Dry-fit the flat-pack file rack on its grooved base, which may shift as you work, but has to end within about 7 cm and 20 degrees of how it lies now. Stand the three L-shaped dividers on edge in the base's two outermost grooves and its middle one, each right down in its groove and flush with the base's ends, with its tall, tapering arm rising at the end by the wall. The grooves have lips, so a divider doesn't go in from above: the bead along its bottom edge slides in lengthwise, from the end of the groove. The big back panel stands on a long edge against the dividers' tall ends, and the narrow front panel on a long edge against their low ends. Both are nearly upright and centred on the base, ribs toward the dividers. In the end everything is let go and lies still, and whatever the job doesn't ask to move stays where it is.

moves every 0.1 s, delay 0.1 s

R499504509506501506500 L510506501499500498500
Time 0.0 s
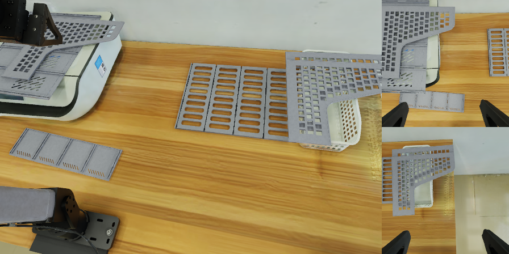C559 R594571311509587548597502478092 L418572349508587548598502481092

R498509518511502512500 L519513502497501495500
R498513522515503516493 L527519502495501494488
R498509523518504517493 L530520502494502493488
R497504522520504517491 L532519502495502492485
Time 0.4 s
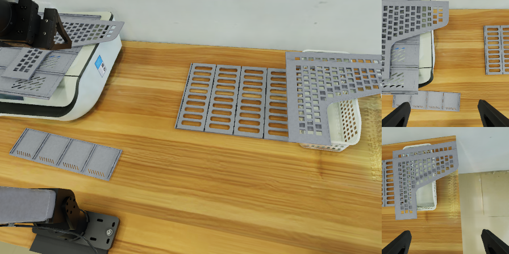C559 R595580314501586551595515474086 L424576349511589543598498479081

R497503522520504517494 L533520502494502492491
R497503523520503517492 L534520501494502492487
R497504523519503517495 L535520502494503491491
R498504523520503517493 L535520501493503491488
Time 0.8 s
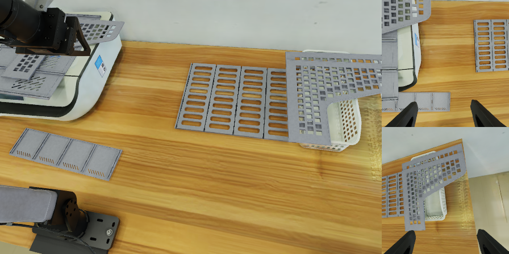C559 R596588318491579561589534470077 L434583348518591537597491476064

R499503522520503517495 L535520500493503491492
R499502521520503517492 L536519500493503491488
R500500521520503516495 L536520499493503491492
R500500520520502516493 L536519498492502491489
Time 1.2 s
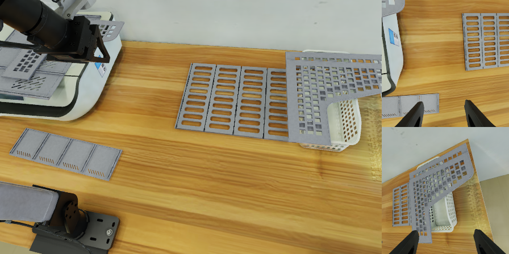C559 R597595321483571569581549469070 L442588348524592530595484474051

R501500520520502516495 L537520498492503492493
R502500519520502517492 L537520497492503492489
R503502519519502517495 L536520497492503492493
R504504518518501518493 L536520496492503491490
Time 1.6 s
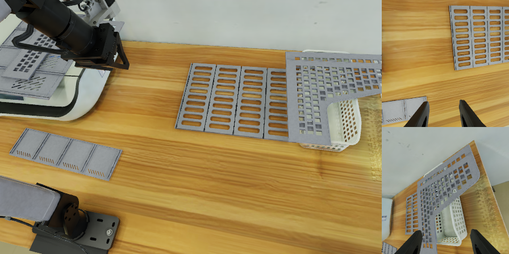C559 R597602325477558578570565472061 L452594348530593522593477472038

R504505517518501518495 L536520496492503491493
R504504515517500517492 L536520495492503491489
R504502514517500517495 L537520495491503492493
R505500513517499516493 L536520494491503492490
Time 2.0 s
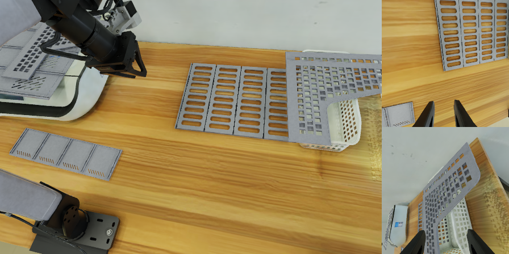C559 R599610328472545585556580476053 L461600347536592515591470471025

R505500511517499516495 L536521494491503492493
R505500509516499515493 L535521493491503492490
R505499507515498514500 L536520493491503492493
R505497505514498513500 L536521492491503492494
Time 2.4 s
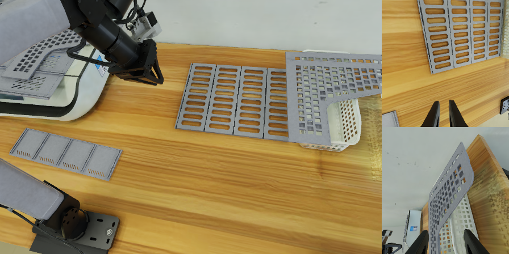C559 R601616330468532589540590482045 L471606346541591507588463471012

R504496503514497513500 L536521492491503492500
R503496502513497512500 L535522491491503492493
R503496501512496512500 L535522491491503492495
R503495500511496511500 L534522491491504492500
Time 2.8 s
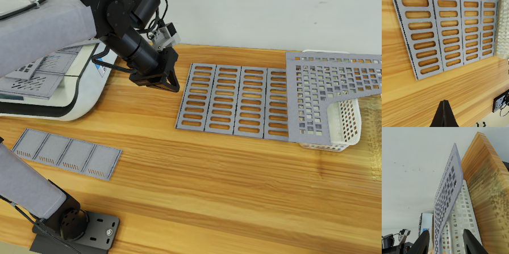C559 R602621331466520592525596489044 L480613345545589499585456471000

R502494499510495510500 L534523491491504492500
R501495498509495510500 L533523491491504492500
R501496498508494509500 L532524490491503492500
R500498499507494509500 L531525490491503493500
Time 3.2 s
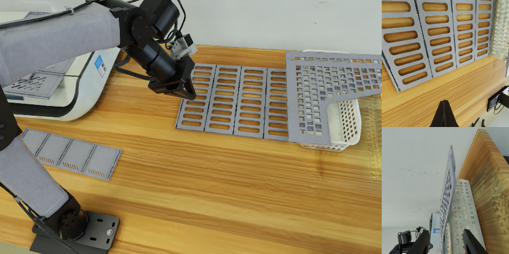C559 R604624331464510593512599494044 L489620344550586492582450472000

R500499501506495508500 L530526489491503493500
R497498508505495506500 L527526490492504494500
R497496515505496505500 L524526490493503494500
R493493523505496501500 L519526490493503495500
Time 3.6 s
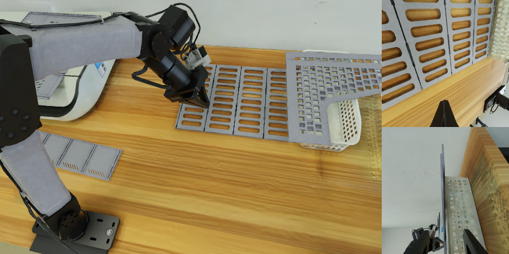C559 R605628331462504592500600496044 L497628342553583486579445473000

R488493528504497499500 L515527489494503496500
R488492529504498498500 L511525490494502497500
R492494527503500498500 L509522489495502498500
R496496524 L507517490495502498500
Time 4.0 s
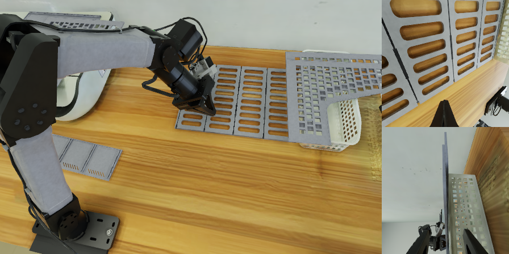C559 R599627339456501590499600498044 L500636341554582482578443474000

R500497517 L506512491496502498500
R500498515 L505511491496502498500
R501499514 L504511490496502499500
R500499515 L503511490495502499500
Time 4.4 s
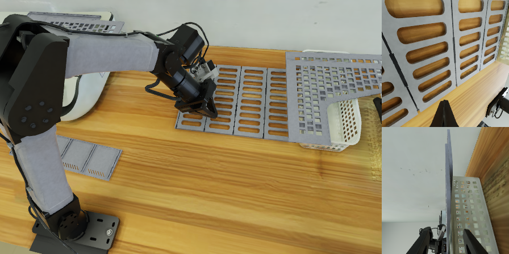C559 R598626343457501590500600499044 L501638342555582482577442474000

R500499515 L503511489495502499500
R500499514 L502511489495502499500
R499499514 L502511489496502499500
R500500513 L502511490496502499500
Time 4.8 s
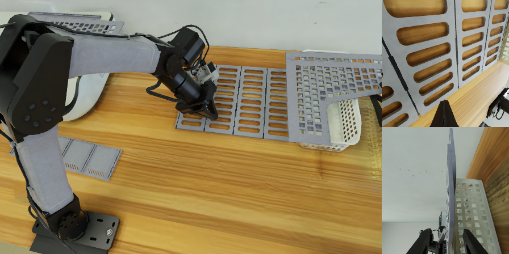C559 R596626346457501590501600500044 L501640342555581482577442474000

R501501511 L502509490496502499500
R503501508 L502508490496502499500
R503502506 L502506490495502499500
R503501506 L502506489495502500500
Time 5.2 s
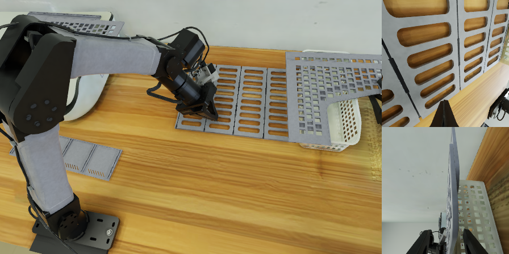C559 R596626347457500590501600500044 L501641342555581482577442474000

R502501506 L502506489495502500500
R502501505 L502505490495502500500
R500502503 L501504491496501500500
R500502501 L500503493497501500500
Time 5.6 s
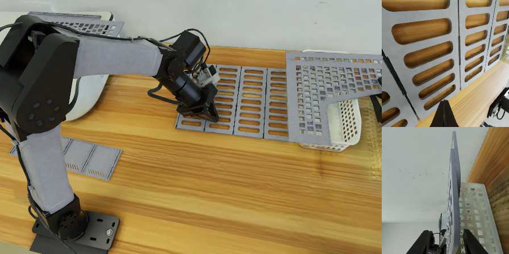C559 R597625348458500591501600500044 L502642340556581480577441474000

L499501495
L499501497
L499501497
L498502498
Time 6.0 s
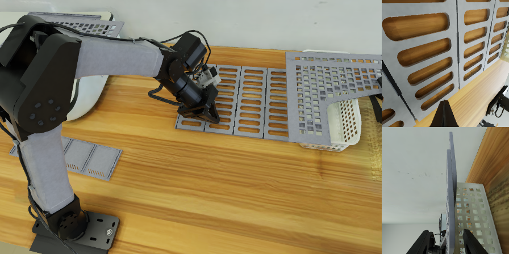C559 R597626349458501591500600499044 L502642340556580479576440475000

L498502498
hold
hold
hold
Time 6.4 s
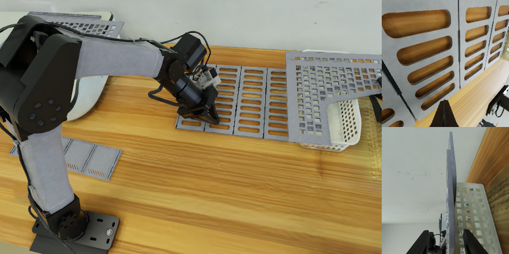C559 R597626349458501591500600499044 L502642339556580478576440475000

hold
R500500500500499500460
R500500500500499500460
R500500500500499500478
hold
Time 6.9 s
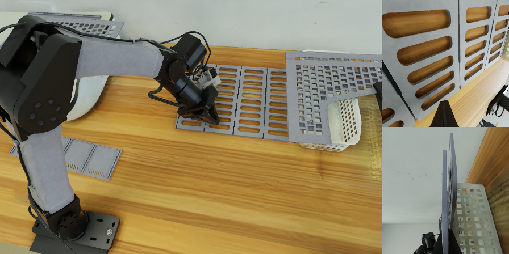C559 R597626349458501591500600500004 L502642339556580478576440475000

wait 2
R500493499498500501497 L500503501
R500485499496501502497 L501506501501500499500
R495474499496502499497 L501509500
R491465499497502494497 L501511501
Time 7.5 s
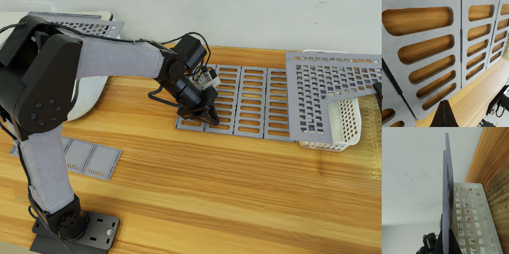C559 R597624349458503591497600495004 L501644338555580477577441476000

R479463497496503487497 L503507503501500499500
R470469494494503484497 L504505504
R476486493493503488497 L503504504
R476494491492504486497 L500508503501500501500
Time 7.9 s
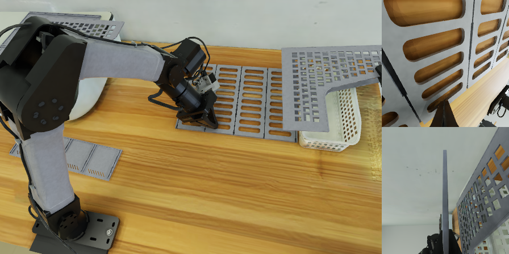C559 R589609350458508590511599496004 L501645338555580476577440476000

R474499490491505484497 L497511501501500503500
R475495489492505484497 L496512501501500504500
R470486488495503481497 L491518499500499507500
R472488487494504480497 L487524496499499510500
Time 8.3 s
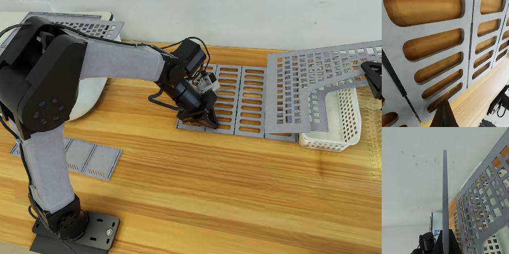C559 R580606348462520590524596488004 L501645338555580476576440476000

R475491487494504481497 L484526495498499511500
R473487486495503479497 L485525496499499510500
R475483487496504478497 L486525496499499510500
R479480490498503479497 L486525496499499510500
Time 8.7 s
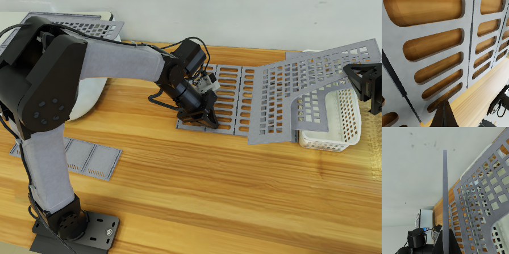C559 R570605345466533588538590481004 L501645338555580476576440476000

R479474490500503478497 L486525496498499510500
R480474488499504477497 L486525496498499510500
R482475488500504479497 L486525496499499510500
R481472486500504478497 L486525496499499510500
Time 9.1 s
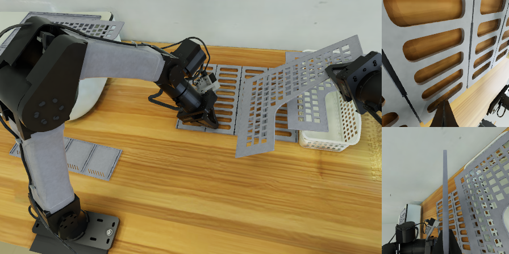C559 R558601342471543585555580478004 L501645338555580476576440476000

R483473485500505477497 L486525496499499510500
R485474487501505480497 L486525496499499510500
R486473485502505480497 L486525496499499510500
R486472484501505479497 L486525496499499510500
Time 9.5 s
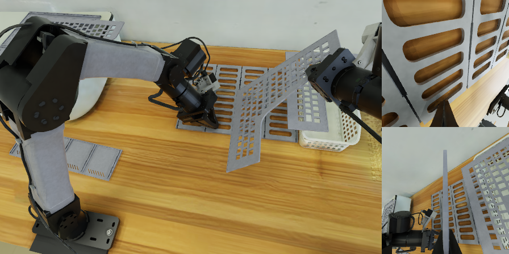C559 R547596338478552582570567476004 L501645338555580476576440476000

R488473485502505481497 L486525496499499510500
R486471484502504481497 L486525496499499510500
R487477483501505479497 L485525496499499510500
R491481486501505481497 L486525496499499510500
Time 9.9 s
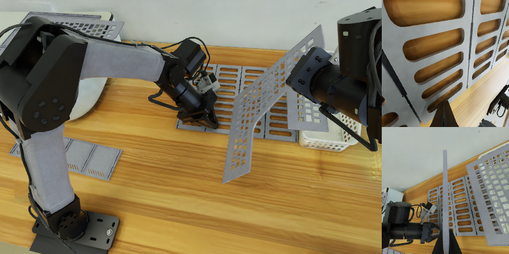C559 R538590333486557581582553477004 L501645338555580476576440476000

R488483485501505480497 L486525496499499510500
R489485483500506479497 L486525496499499510500
R492485486501506482497 L486525496499499510500
R489485484501505483497 L486525496499499510500
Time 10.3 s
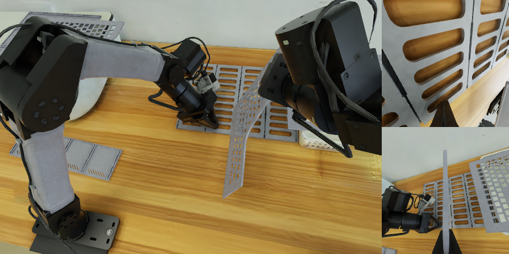C559 R527586328494561579591535480004 L501645338555580476576440476000

R490487482501506481497 L485525496499499510500
R494488486502506484497 L486525496499499510500
R489493485503504485497 L486525496499499510500
R490496486503505486497 L486525496499499510500
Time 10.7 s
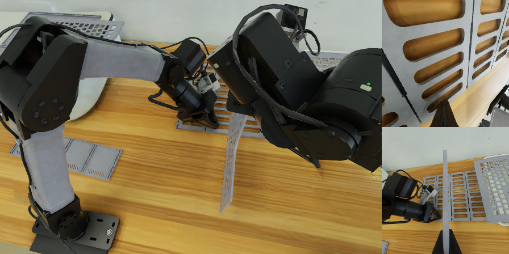C559 R518585322502562578596520482004 L501645338555580476576440476000

R488495489503504487497 L486525496499499510500
R489500490503503489497 L486525496499499510500
R498503492504504490497 L486525496499499510500
R502504494504504491497 L486525496499499510500
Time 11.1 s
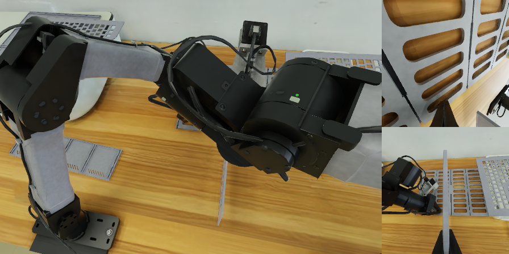C559 R510587318508563577598508484004 L501645338555580476576440476000

R502501496504504493497 L486525496499499510500
R504500498505504495497 L486525496499499510500
R507499500505504496497 L486525496499499510500
R508498501505503497497 L486525496499499510500
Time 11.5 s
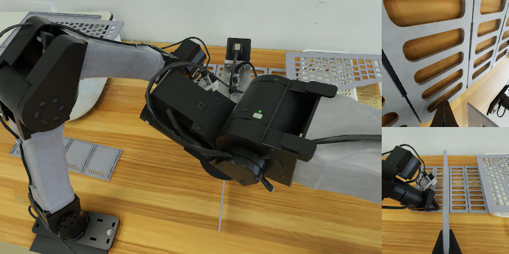C559 R507591317511563577599503483004 L501645338555580476576440476000

R509502501504503496497 L486525496499499510500
R508505501504503496497 L486525496499499510500
R508507501504503496497 L486525496499499510500
R507506501504503497497 L486525496499499510500
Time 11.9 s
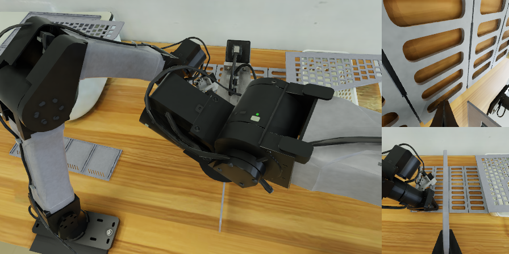C559 R508592316512563577599501483004 L501645338555580476576440476000

R506502502505503498497 L486525496499499510500
R506499502505503499497 L486525496499499510500
R506498503505503499497 L486525496499499510500
R506498502505503498497 L486525496499499510500
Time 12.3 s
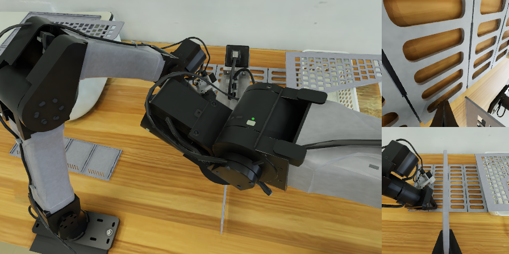C559 R508593316513563577599501483004 L501645338555580476576440476000

R506498502505503498497 L486525496499499510500
R505498502504502499497 L485525496499499510500
R504498502503502499497 L486525496499499510500
R502497501 L485525496499499510500
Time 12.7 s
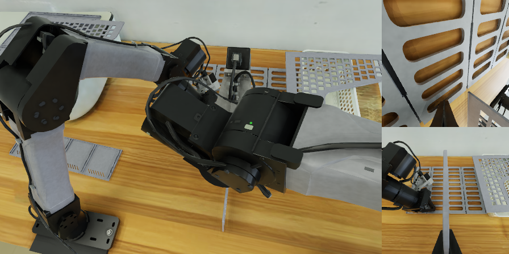C559 R509594316515561578598499481004 L501645338555580476576440476000

R501497501 L486525496499499510500
R501498500 L486525496499499510500
L486525496499499510500
L486525496499499510500
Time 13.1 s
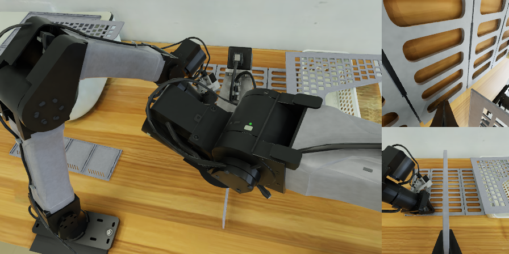C559 R509593317516559579598500480004 L501645338555580476576440476000

L485525496499499510500
R500500500501499501497 L486525496499499510500
R500502500502499502497 L485525496499499510500
R501504499 L486525496499499510500
R502503499501499501497 L486525496499499510500
R500499499 L485525496499499510500
R500497499 L485525496499499510500
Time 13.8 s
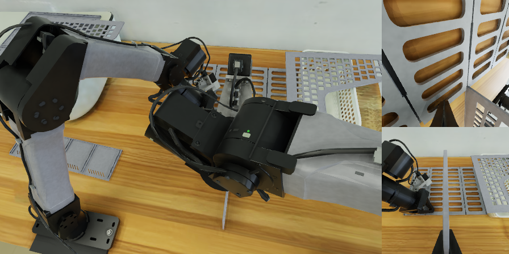C559 R509596317516559579598500480004 L501645338555580476576440476000

R499497499 L486525496499499510500
R499497499 L486525496499499510500
R498497500 L486525496499499510500
R497497500 L486525496499499510500
R496497501 L485525496499499510500
R496497501 L486525496499499510500
R497498501 L486525496499499510500
R499498501 L485525496499499510500
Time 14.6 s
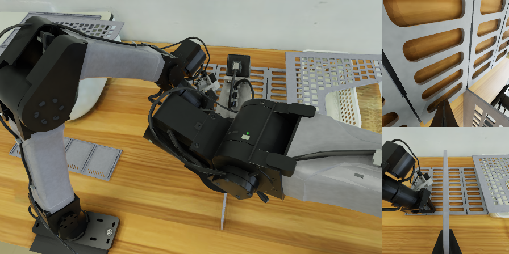C559 R509596316515559579598500481004 L501645338555580476576440476000

R500499501 L486525496499499510500
R503500500 L486525496499499510500
R503501500 L485525496499499510500
R503502500 L485525496499499510500
R503501500 L486525496499499510500
R502501500 L486525496499499510500
R502501499 L486525496499499510500
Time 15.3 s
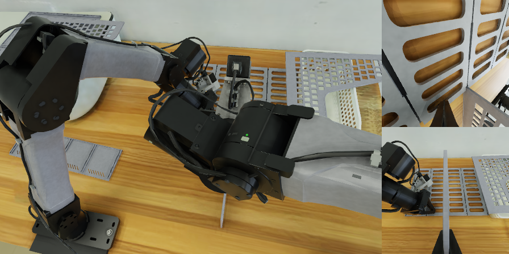C559 R509596317516558580598501480004 L501645338555580476576440476000

R502501499 L485525496499499510500
R502501499 L485525496499499510500
R502501499 L486525496499499510500
L486525496499499510500
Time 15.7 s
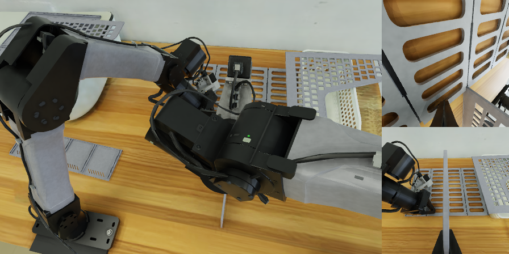C559 R509597317515558580598501480004 L501645338555580476576440476000

L486525496499499510500
L486525496499499510500
L485525496499499510500
R500502502 L486525496499499510500
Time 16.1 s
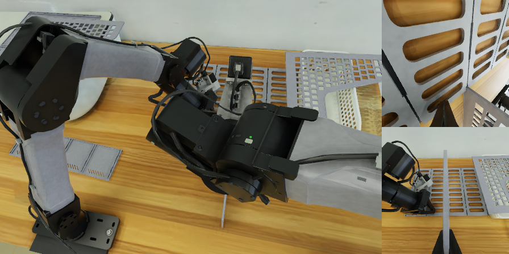C559 R509597317515558580598501481004 L501645338555580476576440476000

R501503504500499499497 L486525496499499510500
R502504507 L486525496499499510500
R503506511500499499497 L485525496499499510500
R503507516 L485525496499499510500
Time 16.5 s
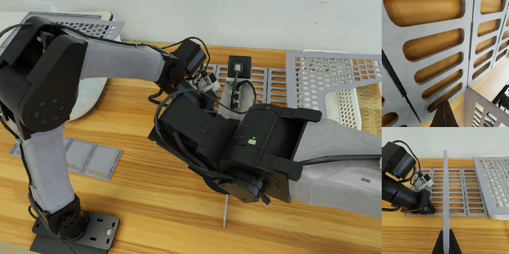C559 R509597317514557581598500482004 L501645338555580476576440476000

R503508520499499499497 L486525496499499510500
R504509523 L486525496499499510500
R505509526498499498497 L486525496499499510500
R505510525498500497497 L485525496499499510500
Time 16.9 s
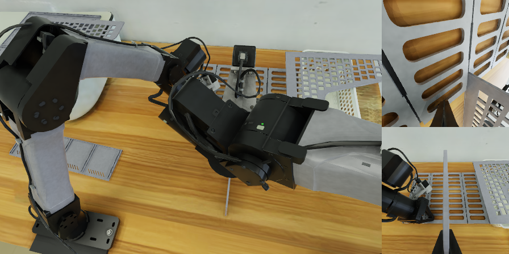C559 R511597323514556581598502482004 L501645338555580476576440476000

R504510523498500497497 L485525496499499510500
R503510521498500496497 L485525496499499510500
R501510516498500496497 L485525496499499510500
R501510514498500495497 L485525496499499510500
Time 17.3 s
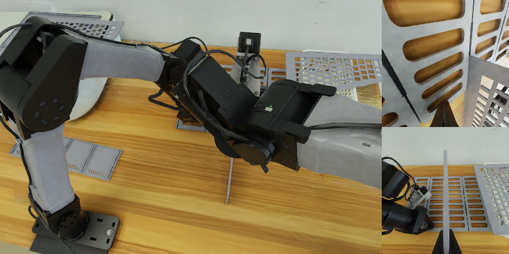C559 R513597329514556581598503481004 L501645338555580476576440476000

R500510513498500495497 L485525496499499510500
R501510514498500496497 L485525496499499510500
R501510515498500496497 L485525496499499510500
R501510515497500496497 L485525496499499510500
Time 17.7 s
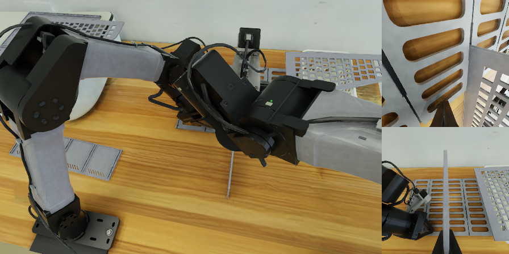C559 R514597332514556582598503482004 L501645338555580476576440476000

R501510515497500496497 L485525496499499510500
R500510512497500496497 L485525496499499510500
R500510508497500496497 L485525496499499510500
R499510506497500496497 L485525496499499510500
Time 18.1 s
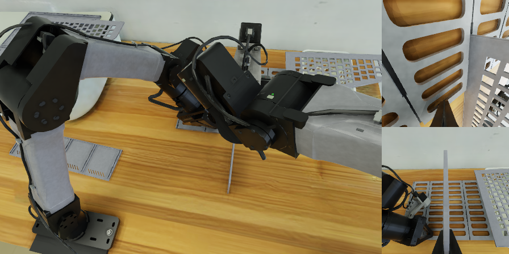C559 R514597334514555582598503482004 L501645338555580476576440476000

R499510506497500496497 L485525496499499510500
R499510506497501496497 L485525496499499510500
R499510506497501496497 L485525496499499510500
R500510504497501497497 L485525496499499510500
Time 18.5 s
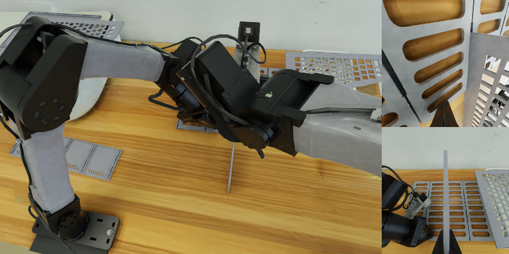C559 R514597335514555582598502482004 L501645338555580476576440476000

R501510500497500497497 L485525496499499510500
R502510499497500498497 L485525496499499510500
R502510498497500498497 L485525496499499510500
R502510507497499498497 L485525496499499510500
R502509517497498498497 L485525496499499510500
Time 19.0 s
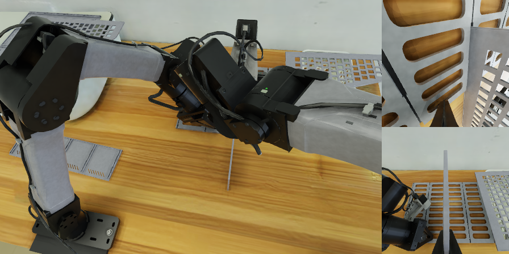C559 R514597336515555582598501481004 L501645338555580476576440476000

R504509528497498498497 L485525496499499510500
R504509534497498498497 L485525496499499510500
R504509538497497498497 L485525496499499510500
R504509540496497498497 L485525496499499510500
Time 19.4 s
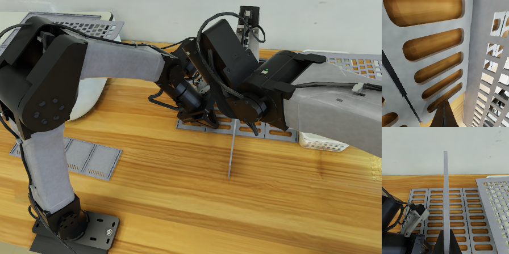C559 R516597346516555582598501480004 L501645338556580476576440476000

R502509527496497498497 L485525496499499510500
R504509527497497498497 L485525496499499511500
R505510527497498499497 L485525496499499511500
R504509524497498499497 L485525496499499511500
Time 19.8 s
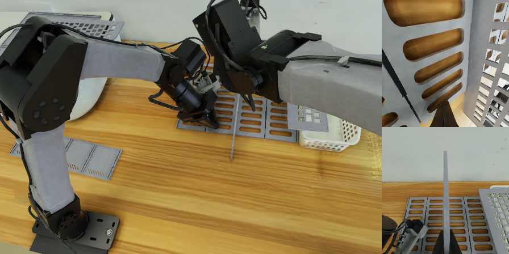C559 R518597357516555582598501480004 L502645338556579476576440476000

R504509524497499499497 L485525496499499511500
R502510520497498498497 L484525496499499511500
R503509520497498499497 L484525496499499511500
R503510516497499499497 L485525496499499511500
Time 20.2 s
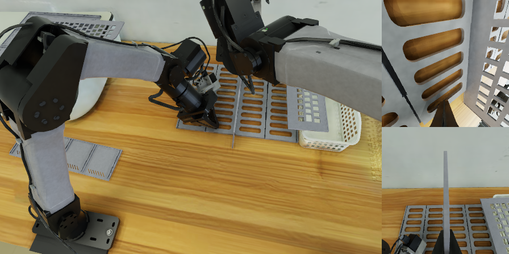C559 R520597365517555582598501479004 L502645338556579476576439476000

R502510513496499499497 L484525496499499511500
R501510512496499499497 L484525495499499511500
R501510510496499499497 L484525495498499511500
R501510508496499499497 L484525495498499511500
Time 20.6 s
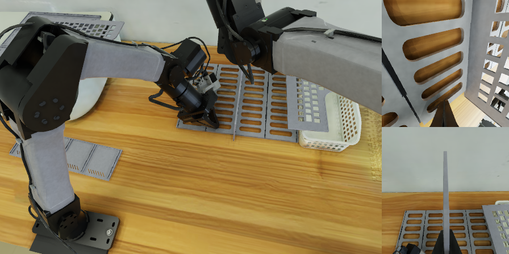C559 R521597370517554582598500479004 L502645338556579476576439476000

R501510507497498500497 L484525495498499511500
R501510507497499500497 L484525495498499511500
R501510507497498500497 L484525495498499511500
R500510505496498499497 L484525495498499511500
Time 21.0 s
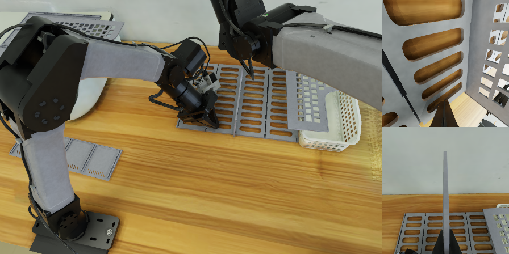C559 R521597373517554582598501479004 L502645338556579476576439476000

R499510503496499499497 L484525495498499511500
R499510501496499499497 L484525495498499511500
R499510499496499499497 L484525495498499511500
R499510498496499500497 L484525495498499511500
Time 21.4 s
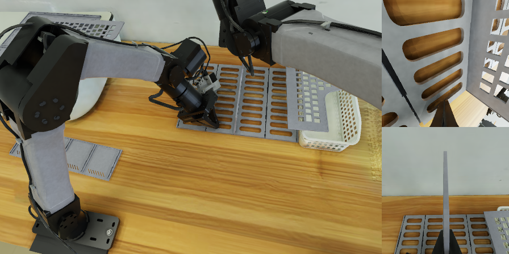C559 R521597374517554582598501479004 L502645338556579476576439476000

R499510498496499500497 L484525495498499511500
R499510498497499500497 L484525495498499511500
R499509498497499500497 L484525495498499511500
R500509498 L484525495498499511500
R500508498 L484525495498499511500
R500508498 L484525495498499511500
R500505499499499500497 L490511496498500507500
R500501500500500500497 L496497496498500502500
L496497496
R499499499 L493489496499500502500
R499497499501500500497 L492480495500500501500
R499496499 L485477491
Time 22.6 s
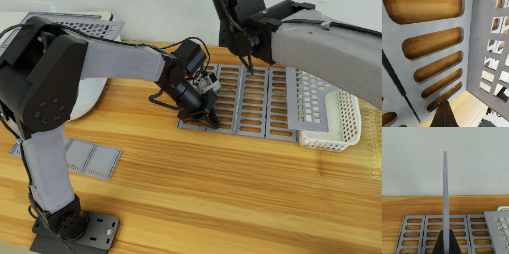C559 R521597374517554582598501479004 L501645337556579475576439477000

R499495498502500500497 L480473490
R499495498 L476472489503500499500
R499494497503500500497 L476474489504500498500
R497495495503499500497 L473477490504500498500
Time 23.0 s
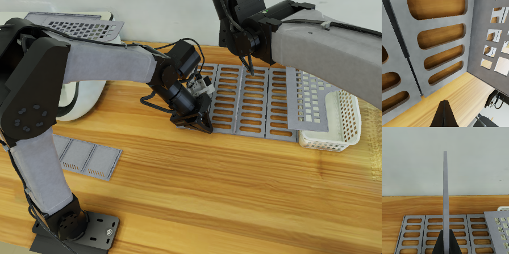C559 R521597374517554582598501479004 L496642332554580473578441478000

R495495494503499500497 L473478490504501497500
R492495492503498500497 L482481495505501497500
R490495490503498500497 L490484499505502497500
R488495489503497500497 L497486503504502497500
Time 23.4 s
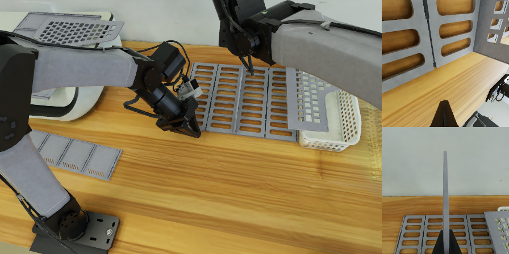C559 R521597374517554582598501480004 L489639328554580474578441479000

R484495488502497500497 L498488504504502497500
R482495486502496500497 L498488504504501497500
R480495485502496500497 L498487504504501497500
R480495485502496500497 L499488504503501497500
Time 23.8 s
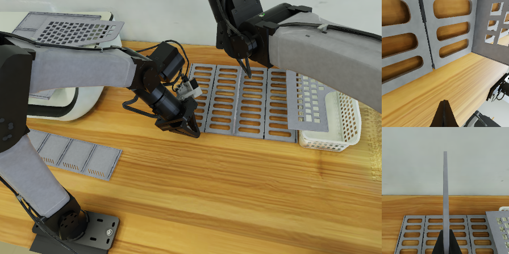C559 R519597373516554583598500481004 L489638328554580475577441478000

R480495485502496501497 L499491503502501498500
R481495485502495501497 L500496501
R481495485502496501497 L501497501
R485495487502496501497 L502498501
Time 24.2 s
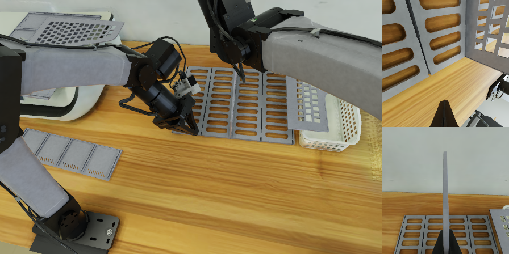C559 R516597372514553583599499484004 L488636328555580475576440476000

R485494487502496501497 L502498502
R485495487502496502497 L502498502
R485495488501497502497 L502498502
R486496488501497502497 L502498502
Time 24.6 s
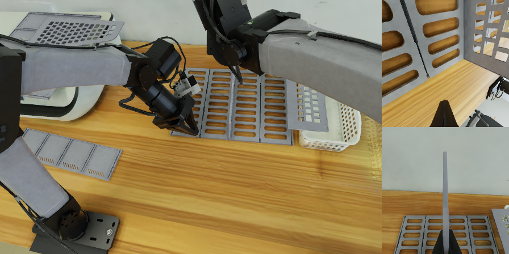C559 R514597371513553584599498485004 L488636328555580475576440476000

R488497490500497502497 L502498502
R489499492500497502497 L502498502
R490500493499497502497 L502498502
R490502495498497502497 L501498502
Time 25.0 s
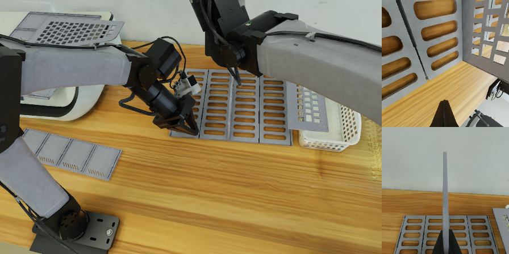C559 R513597370513553584599498486004 L488636329555580475576440476000

R490502495498497502497
R490502494498497502497
R490502494498497502497
R490501494498497502497
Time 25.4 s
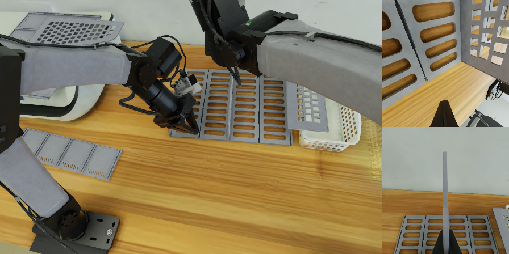C559 R513597370513553584599498486004 L489635329555580476576440476000

R490502494498497502497
R490502494498497502497
R490502495498497502497
R491502495498498502497
R492502495499498502497
R495502497
R498502499
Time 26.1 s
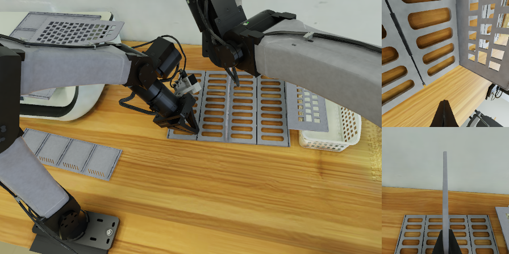C559 R511597369511554583599499487004 L489635329555580476576440476000

R499502499
hold
R503499498500500502514
R507496496501501502513
R507490488501502502525
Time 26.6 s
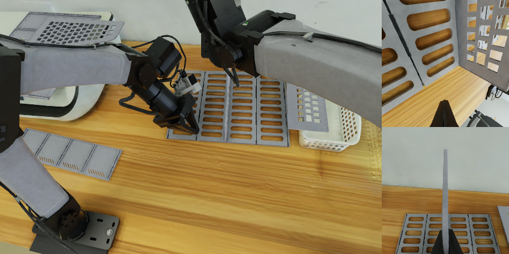C559 R510599368509557581599500489010 L489635329555580476576440476000

R509472488506505502515
R510452484511505506520
R513439480514504511512
R528434481517504518507
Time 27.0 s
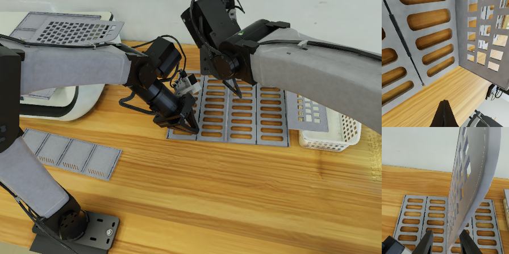C559 R509605361507566575600498493038 L489635329555580476576440476000

R538433486519504524500
R544444494520504527500
R549450507521505529500
R541452513522504526500
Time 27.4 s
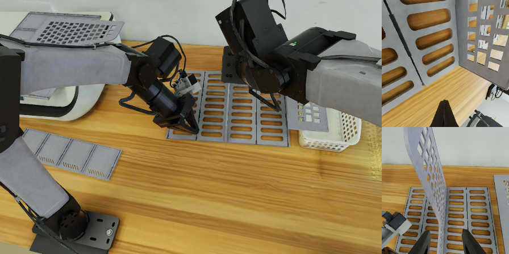C559 R519600350496566575599515493041 L489635329555580476576440476000

R537453515523503525500
R536452514524503525500
R539453514524503524500
R542453514525504523500
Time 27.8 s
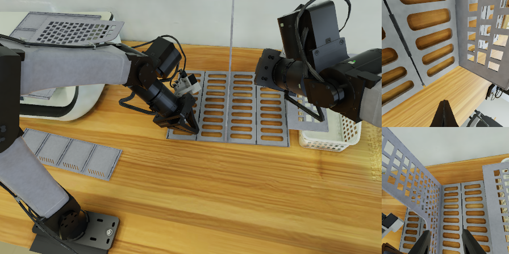C559 R532604348484564575593535490041 L488635329555580476576440476000

R541453514526503522500
R540453513527503520500
R542454512527503519500
R543453512528503519500
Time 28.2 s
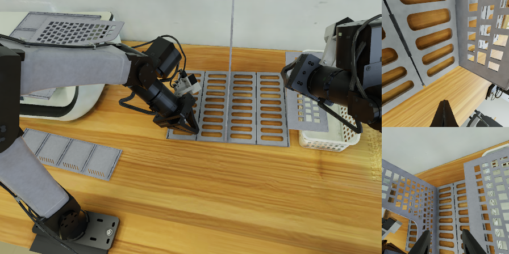C559 R545608346475559577583554486041 L488635329555580476576440476000

R543454511528503517500
R543455511528502516500
R543456510528502514500
R543457509528502513500
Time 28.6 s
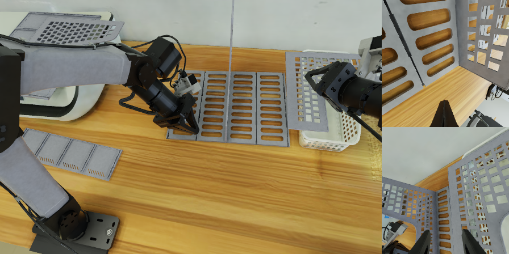C559 R557611344466550580569571484041 L488635329555580476576440476000

R543462508527503511500
R544469507526503510500
R544472506524503509500
R546473505524503508500
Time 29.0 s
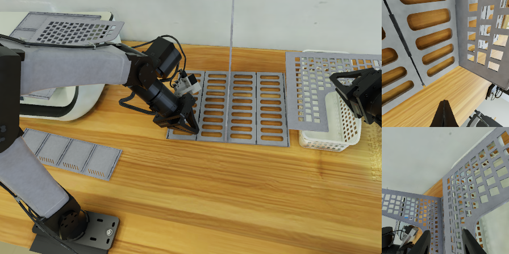C559 R569614343461538584551585486041 L488635329555580476576440476000

R546473504524503507500
R544474502523503505500
R544477500522503505500
R544478499521503505500
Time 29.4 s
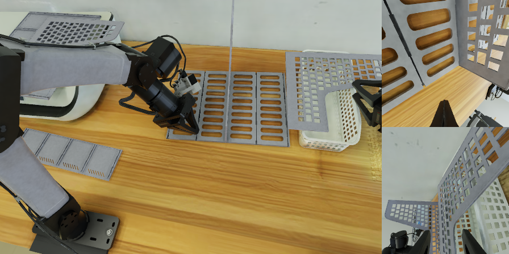C559 R581619341458526587532594487041 L489635329555580476576440476000

R542479499520504503500
R543481498519505503500
R544482499518505503500
R542482499517505501500
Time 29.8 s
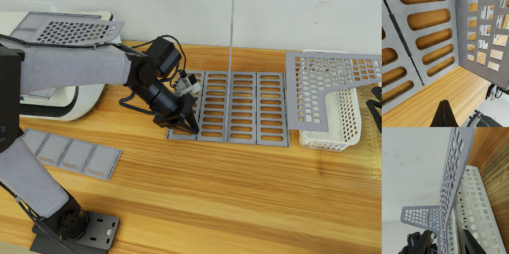C559 R591625339456515589512599489041 L489635329555580476576440476000

R543483507516507501500
R545482515516508500500
R539478516516507496500
R530478522515508494500
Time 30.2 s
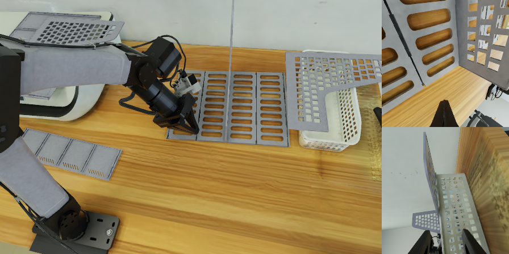C559 R600632339456508590493599487041 L489635329555580476576440476000

R522477529514508491500
R514476536514507489500
R509475537513508488500
R508472534514509486500
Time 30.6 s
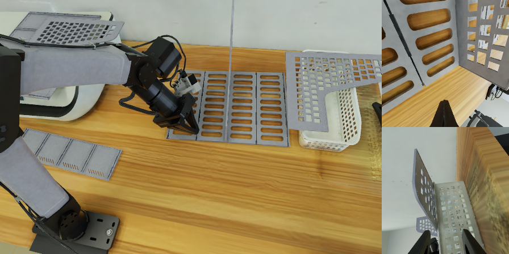C559 R601634346454505589487598488041 L489635329555580476576440476000

R515473525514511486500
R518475523513512487500
R519476522513512488500
R518475523513512488500
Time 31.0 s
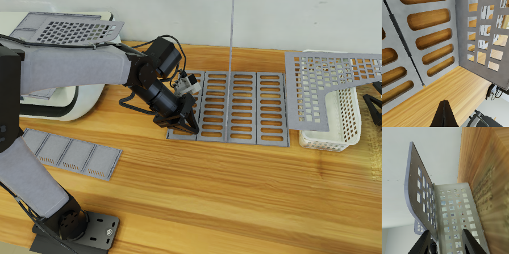C559 R598633352453505588489599489041 L489635329555580476576440476000

R517475521512511489500
R518475520512511489500
R519475519512511489500
R519476519512511490500
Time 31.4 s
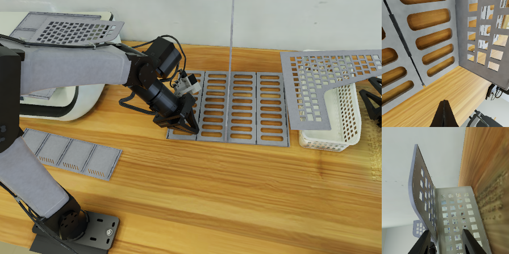C559 R597633355453504588490599490041 L489635329555580476576440476000

R518477519511511490500
R519477516511511490500
R520477514511511490500
R521476512512511490500
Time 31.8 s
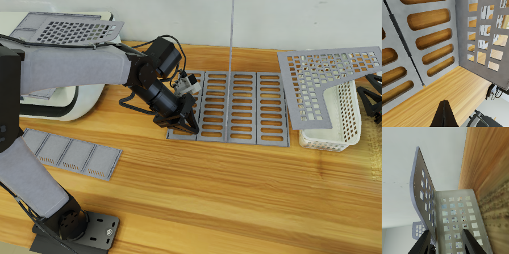C559 R596633357453505588490599490041 L489635329555580476576440476000

R521476511512511490500
R521476511512511490500
R521475511512511490500
R519476510512510490500
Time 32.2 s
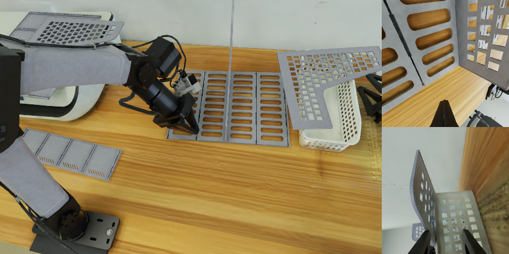C559 R597633358455505589490599490041 L489635329555580476576440476000

R515477507511508490500
R511480504510506492500
R507482503508504493500
R503484501507502494500
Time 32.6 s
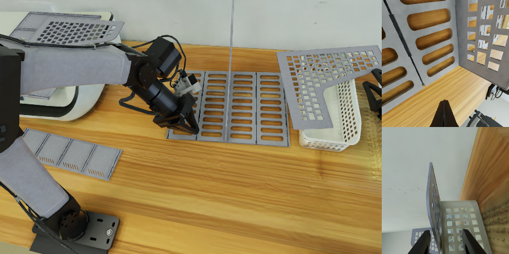C559 R600631360461503592494600495041 L489635329555580476576440476000

R501488501505500496500
R500490500503499498500
R499493500
R499495500
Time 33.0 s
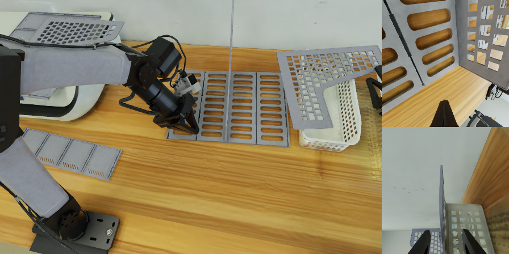C559 R601628360462500593498600499041 L489635329555580476576440476000

R499498500
hold
R499502499
R499502499
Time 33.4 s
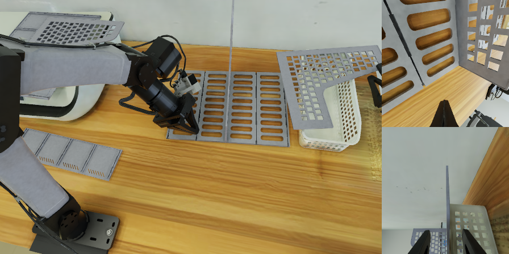C559 R601627360462499593499600500041 L489635329555580476576440476000

R499502499
R499502499
R499502499
R499502499
R499502499
R499502499
R503502485499497500500
R507502470499495500500
R510503460499494500500
R510504467499492501500
R507503479499489500500
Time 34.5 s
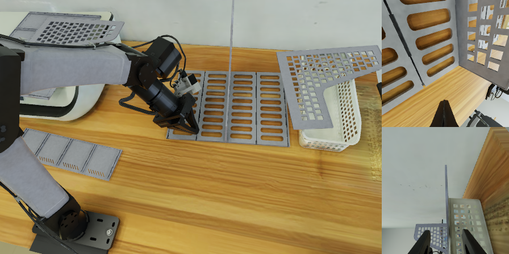C559 R605627353460500592498600499041 L489635329555580476576440476000

R498502502500488500500
R494502520500489499500
R487506529499492501500
R479516528496495503500
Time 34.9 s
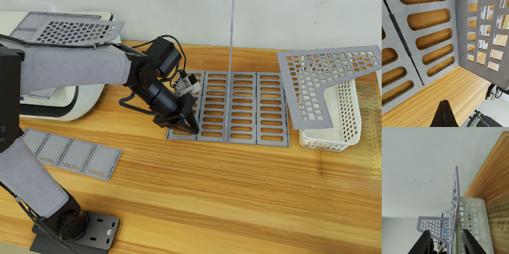C559 R608622354452497588503600505041 L489635329555580476576440476000

R477524524493497505500
R487526516492500506500
R495523516493503505500
R498523515494504505500
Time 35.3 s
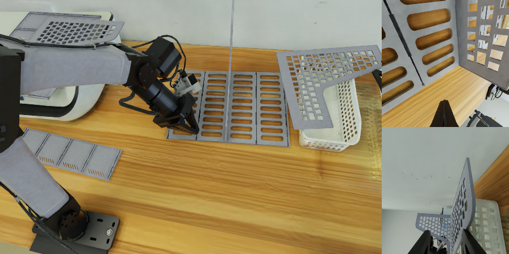C559 R601622360446497584503600506041 L489635329555580476576440476000

R497523516494504505500
R495523515494503505500
R496521514493503505500
R497520513493503505500
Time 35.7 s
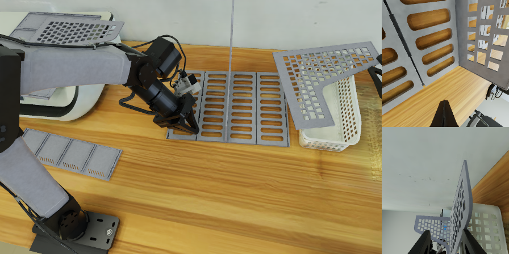C559 R599622363446496584503600506041 L489635329555580476576440476000

R497521513493503505500
R497522513493503505500
R498522511493503505500
R500523508493503505500
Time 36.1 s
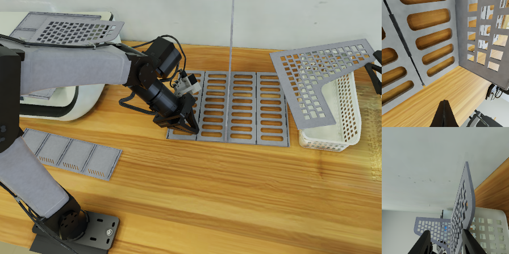C559 R598621366446496584503600506041 L489635329555580476576440476000

R501524506493504505500
R501524505493503505500
R501524505493503505500
R500524505493503505500
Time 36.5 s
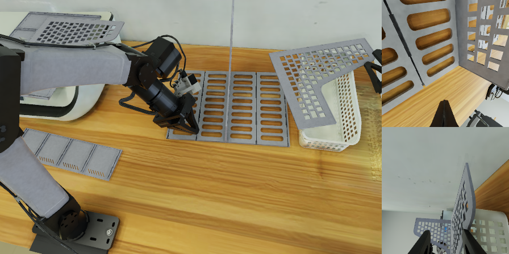C559 R598622366446496584503600506041 L489635329555580476576440476000

R500521504493503504500
R500512502496502503500
R501503501
hold
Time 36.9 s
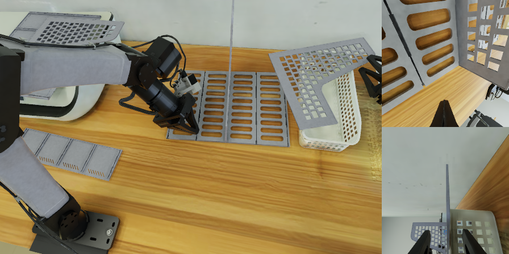C559 R598627368449499586499600500041 L489635329555580476576440476000

hold
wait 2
R506499486500497500500
R512500472500495499500
R514500464500493500500
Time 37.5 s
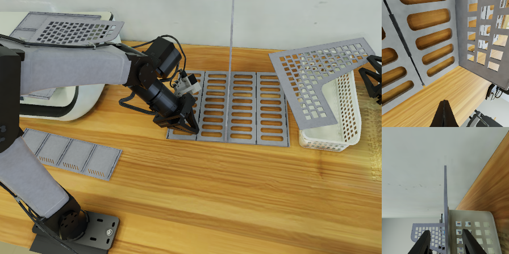C559 R599628366449500586498600499041 L489635329555580476576440476000

R518499469500490500500
R516495480501487499500
R504493500502486498500
R496496516502487498500
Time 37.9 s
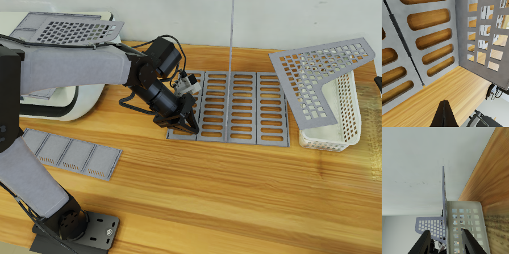C559 R607627361444499583498600500041 L489635329555580476576440476000

R484502521500490499500
R476505520499492500500
R473504517499494501500
R484503512499497500500
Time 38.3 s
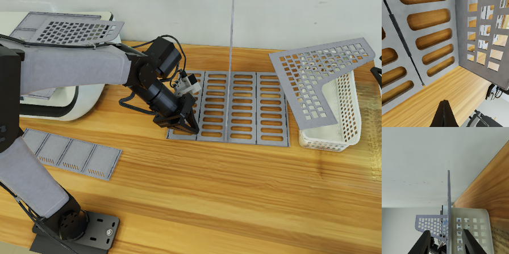C559 R603627367438499579499600501041 L489635329555580476576440476000

R492502511
R496500511
R495500512
R493502511
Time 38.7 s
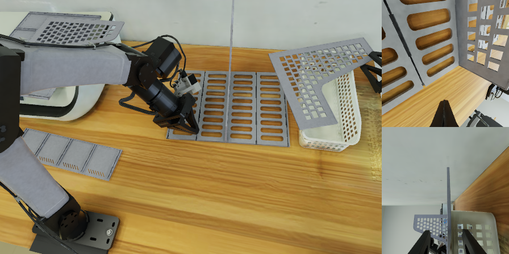C559 R599627370437499577499600501041 L489635329555580476576440476000

R493503509
R495503509
R496502509
R495501509
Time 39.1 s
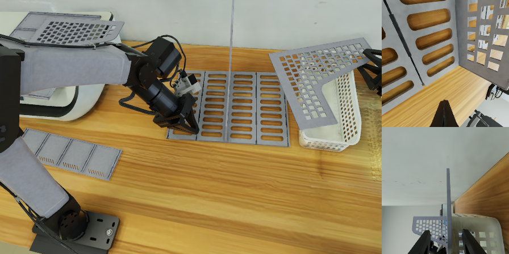C559 R597627373437499577499600500041 L489635329555580476576440476000

R496502507
R498502504
R501502503
R501502502
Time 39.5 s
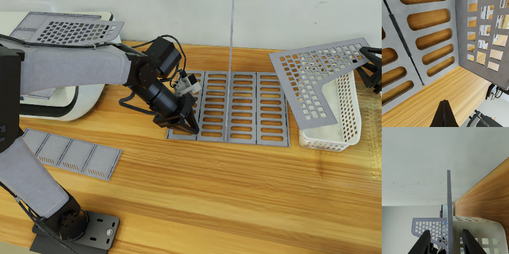C559 R595627375437499577499600500041 L489635329555580476576440476000

R501502502
R501502502
R501502501
hold
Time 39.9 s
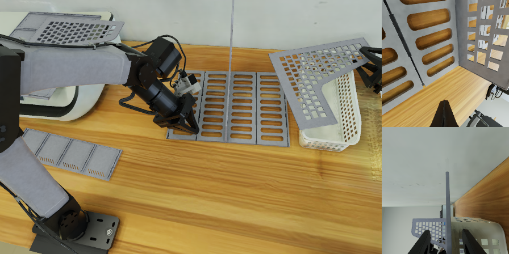C559 R596627375437499578498600500041 L489635329555580476576440476000

hold
hold
hold
hold
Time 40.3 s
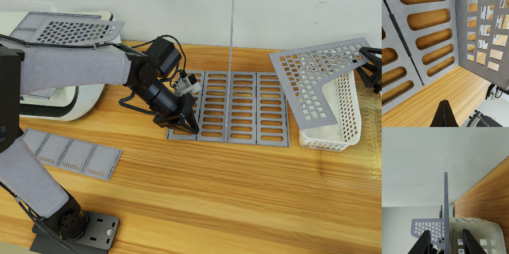C559 R596627375437500578499600500041 L489635329555580476576440476000

R500499500501500500460
R500499500501500500460
R500499500501500500480
hold
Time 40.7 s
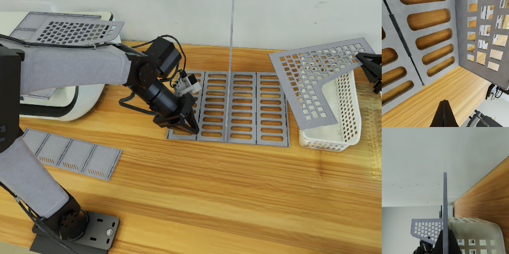C559 R596628375437500578499600500004 L489635329555580476576440476000

hold
hold
R500489500499500500497 L500500499
R499480500498501500497
R495468496497502496497 L500499499
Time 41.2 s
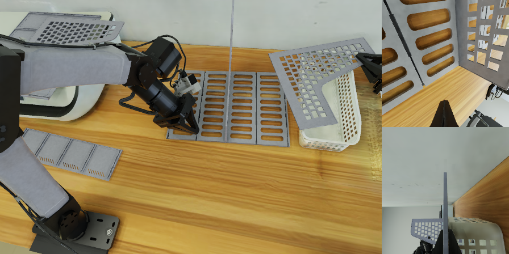C559 R596628375437499578499600500004 L489635329555580476576440476000

R490457492497504491497 L500498498
R481449484498504485497 L500498498
R475452479499504482497 L499498498
R475468478497504483497 L499499498
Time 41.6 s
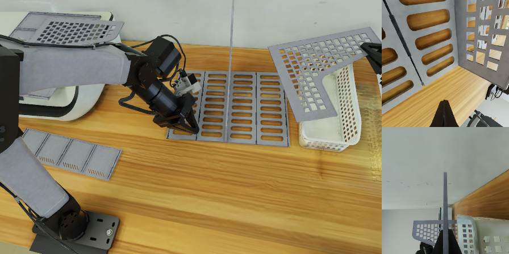C559 R593616374440506580508600499004 L489635329556580476576440476000

R474480474495504483497 L499499497
R474486471494505482497 L499499497
R475486470494504483497 L499499497
R474480468496503481497 L499499496
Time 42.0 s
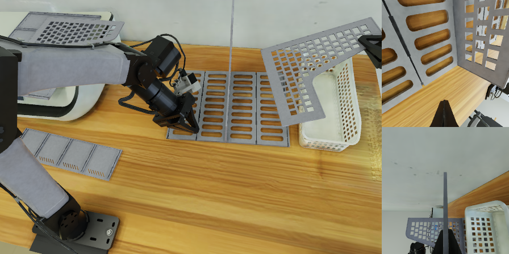C559 R586607368446517582525597496004 L489634329556579476576439475000

R474479467496503479497 L499500496
R476485468495503482497 L498500497
R475486465495503481497 L498501497
R476489462494504480497 L498500497
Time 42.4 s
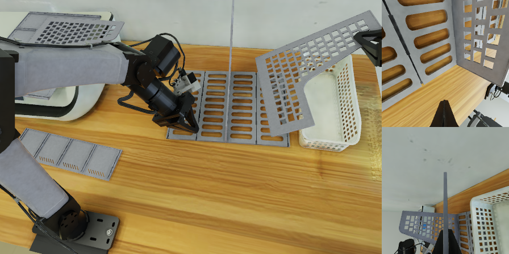C559 R578599362453528584544590494004 L488634329556579476576439476000

R480493465494504482497 L499500497
R480490463495503481497 L499501497
R481490461495504479497 L499500497
R483494464495503482497 L498501497499499501500
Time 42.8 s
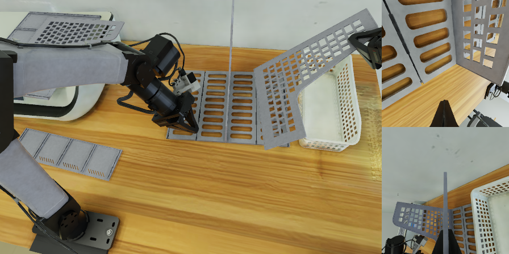C559 R571593354462538584560580490004 L488634329556579476576439476000

R483492461495504480497 L500498495
R485492459495505478497 L502497494498498502500
R488494463495504481497 L502498493497498502500
R489490461497504479497 L513492489497499503500
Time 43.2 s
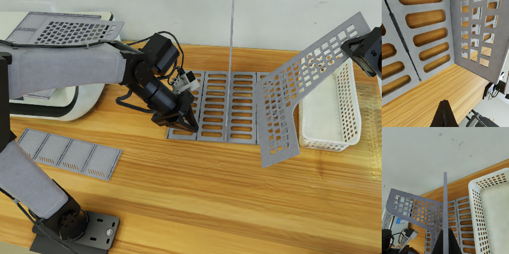C559 R563589345471548583574566487004 L488632328556579477576439478000

R492488460497506477497 L522485486497499503500
R494487466498505480497 L523483489498499502500
R496483467500505481497 L528479494
R501481469501506481497 L531478496500497502500
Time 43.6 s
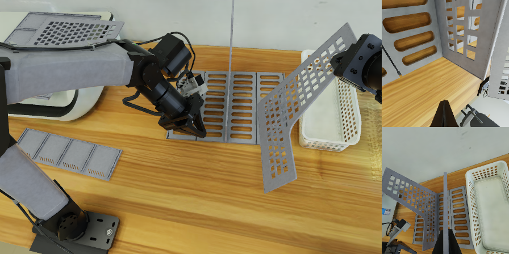C559 R556588335481556581585550485004 L494629323555579473577440480000

R500480466501506480497 L538477494500498503500
R502481473502504486497 L528484497500498503500
R505481473503505485497 L528494500499498504500
R505483472503506484497 L530502501497497506500
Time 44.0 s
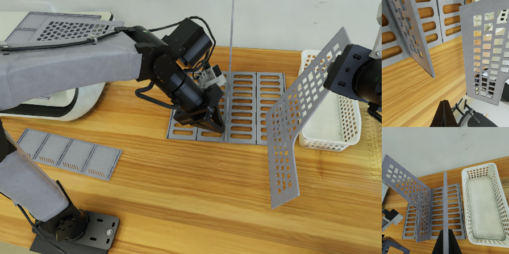C559 R552585328492559580592536483004 L504619320557578473576438480000

R500481467503504482497 L541501501498498505500
R505481474503504487497 L532503501499499504500
R507483475504505488497 L532506506499498504500
R502487474504504488497 L534510511499497504500
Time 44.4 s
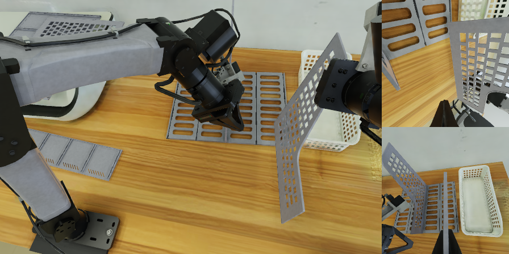C559 R548583322500559581597521485004 L514616319556578471576438482000

R494489469504501487497 L544511513499498504500
R501488476504502492497 L534512508500499503500
R508493480504504493497 L532516511500499503500
R509499481504505493497 L533520516500498502500
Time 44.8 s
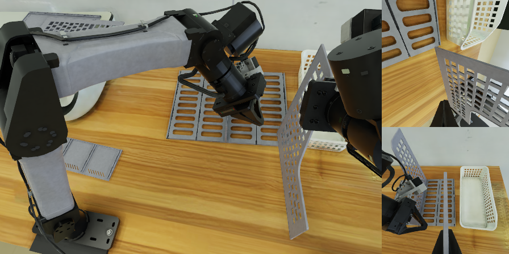C559 R543583316504559581599508489004 L525616321555577469577438484000

R505504479503503493497 L540523520
R507516482502503494497 L537533518501498501500
R514526486501505494497 L533539516501499500500
R516520489502505496497 L524545512
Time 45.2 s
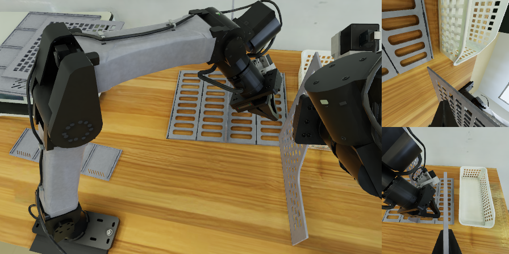C559 R540585312505557582600503491004 L534620325556577469577438486000

R512507493503505499497 L520547512504499498500
R509495497505504502497 L515546509504500497500
R509493497505504502497 L511550506503500499500
R509494497505503502497 L509551504
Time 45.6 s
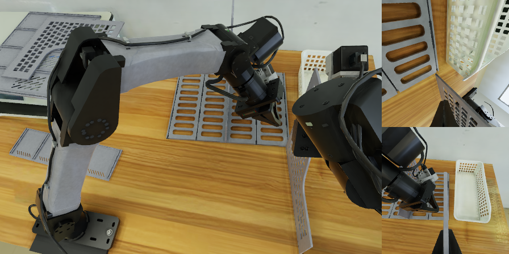C559 R541590310509559581599498490004 L537631327556577470577438487000

R509494497504503502497 L508549503
R507496498503503501497 L507541503
R504499499 L507534503502500500500
R502502500 L507530503
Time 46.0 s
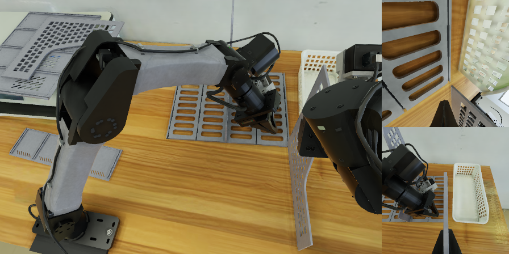C559 R543588310510556583599501488004 L537638327556577469578438487000

R501502499 L505529502
L502530500501500503500
L500532500501500504500
L497536499501500506500
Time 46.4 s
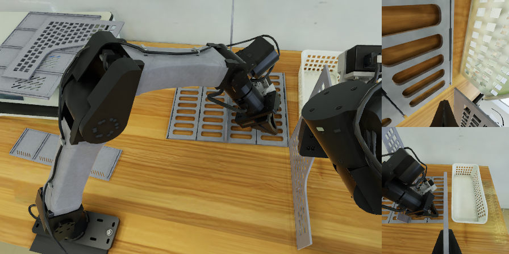C559 R543588310511555583599501487004 L537640327556577470577438487000

L494539499501499508500
L493539499501499508500
L493538498501499509500
L493536498501500508500
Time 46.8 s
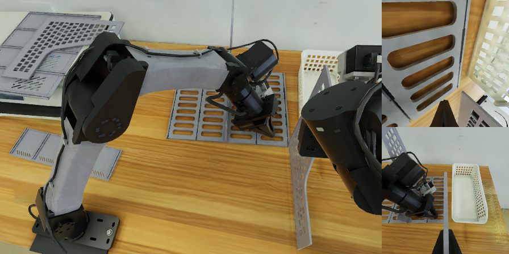C559 R543588310511555583599501487004 L536643327554578470579440488000

L493536498500500508500
L492536497500500509500
L490536496500500509500
L490536497500500509500
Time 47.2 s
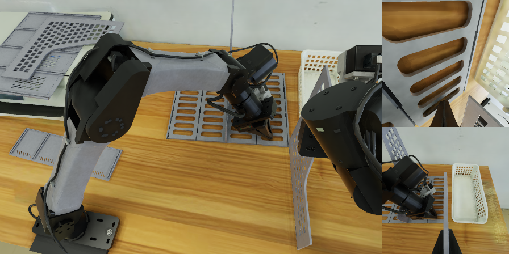C559 R543588310511555583599501487004 L536645327553579470580442488000

L490535497500500509500
L490535496500500509500
L490535496500500509500
L490535496500500509500
L490535496500500509500
L490535496500500509500
L490534496500500509500
L491533496500500509500
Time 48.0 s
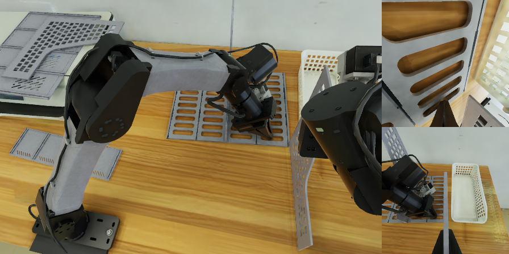C559 R544589309511556582599500487004 L536645327553579470580442488000

L491533496500500509500
R498502501501499501497 L491533496500500509500
R497503501502499501497 L491533496500500509500
R497506501 L491533496500500509500
R497506501 L491533496500500509500
R498503502502500502497 L491533496500500509500
R498501502503499503497 L491533496500500509500
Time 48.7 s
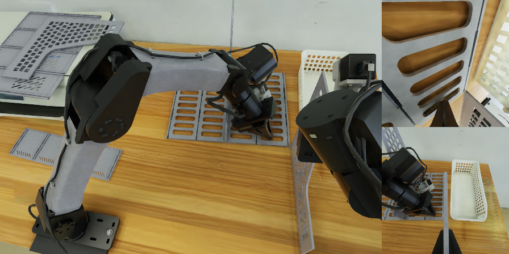C559 R544592309512557581599498488004 L536645327553579470580442488000

R499499502503499503497 L491533496500500509500
R500499502503499503497 L491533496500500509500
R500497502503500503497 L491533496500500509500
R500498503502499502497 L491533496500500509500
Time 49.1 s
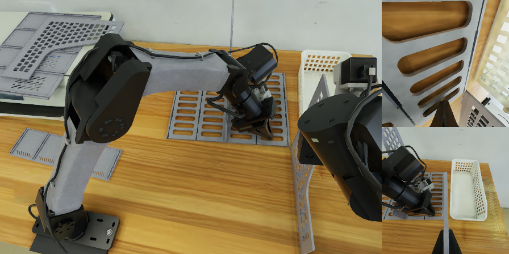C559 R544592308511557582599498488004 L536645327553579470580442488000

R500498503502499502497 L491533496500500509500
R501498503502499502497 L490533496500500509500
R500498503502500503497 L491533496500500509500
R499499503502500503497 L490533497500500509500
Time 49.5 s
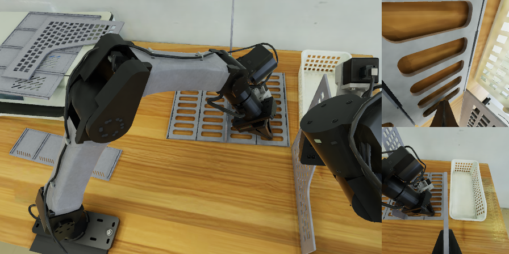C559 R545592308511556582599498487004 L536645327553579470580442488000

R496500503502499503497 L491533496500500509500
R495501504502499503497 L491533496500500509500
R495501503502499502497 L491533496500500509500
R495501503 L491533496500500509500
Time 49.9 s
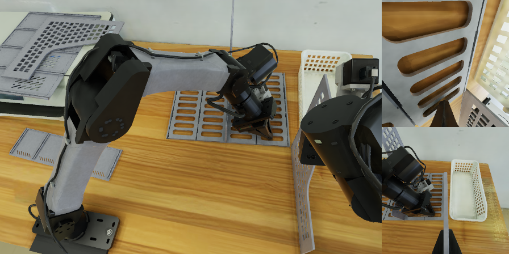C559 R544593308511556582599499487004 L536645327553579470580442488000

R496501503 L491533496500500509500
R497501503 L491533496500500509500
R497501502 L491533496500500509500
R497501502 L491533496500500509500
R497501502 L491533496500500509500
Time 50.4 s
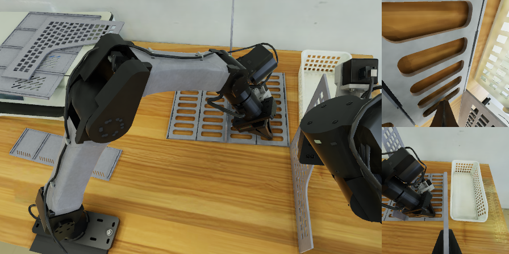C559 R544593309511555583599499487004 L536645327553579470580442488000

R498501502 L491533496500500509500
R498501501 L491533496500500509500
R498501501 L490534496500500509500
R497501500 L491533496500500509500
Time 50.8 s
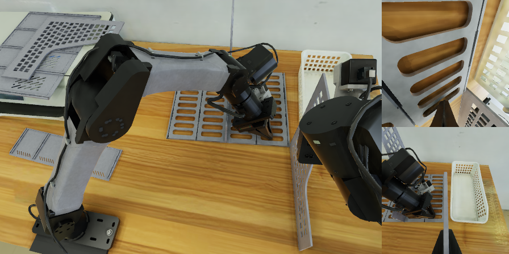C559 R544593309511554583599499488004 L536645327553579470580442488000

R497501500 L491533496500500509500
R498500500 L491533496500500509500
L491533496500500509500
R498500500 L491533496500500509500
R498500500 L491533496500500509500
R500497499 L491533496500500509500
R501494499 L491533496500500509500
R501491499500501502497 L491533496500500509500
R500488499 L490533496500500509500
R498487500 L491533496500500509500
R496487500501501503497 L491533496500500509500
R495489501501501503497 L491533496500500509500
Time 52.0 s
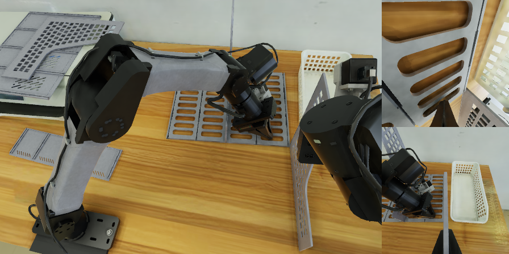C559 R544592309511555583599499488004 L536645327553579470580442488000

R494490501501501503497 L490533496500500509500
R494492501 L491533496500500509500
R494494500 L491533496500500509500
R495496500500500503497 L490533496500500509500
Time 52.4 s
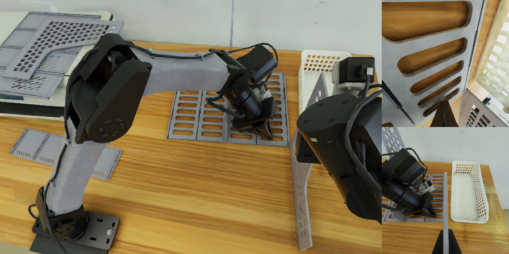C559 R544592309511555583599498488004 L536645327553579470580442488000

R496497500 L491533496500500509500
R497497499 L491533496500500509500
R499497499 L491533496500500509500
R500497499 L491533496500500509500
R501497499 L491533496500500509500
R502497499 L491533496500500509500
R502497499 L491533496500500509500
R503498499 L490533496500500509500
R503497499 L491533496500500509500
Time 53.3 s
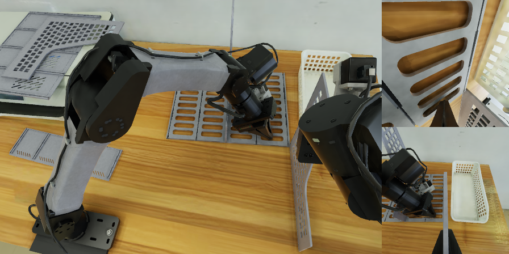C559 R544592309511555583599499487004 L536645327553579470580442488000

R501498499 L491533496500500509500
R499499500 L491533496500500509500
R498499500 L491533496500500509500
R497500500 L491533496500500509500
R497501500 L491533496500500509500
R498502501 L490533496500500509500
R498502501 L491533496500500509500
R498502501 L491533496500500509500
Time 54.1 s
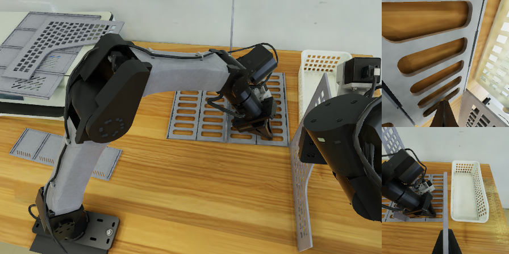C559 R544592309510555583599501487004 L536645327553579470580442488000

R498502501 L491533496500500509500
R498502500 L491533496500500509500
R498502500 L491533496500500509500
R498502500 L491533497500500509500
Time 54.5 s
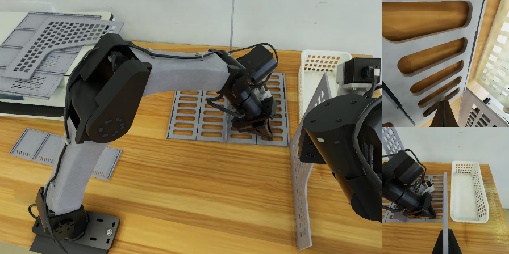C559 R544592309511555583599501487004 L536645327553579470580442488000

R498502500 L491533496500500509500
R498501500 L490533497500500509500
R499501500 L490533496500500509500
R499501499 L491533496500500509500
R499501499 L491533496500500509500
L491533496500500509500
L491533496500500509500
L491533496500500509500
L491533496500500509500
L490533496500500509500
L491533496500500509500
R500498499 L491533496500500509500
R501495499 L491533496500500509500
R502492499 L491533496500500509500
R502489499 L491533496500500509500
R501488499 L490533496500500509500
R500487499500500501497 L491533496500500509500
R499488499 L491533496500500509500
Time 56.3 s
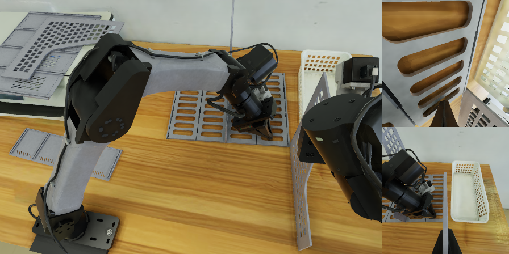C559 R544592309510555583599500487004 L536645327553579470580442488000

R498489499 L491533496500500509500
R499490499 L491533496500500509500
R499490500 L491533496500500509500
R500490500501502503497 L491533496500500509500
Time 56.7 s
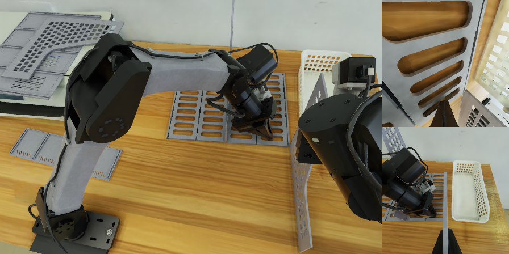C559 R543592309510556582599499488004 L536645327553579470580442488000

R500490500501502503497 L491533496500500509500
R501490500501501503497 L490533496500500509500
R501490500501501503497 L490533496500500509500
R500490500502501502497 L491533496500500509500
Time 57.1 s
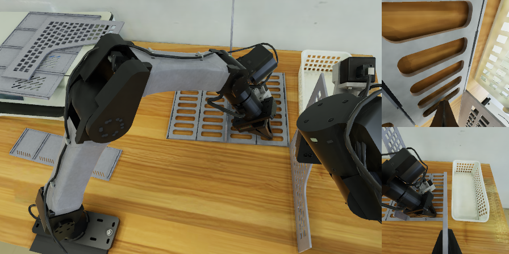C559 R543592309511556582599500488004 L536645327553579470580442488000

R500491501502501502497 L491533496500500509500
R503492502503501500497 L491533496500500509500
R508495503503502497497 L490533496500500509500
R508496502503502496497 L490533496500500509500
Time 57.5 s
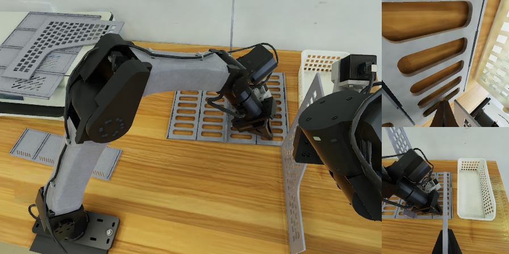C559 R541591308506557582599505489004 L536645327553579470580442488000

R507496502503502496497 L490534496500500509500
R507496502502502496497 L490533496500500509500
R506496502502502497497 L490533496500500509500
R505497501502501498497 L490533496500500509500
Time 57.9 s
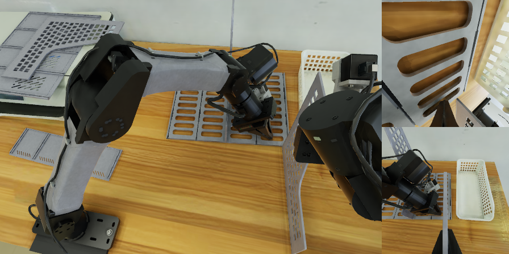C559 R541591308507557582599504489004 L536645327553579470580442488000

R504498501 L490533496500500509500
R503499501 L491533496500500509500
L491533496500500509500
R500503500 L490533496500500509500
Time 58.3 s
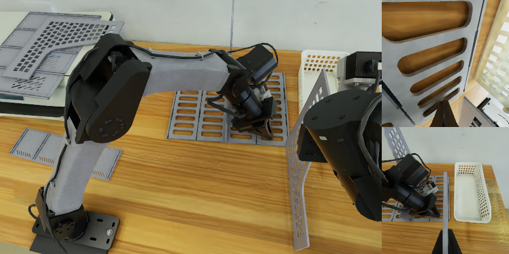C559 R543589309508555583599503488004 L536645327553579470580442488000

R499503500 L490533496500500509500
R499503500 L490533496500500509500
R499503500 L490533496500500509500
R499503500 L490533496500500509500
R499503500 L490533496500500509500
R499503500 L490533496500500509500
R500503500 L491533496500500509500
R500503500 L490533496500500509500
R500505499 L490533496500500509500
R501508498499501499497 L491533496500500509500
R502509498 L490533496500500509500
R502508498 L491533496500500509500
R501505498 L491533496500500509500
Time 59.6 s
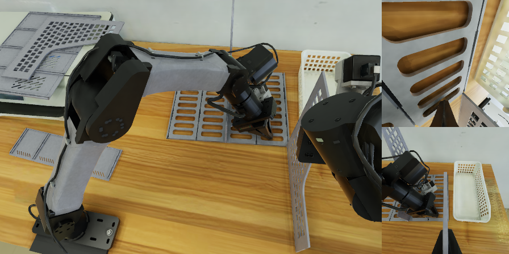C559 R543592309509556583599501488004 L536645327553579470580442488000

R501502498 L490533496500500509500
L490533496500500509500
L490533496500500509500
L491533496500500509500
L490534496500500509500
L490533496500500509500
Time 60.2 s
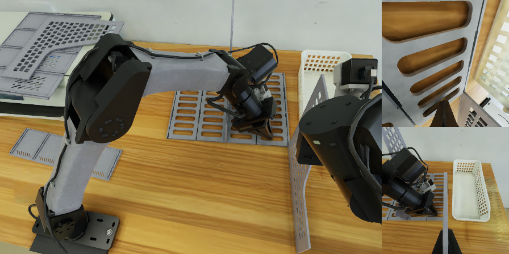C559 R543593308510556582599501488004 L536645327553579470580442488000

L490533496500500509500
L490533496500500509500
L491533496500500509500
L490533496500500509500
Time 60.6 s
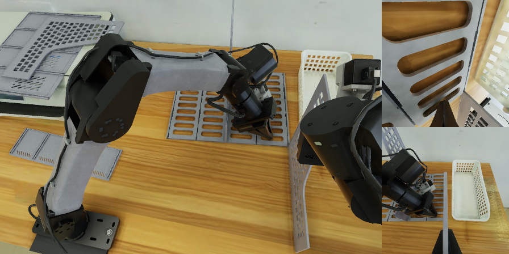C559 R544592308510555583599502487004 L536645327553579470580442488000

L490533496500500509500
L490533496500500509500
R499501502500499499497 L490533496500500509500
R498502504500498499497 L491533496500500509500
R499502507 L490533496500500509500
R499503510500497499497 L490533496500500509500
R499504514499497499497 L490533496500500509500
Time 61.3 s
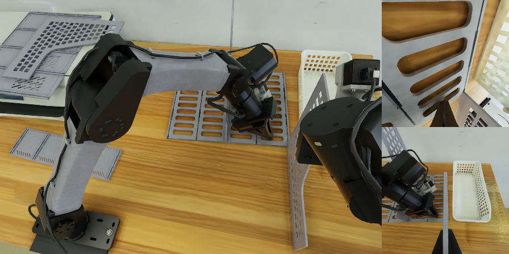C559 R544592309510554583599502487004 L536645327553579470580442488000

R497505518499495499497 L491533496500500509500
R496505524498495498497 L490533496500500509500
R495506530499494498497 L490533496500500509500
R495505537499494498497 L490533496500500509500
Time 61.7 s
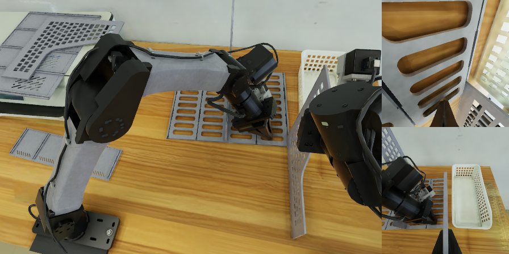C559 R545592315511553584599503485004 L536645327553579470580442488000

R496504541498493498497 L490533496500500509500
R496504544498493498497 L490533496500500509500
R496504546497493498497 L490533496500500509500
R496505546497493498497 L490533496500500509500
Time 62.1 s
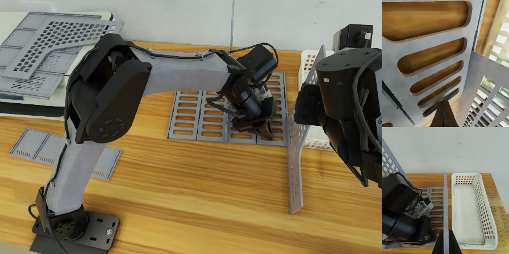C559 R547592327512551585599503484004 L536645328553579470580442488000

R497505547497494499497 L490533496499500509500
R498505547497494499497 L489533496499500509500
R499506547496494499497 L489533496499500509500
R500507547496495500497 L489533496499500509500
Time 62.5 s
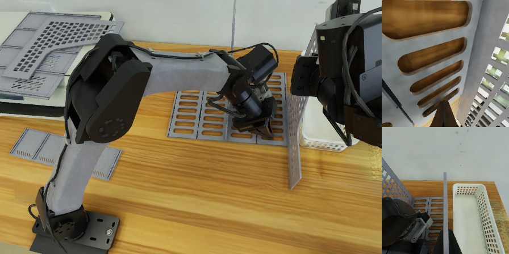C559 R549592341513551585599502484004 L536645328553579470580441488000

R500507545496495500497 L489534496499500509500
R499507533496495500497 L489533496499500509500
R498508528496495500497 L489533496499500509500
R498508526496495500497 L489533496499500509500
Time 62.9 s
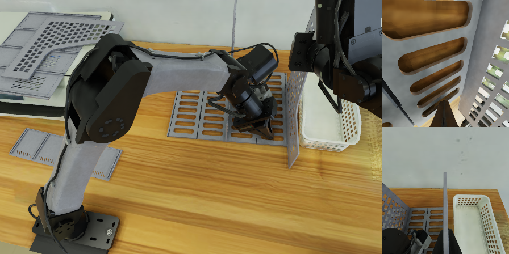C559 R551592353513551585599502484004 L536645328553579470580441487000

R498508527496496500497 L489533496499500509500
R499508523496496501497 L488533496499500509500
R498508519496495501497 L488533496499500510500
R498508516496495501497 L488533495499500510500
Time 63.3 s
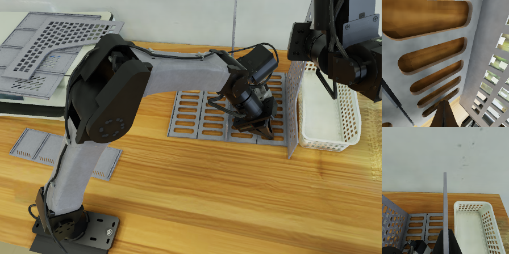C559 R551592359514551585599501484004 L536645328554579470580441487000

R498508517497496501497 L488533495499500510500
R499508518497496501497 L487534494498500510500
R498508517497496501497 L487534493498500510500
R499508518497497502497 L486534493498500510500
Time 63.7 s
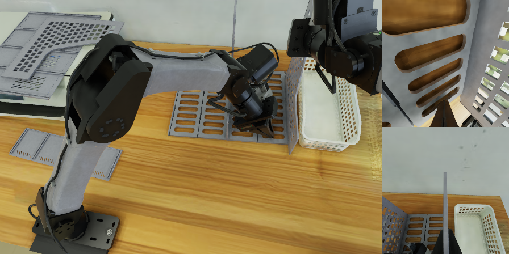C559 R551593362513552585599500485004 L537645328554579472579441487000

R499508517497497502497 L486534492497500510500
R499508514497497502497 L485534492497500511500
R499508512497497502497 L485534491497500511500
R499509510497497502497 L484533491496500511500
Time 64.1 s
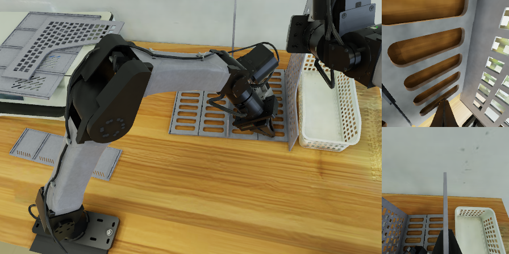C559 R551593364513552585599500485004 L537645329555579472579440486000

R499508510497497502497 L484533491496500511500
R499508509497497502497 L484534491496500511500
R498508509497497502497 L484534491496500511500
R499508507497498502497 L484534490496500511500
R498508503498498501497 L484534490496500511500
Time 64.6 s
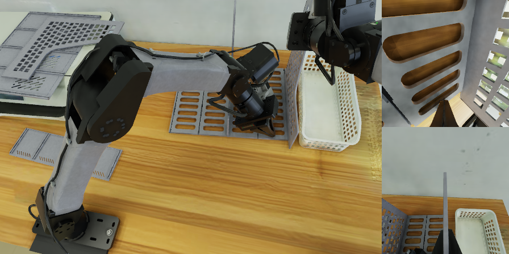C559 R552593366512552584599500486004 L537645329555579473579440486000

R497508500498498501497 L483534489496500512500
R497508499 L483534489496500512500
R496508498 L483534489496500512500
R496508498 L483534489496500512500
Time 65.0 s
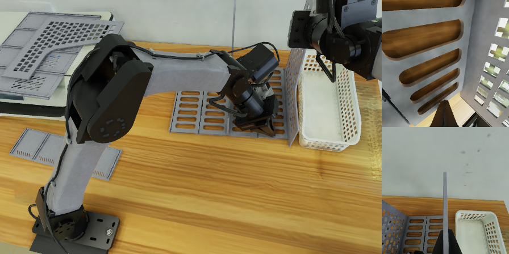C559 R552593367511552585599501486004 L538645329555579473579440486000

R496507498 L483533489496500512500
R496507497 L483533489496500512500
R498507501 L483533489496500512500
R499506504 L483534489496500512500
R499506504 L483533489496500512500
R500506505 L483533489496500512500
R501506505498500500497 L483533489496500512500
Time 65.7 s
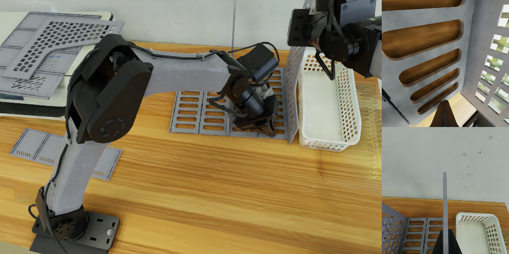C559 R552593369511552585599501487004 L538645329555579473579440486000

R501506505 L483533489496500512500
R501506505 L483533490496500512500
R502507505 L483533490496500512500
R502506505 L483533489496500512500
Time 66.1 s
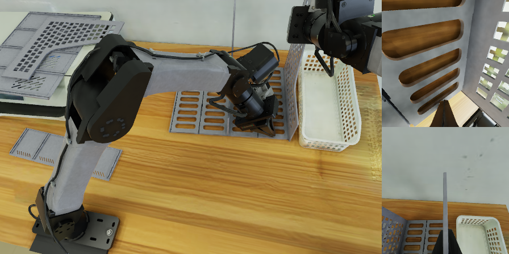C559 R553593371511551585599501487004 L538645329555579473579440486000

R502507502 L483533489496500512500
R501507500 L483533489496500512500
R501507498 L483533490496500512500
R501507498 L483533490496500512500
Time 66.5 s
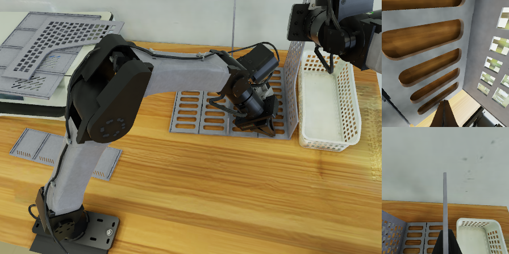C559 R553593373511551586599502487004 L538645329555579473579440486000

R501507498 L483533489496500512500
R501507498 L483533489496500512500
R501507498 L483534489496500512500
R501507498 L483533489496500512500
R500502496499500500514 L490520493497500508500
R500497494500500500514 L497507496498500503500
R500497494500500500511 L498507496498500503500
R502487486501502499516 L501500496499500502500
R503478479502502499515 L504492497500499501500
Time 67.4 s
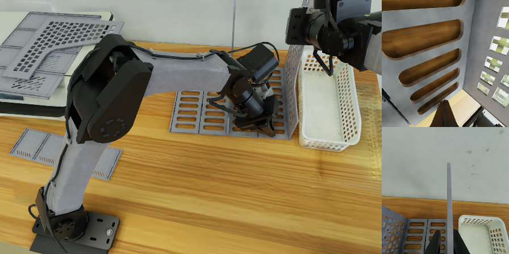C559 R552595372508554584599502488019 L538645329555579473579440486000

R504471472503503499519 L504489493
R503460468505502499511 L505485490
R503455472507502499506 L504482485
R506459477508502499500 L503478482
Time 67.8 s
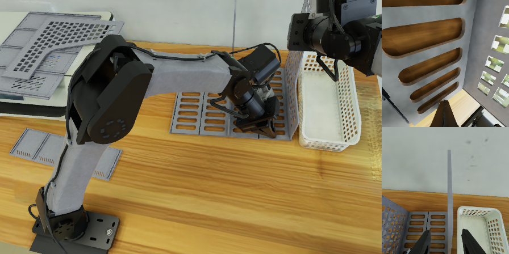C559 R552594366508556582599502489041 L538645328554579472580441487000

R510469482506503499500 L500475479
R511475484505503498500 L498473479503499499500
R512475486505503498500 L495468480507500500500
R512473485506503498500 L493463481511501501500
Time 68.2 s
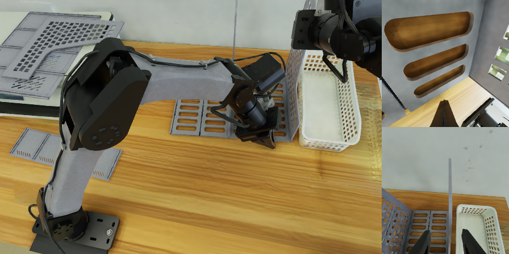C559 R552591363507556583599503490041 L536645320549582471583446487000

R512471485507503499500 L487460484516503504514
R513470485507503498500 L480461487519505507506
R514471486507503498500 L473465496522507509505
R516472487506503498500 L466470504524509511500
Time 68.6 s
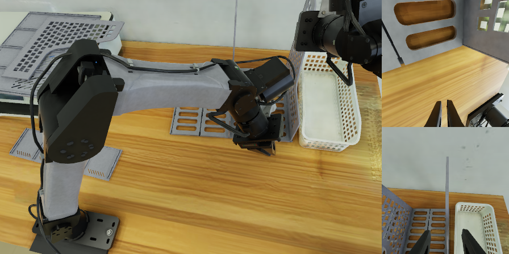C559 R552589360507556583599503490041 L532638313542588479586454478006

R516473486506503498500 L461475513525509512505
R516473486506502498500 L459477518525510512500
R515472485506502498500 L458477522525510512506
R514472485506502498500 L458477524525511512505
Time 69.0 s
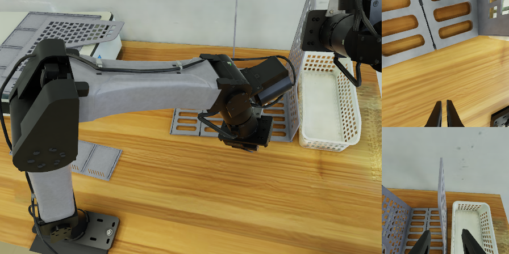C559 R555588359507556583599504489041 L521634315529596495589472463009

R514473486506502497500 L458477527525511512506
R514474486506502497500 L458478530526511513500
R515475486506502497500 L458478533526511513505
R515474485506502497500 L458478535526511513500
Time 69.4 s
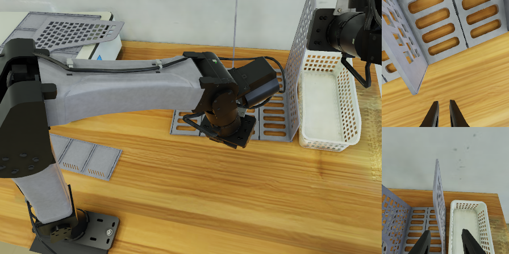C559 R556586357507556583599504488041 L508632320515598513587493450016

R513475487506502496500 L470479529520508509500
R512475487506501496500 L470479532520507509500
R512476487506501496500 L468479535521507509500
R512477487506502497500 L473481529518506507500
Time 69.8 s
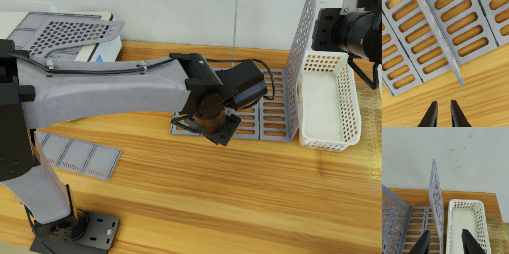C559 R558585355507556583599504489041 L498631326505596528581513443018

R512477485505502497500 L474478533519506507507
R512478483504502498500 L474477537522507507507
R512479485504502497500 L479478532519505505500
R506482479500501500500 L478477536521506506500
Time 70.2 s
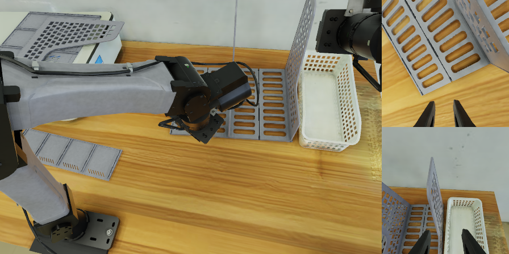C559 R559585353507557582599505489041 L488630332495592540575530441025

R500485473497500503500 L478475539523507506500
R500483476498500502500 L482477534520505504500
R489481475496499506493 L481475536521505505507
R478480474494499509493 L481473538523506506507
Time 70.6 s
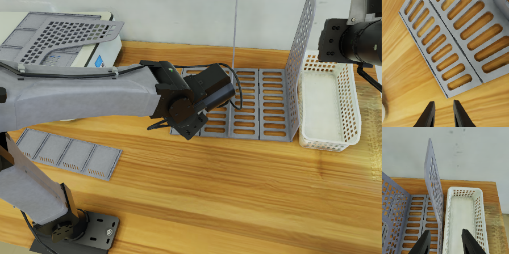C559 R558589347504565576599506489039 L479629339488584553566546441028

R478477478496499509495 L483475534521505505500
R472483481495498509492 L482473535521504505500
R469490484492498509492 L484471536522505505500
R467492486492498509500 L483472534522504505500
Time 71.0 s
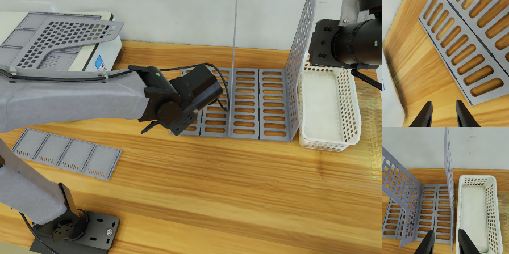C559 R549587343495571570599515492030 L472629345484577562558558443031

R465494488491498509493 L482470534522504506507
R465495488491498509493 L484468535523503506507
R464495490491498509500 L483468535523503506500
R462496490491498509493 L483466534523503506500
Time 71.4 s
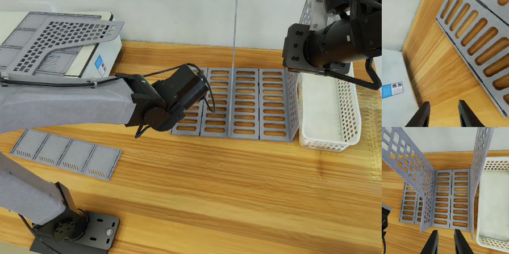C559 R536591340485579559597523494022 L465628351480567572548570448038

R461496490491498510494 L483465533523502506500
R460496491491498510500 L483462532524502506500
R460496492491497510494 L483461531524501506500
R459497493491497510494 L483460530524501506500
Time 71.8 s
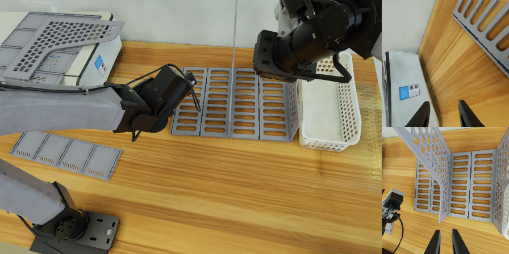C559 R523595339474585546594532494015 L458627357477555581537581455038

R459498492490497510500 L483459529524500505500
R472493493494498507500 L490460523520500502500
R472493494494498507500 L490459522520499501500
R470494495494497508500 L489458521521499501500
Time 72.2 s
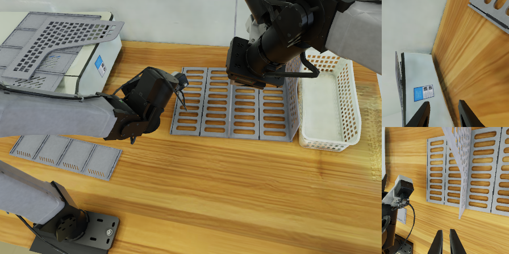C559 R511600338465587534591540492010 L453625362475543587527589463038

R461498496492496509500 L483460521521498503500
R458503496490495510490 L481460521521498504500
R458505496489495510490 L483458521522499504500
R460504496490496510500 L484460520521499504500
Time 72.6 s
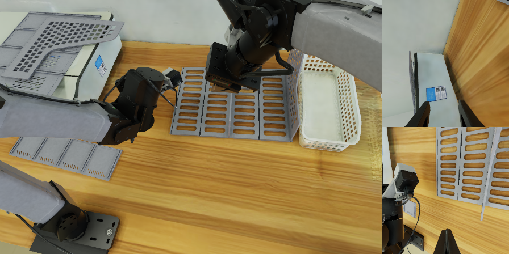C559 R499605338456587522588547490001 L448621366474532591519594473038

R461505498490496511500 L484463520520499505500
R462507500491496511500 L484464520519499506500
R463508503492496511500 L484465519519500505500
R466512507494496511500 L485467522518501505500
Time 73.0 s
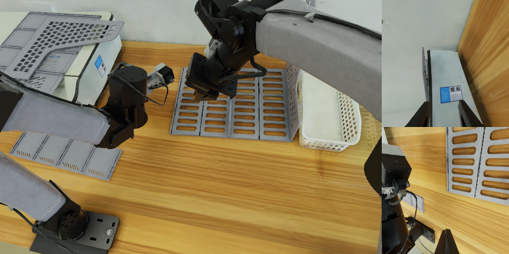C559 R488614337448585507584552485000 L442617371470519594509598483038

R468514510496496511500 L485469526517502505500
R471512512499497510500 L487470526516503504500
R478515511501498508500 L486473532514502502500
R483517510504498506500 L487474538513502500500
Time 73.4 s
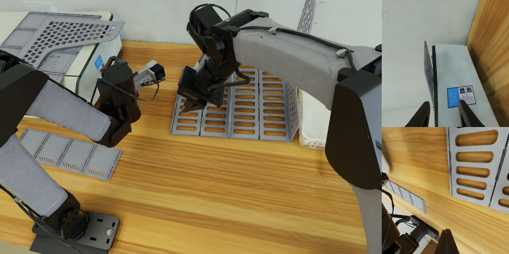C559 R481625339443582495581556480000 L435617376467512594499599487038

R488509509505498505500 L492473534513502498500
R493514505504499502500 L495471534513503497500
R495517502504499501500 L497470532513503496500
R497518501504499500500 L495471533512502496500
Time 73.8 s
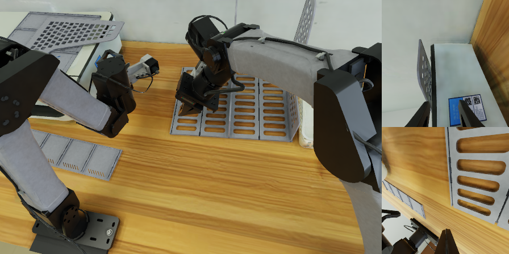C559 R478633340440580495579558480000 L430618386466509594497599489038

R497511501504499501500 L497472525511502496500
R496507503505499501500 L499475522510502497500
R495505504505499501500 L500477521509503497500
R495505504505499501500 L499479522509502498500
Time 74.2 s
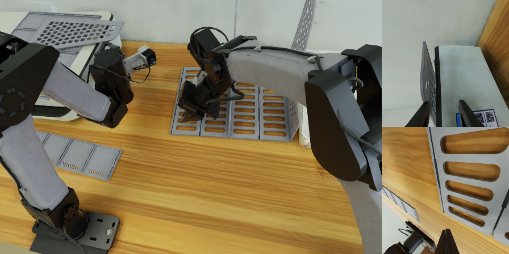C559 R479638340440580494579558480000 L428616391466507594499600492038

R496506503504499501500 L498479520508502498500
R497505502504499500500 L498481518508502498500
R497504502504499501500 L498480518508502498500
R497504502504499501500 L498480518507502498500
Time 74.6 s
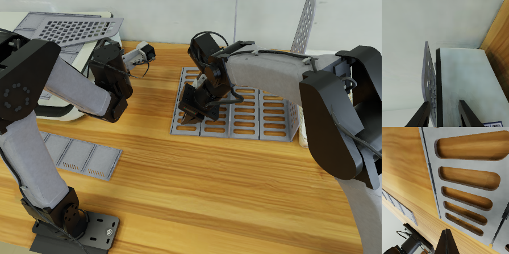C559 R478641340440580495579558480000 L427616394466507594499600492038

R497504502504499500500 L498480517507502498500
R497501502504499500500 L500480514507502499500
R497498502504499500500 L500481512507502499500
R497496502504499500500 L501482510507502499500
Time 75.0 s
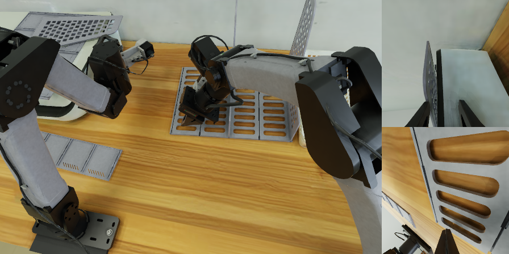C559 R478643340440580495579558480000 L427616396466507594499600493038

R497496502504499500500 L501481510507501498500
R497496502504499500500 L500481509507501498500
R498497501504499500500 L500480509508501498500
R499497501503499500500 L500483507507501499500
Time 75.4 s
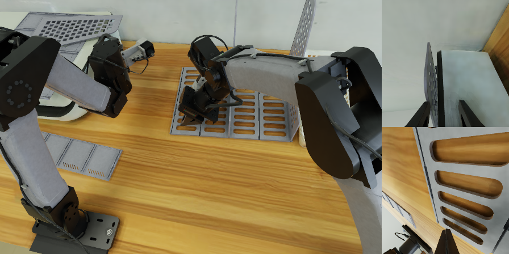C559 R478643340440579495579559481000 L427615397467506594499600493038

R500497501 L500487504506501499500
R500495503 L501490502505501499500
R501495503 L501492501504501499500
R501495503 L500494501
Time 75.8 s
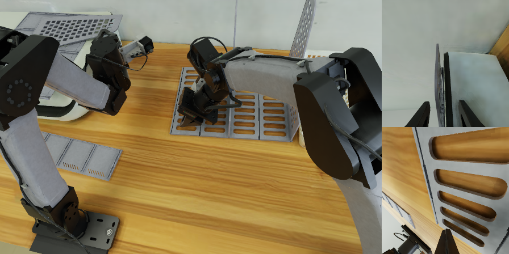C559 R478643340440580495579559481000 L427612399468503595500600497038

R500495502 L500497501
R500495502
R500495502
R500495501
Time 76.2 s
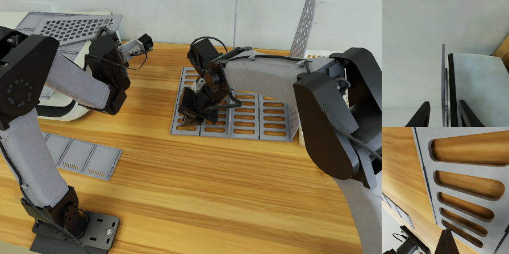C559 R478644340440580496579558482000 L427611399468501595501600499038

R499495501
R499495501
R500495501
R500495501
R499495501
R500496501
R500497501
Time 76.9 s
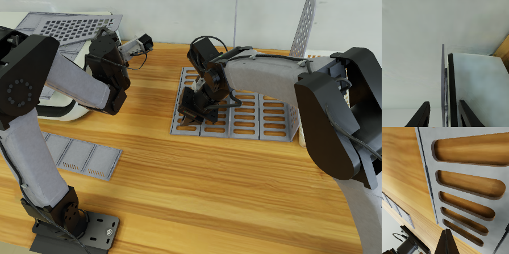C559 R478643340440580496579559483000 L427611399468501595501600499038

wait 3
L500501504
L501502509499499500500
L501501512
L500502512
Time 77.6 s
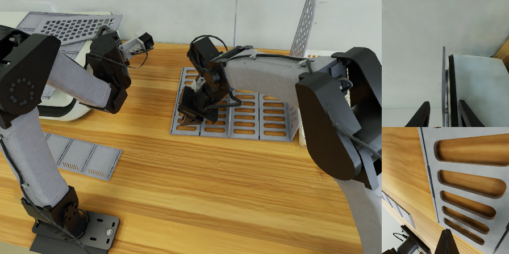C559 R478643340440580496579559483000 L428611401468500595501600500038

L499504509
L498507509497499501500
L499508509496499501500
L499507509496499501500
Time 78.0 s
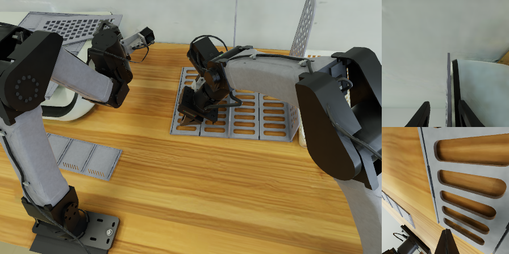C559 R478642340440580496579559483000 L428610404468499595501600502038

L499506506497499501500
L499506503497499501500
L499508501497499501500
L498507501497499501500
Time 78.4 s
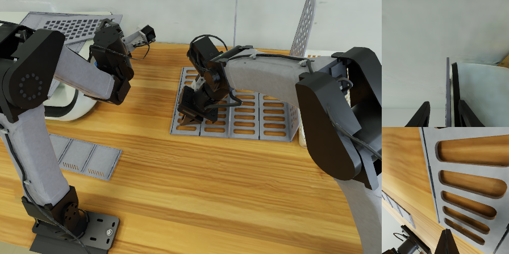C559 R478642340440580496579559483000 L428610406467499595501600501038

L498505501497499501500
L498504500
L498504500
L498503500
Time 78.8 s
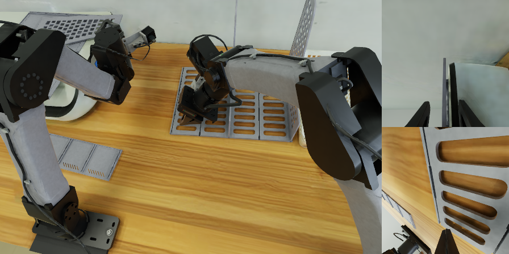C559 R478642340440580496579559483000 L428611406467500595501600500038

L499501500
L499500500
hold
hold
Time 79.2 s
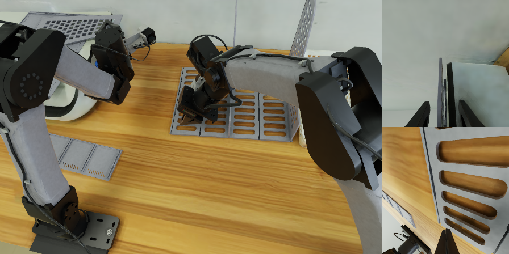C559 R478642340440580497579559483000 L428612406467502594500600498038

hold
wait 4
L500499500501500500462
L500499500501500500462
L500499500501500500485
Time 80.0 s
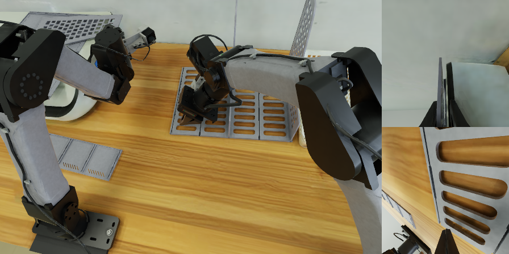C559 R478642340440580497579559483000 L428611407467501594500600499010

L500502499
L500502499
L500502499
R500503500 L500495498497500499497
R500506501501500501500 L500488497495499499497
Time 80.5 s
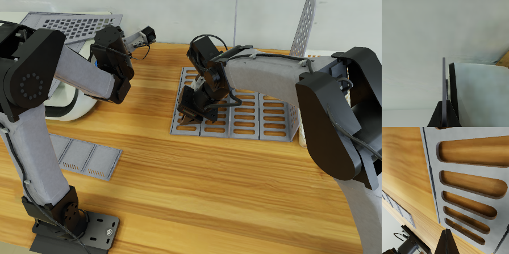C559 R478642340440580497579559483000 L428611407467501594500600499004

R500509501 L504475492495498496497
R501512500 L508463487496497493497
R501513499 L514455481498496489497
R501514498 L522452477501496486497
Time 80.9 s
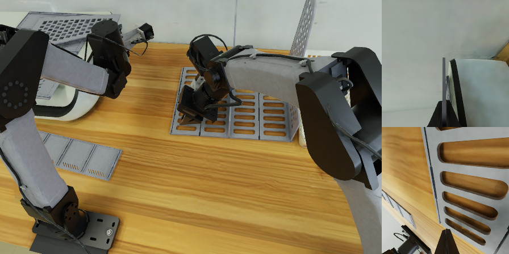C559 R477642341439579497579559483000 L428607405466508594502600493004

R502514497 L524456476501496486497
R502515497499500499500 L522463474501495486497
R503517496499500498500 L520466471501494485497
R504519495498500497500 L521465469501494484497
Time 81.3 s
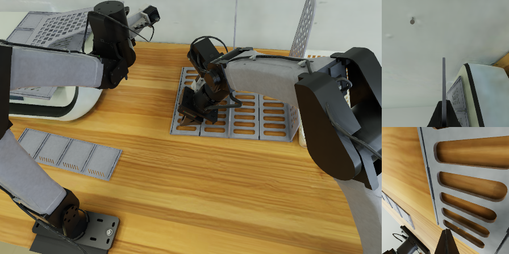C559 R478643340439579497579559483000 L437595397466513593517598492004

R504519495498500497500 L514470476502494488497
R507523494497500496500 L513469474503494487497
R509528492496500494500 L513471471502494486497
R511533490495501493500 L519467465502495484497
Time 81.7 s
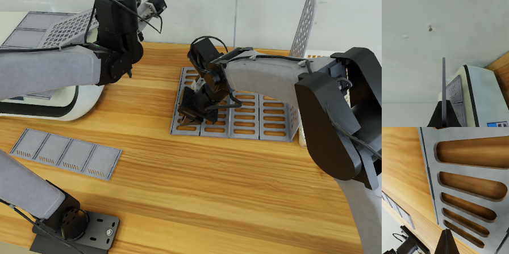C559 R478643340439580497579559484000 L443590392465517592527596492004

R510532490495501493500 L514468472504496487497
R513537487494501492500 L511468470504495486497
R514541486493501491500 L510473467503495486497
R515545484492501490500 L516470462503495484497
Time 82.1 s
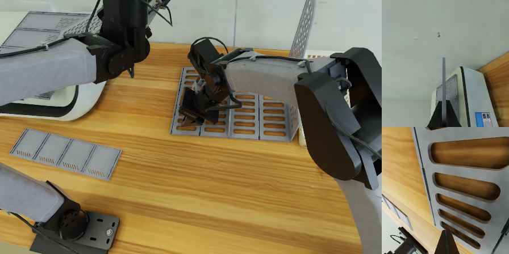C559 R479644340441581497580558483000 L450584385467521592540592493004

R513541486492501491500 L518466458504496481497
R512539486492501491500 L514466456504496479497
R512538486493500492500 L508471459503495481497
R511538487493500492500 L506476457503495480497
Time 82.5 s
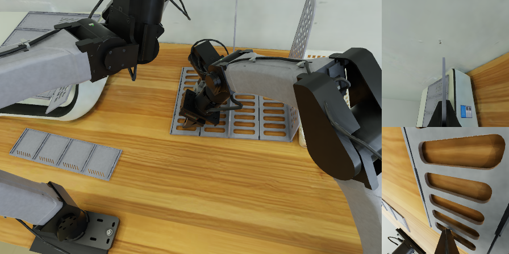C559 R479645340442581497581557483000 L460576373473526593558581493004

R511538487493500492500 L506478455502495479497
R511538487493501492500 L503481460502496482497
R511537487493500492500 L502482458502496480497
R511536487493500493500 L500484456502496478497
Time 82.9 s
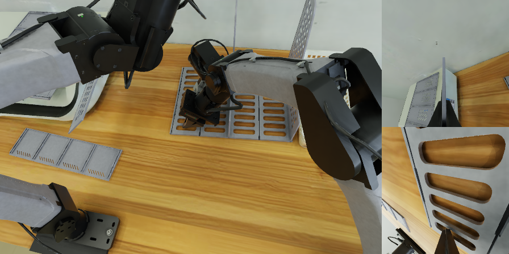C559 R479645340442581497581557483000 L465573363478531592571570493004

R510536487493500493500 L497485464502496483497
R510536486493500493500 L494484463502496481497
R511536487493500493500 L493486461501496478497
R511536487493500493500 L496488454501497475497
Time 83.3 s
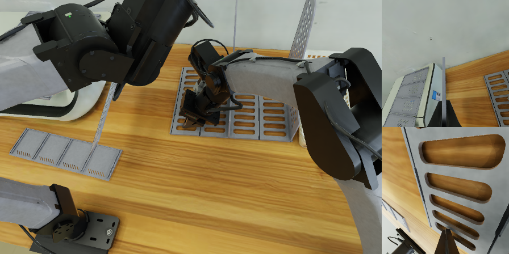C559 R479645340442581497581557483000 L469573352485537592584553492004

R510536486493500493500 L496490453500498473497
R510536486493500493500 L494495455499497472497
R511536487493500493500 L493499457497497472497
R511536487493500493500 L493507459496499474497
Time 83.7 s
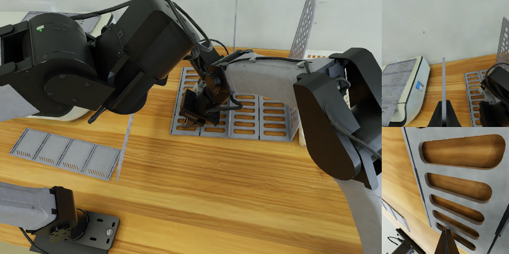C559 R479645340442581497581557483000 L471572340496541591594532490004

R510536487493500493500 L492513461496501477497
R510536486493500493500 L489514473497500485497
R511536487493500493500 L489517480497500490497
R511536487493500493500 L490518485498499493497
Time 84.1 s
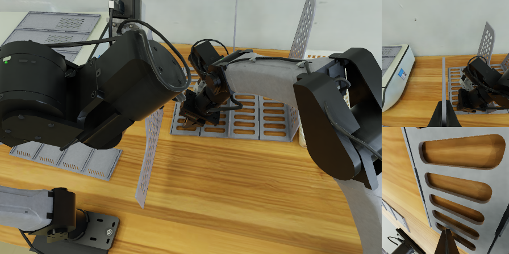C559 R479645340442581497581557483000 L472574330507544589599509488004

R510536487493500493500 L492520485498500494497
R510536486493500493500 L493514487499501495497
R510536486493500493500 L493510491500500496497
R511536487493501493500 L494508494501500496497
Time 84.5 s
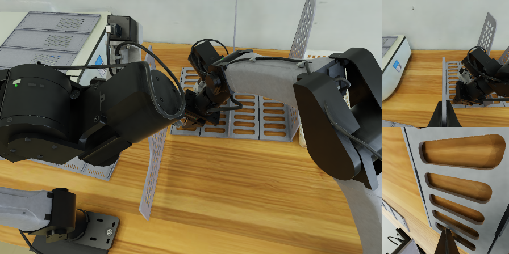C559 R479645340442581497581557483000 L471581326509547588599505487004

R511536487493501493500 L495508495501500496497
R510536487493500493500 L496507496501500497497
R510536487493500493500 L497506496501500497497
R510536486493500493500 L497506496501501497497
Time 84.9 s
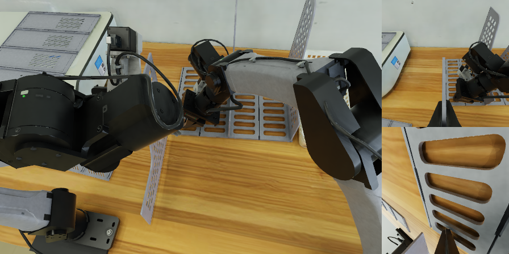C559 R479645340442581497581557483000 L470584326509547588599503488004

R511536486493501493500 L496505496502501497497
R511536487493501493500 L496502496502501497497
R511536486493500493500 L497498496502501497497
R511536486493501492500 L497497497
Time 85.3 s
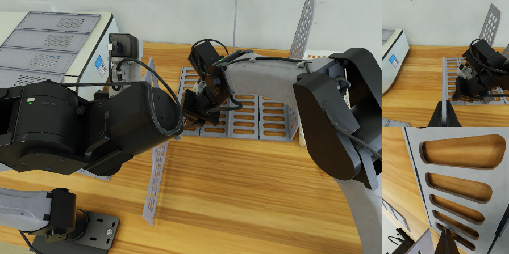C559 R479645340442581497580557483000 L470586325510547587599502487004

R511536486492501492500 L496497497
R511536486492501492500 L496498497
R511536486492501492500 L496498498
R511536486493501492500 L497498499
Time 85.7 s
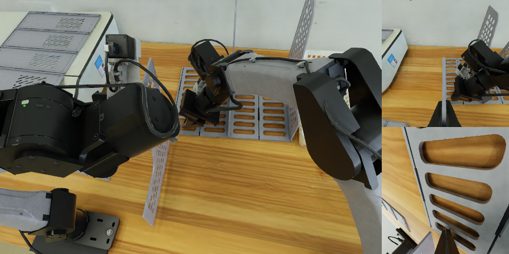C559 R479645340442581497580557483000 L470586325512547588599500486004

R511536486493501492500 L498499500
R511536486492501492500 L498499501
R511536486492501492500 L498499501
R511536486493501492500 L498498501
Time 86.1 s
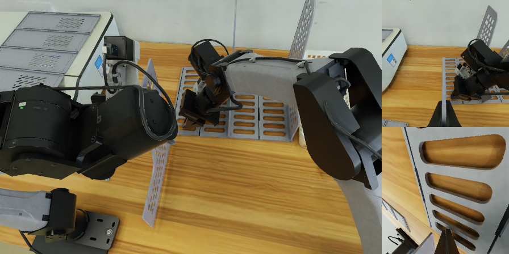C559 R479645340442581497580557483000 L470586324512547587599500486004

R511536486493501492500 L499498501
R511536486492501492500 L499498501
R511536486492501492500
R511536486492501492500
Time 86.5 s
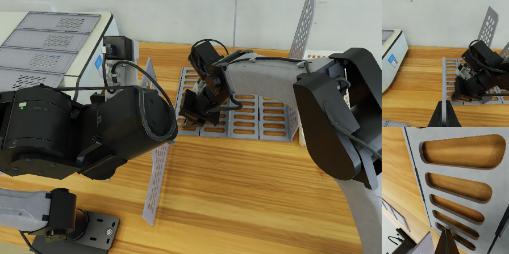C559 R479645340442581497580557483000 L469586325512546588599500487004

R511536486493501492500
R511536486492501492500
R511536486492501492500 L500501500
R511536486492501492500 L499503499501499499497
R511536486492501492500 L499505499
R511536486493501492500 L498507498
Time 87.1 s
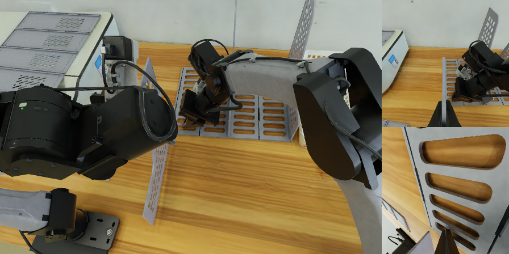C559 R479645340442581497580557483000 L469586324511545588599500487004

R511536486493501492500 L498507499
R511536486492501492500 L499505499500500499497
R511536486492501492500 L499503499
R511536486492501492500 L499503500
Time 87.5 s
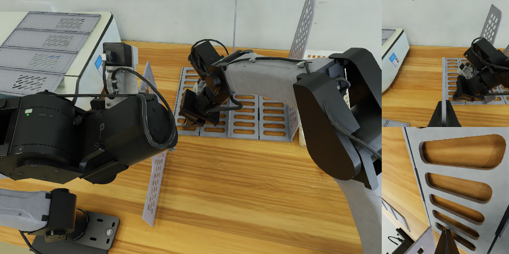C559 R479645340442581497580557483000 L468588324511545588599501487004

R511536486493501492500 L500503500
R511536486492501492500 L501503499
R511536486492501492500 L502503500
R511536486493501492500 L503503500
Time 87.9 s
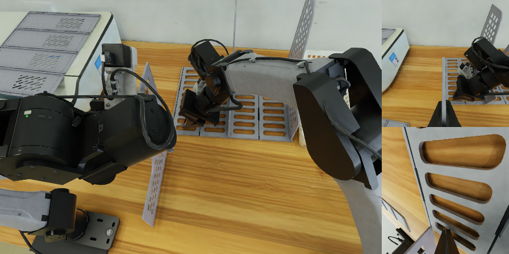C559 R479645340442581497580557483000 L468588324511545589599500487004

R511536486493501492500 L502503501
R511536486492501492500 L501504501
R511536486492501492500 L501504501
R511536486492501492500 L501503501
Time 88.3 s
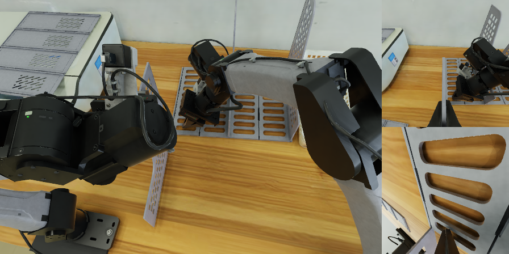C559 R479645340442581497580557483000 L468588324511545589599500487004

R511536486493501492500 L501502501
R511536486492501492500 L501502501
R511536486492501492500 L500502501
R511536486493501492500 L500502501
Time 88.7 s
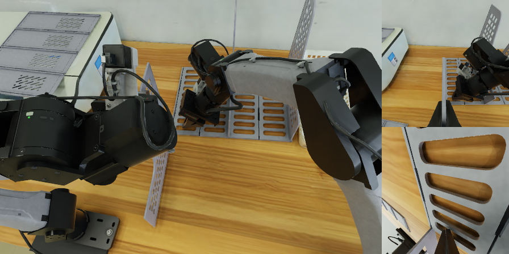C559 R479645340442581497580557483000 L469588324512545589599499487004

R511536486493501492500 L500502501
R511536486492501492500
R511536486492501492500
R511536486493501492500
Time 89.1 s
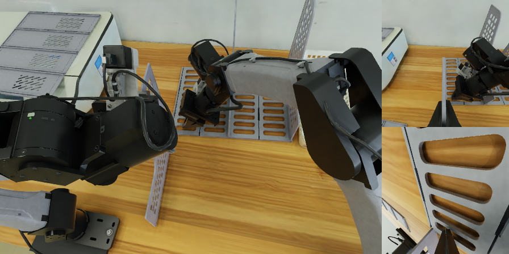C559 R479645340442581497580557483000 L469589324512545589599499487004

R511536486493501492500
R511536486492501492500 L499497499500501502497
R511536486492501492500 L499494499
R511536486492501492500 L499492500
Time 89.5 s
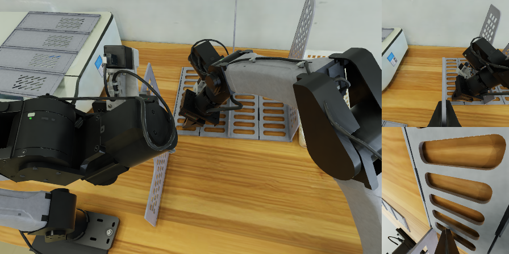C559 R479645340442581497580557483000 L469589324512545589599500487004

R511536486493501492500 L499490502
R511536486492501492500 L500490503
R511536486492501492500 L501491503
R511536486492501492500 L501493503500500498497
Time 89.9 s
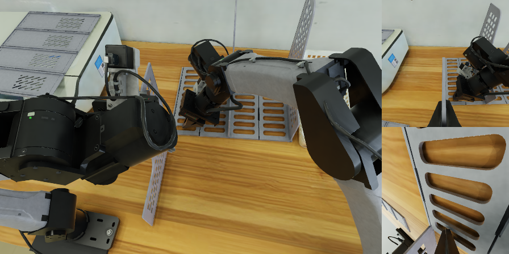C559 R479645340442581497580557483000 L469589324512545589599501486004

R511536486493501492500 L502495502
R511536486493501492500 L501496501
R511536486492501492500 L500498501
R511536486492501492500 L499499500
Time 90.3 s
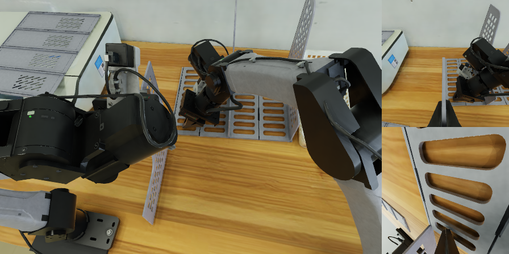C559 R479645340442581497580557483000 L469588325512544589599501486004

R511536486492501492500 L498500500
R511536486493501492500 L498501500
R511536486492501492500
R511536487492501492500 L500500500
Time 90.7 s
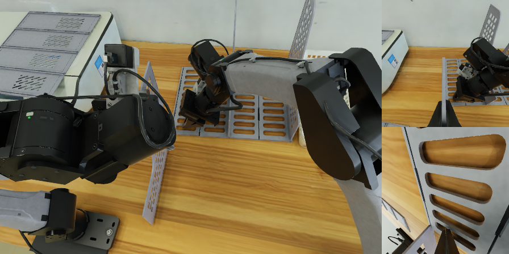C559 R479645340442581497580557483000 L469589325512544589599501486004

R511536486493501492500 L501500501
R511536486492501492500 L501501501
R511536486492501492500 L500501501
R511536486492501492500 L499502501
R511536486493501492500
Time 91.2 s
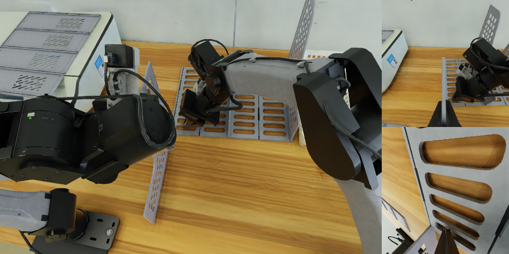C559 R479645340442581497580557483000 L469589325512544589599500486004

R511536486493501492500
R511536486492501492500
R511536486492501492500
R511536486492501492500
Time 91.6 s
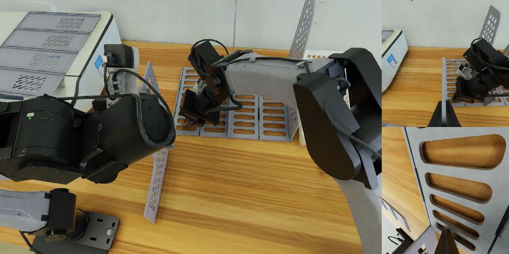C559 R479645340442581497580557483000 L469589325512544589599500486004

R511536486493501492500
R511536486492501492500
R511536486492501492500
R511536486492501492500 L502502500499501501497
R511536486493501492500 L503504500499501502497
R511536486493501492500 L504505502499502503497
R511536486492501492500 L504505504499502503497
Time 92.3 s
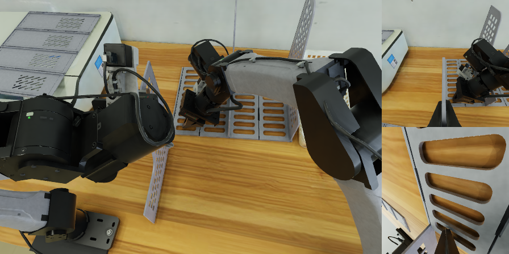C559 R479645340442581497580557483000 L469589325512544589599500486004

R511536486492501492500 L506506509499502502497
R511536486492501492500 L507506512500503502497
R511536486492501492500 L509506519500504502497
R511536486492501492500 L511505524499504502497
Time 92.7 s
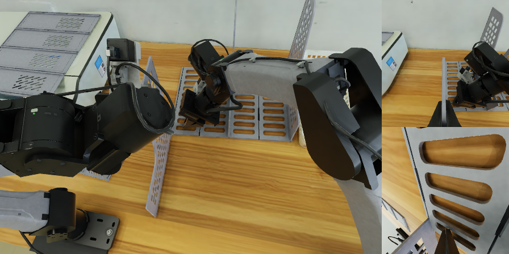C559 R479645340442581497580557483000 L469589329512543590599500487004

R511536486493501492500 L512505531499505503497
R511536486493501492500 L514505535499505503497
R511536486492501492500 L515506540500505503497
R511536486492501492500 L515506542500505503497
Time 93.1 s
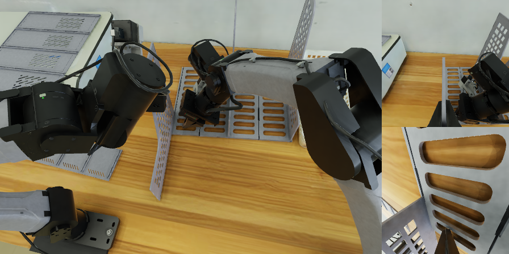C559 R479645340442581497580557483000 L470589340512543590599499488004

R511536486492501492500 L515506543499505504497
R512536486492501492500 L515507543499505504497
R512536486492501492500 L515507544498504504497
R512536486492501492500 L514508544498504503497
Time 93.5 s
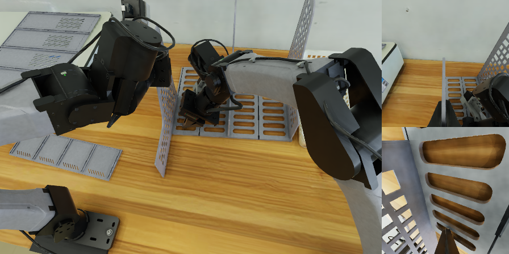C559 R479645340441581497580557483000 L471589354511541590599499488004

R512536486492501492500 L513509545497503503497
R512536486492501492500 L511509543497503503497
R512536486492501492500 L510510530497503503497
R512536486492501492500 L509511525497503503497
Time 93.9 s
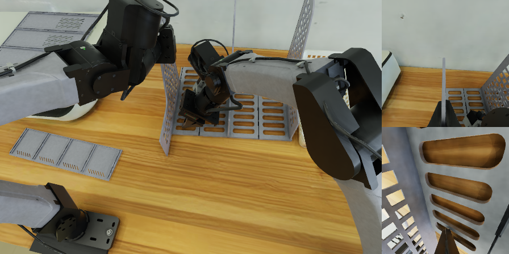C559 R479645340441581497580558483000 L473589368511541591599499489004

R512536486492501492500 L509511523496502503497
R512536486492501492500 L509511525496502503497
R512536486492501492500 L508512520496502503497
R512536486492501492500 L507512516496502503497
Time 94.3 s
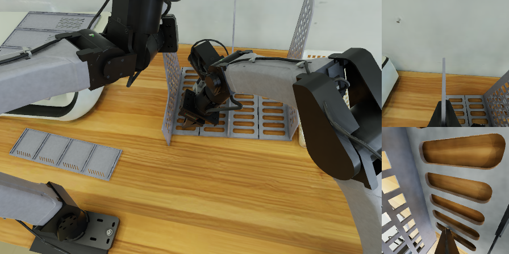C559 R479645340441581497580558483000 L474589375511541591599499489004

R512536486492501492500 L507512514496502503497
R512536486492501492500 L507512514496502503497
R512536486492501492500 L507512514497502503497
R512536486492501492500 L507512513497502503497
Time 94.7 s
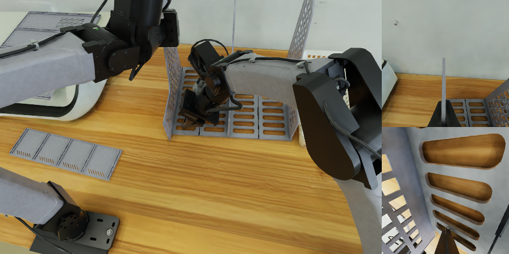C559 R479645340441581497580558483000 L474589378511541590599499489004

R512536486492501492500 L507512513496502503497
R512536486492501492500 L507512512496502503497
R512536486492501492500 L506512510496502503497
R512536486492501492500 L506512506496502503497
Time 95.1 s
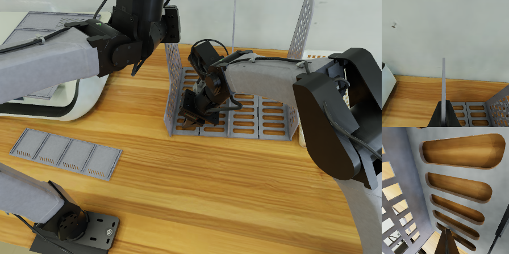C559 R479645340441581497580558484000 L475589381511541591599500488004

R512536486492501492500 L506512505496502503497
R513536486492501492500 L506512504496502503497
R512536486492501492500 L506512504496502503497
R512536486492501492500 L505512504496502503497
R512536486492501492500 L504512503496502502497
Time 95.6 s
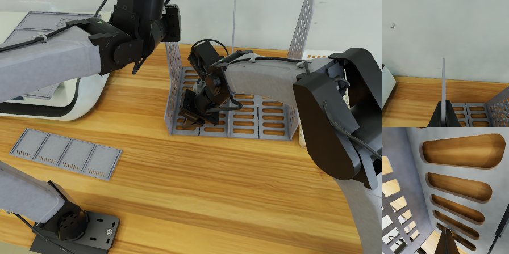C559 R479645340441581497580558484000 L475589382511541591599500488004

R512536486492501492500 L503512500496501502497
R512536486492501492500 L502512499496501502497
R512536486492501492500 L502511499497501502497
R512536486492501492500 L501511498497501501497
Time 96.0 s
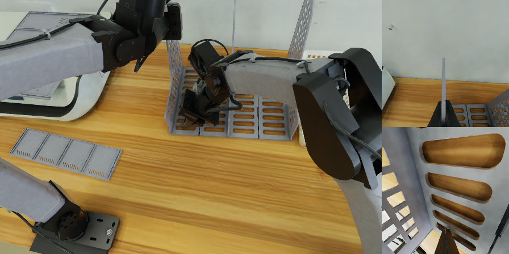C559 R479645340441581497580558484000 L476589383511541591599501488004

R512536486492501492500 L501511497497501501497
R512536486492501492500 L501511498497501501497
R512536486492501492500 L501511498497501501497
R508522490495501495500 L501507498498501501497
R503508494497500497500 L500503499499500500497
R502505495498500498500 L500502499
R499497494499501499500 L500500499501500499497
R497489493500501500500 L500497499
R495486483 L500497498
R494483474501502501500 L500497497502500499497
R493481463502501501500 L499496497
R491479461503502502500 L499496496
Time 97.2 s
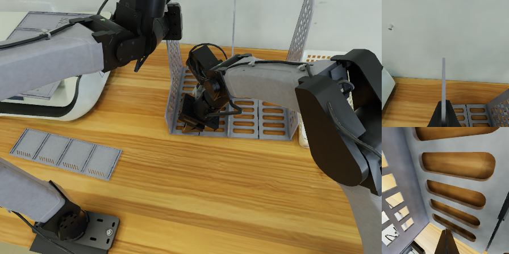C559 R479645334444582496582555483000 L476589383511541591599501488004

R490477468509499502500 L499495494
R488474476515498502500 L498495492503500499497
R488474487521494502500 L497495490503500499497
R488476494525491501500 L495495488
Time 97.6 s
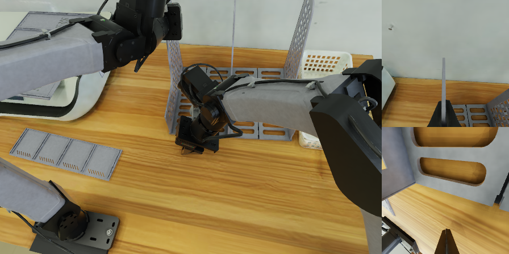C559 R478645319448585495585551489000 L476589383511541591599501488004

R490480502528489500500 L494495486
R491482506529488499500 L494496484
R492481509530487499500 L495496483
R491480512531486499500 L496496482
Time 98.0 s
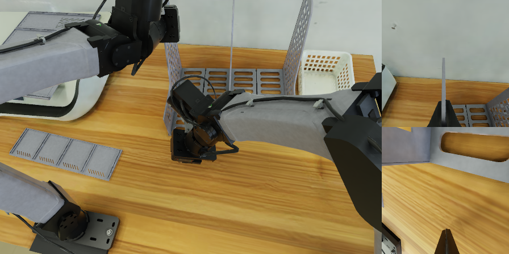C559 R477644314453588505588546509000 L474589381511540591599500488004

R491479514531486500500 L496496482
R490478515531486500500 L496496482
R490477516531486500500 L495496481
R489476516531486500500 L494496481
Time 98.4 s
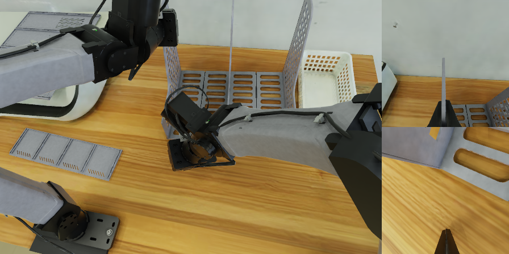C559 R477645314458589517588536532000 L474589378512540591599500487004

R489475517531485500500 L494496482
R488474517531485500500 L494496483
R488473518531486500500 L495496486
R488472518531486500500 L495496488
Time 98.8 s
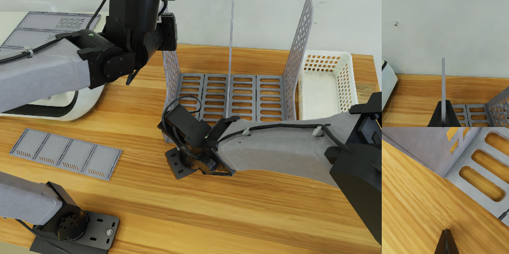C559 R477646315461587531582518555000 L474589375513540591599501486004

R488472516530486500500 L495498491500497500497
R488472515529487501500 L495499492
R489473514528488501500 L495501494499497500497
R489473513527488501500 L496503495498498501497
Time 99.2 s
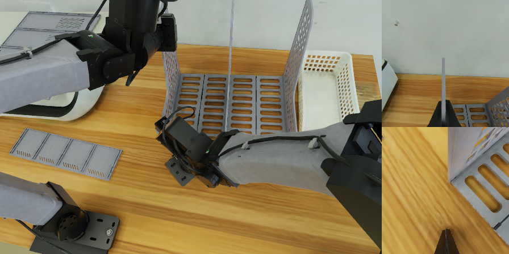C559 R477646315462583540573501568000 L474589375513540591599501486004

R489471515528488501500 L496503495498498500497
R489471515528487500500 L496502495498498500497
R489471514523491503500 L496502495498498500497
R489471513517495505500 L496502495498498500497
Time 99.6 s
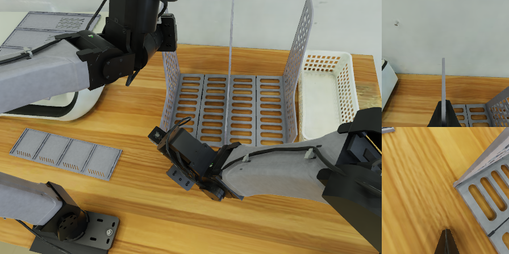C559 R476646316460577550562483576000 L474589375513540591599501486004

R490472512512498507500 L496502495498498500497
R489472511509500508500 L496502495498498501497
R490474509508500508500 L496502495498498501497
R491474509507501508500 L496502495
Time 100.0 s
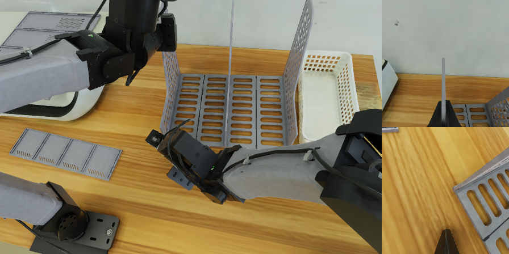C559 R476645317460575553558477578000 L473589375512540591599500487004

R491476508506501508500 L497503495
R493481506505501507500 L498503496
R495490503503501504500 L498503496
R498498501 L498502496
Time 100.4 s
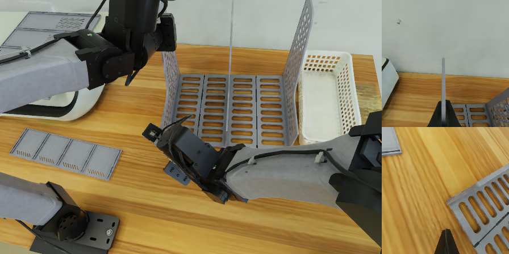C559 R474639319455569558561476576000 L473589375511541591599500488004

L499503497
R500502499 L499503498
R501502499 L499503499
R500502499 L499502499
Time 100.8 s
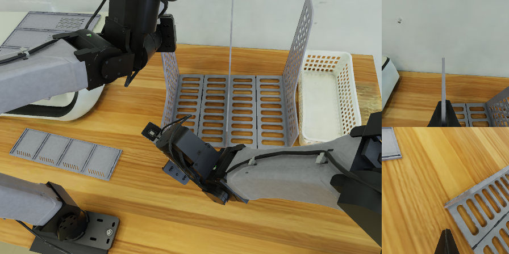C559 R473639319455568558561476576000 L473589374511541590599501488004

R500502499 L499502500
R500502499 L499502500
R501502499 L499502500
R501502500 L499502500
R501502500 L499502500
R501502500 L499502500
R501502500
R501502500 L500502500
R501502500 L500502500
R501502500
R501502500
R501502500 L500502501
R501502500 L501502502
L501502503
L501501504
L502501505
L502501505
L503501505
L503501505
L503501505
L504501505
L504501504
L504501505
L503501505
L503501505
L504501505
L503502505
L503503505500500501497
L502505506
L502506506499500502497
L502506506
L502506506
L502506506
L502506506
L502506506
L502506506
L502506506
L502506506
L502506508
L502506509
L502506510
L503506511
L502506511
L502506510
L501506510
L501506509
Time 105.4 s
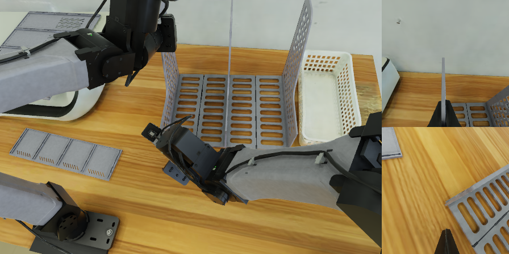C559 R473639319455568558561476576000 L473589374511541590599501488004

L501506509
L501506509
L501506509
L501506509
R499500500500501501500 L501504506
R499501501499503501500 L501502503500500500497
R499500501499504502500 L500501501500500500514
R498499501500505502500 L499500499500500500506
R497498502500505502500 L498496493500499500519
R495497502501505502500 L504472495506499493513
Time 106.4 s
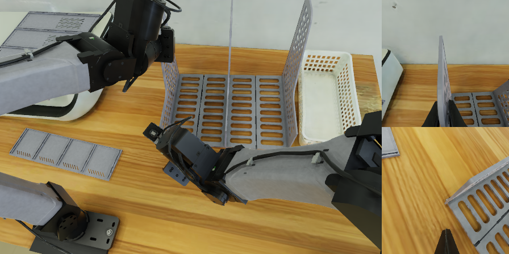C559 R474640319457569558563478574000 L470597371507550586599509487014

R494496502501505502500 L505453491511499488522
R493494503501506502500 L505441484514498484513
R493492504501506502500 L497433481517498477511
R493492504501506502500 L489432482517497471505
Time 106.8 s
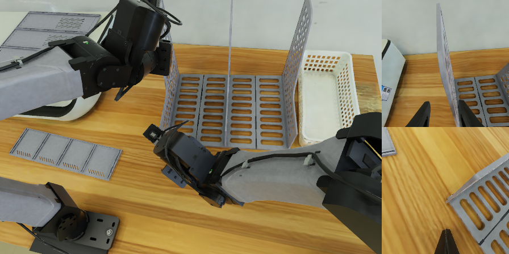C559 R473642319459570559566479572000 L468598364507556583598513483038

R495494504501505502500 L477440489517496466500
R495495503501505502500 L473445496517496463500
R496495503501504502500 L480450504516497465500
R495494503502504502500 L482449509518498464500
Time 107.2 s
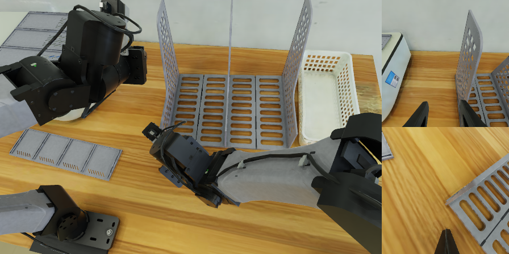C559 R473642319461570560570480569000 L455594355511553584599498488041

R494493503502504502500 L483446511520499462500
R493493503502504502500 L483444512521499464500
R494493503501504502500 L483440513523500463500
R496496503501504501500 L482438514525500464500
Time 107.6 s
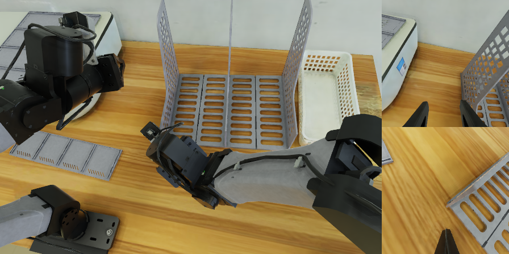C559 R472641319461569562572481567000 L444597354515552584598482494041

R498497502501504500500 L483440514526500466500
R497498502501504500500 L482438513527501468500
R497498501500504501500 L480436512529501469500
R497497502500503501500 L480435512529501472500
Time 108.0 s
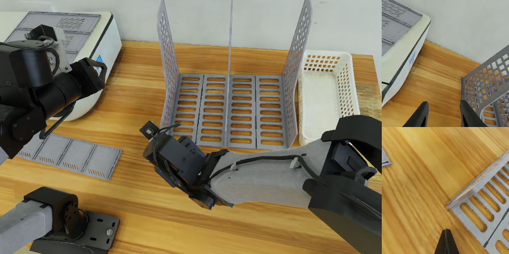C559 R471641320463569563574481564000 L433600354518548586592461502041

R498497502500503501500 L479434511530502474500
R497497502501504501500 L477434510531502475500
R497497502501504501500 L476435509531502478500
R497497501501504501500 L475435507531502481500
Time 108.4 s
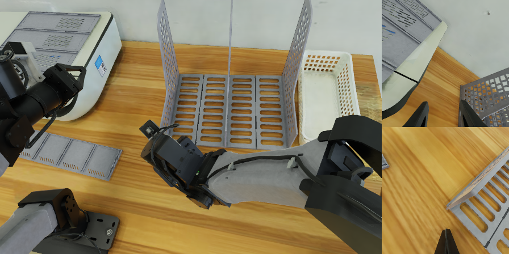C559 R471641320464569563576482562000 L420602353519541589580440510041

R497498501500503501500 L475434505532503484500
R498498502500503501500 L473436505531502487500
R498499502500503500500 L472441503529502489500
R498499501500504500500 L470443502528503491500
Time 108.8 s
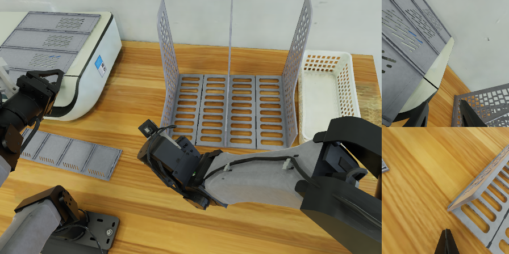C559 R470641320465568564578483560000 L409602352519530593564424512041

R498499501500504500500 L469446500526502493500
R498499501500503501500 L468448498525503495500
R499499501500503501500 L468449497524503497500
R499499501500503500500 L466451496524503498500
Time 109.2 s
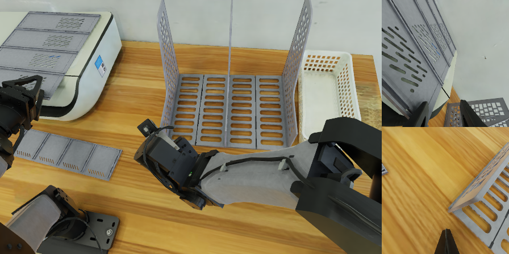C559 R469642320467568565580484558000 L396604350517523596545412513041

R498499501501504500500 L466456495522503499500
R498499501501504500500 L466460493520503500500
R499500501500504500500 L466464492517502501500
R499500501500503500500 L465469492515502501500
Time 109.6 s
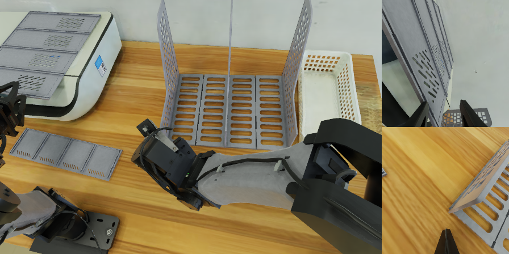C559 R469642320468568566582484556000 L383606347514514598526404510041

R499499502500503501500 L465471494515503502500
R499499502500503501500 L463471495514503504500
R498499501500504500500 L462472498513504505500
R498499501501504500500 L459471500513505507500
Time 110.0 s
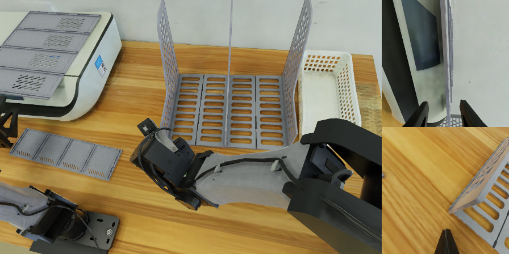C559 R469642320470569566583485554000 L373613344513511599503401511041

R498499501501504500500 L461474502512506508500
R499500501500504500500 L464480505511507507500
R499500501500504500500 L466483508510509507500
R499499501500505500500 L473481514509511510500
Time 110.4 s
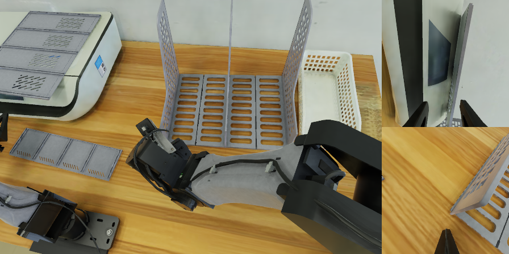C559 R468642320471568567585486551000 L362617344515507599487401508041

R499500501500505500500 L481477518509512513500
R499500501500505500500 L491472522509513517500
R499501501500504500500 L497473525509514518500
R500500501500503500500 L500474520509512518500
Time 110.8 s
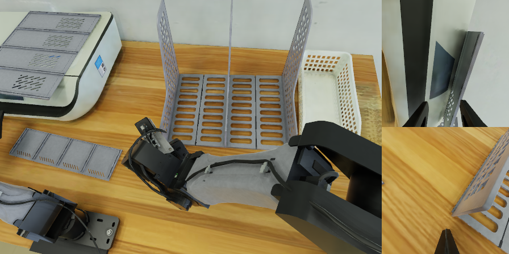C559 R467642321473568568587487547000 L357619349523504597483402508041

R499500501500503500500 L499476519508511516500
R499499501500503500500 L498477517508509516500
R498499501 L498476519509510516500
L497478515508508515500
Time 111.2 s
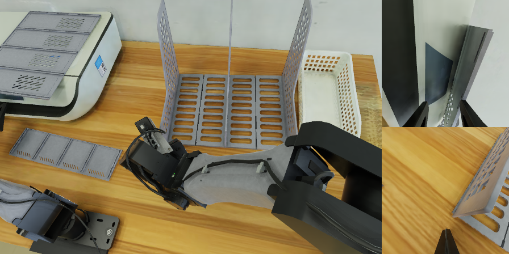C559 R466642321474569568588488545000 L358618354531503595485401508041

R500500500501502499500 L497480513508507515500
L497477512509507516500
R500500500501502499500 L497477514509507515500
R500500501500502500500 L498478515509508515500
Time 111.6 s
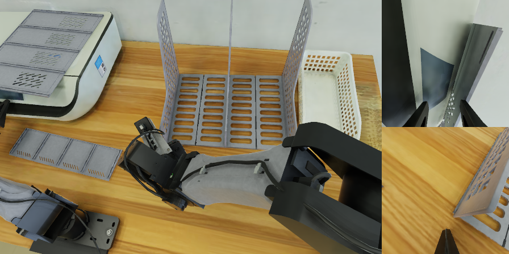C559 R466643321475568568589488544000 L358618356535503594485402508041

L498477514509508516500
R500500501500502500500 L499477514509507516500
L499479512509506515500
L499482509508504514500
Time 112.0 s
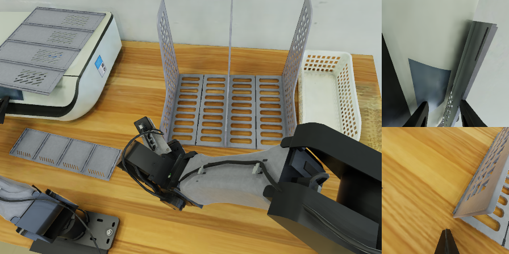C559 R466642321476568569590488543000 L358617359539502592486401508041

L498483507508504514500
L498483507508503514500
L498483507508503514500
L498483507508503514500
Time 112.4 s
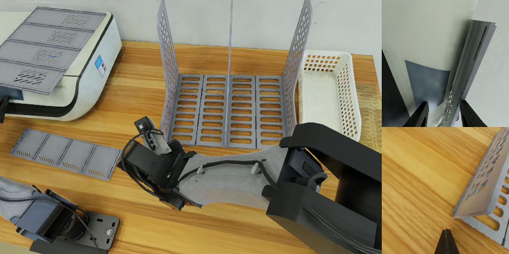C559 R466642321477568569590488542000 L358617359540502592487401508041

L499484506507503513500
L500486504507502512500
L499488501506501510500
L499490499505500509500
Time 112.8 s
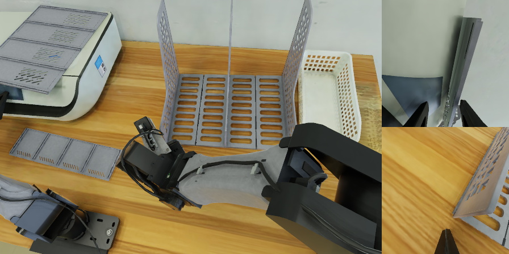C559 R466642321477568569590488542000 L358615361543501591492400505041

L499491498504500508500
L499492498504500506500
L499493498503500506500
L498494499502499504500
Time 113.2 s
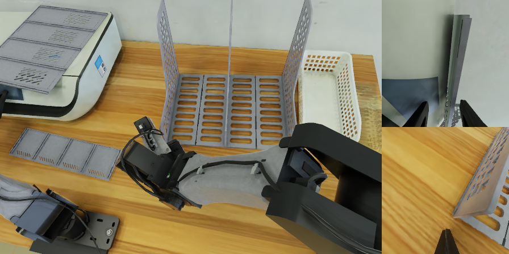C559 R466642321477568569590488542000 L359614361543501590496400503041

L498498499
L499498500
L499498500
hold
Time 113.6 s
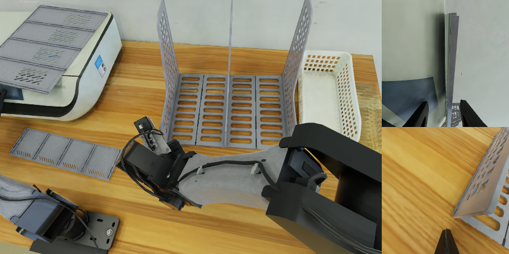C559 R466642321477568569590488542000 L359613361543501590499400501041

L499498500
L500497500
hold
hold
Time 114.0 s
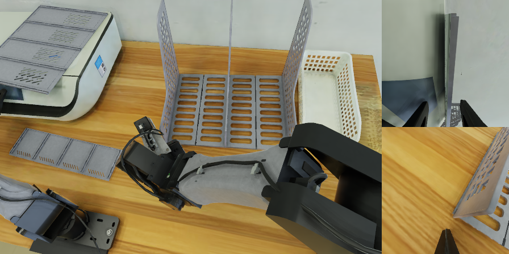C559 R466642321477568569590488542000 L359613361543501590498400502041

hold
hold
hold
R500500502 L501500502500500500487
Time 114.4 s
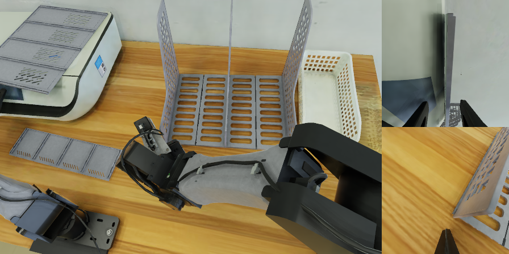C559 R466642321477568569590488542000 L359613361543501590498400502041

R500500504 L501499505500501500487
R500500507 L501498507500501501487
R501500508 L501496509500501501493
R501500509 L502495512501501502492
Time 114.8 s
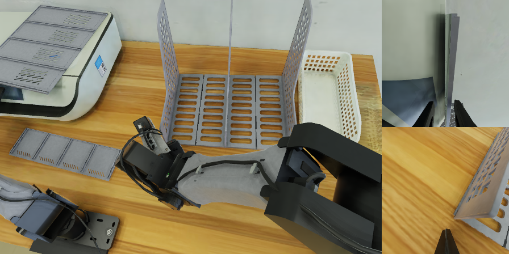C559 R465642321477568569590488542000 L359613361544501590498400502025

R502500510 L502495513
R502500509 L500497511501500501480
R503500508 L498498508501499501481
R502500505 L497498506501498501494
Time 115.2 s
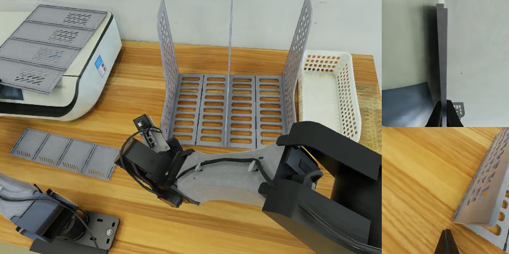C559 R465642323477568570590489541000 L360612363546501589499400502007

R501500504 L497499505500498500494
R501500504 L497499505500498500494
R501500506 L496499500
R501500506 L495499495
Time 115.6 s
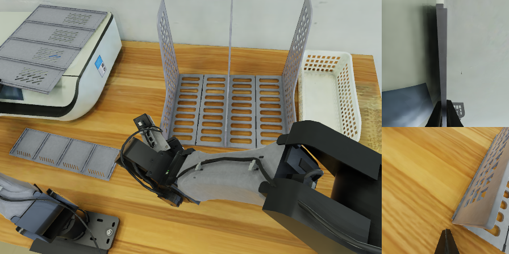C559 R465642323477568570590488541000 L360612364545501589499400502007

R500501506 L493499490
R499501504 L492500486
R499502504 L492500482
R499501504 L493500479
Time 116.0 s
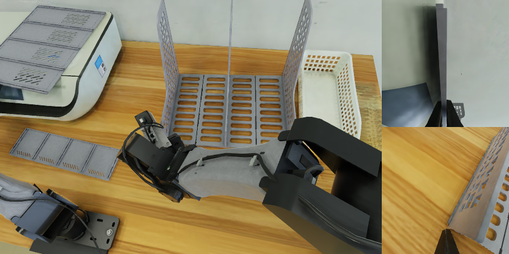C559 R466642325478568570590487541000 L359612363544501590499400502007

R498501503 L497500483
R498500503 L502501488500503500519
R498500502 L506502492500503500519
R499500502 L506503493500503500515
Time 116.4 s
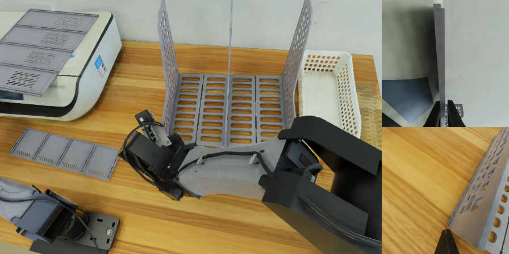C559 R466642325477568570590487542000 L356611360542501591499400501017

R499500502 L505505494
R499500502 L505506494499503499500
L504508494499502498500
R499500498 L502509498498501497500
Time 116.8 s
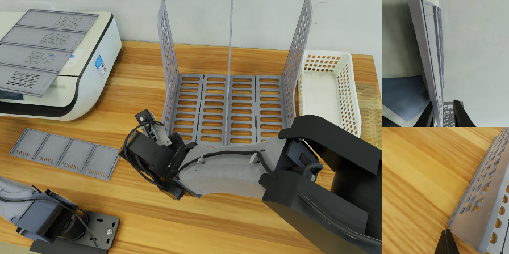C559 R466642325477569569590488542000 L357609359544501590502400500025

R498499494 L500509503498501497500
R498499491 L499506507
R498500489 L499504509499501499500
R499500489 L497504509
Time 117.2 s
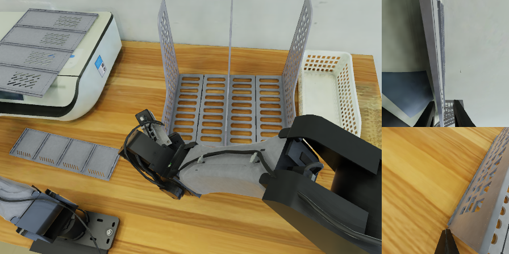C559 R466643325477569569590488542000 L357611358545501589500400501025

R499499487 L497503510
R499500485 L497501513500502500500
R501500486 L497500513
R503500489 L497500511
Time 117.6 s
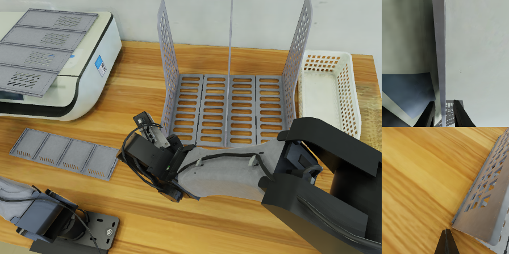C559 R464643323475569568589488544000 L357611359546501589500400501025

R505500492 L498501509
R505500493 L499501508
R505500493 L499500508
R505499494 L499500508
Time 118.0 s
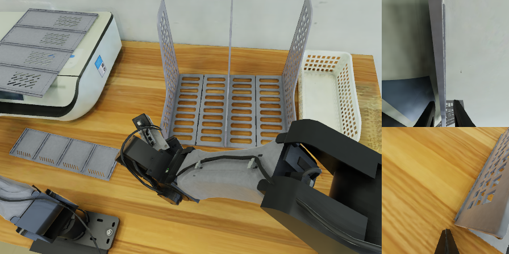C559 R465643323476569568589488543000 L357612360546501589500400501025

R503497496 L499500506
R502494499 L498501504
R500492501 L498501502
R499492501 L498501501
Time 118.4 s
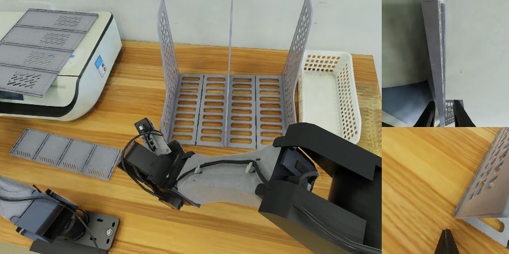C559 R466644321478569569590487542000 L357612361547501588499400502025

R499493500
R499495500
hold
hold
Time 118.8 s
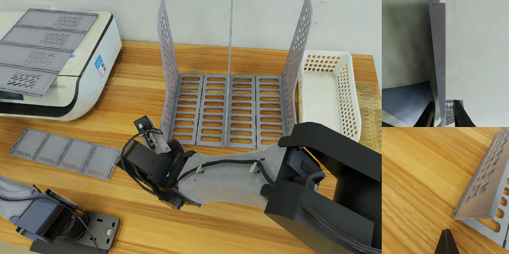C559 R466642321477568569590488542000 L357612361547501588499400502025

hold
hold
hold
hold
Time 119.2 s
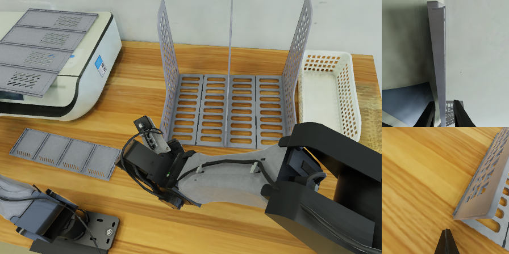C559 R466642321477568569590488542000 L357612361546501589499400502025

L500500503501498500500
L500501506501496500500
L501501508501495500494
L501499509501494500494
L501499505501495500478
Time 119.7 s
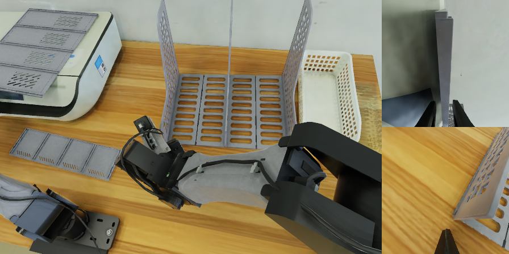C559 R466642321477568569590488542000 L356612364544501590499400501021

L501500501501497500481
L502500498500498500494
L503500497500499500495
L503500497500499500495
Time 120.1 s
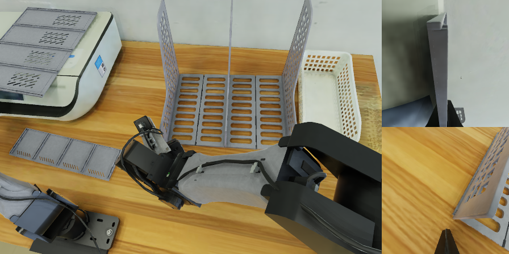C559 R466642321477568569590488542000 L356612365542500591499400501006

R500501503 L502489496500498499495
R500500505 L502479495499498498495
R500500508 L508465496500496502495
R500500510 L513453497502495507495
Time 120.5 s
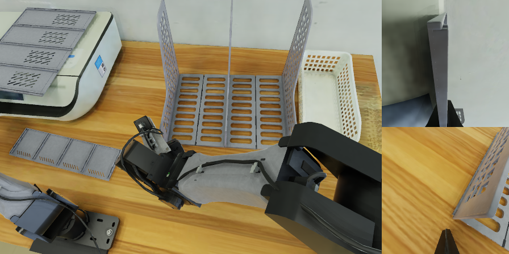C559 R466642321477568569590488542000 L357611365540500592497400502006

R499500508 L512458498503496510495
R499500509 L518462499505498514495
R499500510 L524470498504498515495
R499500511 L527471497504498515495
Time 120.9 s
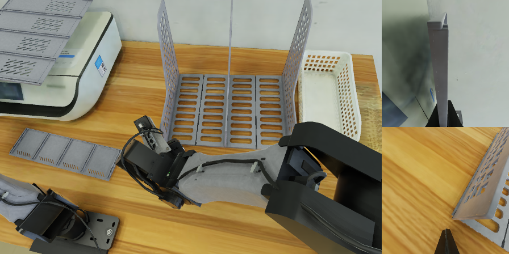C559 R466642322477568569590487542000 L361600365536501593506400499006

R498500510 L532465494507500520495
R497500510 L534465492508502523495
R496500509 L530473492507503520495
R496500510 L533473491507505521495
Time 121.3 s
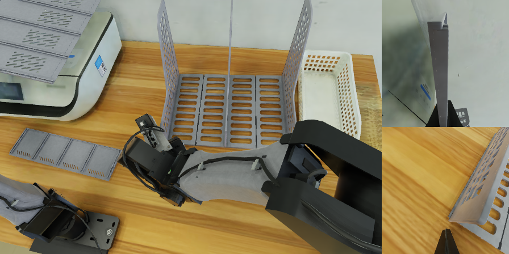C559 R467642323478568570590487542000 L371591363536503593524403494006

R496500510 L536474490508506523495
R496500510 L529479490507505518495
R495500510 L532478490508507520495
R494500510 L534479490509508522495
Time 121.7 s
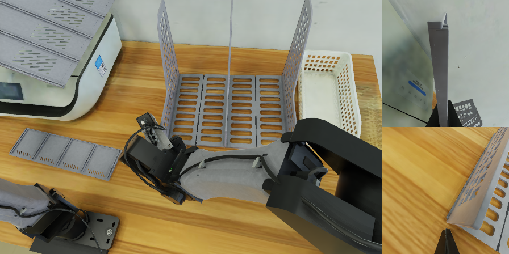C559 R467642323478568570590486541000 L379586362539504592539409487006

R494500510 L542477489510510524495
R495500511 L545475489512512526495
R495501510 L544477490513512526495
R495502509 L541480492513513526495
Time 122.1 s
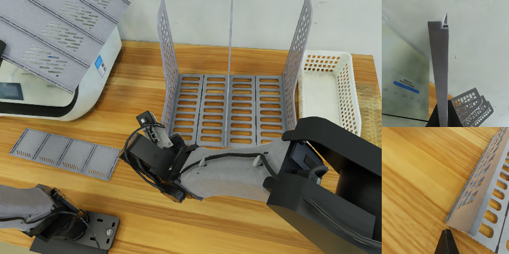C559 R467642324478568570590487541000 L390581360546506589556421476006

R494502508 L540480495513514525495
R494502507 L539478497515515525495
R494502507 L537474500517515525495
R494502507 L537471502519516526495
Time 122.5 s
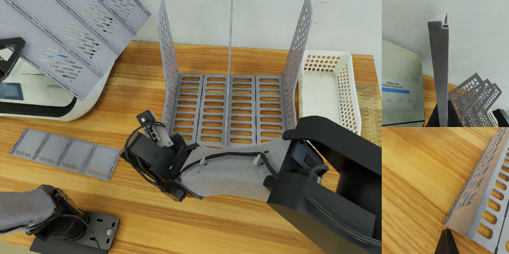C559 R467642325478568570590487542000 L402580360556509583566435462006

R496503507 L536471504519517525495
R498505504 L535472507520518523495
R499507502 L531477509518517520495
R499505501 L528484511516517517495
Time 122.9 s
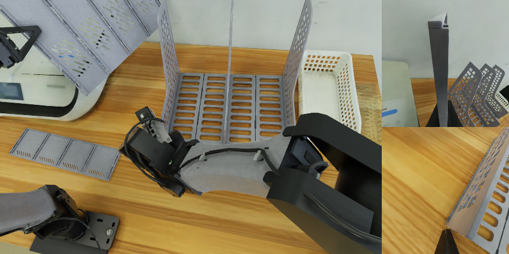C559 R466642326477569569590488542000 L413576363566511574571458443006

R498501501 L525487512514515514495
R498498501 L524486512514515513495
R498497501 L523486512514515511495
R498497501 L523486513514515511495
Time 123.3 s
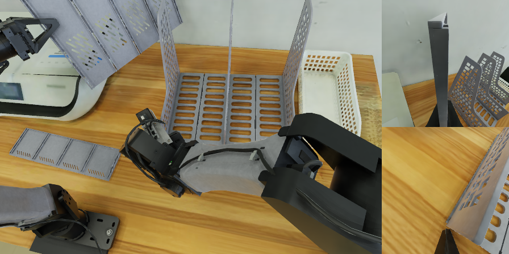C559 R466643326477569569590488543000 L420577368574514565566472430006

R499498500 L524488514514515510495
R499498500 L525489514514516509495
L527491515513516508495
L527491516513517507495
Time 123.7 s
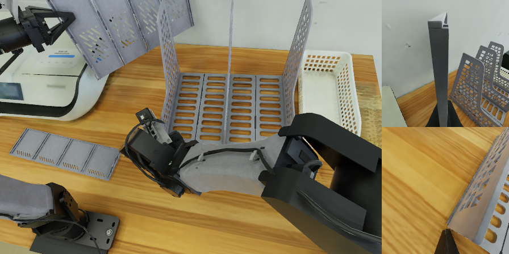C559 R466643326476569569590488543000 L427579375581516557559485421006

L531493517512517506495
L533494517511518505495
L536496516509518504495
L537496516508518503495
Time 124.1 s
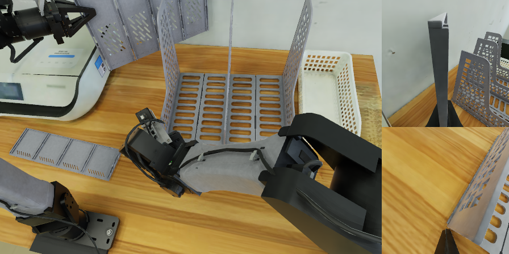C559 R466643326476569569590488543000 L437582382587520545547494412006

L527493510507514501495
L528494508506513500495
L530494509505514499495
L528491509505513498495
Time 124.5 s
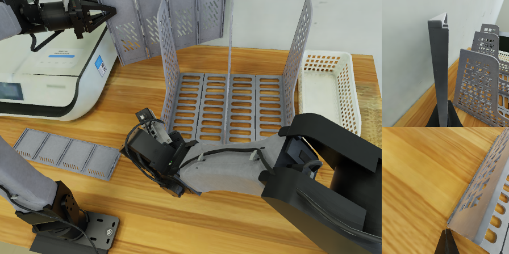C559 R466643326476569569590488543000 L446586388591523536537499407006

L532494509503514497495
L533496509502514497495
L529493508502513496495
L532495507501514495495
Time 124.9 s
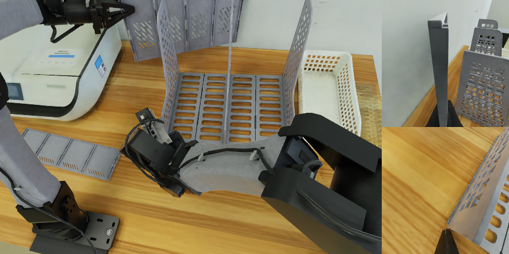C559 R466643326476569569590488543000 L456590393593525526527500404006

L533496507501514494495
L528492506501513494495
L531495504501515492495
L533496504501516491495
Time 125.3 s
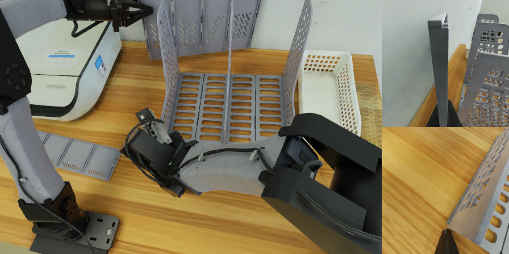C559 R466643326476569569590488543000 L465595398595526518519499402006

L526492501502515490495
L525495496501516489495
L522494493502516489495
L519493493502514490495
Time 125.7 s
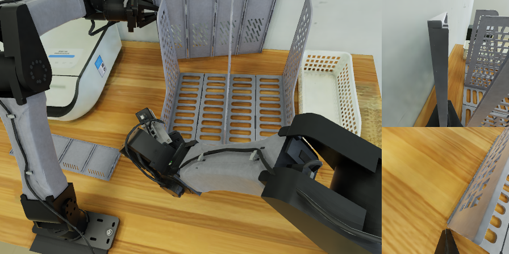C559 R466643326476569569590488543000 L473600401597524510510500401006

L516495489501513490495
L513496486500512491495
L511497486501512491495
L509496488501510492495
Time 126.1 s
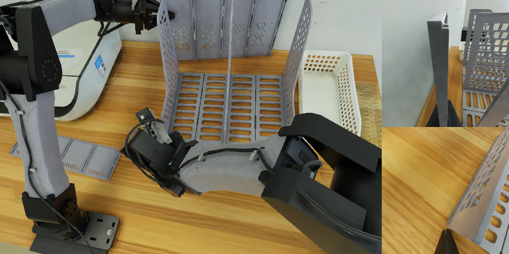C559 R466643326476569569590488543000 L477603400598521504503501400006

L508496488501509492495
L507495488500509493495
L507498487501509493495
L506499486500509493495
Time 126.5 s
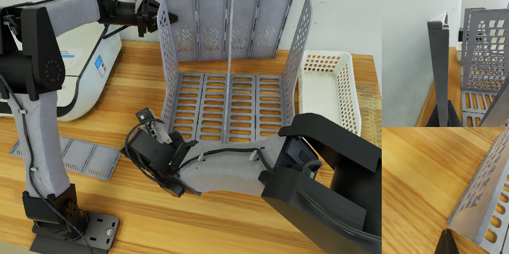C559 R466643326476569569590488543000 L479604399598519500500504400006

L507500486499509493495
L506499486498508493495
L504499487496507493495
L503498488495506494495
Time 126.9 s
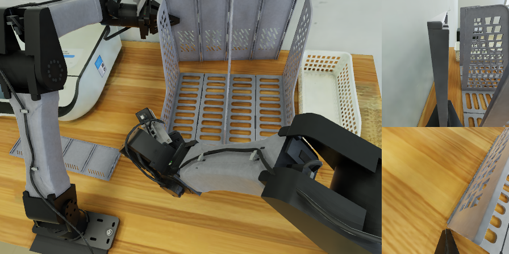C559 R466643326476569569590488543000 L480605398598518498497508400006

L502497490495506494495
L502496491496506495495
L502496491495505495495
L502495491496505495495
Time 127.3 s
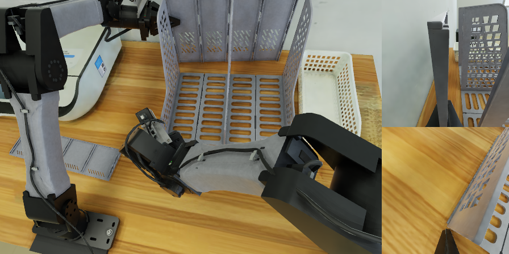C559 R466643326476569569590488543000 L481606398598517497496508400006

L502493493497504495495
L501494493497504496495
L500494494497503496495
L499495496499502497495
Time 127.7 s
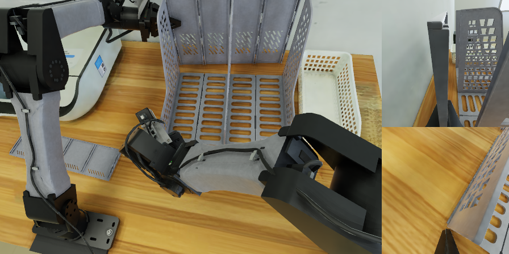C559 R466643326476569569590488543000 L481605396599515494493505400006

L500496498
L499496500
L499496501
L500496502
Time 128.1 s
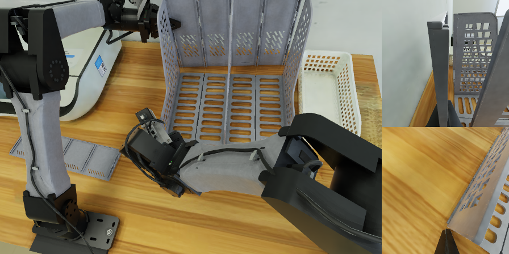C559 R466643326476569569590488543000 L481605395599513492492502400006

L499497501
L499497501
L499498501
L499497501
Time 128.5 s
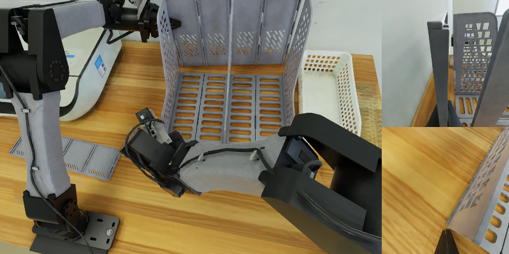C559 R466643326476569569590488543000 L481605395599512492492504400006

L499497501
L499497501
L499497501
L499497501
L500497501
L500498501
L500498501
R501499496 L500499499500500501495
R503498493 L501501498500501502495
R504497490 L502501498
R506497487 L503501499500502502495
R507496485499502501500 L504506499499502503495
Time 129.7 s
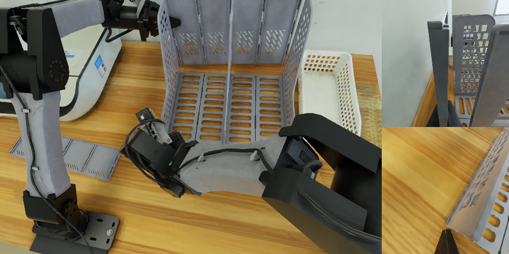C559 R466642326477568569590487542000 L481603395599513492491505401006

R507497485499503502500 L504510499498502503495
R510498487499505502500 L505517499496502503495
R513500489499506502500 L506522498495502504495
R515501491498508503500 L507522499495502504495
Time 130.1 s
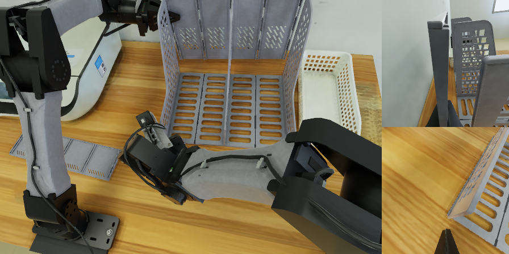C559 R467641323477567571591489540000 L481601396599514491489509401006

R516501492498509504500 L507520499496502503495
R517501493499509504500 L506519499496501503495
R519502493499510504500 L505520499496501502495
R518502494499510504500 L505520499496501502506
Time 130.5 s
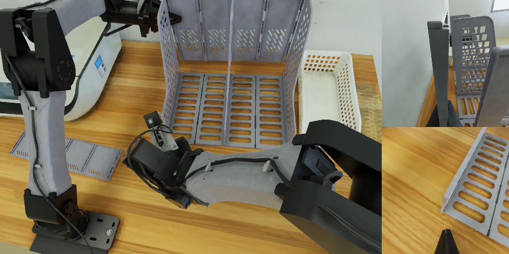C559 R471640322480567572594492533000 L482602396598514490488509401006

R517501494499510505500 L505521499496501502500
R517500494499510505500 L505521500496500502514
R518500494499510505500 L505520501496500502500
R518500495499511505500 L502519503497498502500
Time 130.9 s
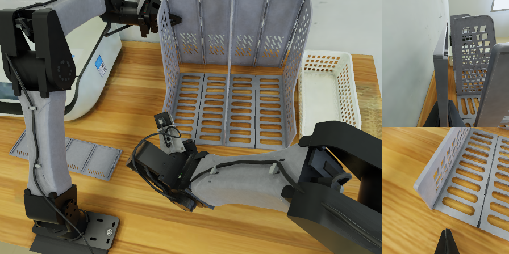C559 R474640322484566574597496524000 L482602396598514490488510401015

R519501495499511504500 L498518505497497502492
R520502495499511504500 L491516506497493502493
R521504494498511503500 L485506509499489502500
R522504494498510503500 L481501508499486502500
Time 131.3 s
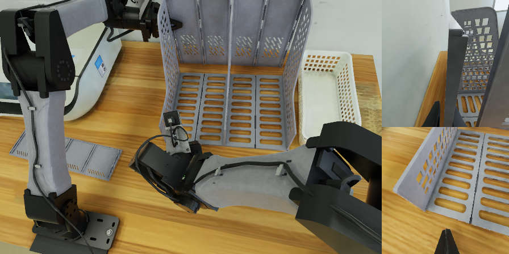C559 R477639322487564576599502515000 L482607395599513491490507401012

R523504494498510502500 L476494513501482502500
R525505493498511502500 L473494513498479504500
R525505494498511501500 L474497511494477504500
R526506494497511501500 L475499505489476505500
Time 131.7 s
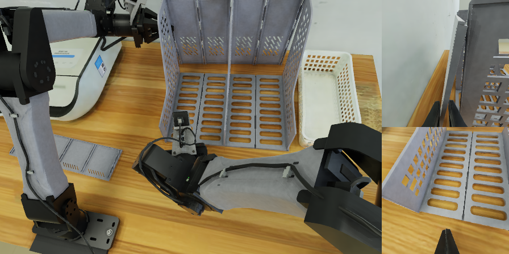C559 R480639322490563577599508506000 L475606394599513501501503400012

R527507493497511500500 L476501500484475505500
R526507493497511500500 L477503495482474504500
R527507493497511500500 L478504493481474504500
R526507495497509499500 L480507490480474504500
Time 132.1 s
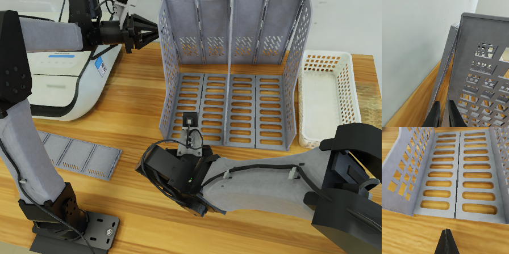C559 R483638321494562578599513498000 L469605388597517516518487402012

R525507496497508499500 L481507490479474504500
R523507500497507498500 L481510487479474503500
R522508502497506497500 L482511485479474503500
R521509505497504496500 L483514483478474503500
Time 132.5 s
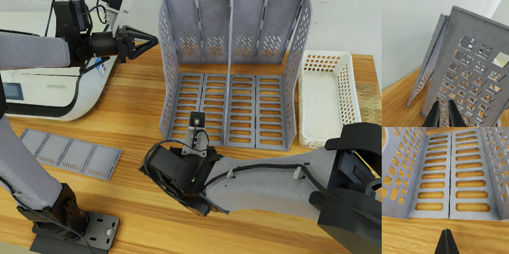C559 R486638321496562578598516492000 L466605379593524528534468412012

R519510506497503496500 L484514482478474503500
R517511507498502496500 L485516480478474502500
R514511507498501496500 L486519478476474502500
R511512507497500496500 L488522475475475502500
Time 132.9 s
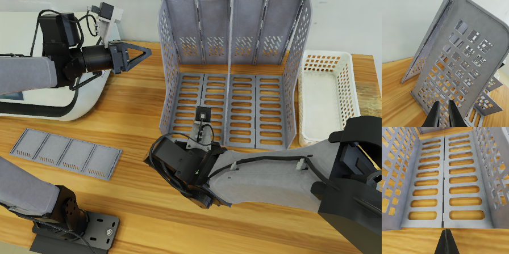C559 R489638325499562578598517488000 L462606370587530540550452427012

R510514508497499496500 L488524474474475502500
R509516507497499496500 L487527472474475502495
R506517507497499496500 L487529471473474502495
R505520504496498496500 L486531470473474502500
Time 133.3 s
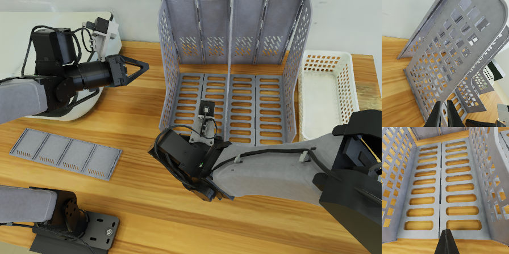C559 R491637328500561579598517487000 L461608359580537546559438448007

R505522503495498496500 L486531470473474502500
R504522501495498496500 L484533470473473502500
R503523499495498497500 L484535470473473503500
R502523498495498497500 L483536470473473503496
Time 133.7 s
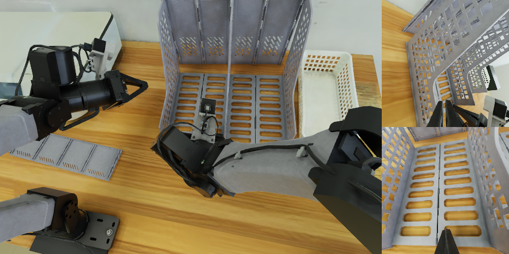C559 R491638330501561579598516486000 L461611347574546550564428473005

R502523497495498497500 L483536471473473503500
R503523497495498496500 L482537471474472503500
R504523497495498496500 L482538472474472503500
R504523496495498496500 L482538473475471502500
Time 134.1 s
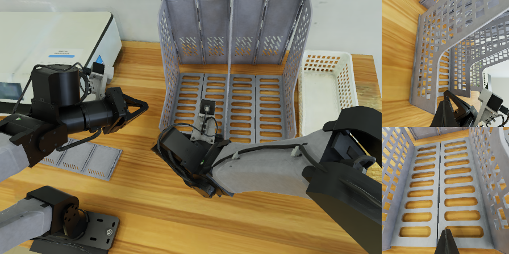C559 R491640330501561579598516486000 L461617334567556549563422503000

R504523496495498496500 L482537476476471502500
R505524495494498496500 L485537479478471502500
R507525494493498495500 L488535482479472501500
R508527492492498494500 L493538487481475502500
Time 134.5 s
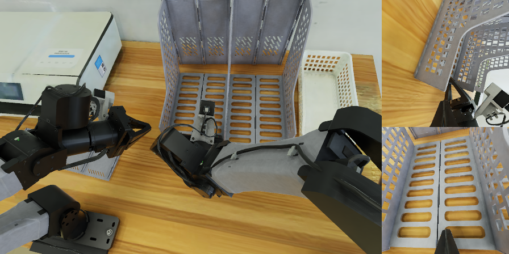C559 R491640330501561579598516487000 L462622325562563546558423527000

R510529491492498494500 L496538492485478503500
R510529491492498494500 L493530499490482504500
R512531490491498493500 L494527507495485505500
R513532489490498492500 L495522513499487505500
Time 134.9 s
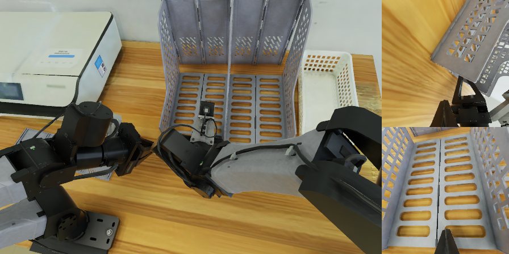C559 R491641330500562579598516487000 L464631318558571540554430546000

R514533488490498492500 L498523513500489505500
R515533488490498492500 L497519512502491505500
R516533488490498491500 L497513515504492504500
R517534487490498491500 L497511516506492504500
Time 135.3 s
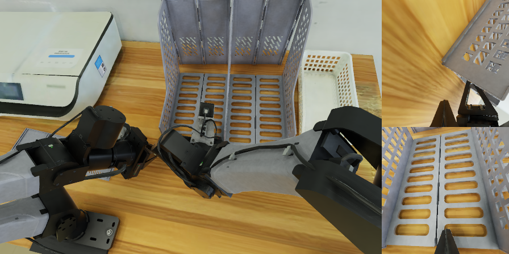C559 R491643330500563578598516487000 L465637318555575537553434553000

R517534487489498490500 L497510517506493504500
R517534486489498490500 L496511516506493505500
R517533486489498490500 L496511516506493505500
R518533486489498490500 L495511515506493505500
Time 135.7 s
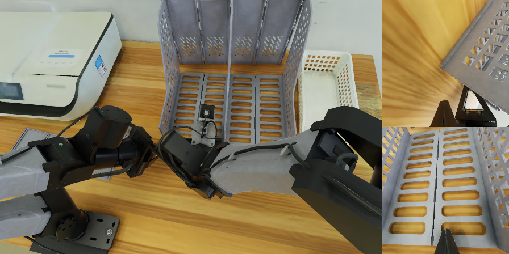C559 R491644329501564577598514487000 L467639320555575538553434554000

R517531487490498491500 L494510513506494505500
R517531487490498491500 L492508512505494505500
R517531487490498491500 L491506511505494505500
R517531487490498491500 L490507510505494505500
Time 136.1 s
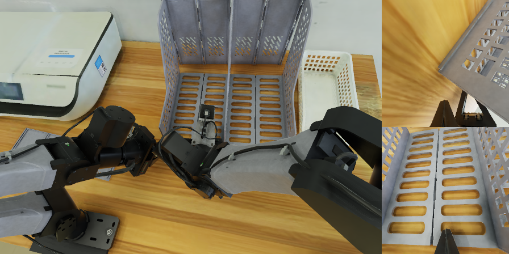C559 R491645329501564577598514487000 L468640321555574538552433553000

R517531487490498491500 L490507510505494505500
R517530487490498491500 L489507509504494506500
R516529488490498491500 L489507508504494506500
R516529488491498491500 L492504508504495504500
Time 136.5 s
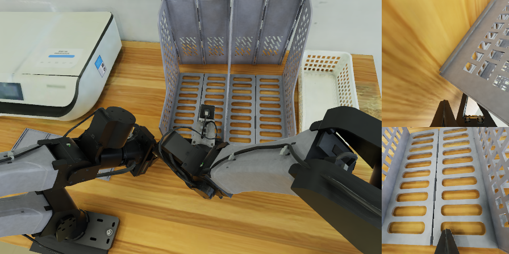C559 R491645329501564577598514488000 L468641322554574540552433553000

R517529488491498491500 L494503506503496503500
R517529488491499491500 L496501503502498502500
R517529488491499491500 L498499502
R516529488490499491500
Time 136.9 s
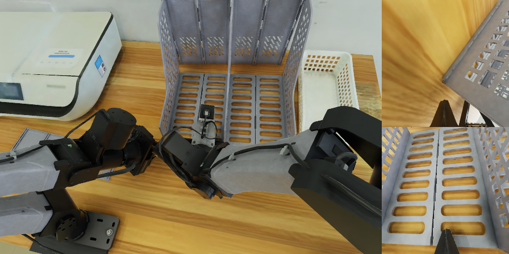C559 R491645329500564577598514488000 L466642323550575544552434553000

R516529488490499492500
R516529488490499492500
R517529488490499491500
R517529488491499491500 L502499502
R517529488491499491500 L503499505500502499500
R517529488490499491500 L503499507
R516529488490499492500 L504498508
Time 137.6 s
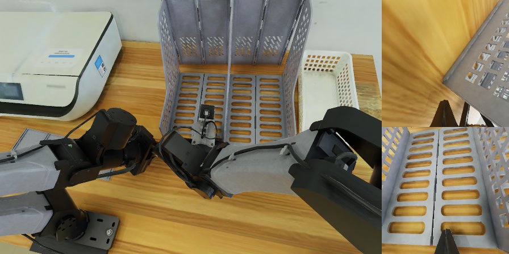C559 R491645329500564577598514488000 L466642324549575545553434553000

R516529488490499492500 L505496508
R517529488491499491500 L506495508501502498500
R517529488491499491500 L508494508501503498500
R517529488490499491500 L508493509501502498500
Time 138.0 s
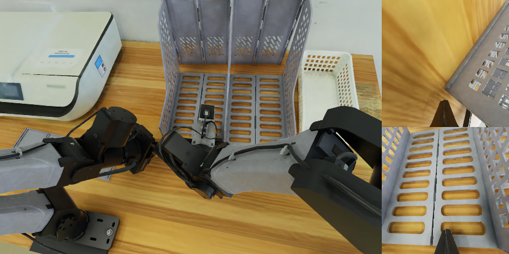C559 R491645329500564577598514488000 L465644325547576545553435554000

R516529488490499492500 L508492510501502498500
R516529488490499492500 L509490510501503497500
R516529488491499491500 L509490511501503497500
R517529488491499491500 L510490510501503497500
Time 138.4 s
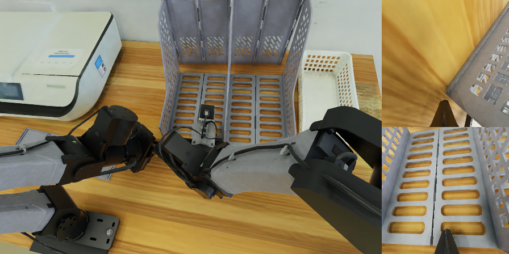C559 R491645329500564577598514488000 L464644326546576545553436555000

R517529488490499491500 L510491508501503497500
R516529488490499492500 L510490507501503497500
R516529487490499492500 L509490507501503497500
R517529488491499491500 L509491506501503497500
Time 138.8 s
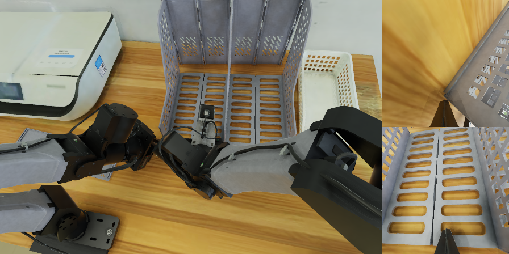C559 R491645329500564577598514488000 L465644327546576545554436555000

R517529488491499491500 L508491506501503497500
R517529488490499491500 L507493504501503497500
R516529487490499492500 L505495503
R516529487490498491500 L504496502
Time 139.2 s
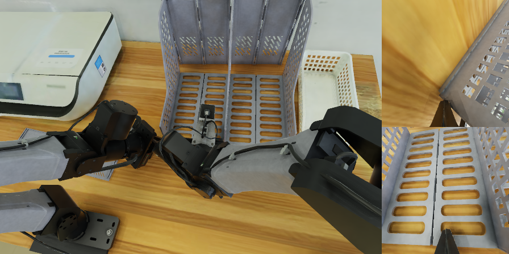C559 R491645329501564577598514488000 L466643328548576544554435554000

R516529487490498491500 L503496502
R516529487490498491500 L503496502
R515529486491498491500 L502497502
R515529486491498491500 L501497502
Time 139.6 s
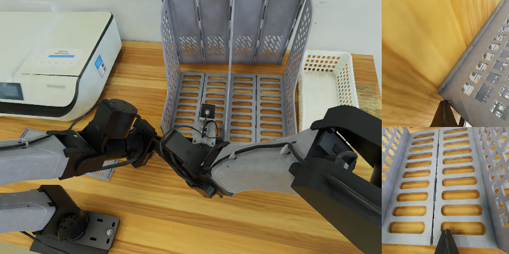C559 R492645330501564577598514487000 L466643328549575543554434553000

R515529486490498491500 L501498502
R515529486490498492500 L501498502
R515529486490498491500 L501498502
R514529485490498491500 L501499501
R514529485490498491500
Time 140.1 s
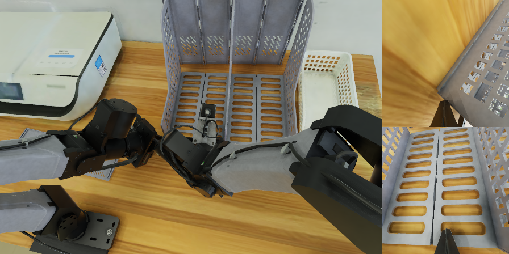C559 R492645330501564577598514487000 L467642328550575544553434553000

R514529485490498491500
R514529485490498491500
R514529485490498491500
R514529485490498491500
R514529485490498491500 L500500501
R514529485490498491500 L499500502
R514529485490498491500 L499500503
R514529485490498491500 L499500504
R514529485490498491500 L499500503
R514529485490498491500 L499500502
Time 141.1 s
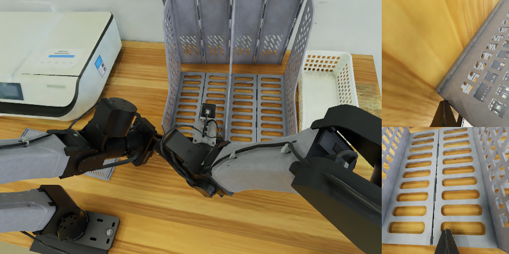C559 R492645330501564577598514487000 L467642329550574544553433553000

R514529485490498491500 L499500502
R514529485490498491500 L499500502
R514529485490498491500
R513529484490498492500
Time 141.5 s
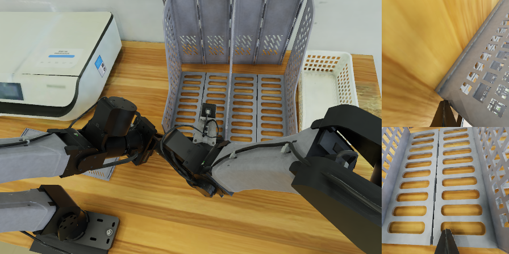C559 R492645330501564577598514487000 L467642329550574544553433553000

R513529484490498491500
R513529484490498491500
R513529484490498492500 L499501499
R513529484490498491500 L499501499
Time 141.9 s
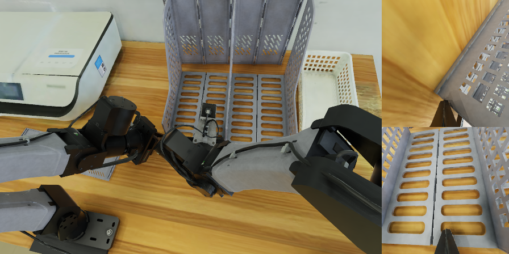C559 R492645330501564577598514487000 L467642330550574544553433552000

R513529484490498491500 L499502499
R513529484490498491500 L499502498
R513529485490498491500 L499502498
R514529484490498491500 L499502498
R513529484490498492500 L499502498
R513529484490498492500 L499502498
R513529484490498491500 L499501498
R513529484490498491500 L499502498
R513529484490498491500 L499502498
R513529484490498491500 L499502498
R513529485490498492500 L499502498
R513529485490498491500 L499502499
R513529484490498491500 L499502499
R513529484490498491500 L499501499
R513529484490498491500 L499501499
R509516489494499494500 L491503489497500503500
R505504494498500497500 L483504480494500505500
R503496494498500498500 L471503474490498507514
R502488493499500499500 L461506469486496510508
R502482487 L451508469481493514524
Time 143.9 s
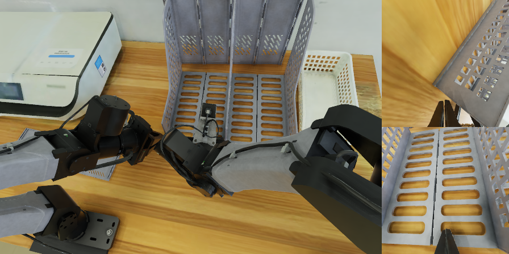C559 R492645330501564577598514487000 L464638328550574545552433553007

R503477482499501499500 L448506470478492516517
R501477486 L462505476482495513511
R501476481502501503500 L463499479482495512520
R503476478503502503500 L460496479481493513520
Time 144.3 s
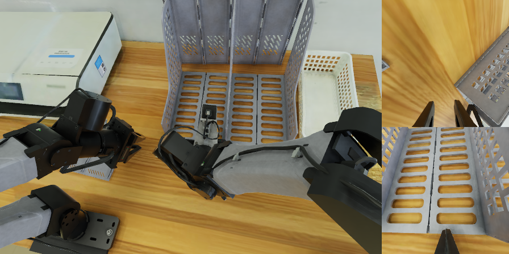C559 R493643326503567575599510487000 L452637324539584539552445566031

R511478474503501503500 L453490482480490514528
R517478475503500502500 L453488481479490514518
R530482481503500500500 L451492477477490514527
R536483487504499500500 L451494475475490515518
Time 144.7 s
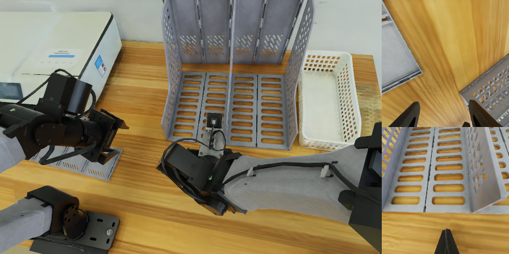C559 R497640318501567574599510489000 L439632325526591534546458578068

R540485492504499499500 L452497475475490514520
R539485497504498500500 L454496477476490514511
R524484503505499502500 L464499478481493512506
R520488505505498504500 L466502480483493511500
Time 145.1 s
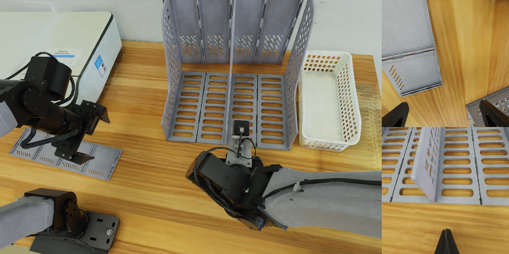C559 R512640313504568573599505490000 L427630325513597519537477590091

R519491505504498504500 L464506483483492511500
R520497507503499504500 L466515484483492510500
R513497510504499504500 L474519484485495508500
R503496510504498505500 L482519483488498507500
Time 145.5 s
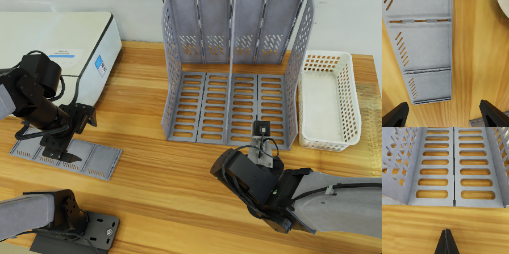C559 R522642313506568573599502489000 L418633324506599509529489595091

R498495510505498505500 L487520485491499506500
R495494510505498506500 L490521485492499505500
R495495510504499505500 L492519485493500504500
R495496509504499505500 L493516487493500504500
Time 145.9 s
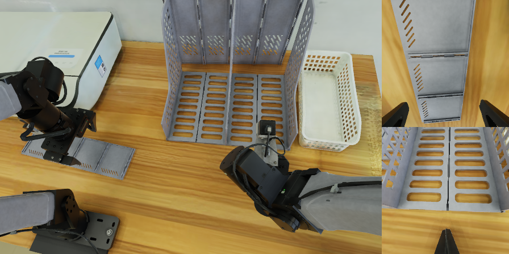C559 R524643315505568573599503490000 L416637324504600506528493596091

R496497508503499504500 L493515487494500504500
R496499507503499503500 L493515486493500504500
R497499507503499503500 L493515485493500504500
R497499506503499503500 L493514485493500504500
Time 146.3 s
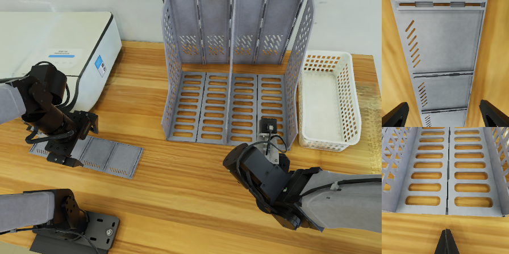C559 R525644316505567574599504490000 L416641324504600506528493596091

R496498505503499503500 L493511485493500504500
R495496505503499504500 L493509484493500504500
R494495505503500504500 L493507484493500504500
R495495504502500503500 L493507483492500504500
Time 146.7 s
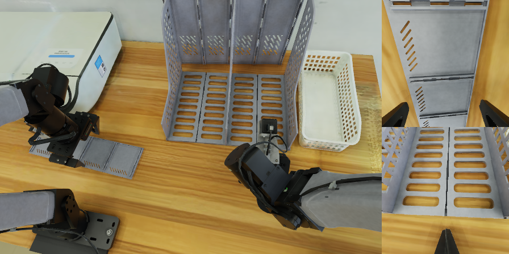C559 R525645316504567574599504491000 L416642325504600507528493596091

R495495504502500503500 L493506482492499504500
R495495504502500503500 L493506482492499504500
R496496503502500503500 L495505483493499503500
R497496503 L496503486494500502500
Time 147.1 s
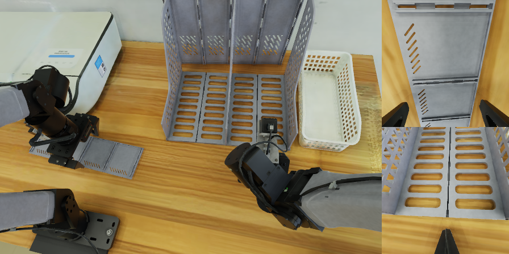C559 R525644317503566575599506491000 L415643323502600505528495596091

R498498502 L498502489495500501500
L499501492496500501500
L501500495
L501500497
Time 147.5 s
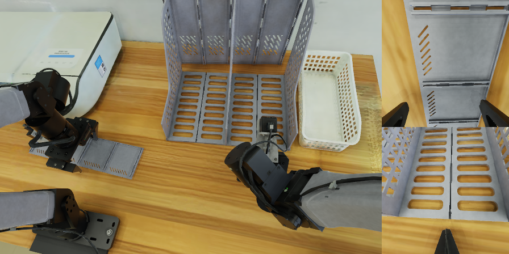C559 R524644317502566575599507491000 L414644321500600501528499596091

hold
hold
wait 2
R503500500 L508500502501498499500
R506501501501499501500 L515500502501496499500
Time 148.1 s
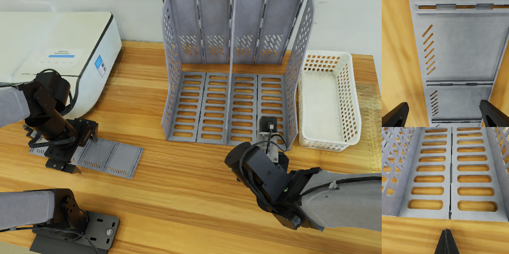C559 R524644317502566575599507491000 L414644320500600500528500596091

R510503501 L522500502501497499500
R513505499 L524500503500498499500
R511503499 L524500503
R508501501 L524500503500498499500
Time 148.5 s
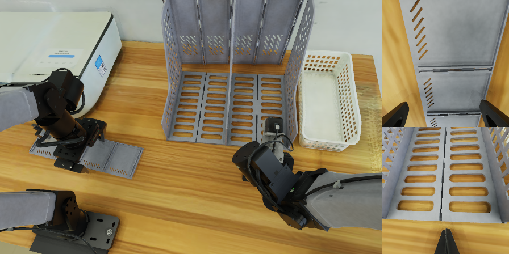C559 R528646318503566575599507490000 L420644320500600499530501596091

R505499502501498500500 L523499505502497499500
R503499503 L522498507502497499500
R502499501 L518497508503496499500
R501500502 L512496510503496499500
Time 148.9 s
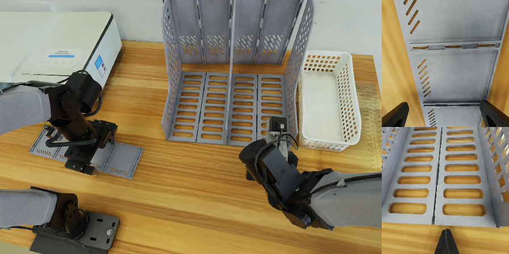C559 R530646319502566575599508490000 L426645318499600497531503595091

R502501502 L508496511504496499500
R502501503 L506496511504497498500
R502502503 L506496511504498498500
R501502503 L506496511504499498500
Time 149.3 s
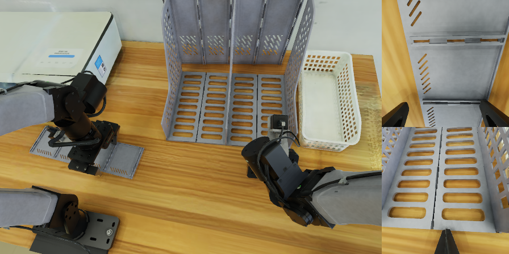C559 R530646320502565576599508490000 L427645318499600496529504596091

R500502504 L505496511504499498500
R500502505 L505496511504499498500
R500502505500500499500 L505496510503500499500
R499501506 L504497508
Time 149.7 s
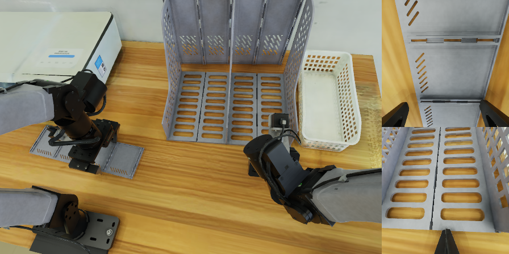C559 R531646321502566576599508490000 L428645319499600498528502596091

R498500506 L503499504
R499500506
R499500504
R498500503
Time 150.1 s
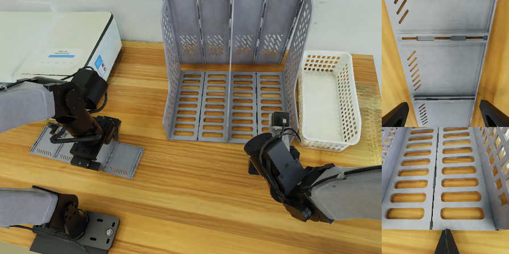C559 R531646322503565576599508490000 L429644321500600499528501596091

R498500502
R498500502
R498500502
R498500502
R498500501
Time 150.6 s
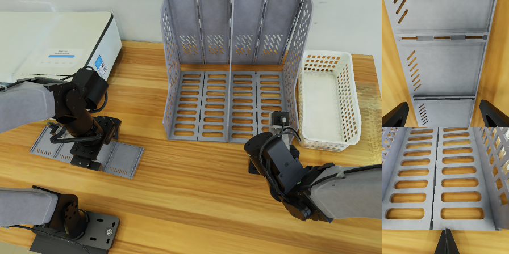C559 R531646323503565576599508490000 L429644321500600500528501596091

hold
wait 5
L500503500
L501506501501500499500
L501506501
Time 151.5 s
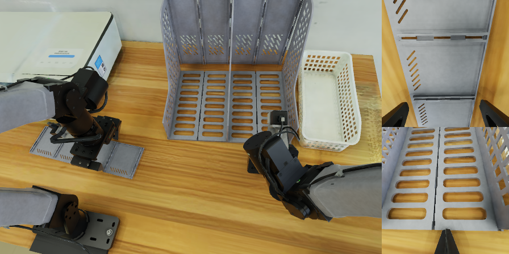C559 R531646323502565576599508491000 L429644321500600500528500596091

L500508499
L499510495498500500500
L499512494
L499512494
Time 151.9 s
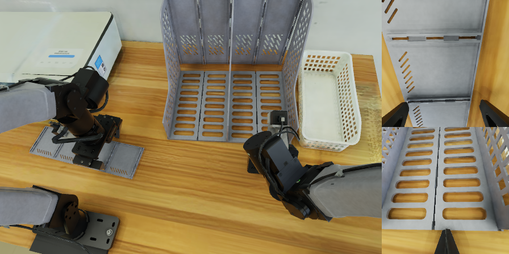C559 R531646323502565576599508491000 L429645322500600501528498596091

L499510494498500500478
L499509494498500500478
L499508494499500500488
L499508495
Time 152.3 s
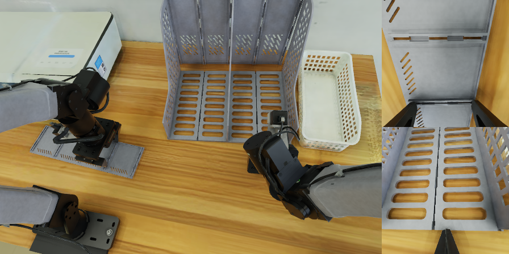C559 R531646323502565576599508491000 L429646322500600501528499596071

L499509495
L499508494
L499508494
L499508494
L499508494
L499509494
L499508494
L499508494
L499508494
L499508494
L499508494498499500522
L499508494498500500522
L498509492498500500512
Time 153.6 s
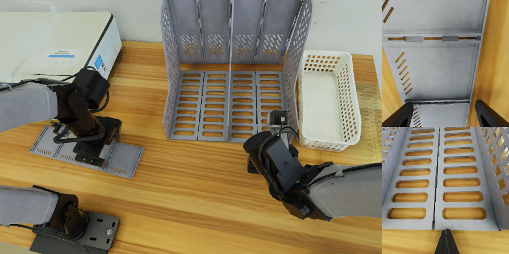C559 R531646323502565576599508491000 L429646323501600502528498596085

L498510489496500501500
L498510489496500501500
L498510489496500501500
L497505489496499501500
L496501488496499501500
L497497490496500501500
L497494492497500501500
L498493493
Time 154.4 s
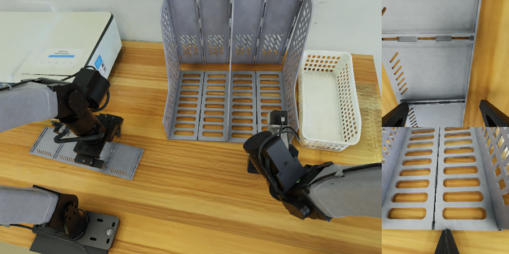C559 R531646323502565576599508491000 L430645323501600502528498596091

L499493496
L499496497
L499500496
L499504495
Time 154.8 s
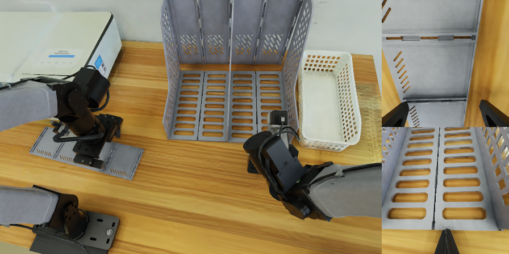C559 R531646323502565576599508491000 L430645323500600501528499596091

L499507494
L498507494
L498509494
L498511494
L498510494498499500478
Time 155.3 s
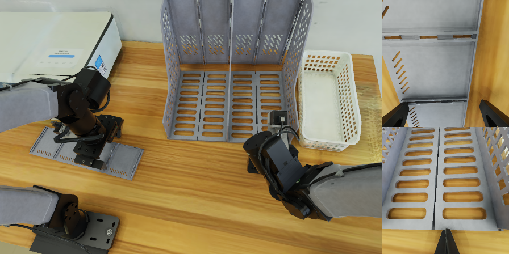C559 R531646323502565576599508491000 L430645323500600502529498596091

L498509494498499500478
L498509494498499500488
L498509496
L498509496
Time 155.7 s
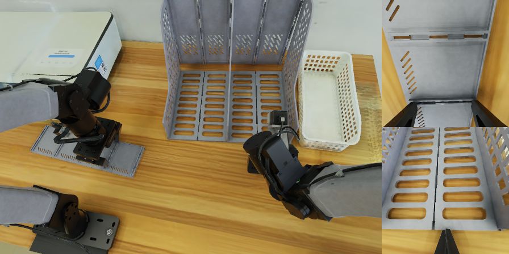C559 R531646323502565576599508491000 L430646322500600501529499596070

L498509496
L498508496
L498509496
L498509496
L498509496
L498509496
L498508496
L498509496
L498509496
L498508496498499500522
L498509496498499500522
L498509493498499500512
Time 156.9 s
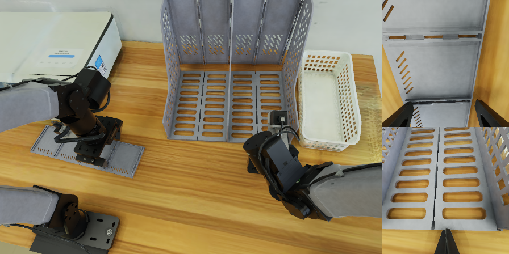C559 R531646323502565576599508491000 L430645324501600503529497596085

L497510490496499501500
L496510490496499501500
L496510490496499501500
L496506489496499501500
L496502488495499501500
L497498490496500501500
L497494491496500501500
L498494493497499501500
L499493496
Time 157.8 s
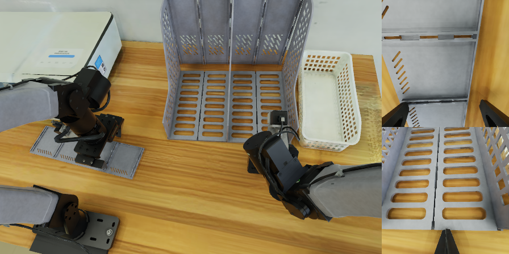C559 R531646323502565576599507491000 L430645323501600502529498596091

L499497497
L498501497
L498504495
L498507494
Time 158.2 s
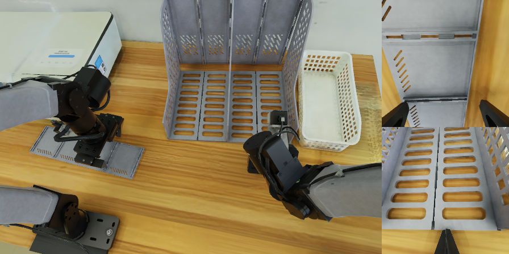C559 R531646323502565576599507491000 L430645323501600502528498596091

L498507494
L498510494
L498511494
L498510494498499500478
L498509494498499500478
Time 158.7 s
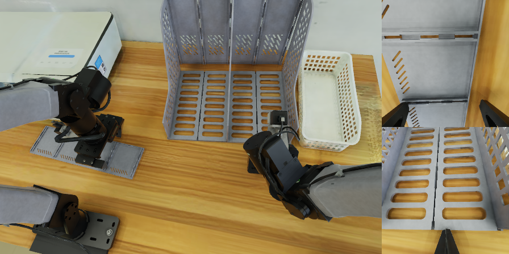C559 R531646323502565576599507491000 L430646323501600502528498596087

L498509494498499500488
L498509495
L498509496
L498509496
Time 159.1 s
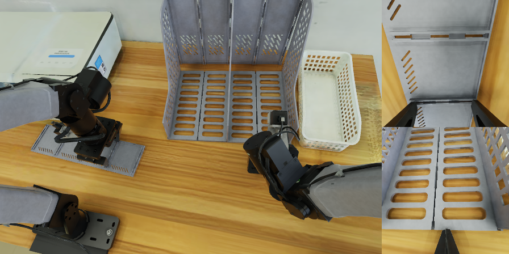C559 R531646323502565576599507491000 L430646323500600501528499596070

L498509495
L498509495
L498509496
L498509495
L498509495
L498509496
L498509496
L498509496
L498503496498499500507
L498498496498499500507
L499497497498499500512
L499497498498499500508
L499497498498499500512
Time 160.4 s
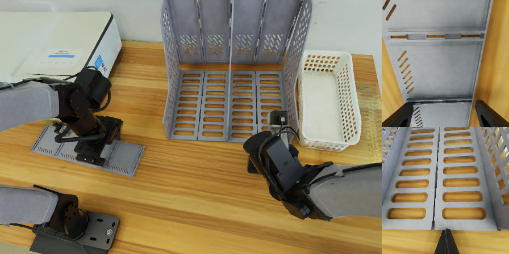C559 R531646323502565576599507491000 L430646323500600502528498596084

L499497498498499500508
L498498497498499500505
L498498497
L498499496
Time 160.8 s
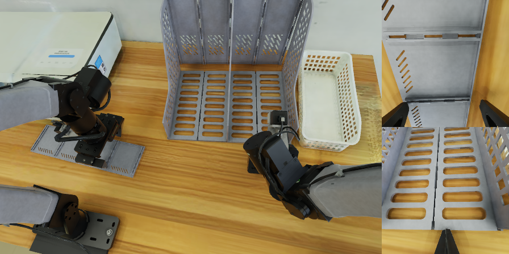C559 R531646323502565576599507491000 L430645324501600502528498596091

L499499497
L500500497
hold
hold
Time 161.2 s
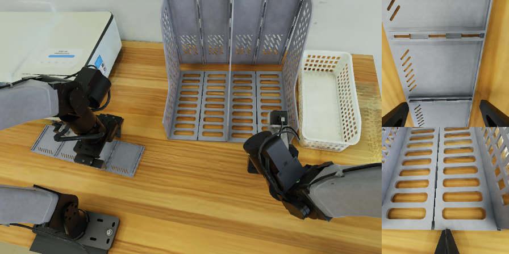C559 R531646323502565576599507491000 L430645323500600500528500596092

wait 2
L499500499
L499500498
L499500497
L499500497
L499501497
L499502497
L499503497
L499504497
L499505497
L498507496
L498509496
L498510497
L499509498
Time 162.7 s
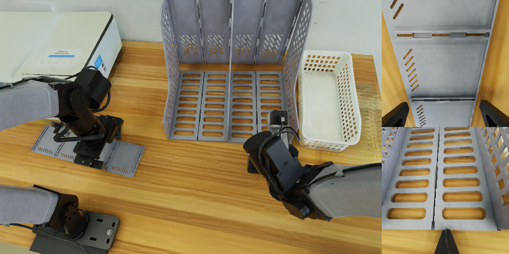C559 R531646323502565576599507491000 L430645322500600499528501596092

L499508500
L499508500
L499507499
L499507499
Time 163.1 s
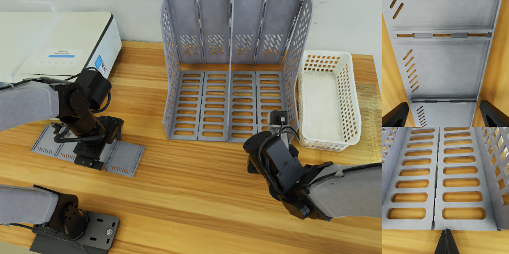C559 R531646323502565576599507491000 L430646322500600499528501596092

L499507499
L499506500
L500503501
L500501502
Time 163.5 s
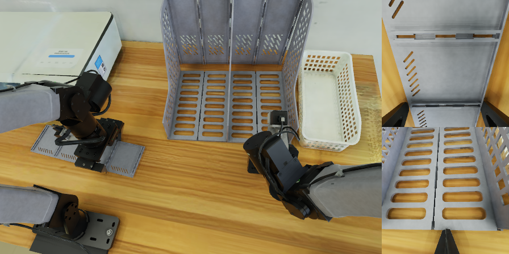C559 R531646323502565576599507491000 L430647321500600499528501596092

hold
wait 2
L500501500500501500478
L500501500500501500478
L500501500500500500479
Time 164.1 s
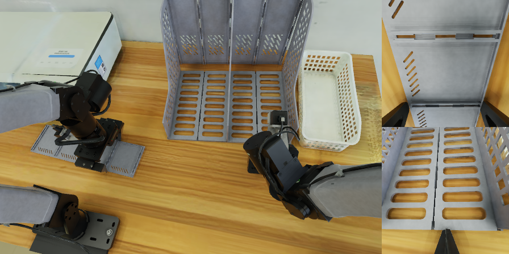C559 R531646323502565576599507491000 L430647322501600500528499596083

L499502498499500501487
L499502497499500501487
L499502497499500501487
L499502497
L499502497
L499502497
L499502497
L499502497
L499502497
L499502497
L499502497
R502493487499501498500 L498492492497499501490
R505486474498502496500 L497482487495498501490
R506487475498503496500 L497481488495498500490
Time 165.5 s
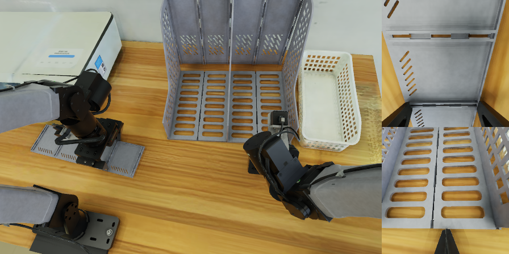C559 R531646321503566575599506491000 L430647322501600500528500596083

R502481476501500494500 L499467489496493498490
R499479477504498491500 L501455494498489495490
R489472479508492488514 L503444498500483492490
R484466486512489487506 L502441496500480489490
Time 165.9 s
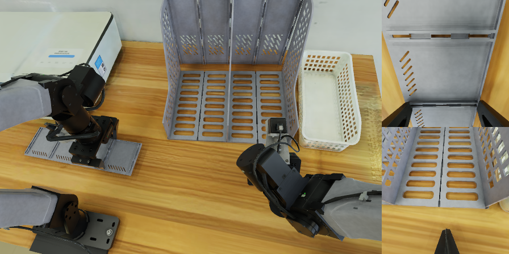C559 R528639314503565576600501496001 L430640321504600500521499598083

R483468493514488484506 L502444493499477488490
R481469498515486482500 L502447491498477488490
R478468501515485482506 L501449493499477488490
R474465504516485483505 L501450496501478487490
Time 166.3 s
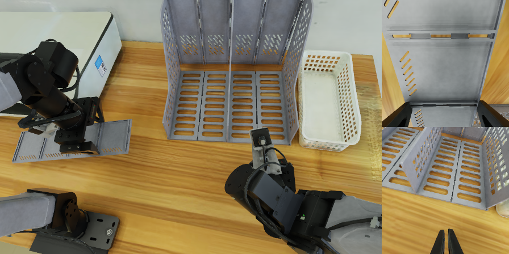C559 R523633308500556583597481513008 L429623325516598507495494600083

R469462505518485485507 L500450497502478487490
R466461506518485486505 L500451497503479488490
R465463506518485486507 L501452496502479487490
R465464506518485486505 L502453494502478486490
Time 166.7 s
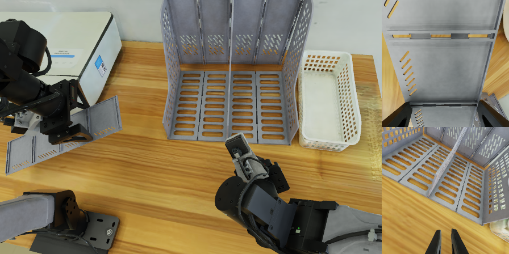C559 R516627308495548588590464525015 L428613327523596516474491596083

R464465504518484485507 L503464492500484489490
R463465503518484486500 L505475490499491492490
R462464503517485486506 L506484489499497495490
R461464503517485486500 L505486490499498497490
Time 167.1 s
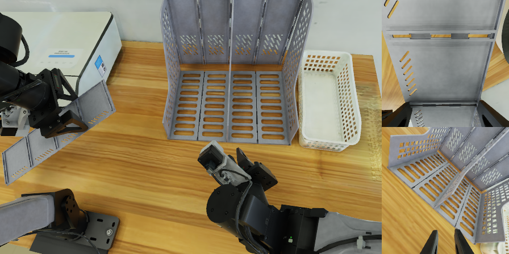C559 R508622307487539591575443535023 L427606328528594521459492591083

R460463502518485487506 L504486492
R460465501518485487505 L504486492
R460466501518484487507 L504488494
R460464500517484487505 L503493495
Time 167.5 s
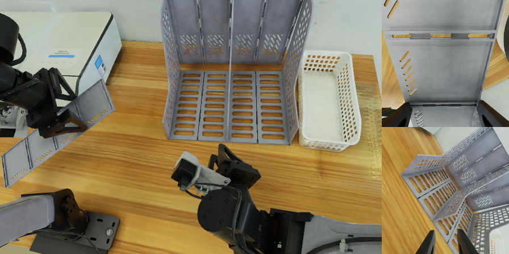C559 R499617307478530593555425537030 L427603327530593521457493590083

R458464499517484488506 L502498497
R456466498517482488500
R455469497517481488506
R455470496517481487505
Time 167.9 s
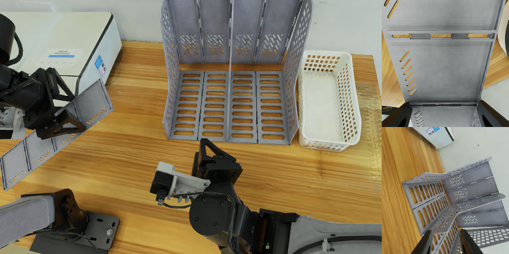C559 R490612307469523592531411532038 L428602325530593521456494590083

R454469496517480488507
R453469495517480489500
R454470495518480489500
R454472495518480489500
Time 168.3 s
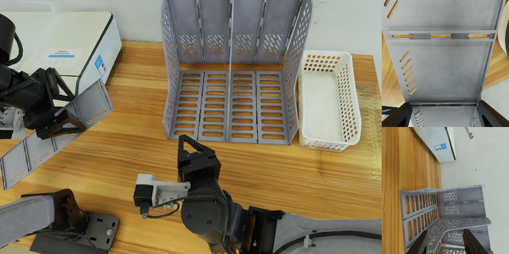C559 R481608307460519590511404525044 L428602325530593520456494590083

R454472495518479489500
R454472495518479489500
R454473496519479489500
R454475497519479489500
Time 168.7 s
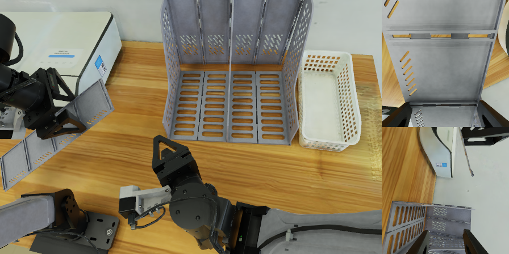C559 R471606306448516584489401512044 L428602325530593520457494590083

R454477501519480489500
R454477504519480490500
R452477510517483492500
R452480515515485494500
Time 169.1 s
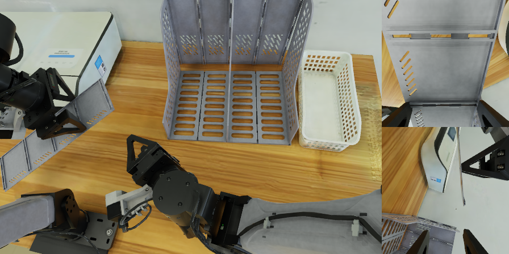C559 R459603307437514577472404495044 L428602325530593520457494590083

R455484519511488497500
R462489519508491498500
R468493517505493499500
R476494510503494501500
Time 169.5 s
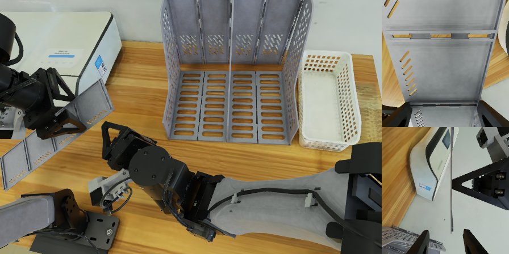C559 R448600314433511573468407484044 L428602325530593520457494590083

R479494508502494502500
R482495508502495502500
R481494510502496503500
R483494509502496503500
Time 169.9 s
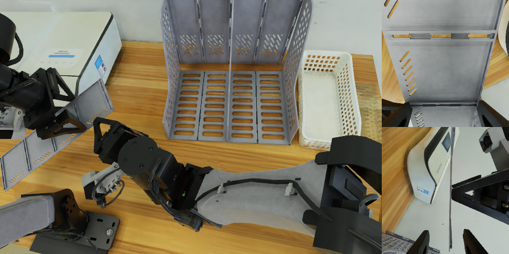C559 R444601317432511572466407483044 L428602325530593520457494590083

R484494508502496503500
R485494507502496503500
R485493508502496503500
R485494508502496503500
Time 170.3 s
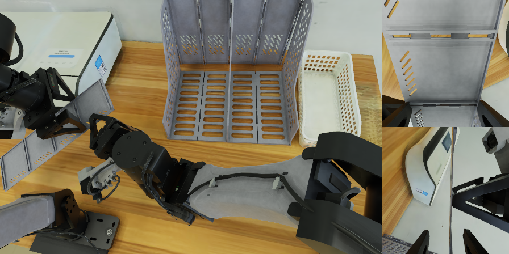C559 R441601319431511572466408482044 L428602325530593520457494590083

R487493506501496503500
R489494504501496503500
R491494502501496503500
R491493502502497504500
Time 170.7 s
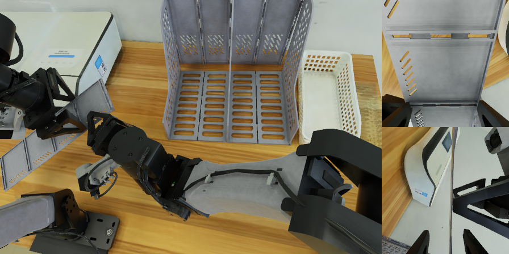C559 R440601321431512572466408482044 L428602325530593520457494590083

R491493502502497504500
R492493502502497504500
R493492501502497504500
R496491501502498504500
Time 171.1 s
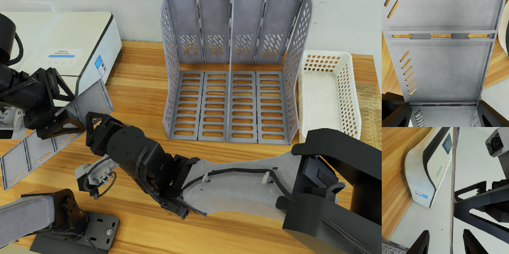C559 R439602321430512571466408482044 L428602325530593520457494590083

R497490500502499504500
R498492500501499503500
R499495500
R500497500
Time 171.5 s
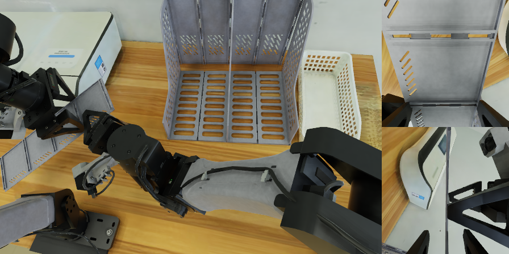C559 R438600321429509570469407480044 L428602325530593520457494590083

hold
hold
hold
R501501500500500501486
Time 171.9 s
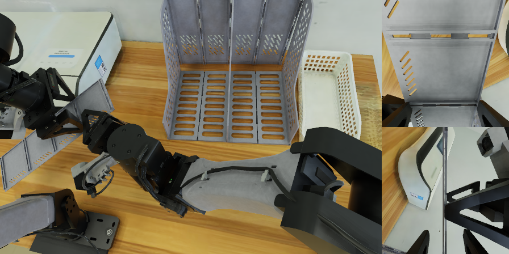C559 R438600321429509569469407480044 L428602325530593520457494590083

R500502500500500501486
R500503500500500501475
R500506500500500500483
R500507500499500500477
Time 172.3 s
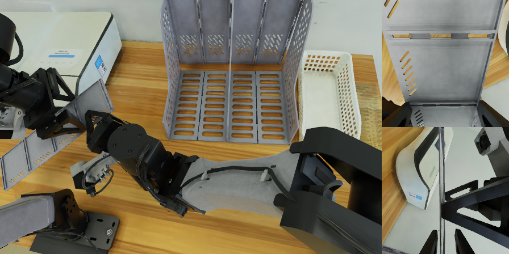C559 R438599321428507569470407479019 L428602325530593520457494590083

R500507500499500500485
R500503498
R500502497
R500502497
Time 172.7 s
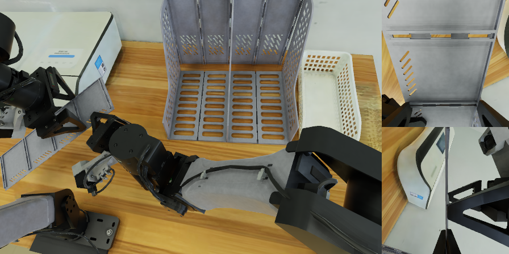C559 R438600322429508570470407480002 L428602326530593521457494590083

R500503497
R500502497 L500501499500500500514
R500502497 L500501499500500500510
R500502497 L500500499500500500508
R500503498
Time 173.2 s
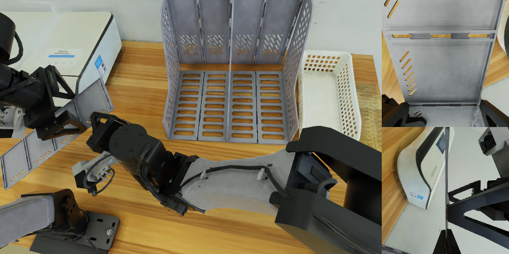C559 R438600322429508570470407480002 L428602326530593521457494590091

R501502499
R501502499
R501503499 L498493498501503500500
L496486496502505500500
R500502500 L493480501507509500500
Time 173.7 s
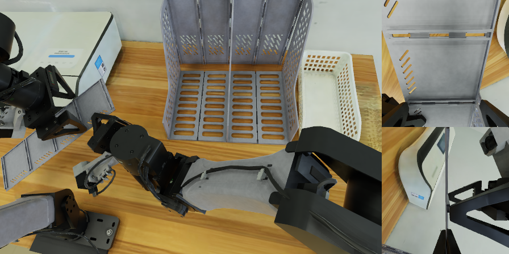C559 R438601322429508570470407480002 L428602326530593522458493590091

R500504501499500499499 L492478504510512500500
R505507501495501498499 L491482507513516499500
R509511501491502497499 L492484509515519500500
R519513501484504496499 L491486510515520500500
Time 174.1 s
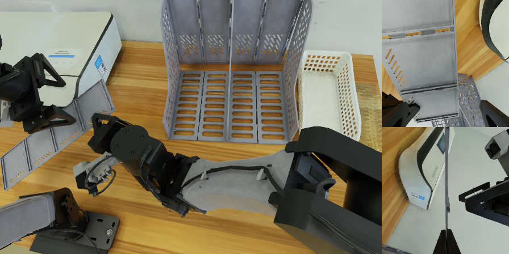C559 R439602322429509570471406482002 L424596329531590530465482592091

R528510501478505494499 L491485511516519500500
R539500502475508495499 L490486513516518500500
R547488503474510497499 L490487513516518500500
R550487502473510497499 L490487515517520500500
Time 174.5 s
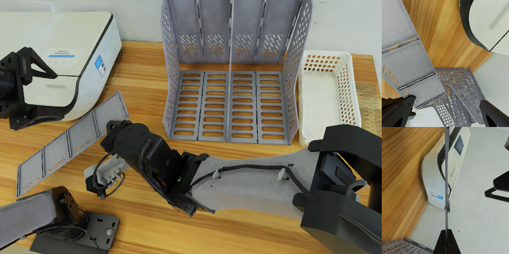C559 R447606322433527570467406505002 L419593331536586537479469593091

R552494499472510496499 L490486516519522501500
R553503497470509494499 L495487513516518500500
R554507494469509493499 L500489508512513500500
R556506491469508493499 L503491506508508500500
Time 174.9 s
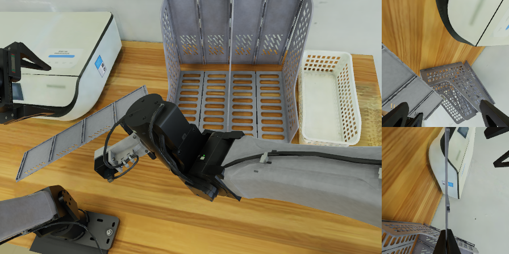C559 R458602323439541568470409528002 L416592334541582540491460591091

R556502489470508494499 L501492505506505500500
R555495488471508495499 L500493504505503499500
R553491487471508496499 L500493504505503499500
R553487486472509497499 L500494504504502499500
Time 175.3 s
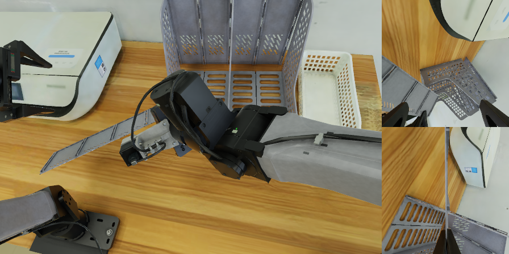C559 R474605323448561559470422555002 L417591335542581541496456590091

R553487484472508498499 L500496503
R554488481472508497499 L500498502
R554488480471508497499
R554489478471507497499
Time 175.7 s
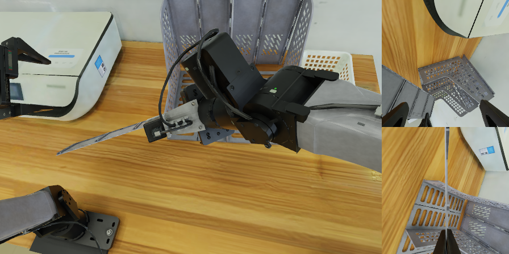C559 R488603323454575548478438575002 L417590335544579543497454589091

R554489475471507498499
R554490472471507498499
R552490470471506498499
R551490469471506498499
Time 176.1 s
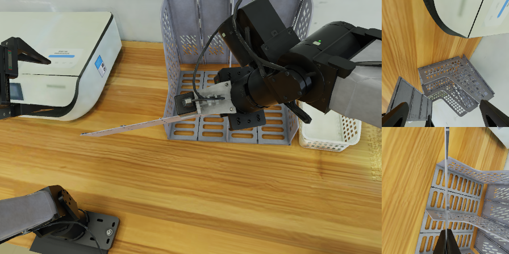C559 R503602323459585533487459590002 L417590335544579543497454588091

R550492469470506498499
R548496469470506498499
R545501470470505498499
R539508471472504498499
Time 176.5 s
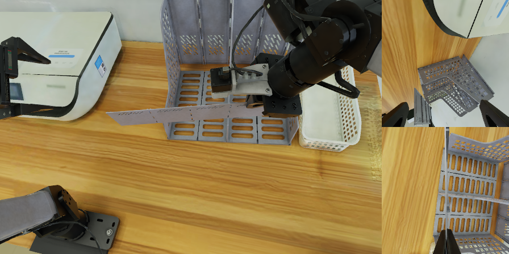C559 R519600322461590518501481598002 L417590336544579543497453588091

R535509472474503499499
R529511476478501500499
R525513479480500501499
R519521482483499501499
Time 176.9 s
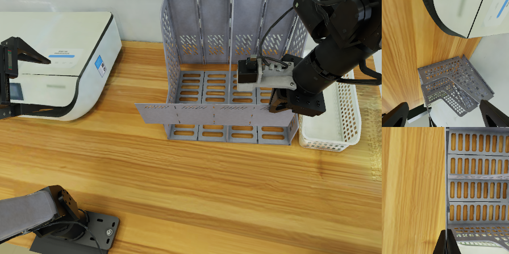C559 R529605322462592507510497599002 L417590336544579543497453588091

R515528482484498501499
R510534479486497500499
R508536480488496499499
R510539479488496496499
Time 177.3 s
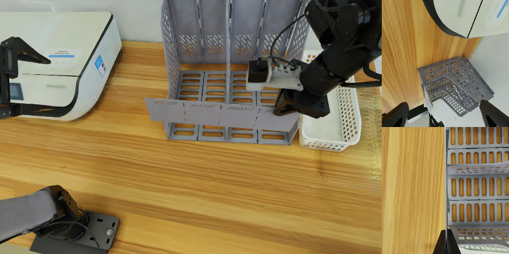C559 R531610323457590503512502599002 L417590336544579543497453588091

R512532479488496494499
R513529480489497493499
R512525481490497494499
R512524482490497494499
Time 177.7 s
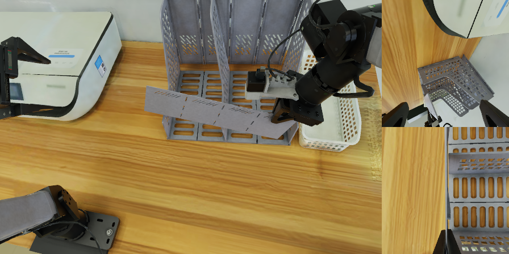C559 R531617323456590501512504599002 L417590336544579543497453588091

R512523482490497494499
R512522482490497494499
R512521481491497494499
R512521481491497494499
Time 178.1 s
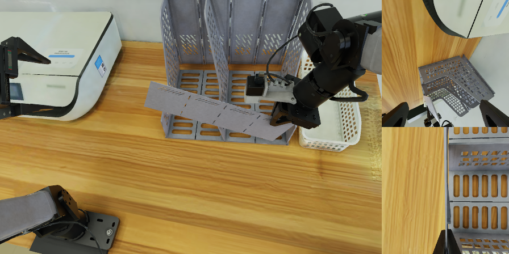C559 R531621324456590501511505599002 L417590336544579543497453588091

R512520481491497494499
R512517481490497494499
R512514480490497494499
R512513479490497493499
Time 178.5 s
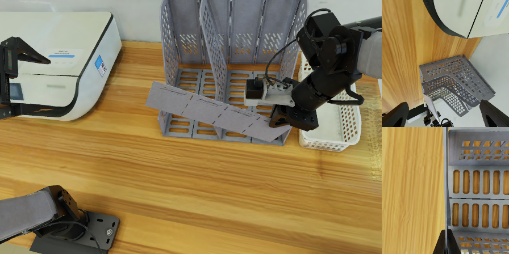C559 R531624324456590501511504599002 L417590336544579543496453588091

R512512479490497493499
R512511479490497494499
R512511479490497494499
R511510479491497494499
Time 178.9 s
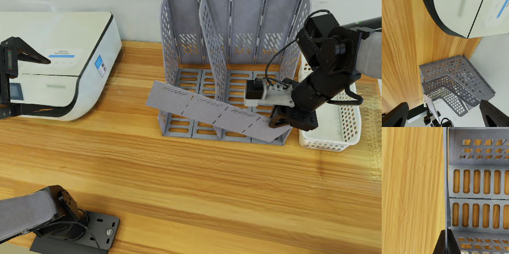C559 R531624325456590500511505599002 L417590336544579543496453588091

R510508479491498494499
R505500482492499498499
R500493487495499501499
R500494488495500501499
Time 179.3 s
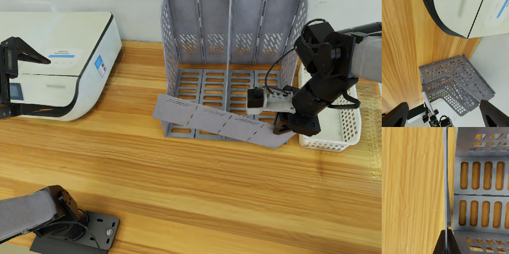C559 R534628322462593496509509599002 L417590336544579543496453588091

R500494491496500501499
R498493495
R498493498
R497493501
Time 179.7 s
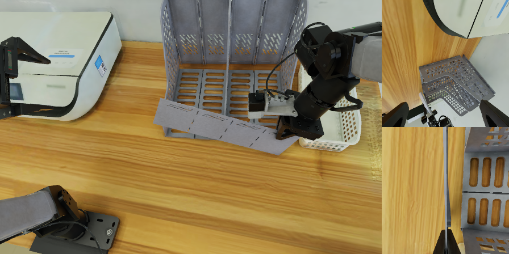C559 R535628319463593490509514599002 L417590336544579543496453588091

R497494503502500502499
R497494504503500502499
R496494505503500502499
R500494501501499497499
R504494497499498492499
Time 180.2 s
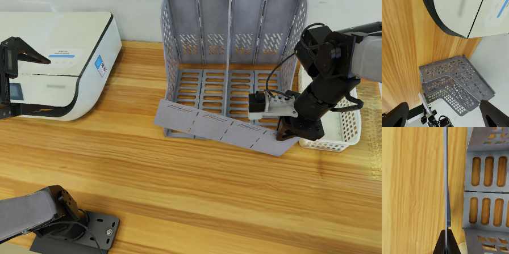C559 R535628318464593490509514599002 L417590336544579543496453588091

R504496496498498489499
R504501496498499487499
R503505495497499486499
R503507496497500485499
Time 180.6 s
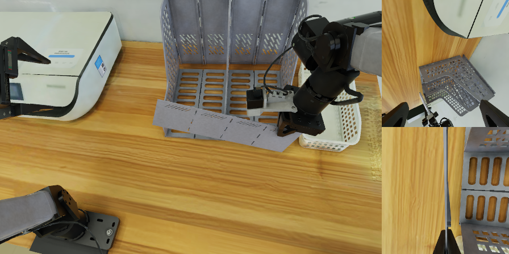C559 R535625319469595490508512599002 L417590336544579543496453588092

R504509497497501484499
R504511498496501483499
R505512498496501483499
R506512498496501483499
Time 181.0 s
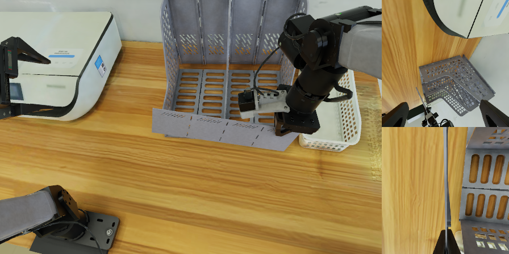C559 R534624319479597490507512599002 L417590336544579543496453588091

R506511498497501483499
R505511498497501483499
R504511499497501484499
R504511500497501486499
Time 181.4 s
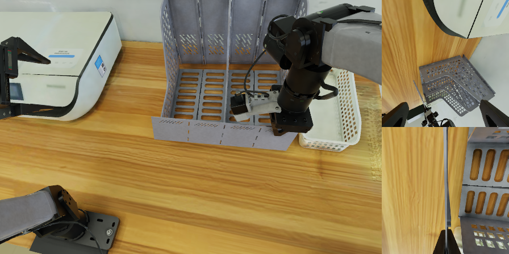C559 R533625319489599489508512599002 L417590336544579543496454588091

R505511501498501488499
R505511502498502490499
R505511503498502491499
R505512504498502492499
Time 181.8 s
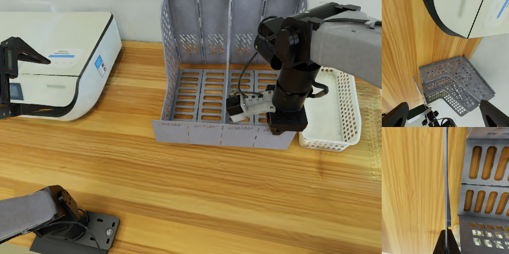C559 R533625320494599489509512599002 L417590336544579543496454588092

R505512502498502493499
R505511500498502493499
R505510500498501493499
R505510499498501494499
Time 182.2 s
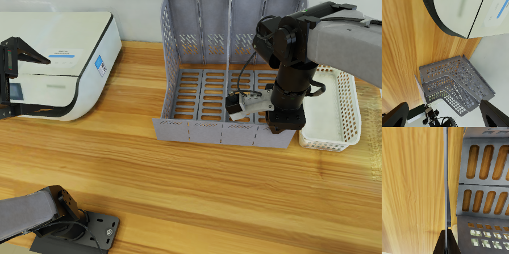C559 R533625321495599489510512599002 L417590336544579543496454588092

R505510499498501494499
R505510499498501494499
R504509499498500494499
R503506498499500496499
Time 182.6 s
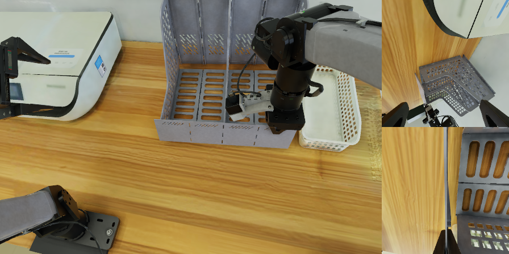C559 R533627321498599488511512599002 L417590336544579543496454588092

R502502499
hold
hold
hold
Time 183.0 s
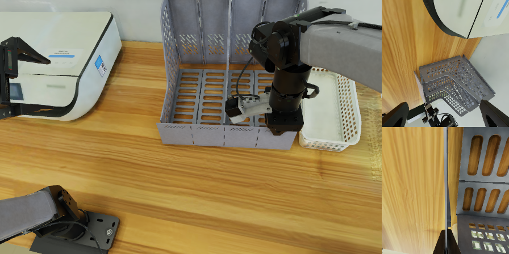C559 R534628321501599487511513599002 L417590336544579543496454588092

hold
R500501501
R499503504500501500499
R499504506
R499506508
R499505508500502501499
R500504508
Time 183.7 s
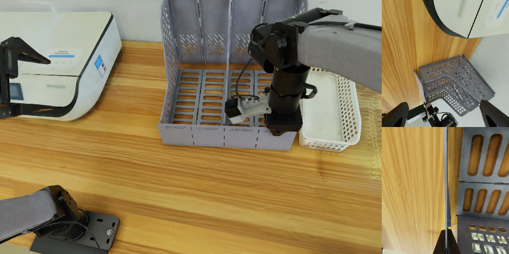C559 R534629321502599486512514598002 L417590336544579543496454588092

R499503507
R499504507
R498506507
R498507507
R498507507
R498506507
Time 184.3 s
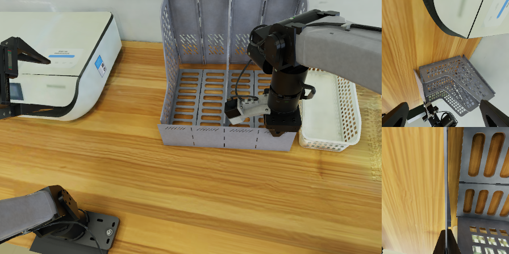C559 R534630321502599485512514598002 L417590336544579543496454588092

R498505507
R498505507
R498505507
R499505506
R499504505
R500503502
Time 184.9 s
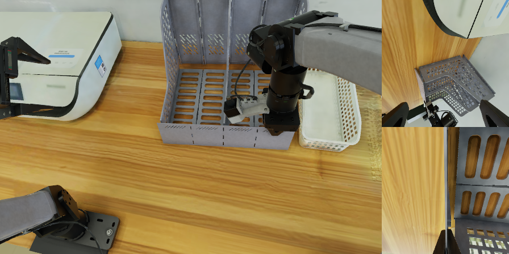C559 R533631323501599487512513598002 L417590336544579543496454588092

R500502500
hold
hold
R500501499500500500514
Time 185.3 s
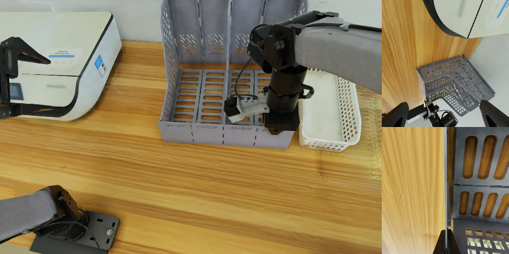C559 R533631323501599487513513598002 L417590336544579543496454588092

R500501499500500500505
R501500499499500500508
R502499498
R502495496498500499509
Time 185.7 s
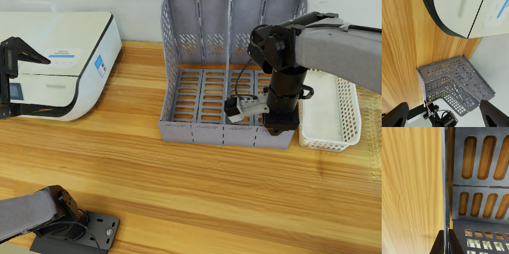C559 R534632324500599488513512598011 L417590336544579543496454588092

R502491495
R502481495498500498513
R502471495499500498511
R501460496504500498508
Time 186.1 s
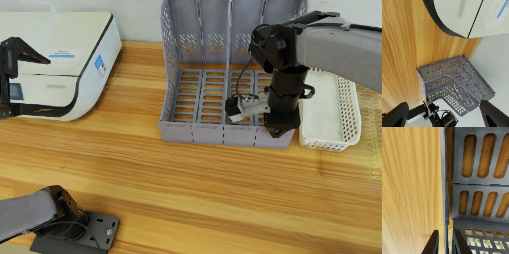C559 R534630324500599487513513598023 L417590336544579543496454588092

R500454494509500497500
R499451485515500496500
R498447479521499495500
R498451474525499494500
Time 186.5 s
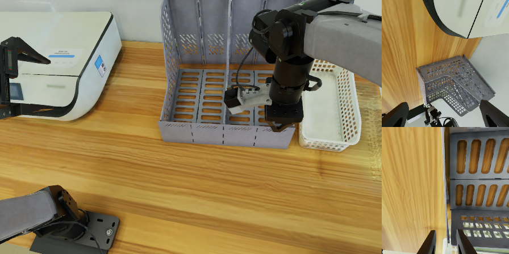C559 R533621323501600495514505599027 L417590336544579543496454588092

R500460476527500493500
R503474490521502494500
R503482503515503496500
R504489509510503497500
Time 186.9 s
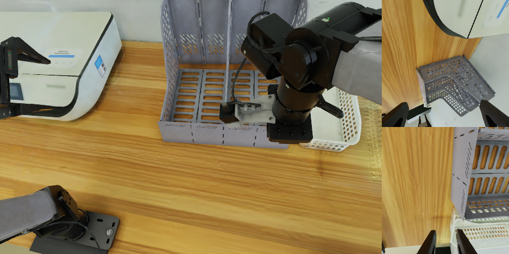C559 R531611313505599513511487599027 L417590336544579543496454588092

R503491508508502497500
R503492507507501498500
R502492506506501498500
R502492505505501499500
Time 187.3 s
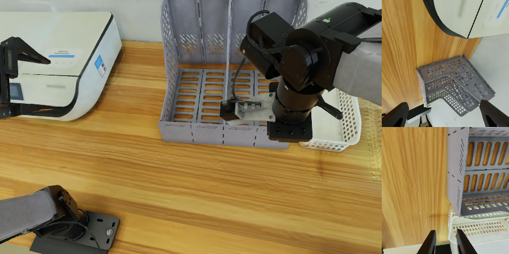C559 R532611314507598516513483598027 L417590336544579543496454588092

R501493503504500500500
R500493501503500500500
R499495500
R498497500
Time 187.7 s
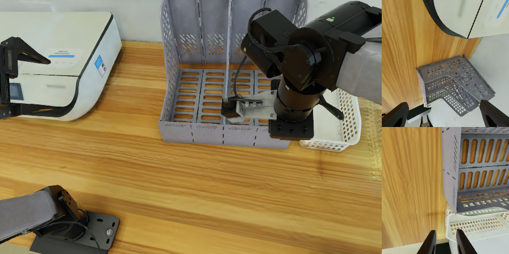C559 R533609315509598520514479597027 L417590336544579543496454588092

R498499500
hold
hold
hold
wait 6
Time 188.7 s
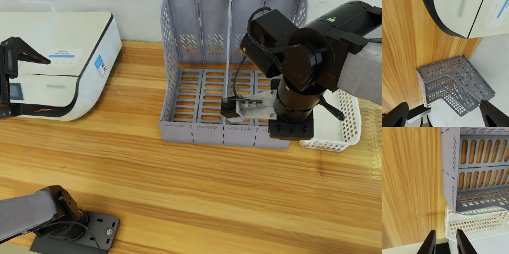C559 R532609315508598520513479597027 L417590336544579543496454588092

hold
hold
hold
hold
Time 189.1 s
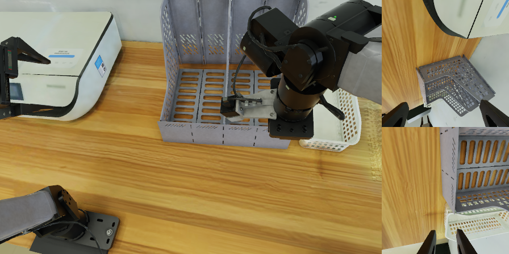C559 R532609316508598521513478597027 L417590336544579543496454588092

done
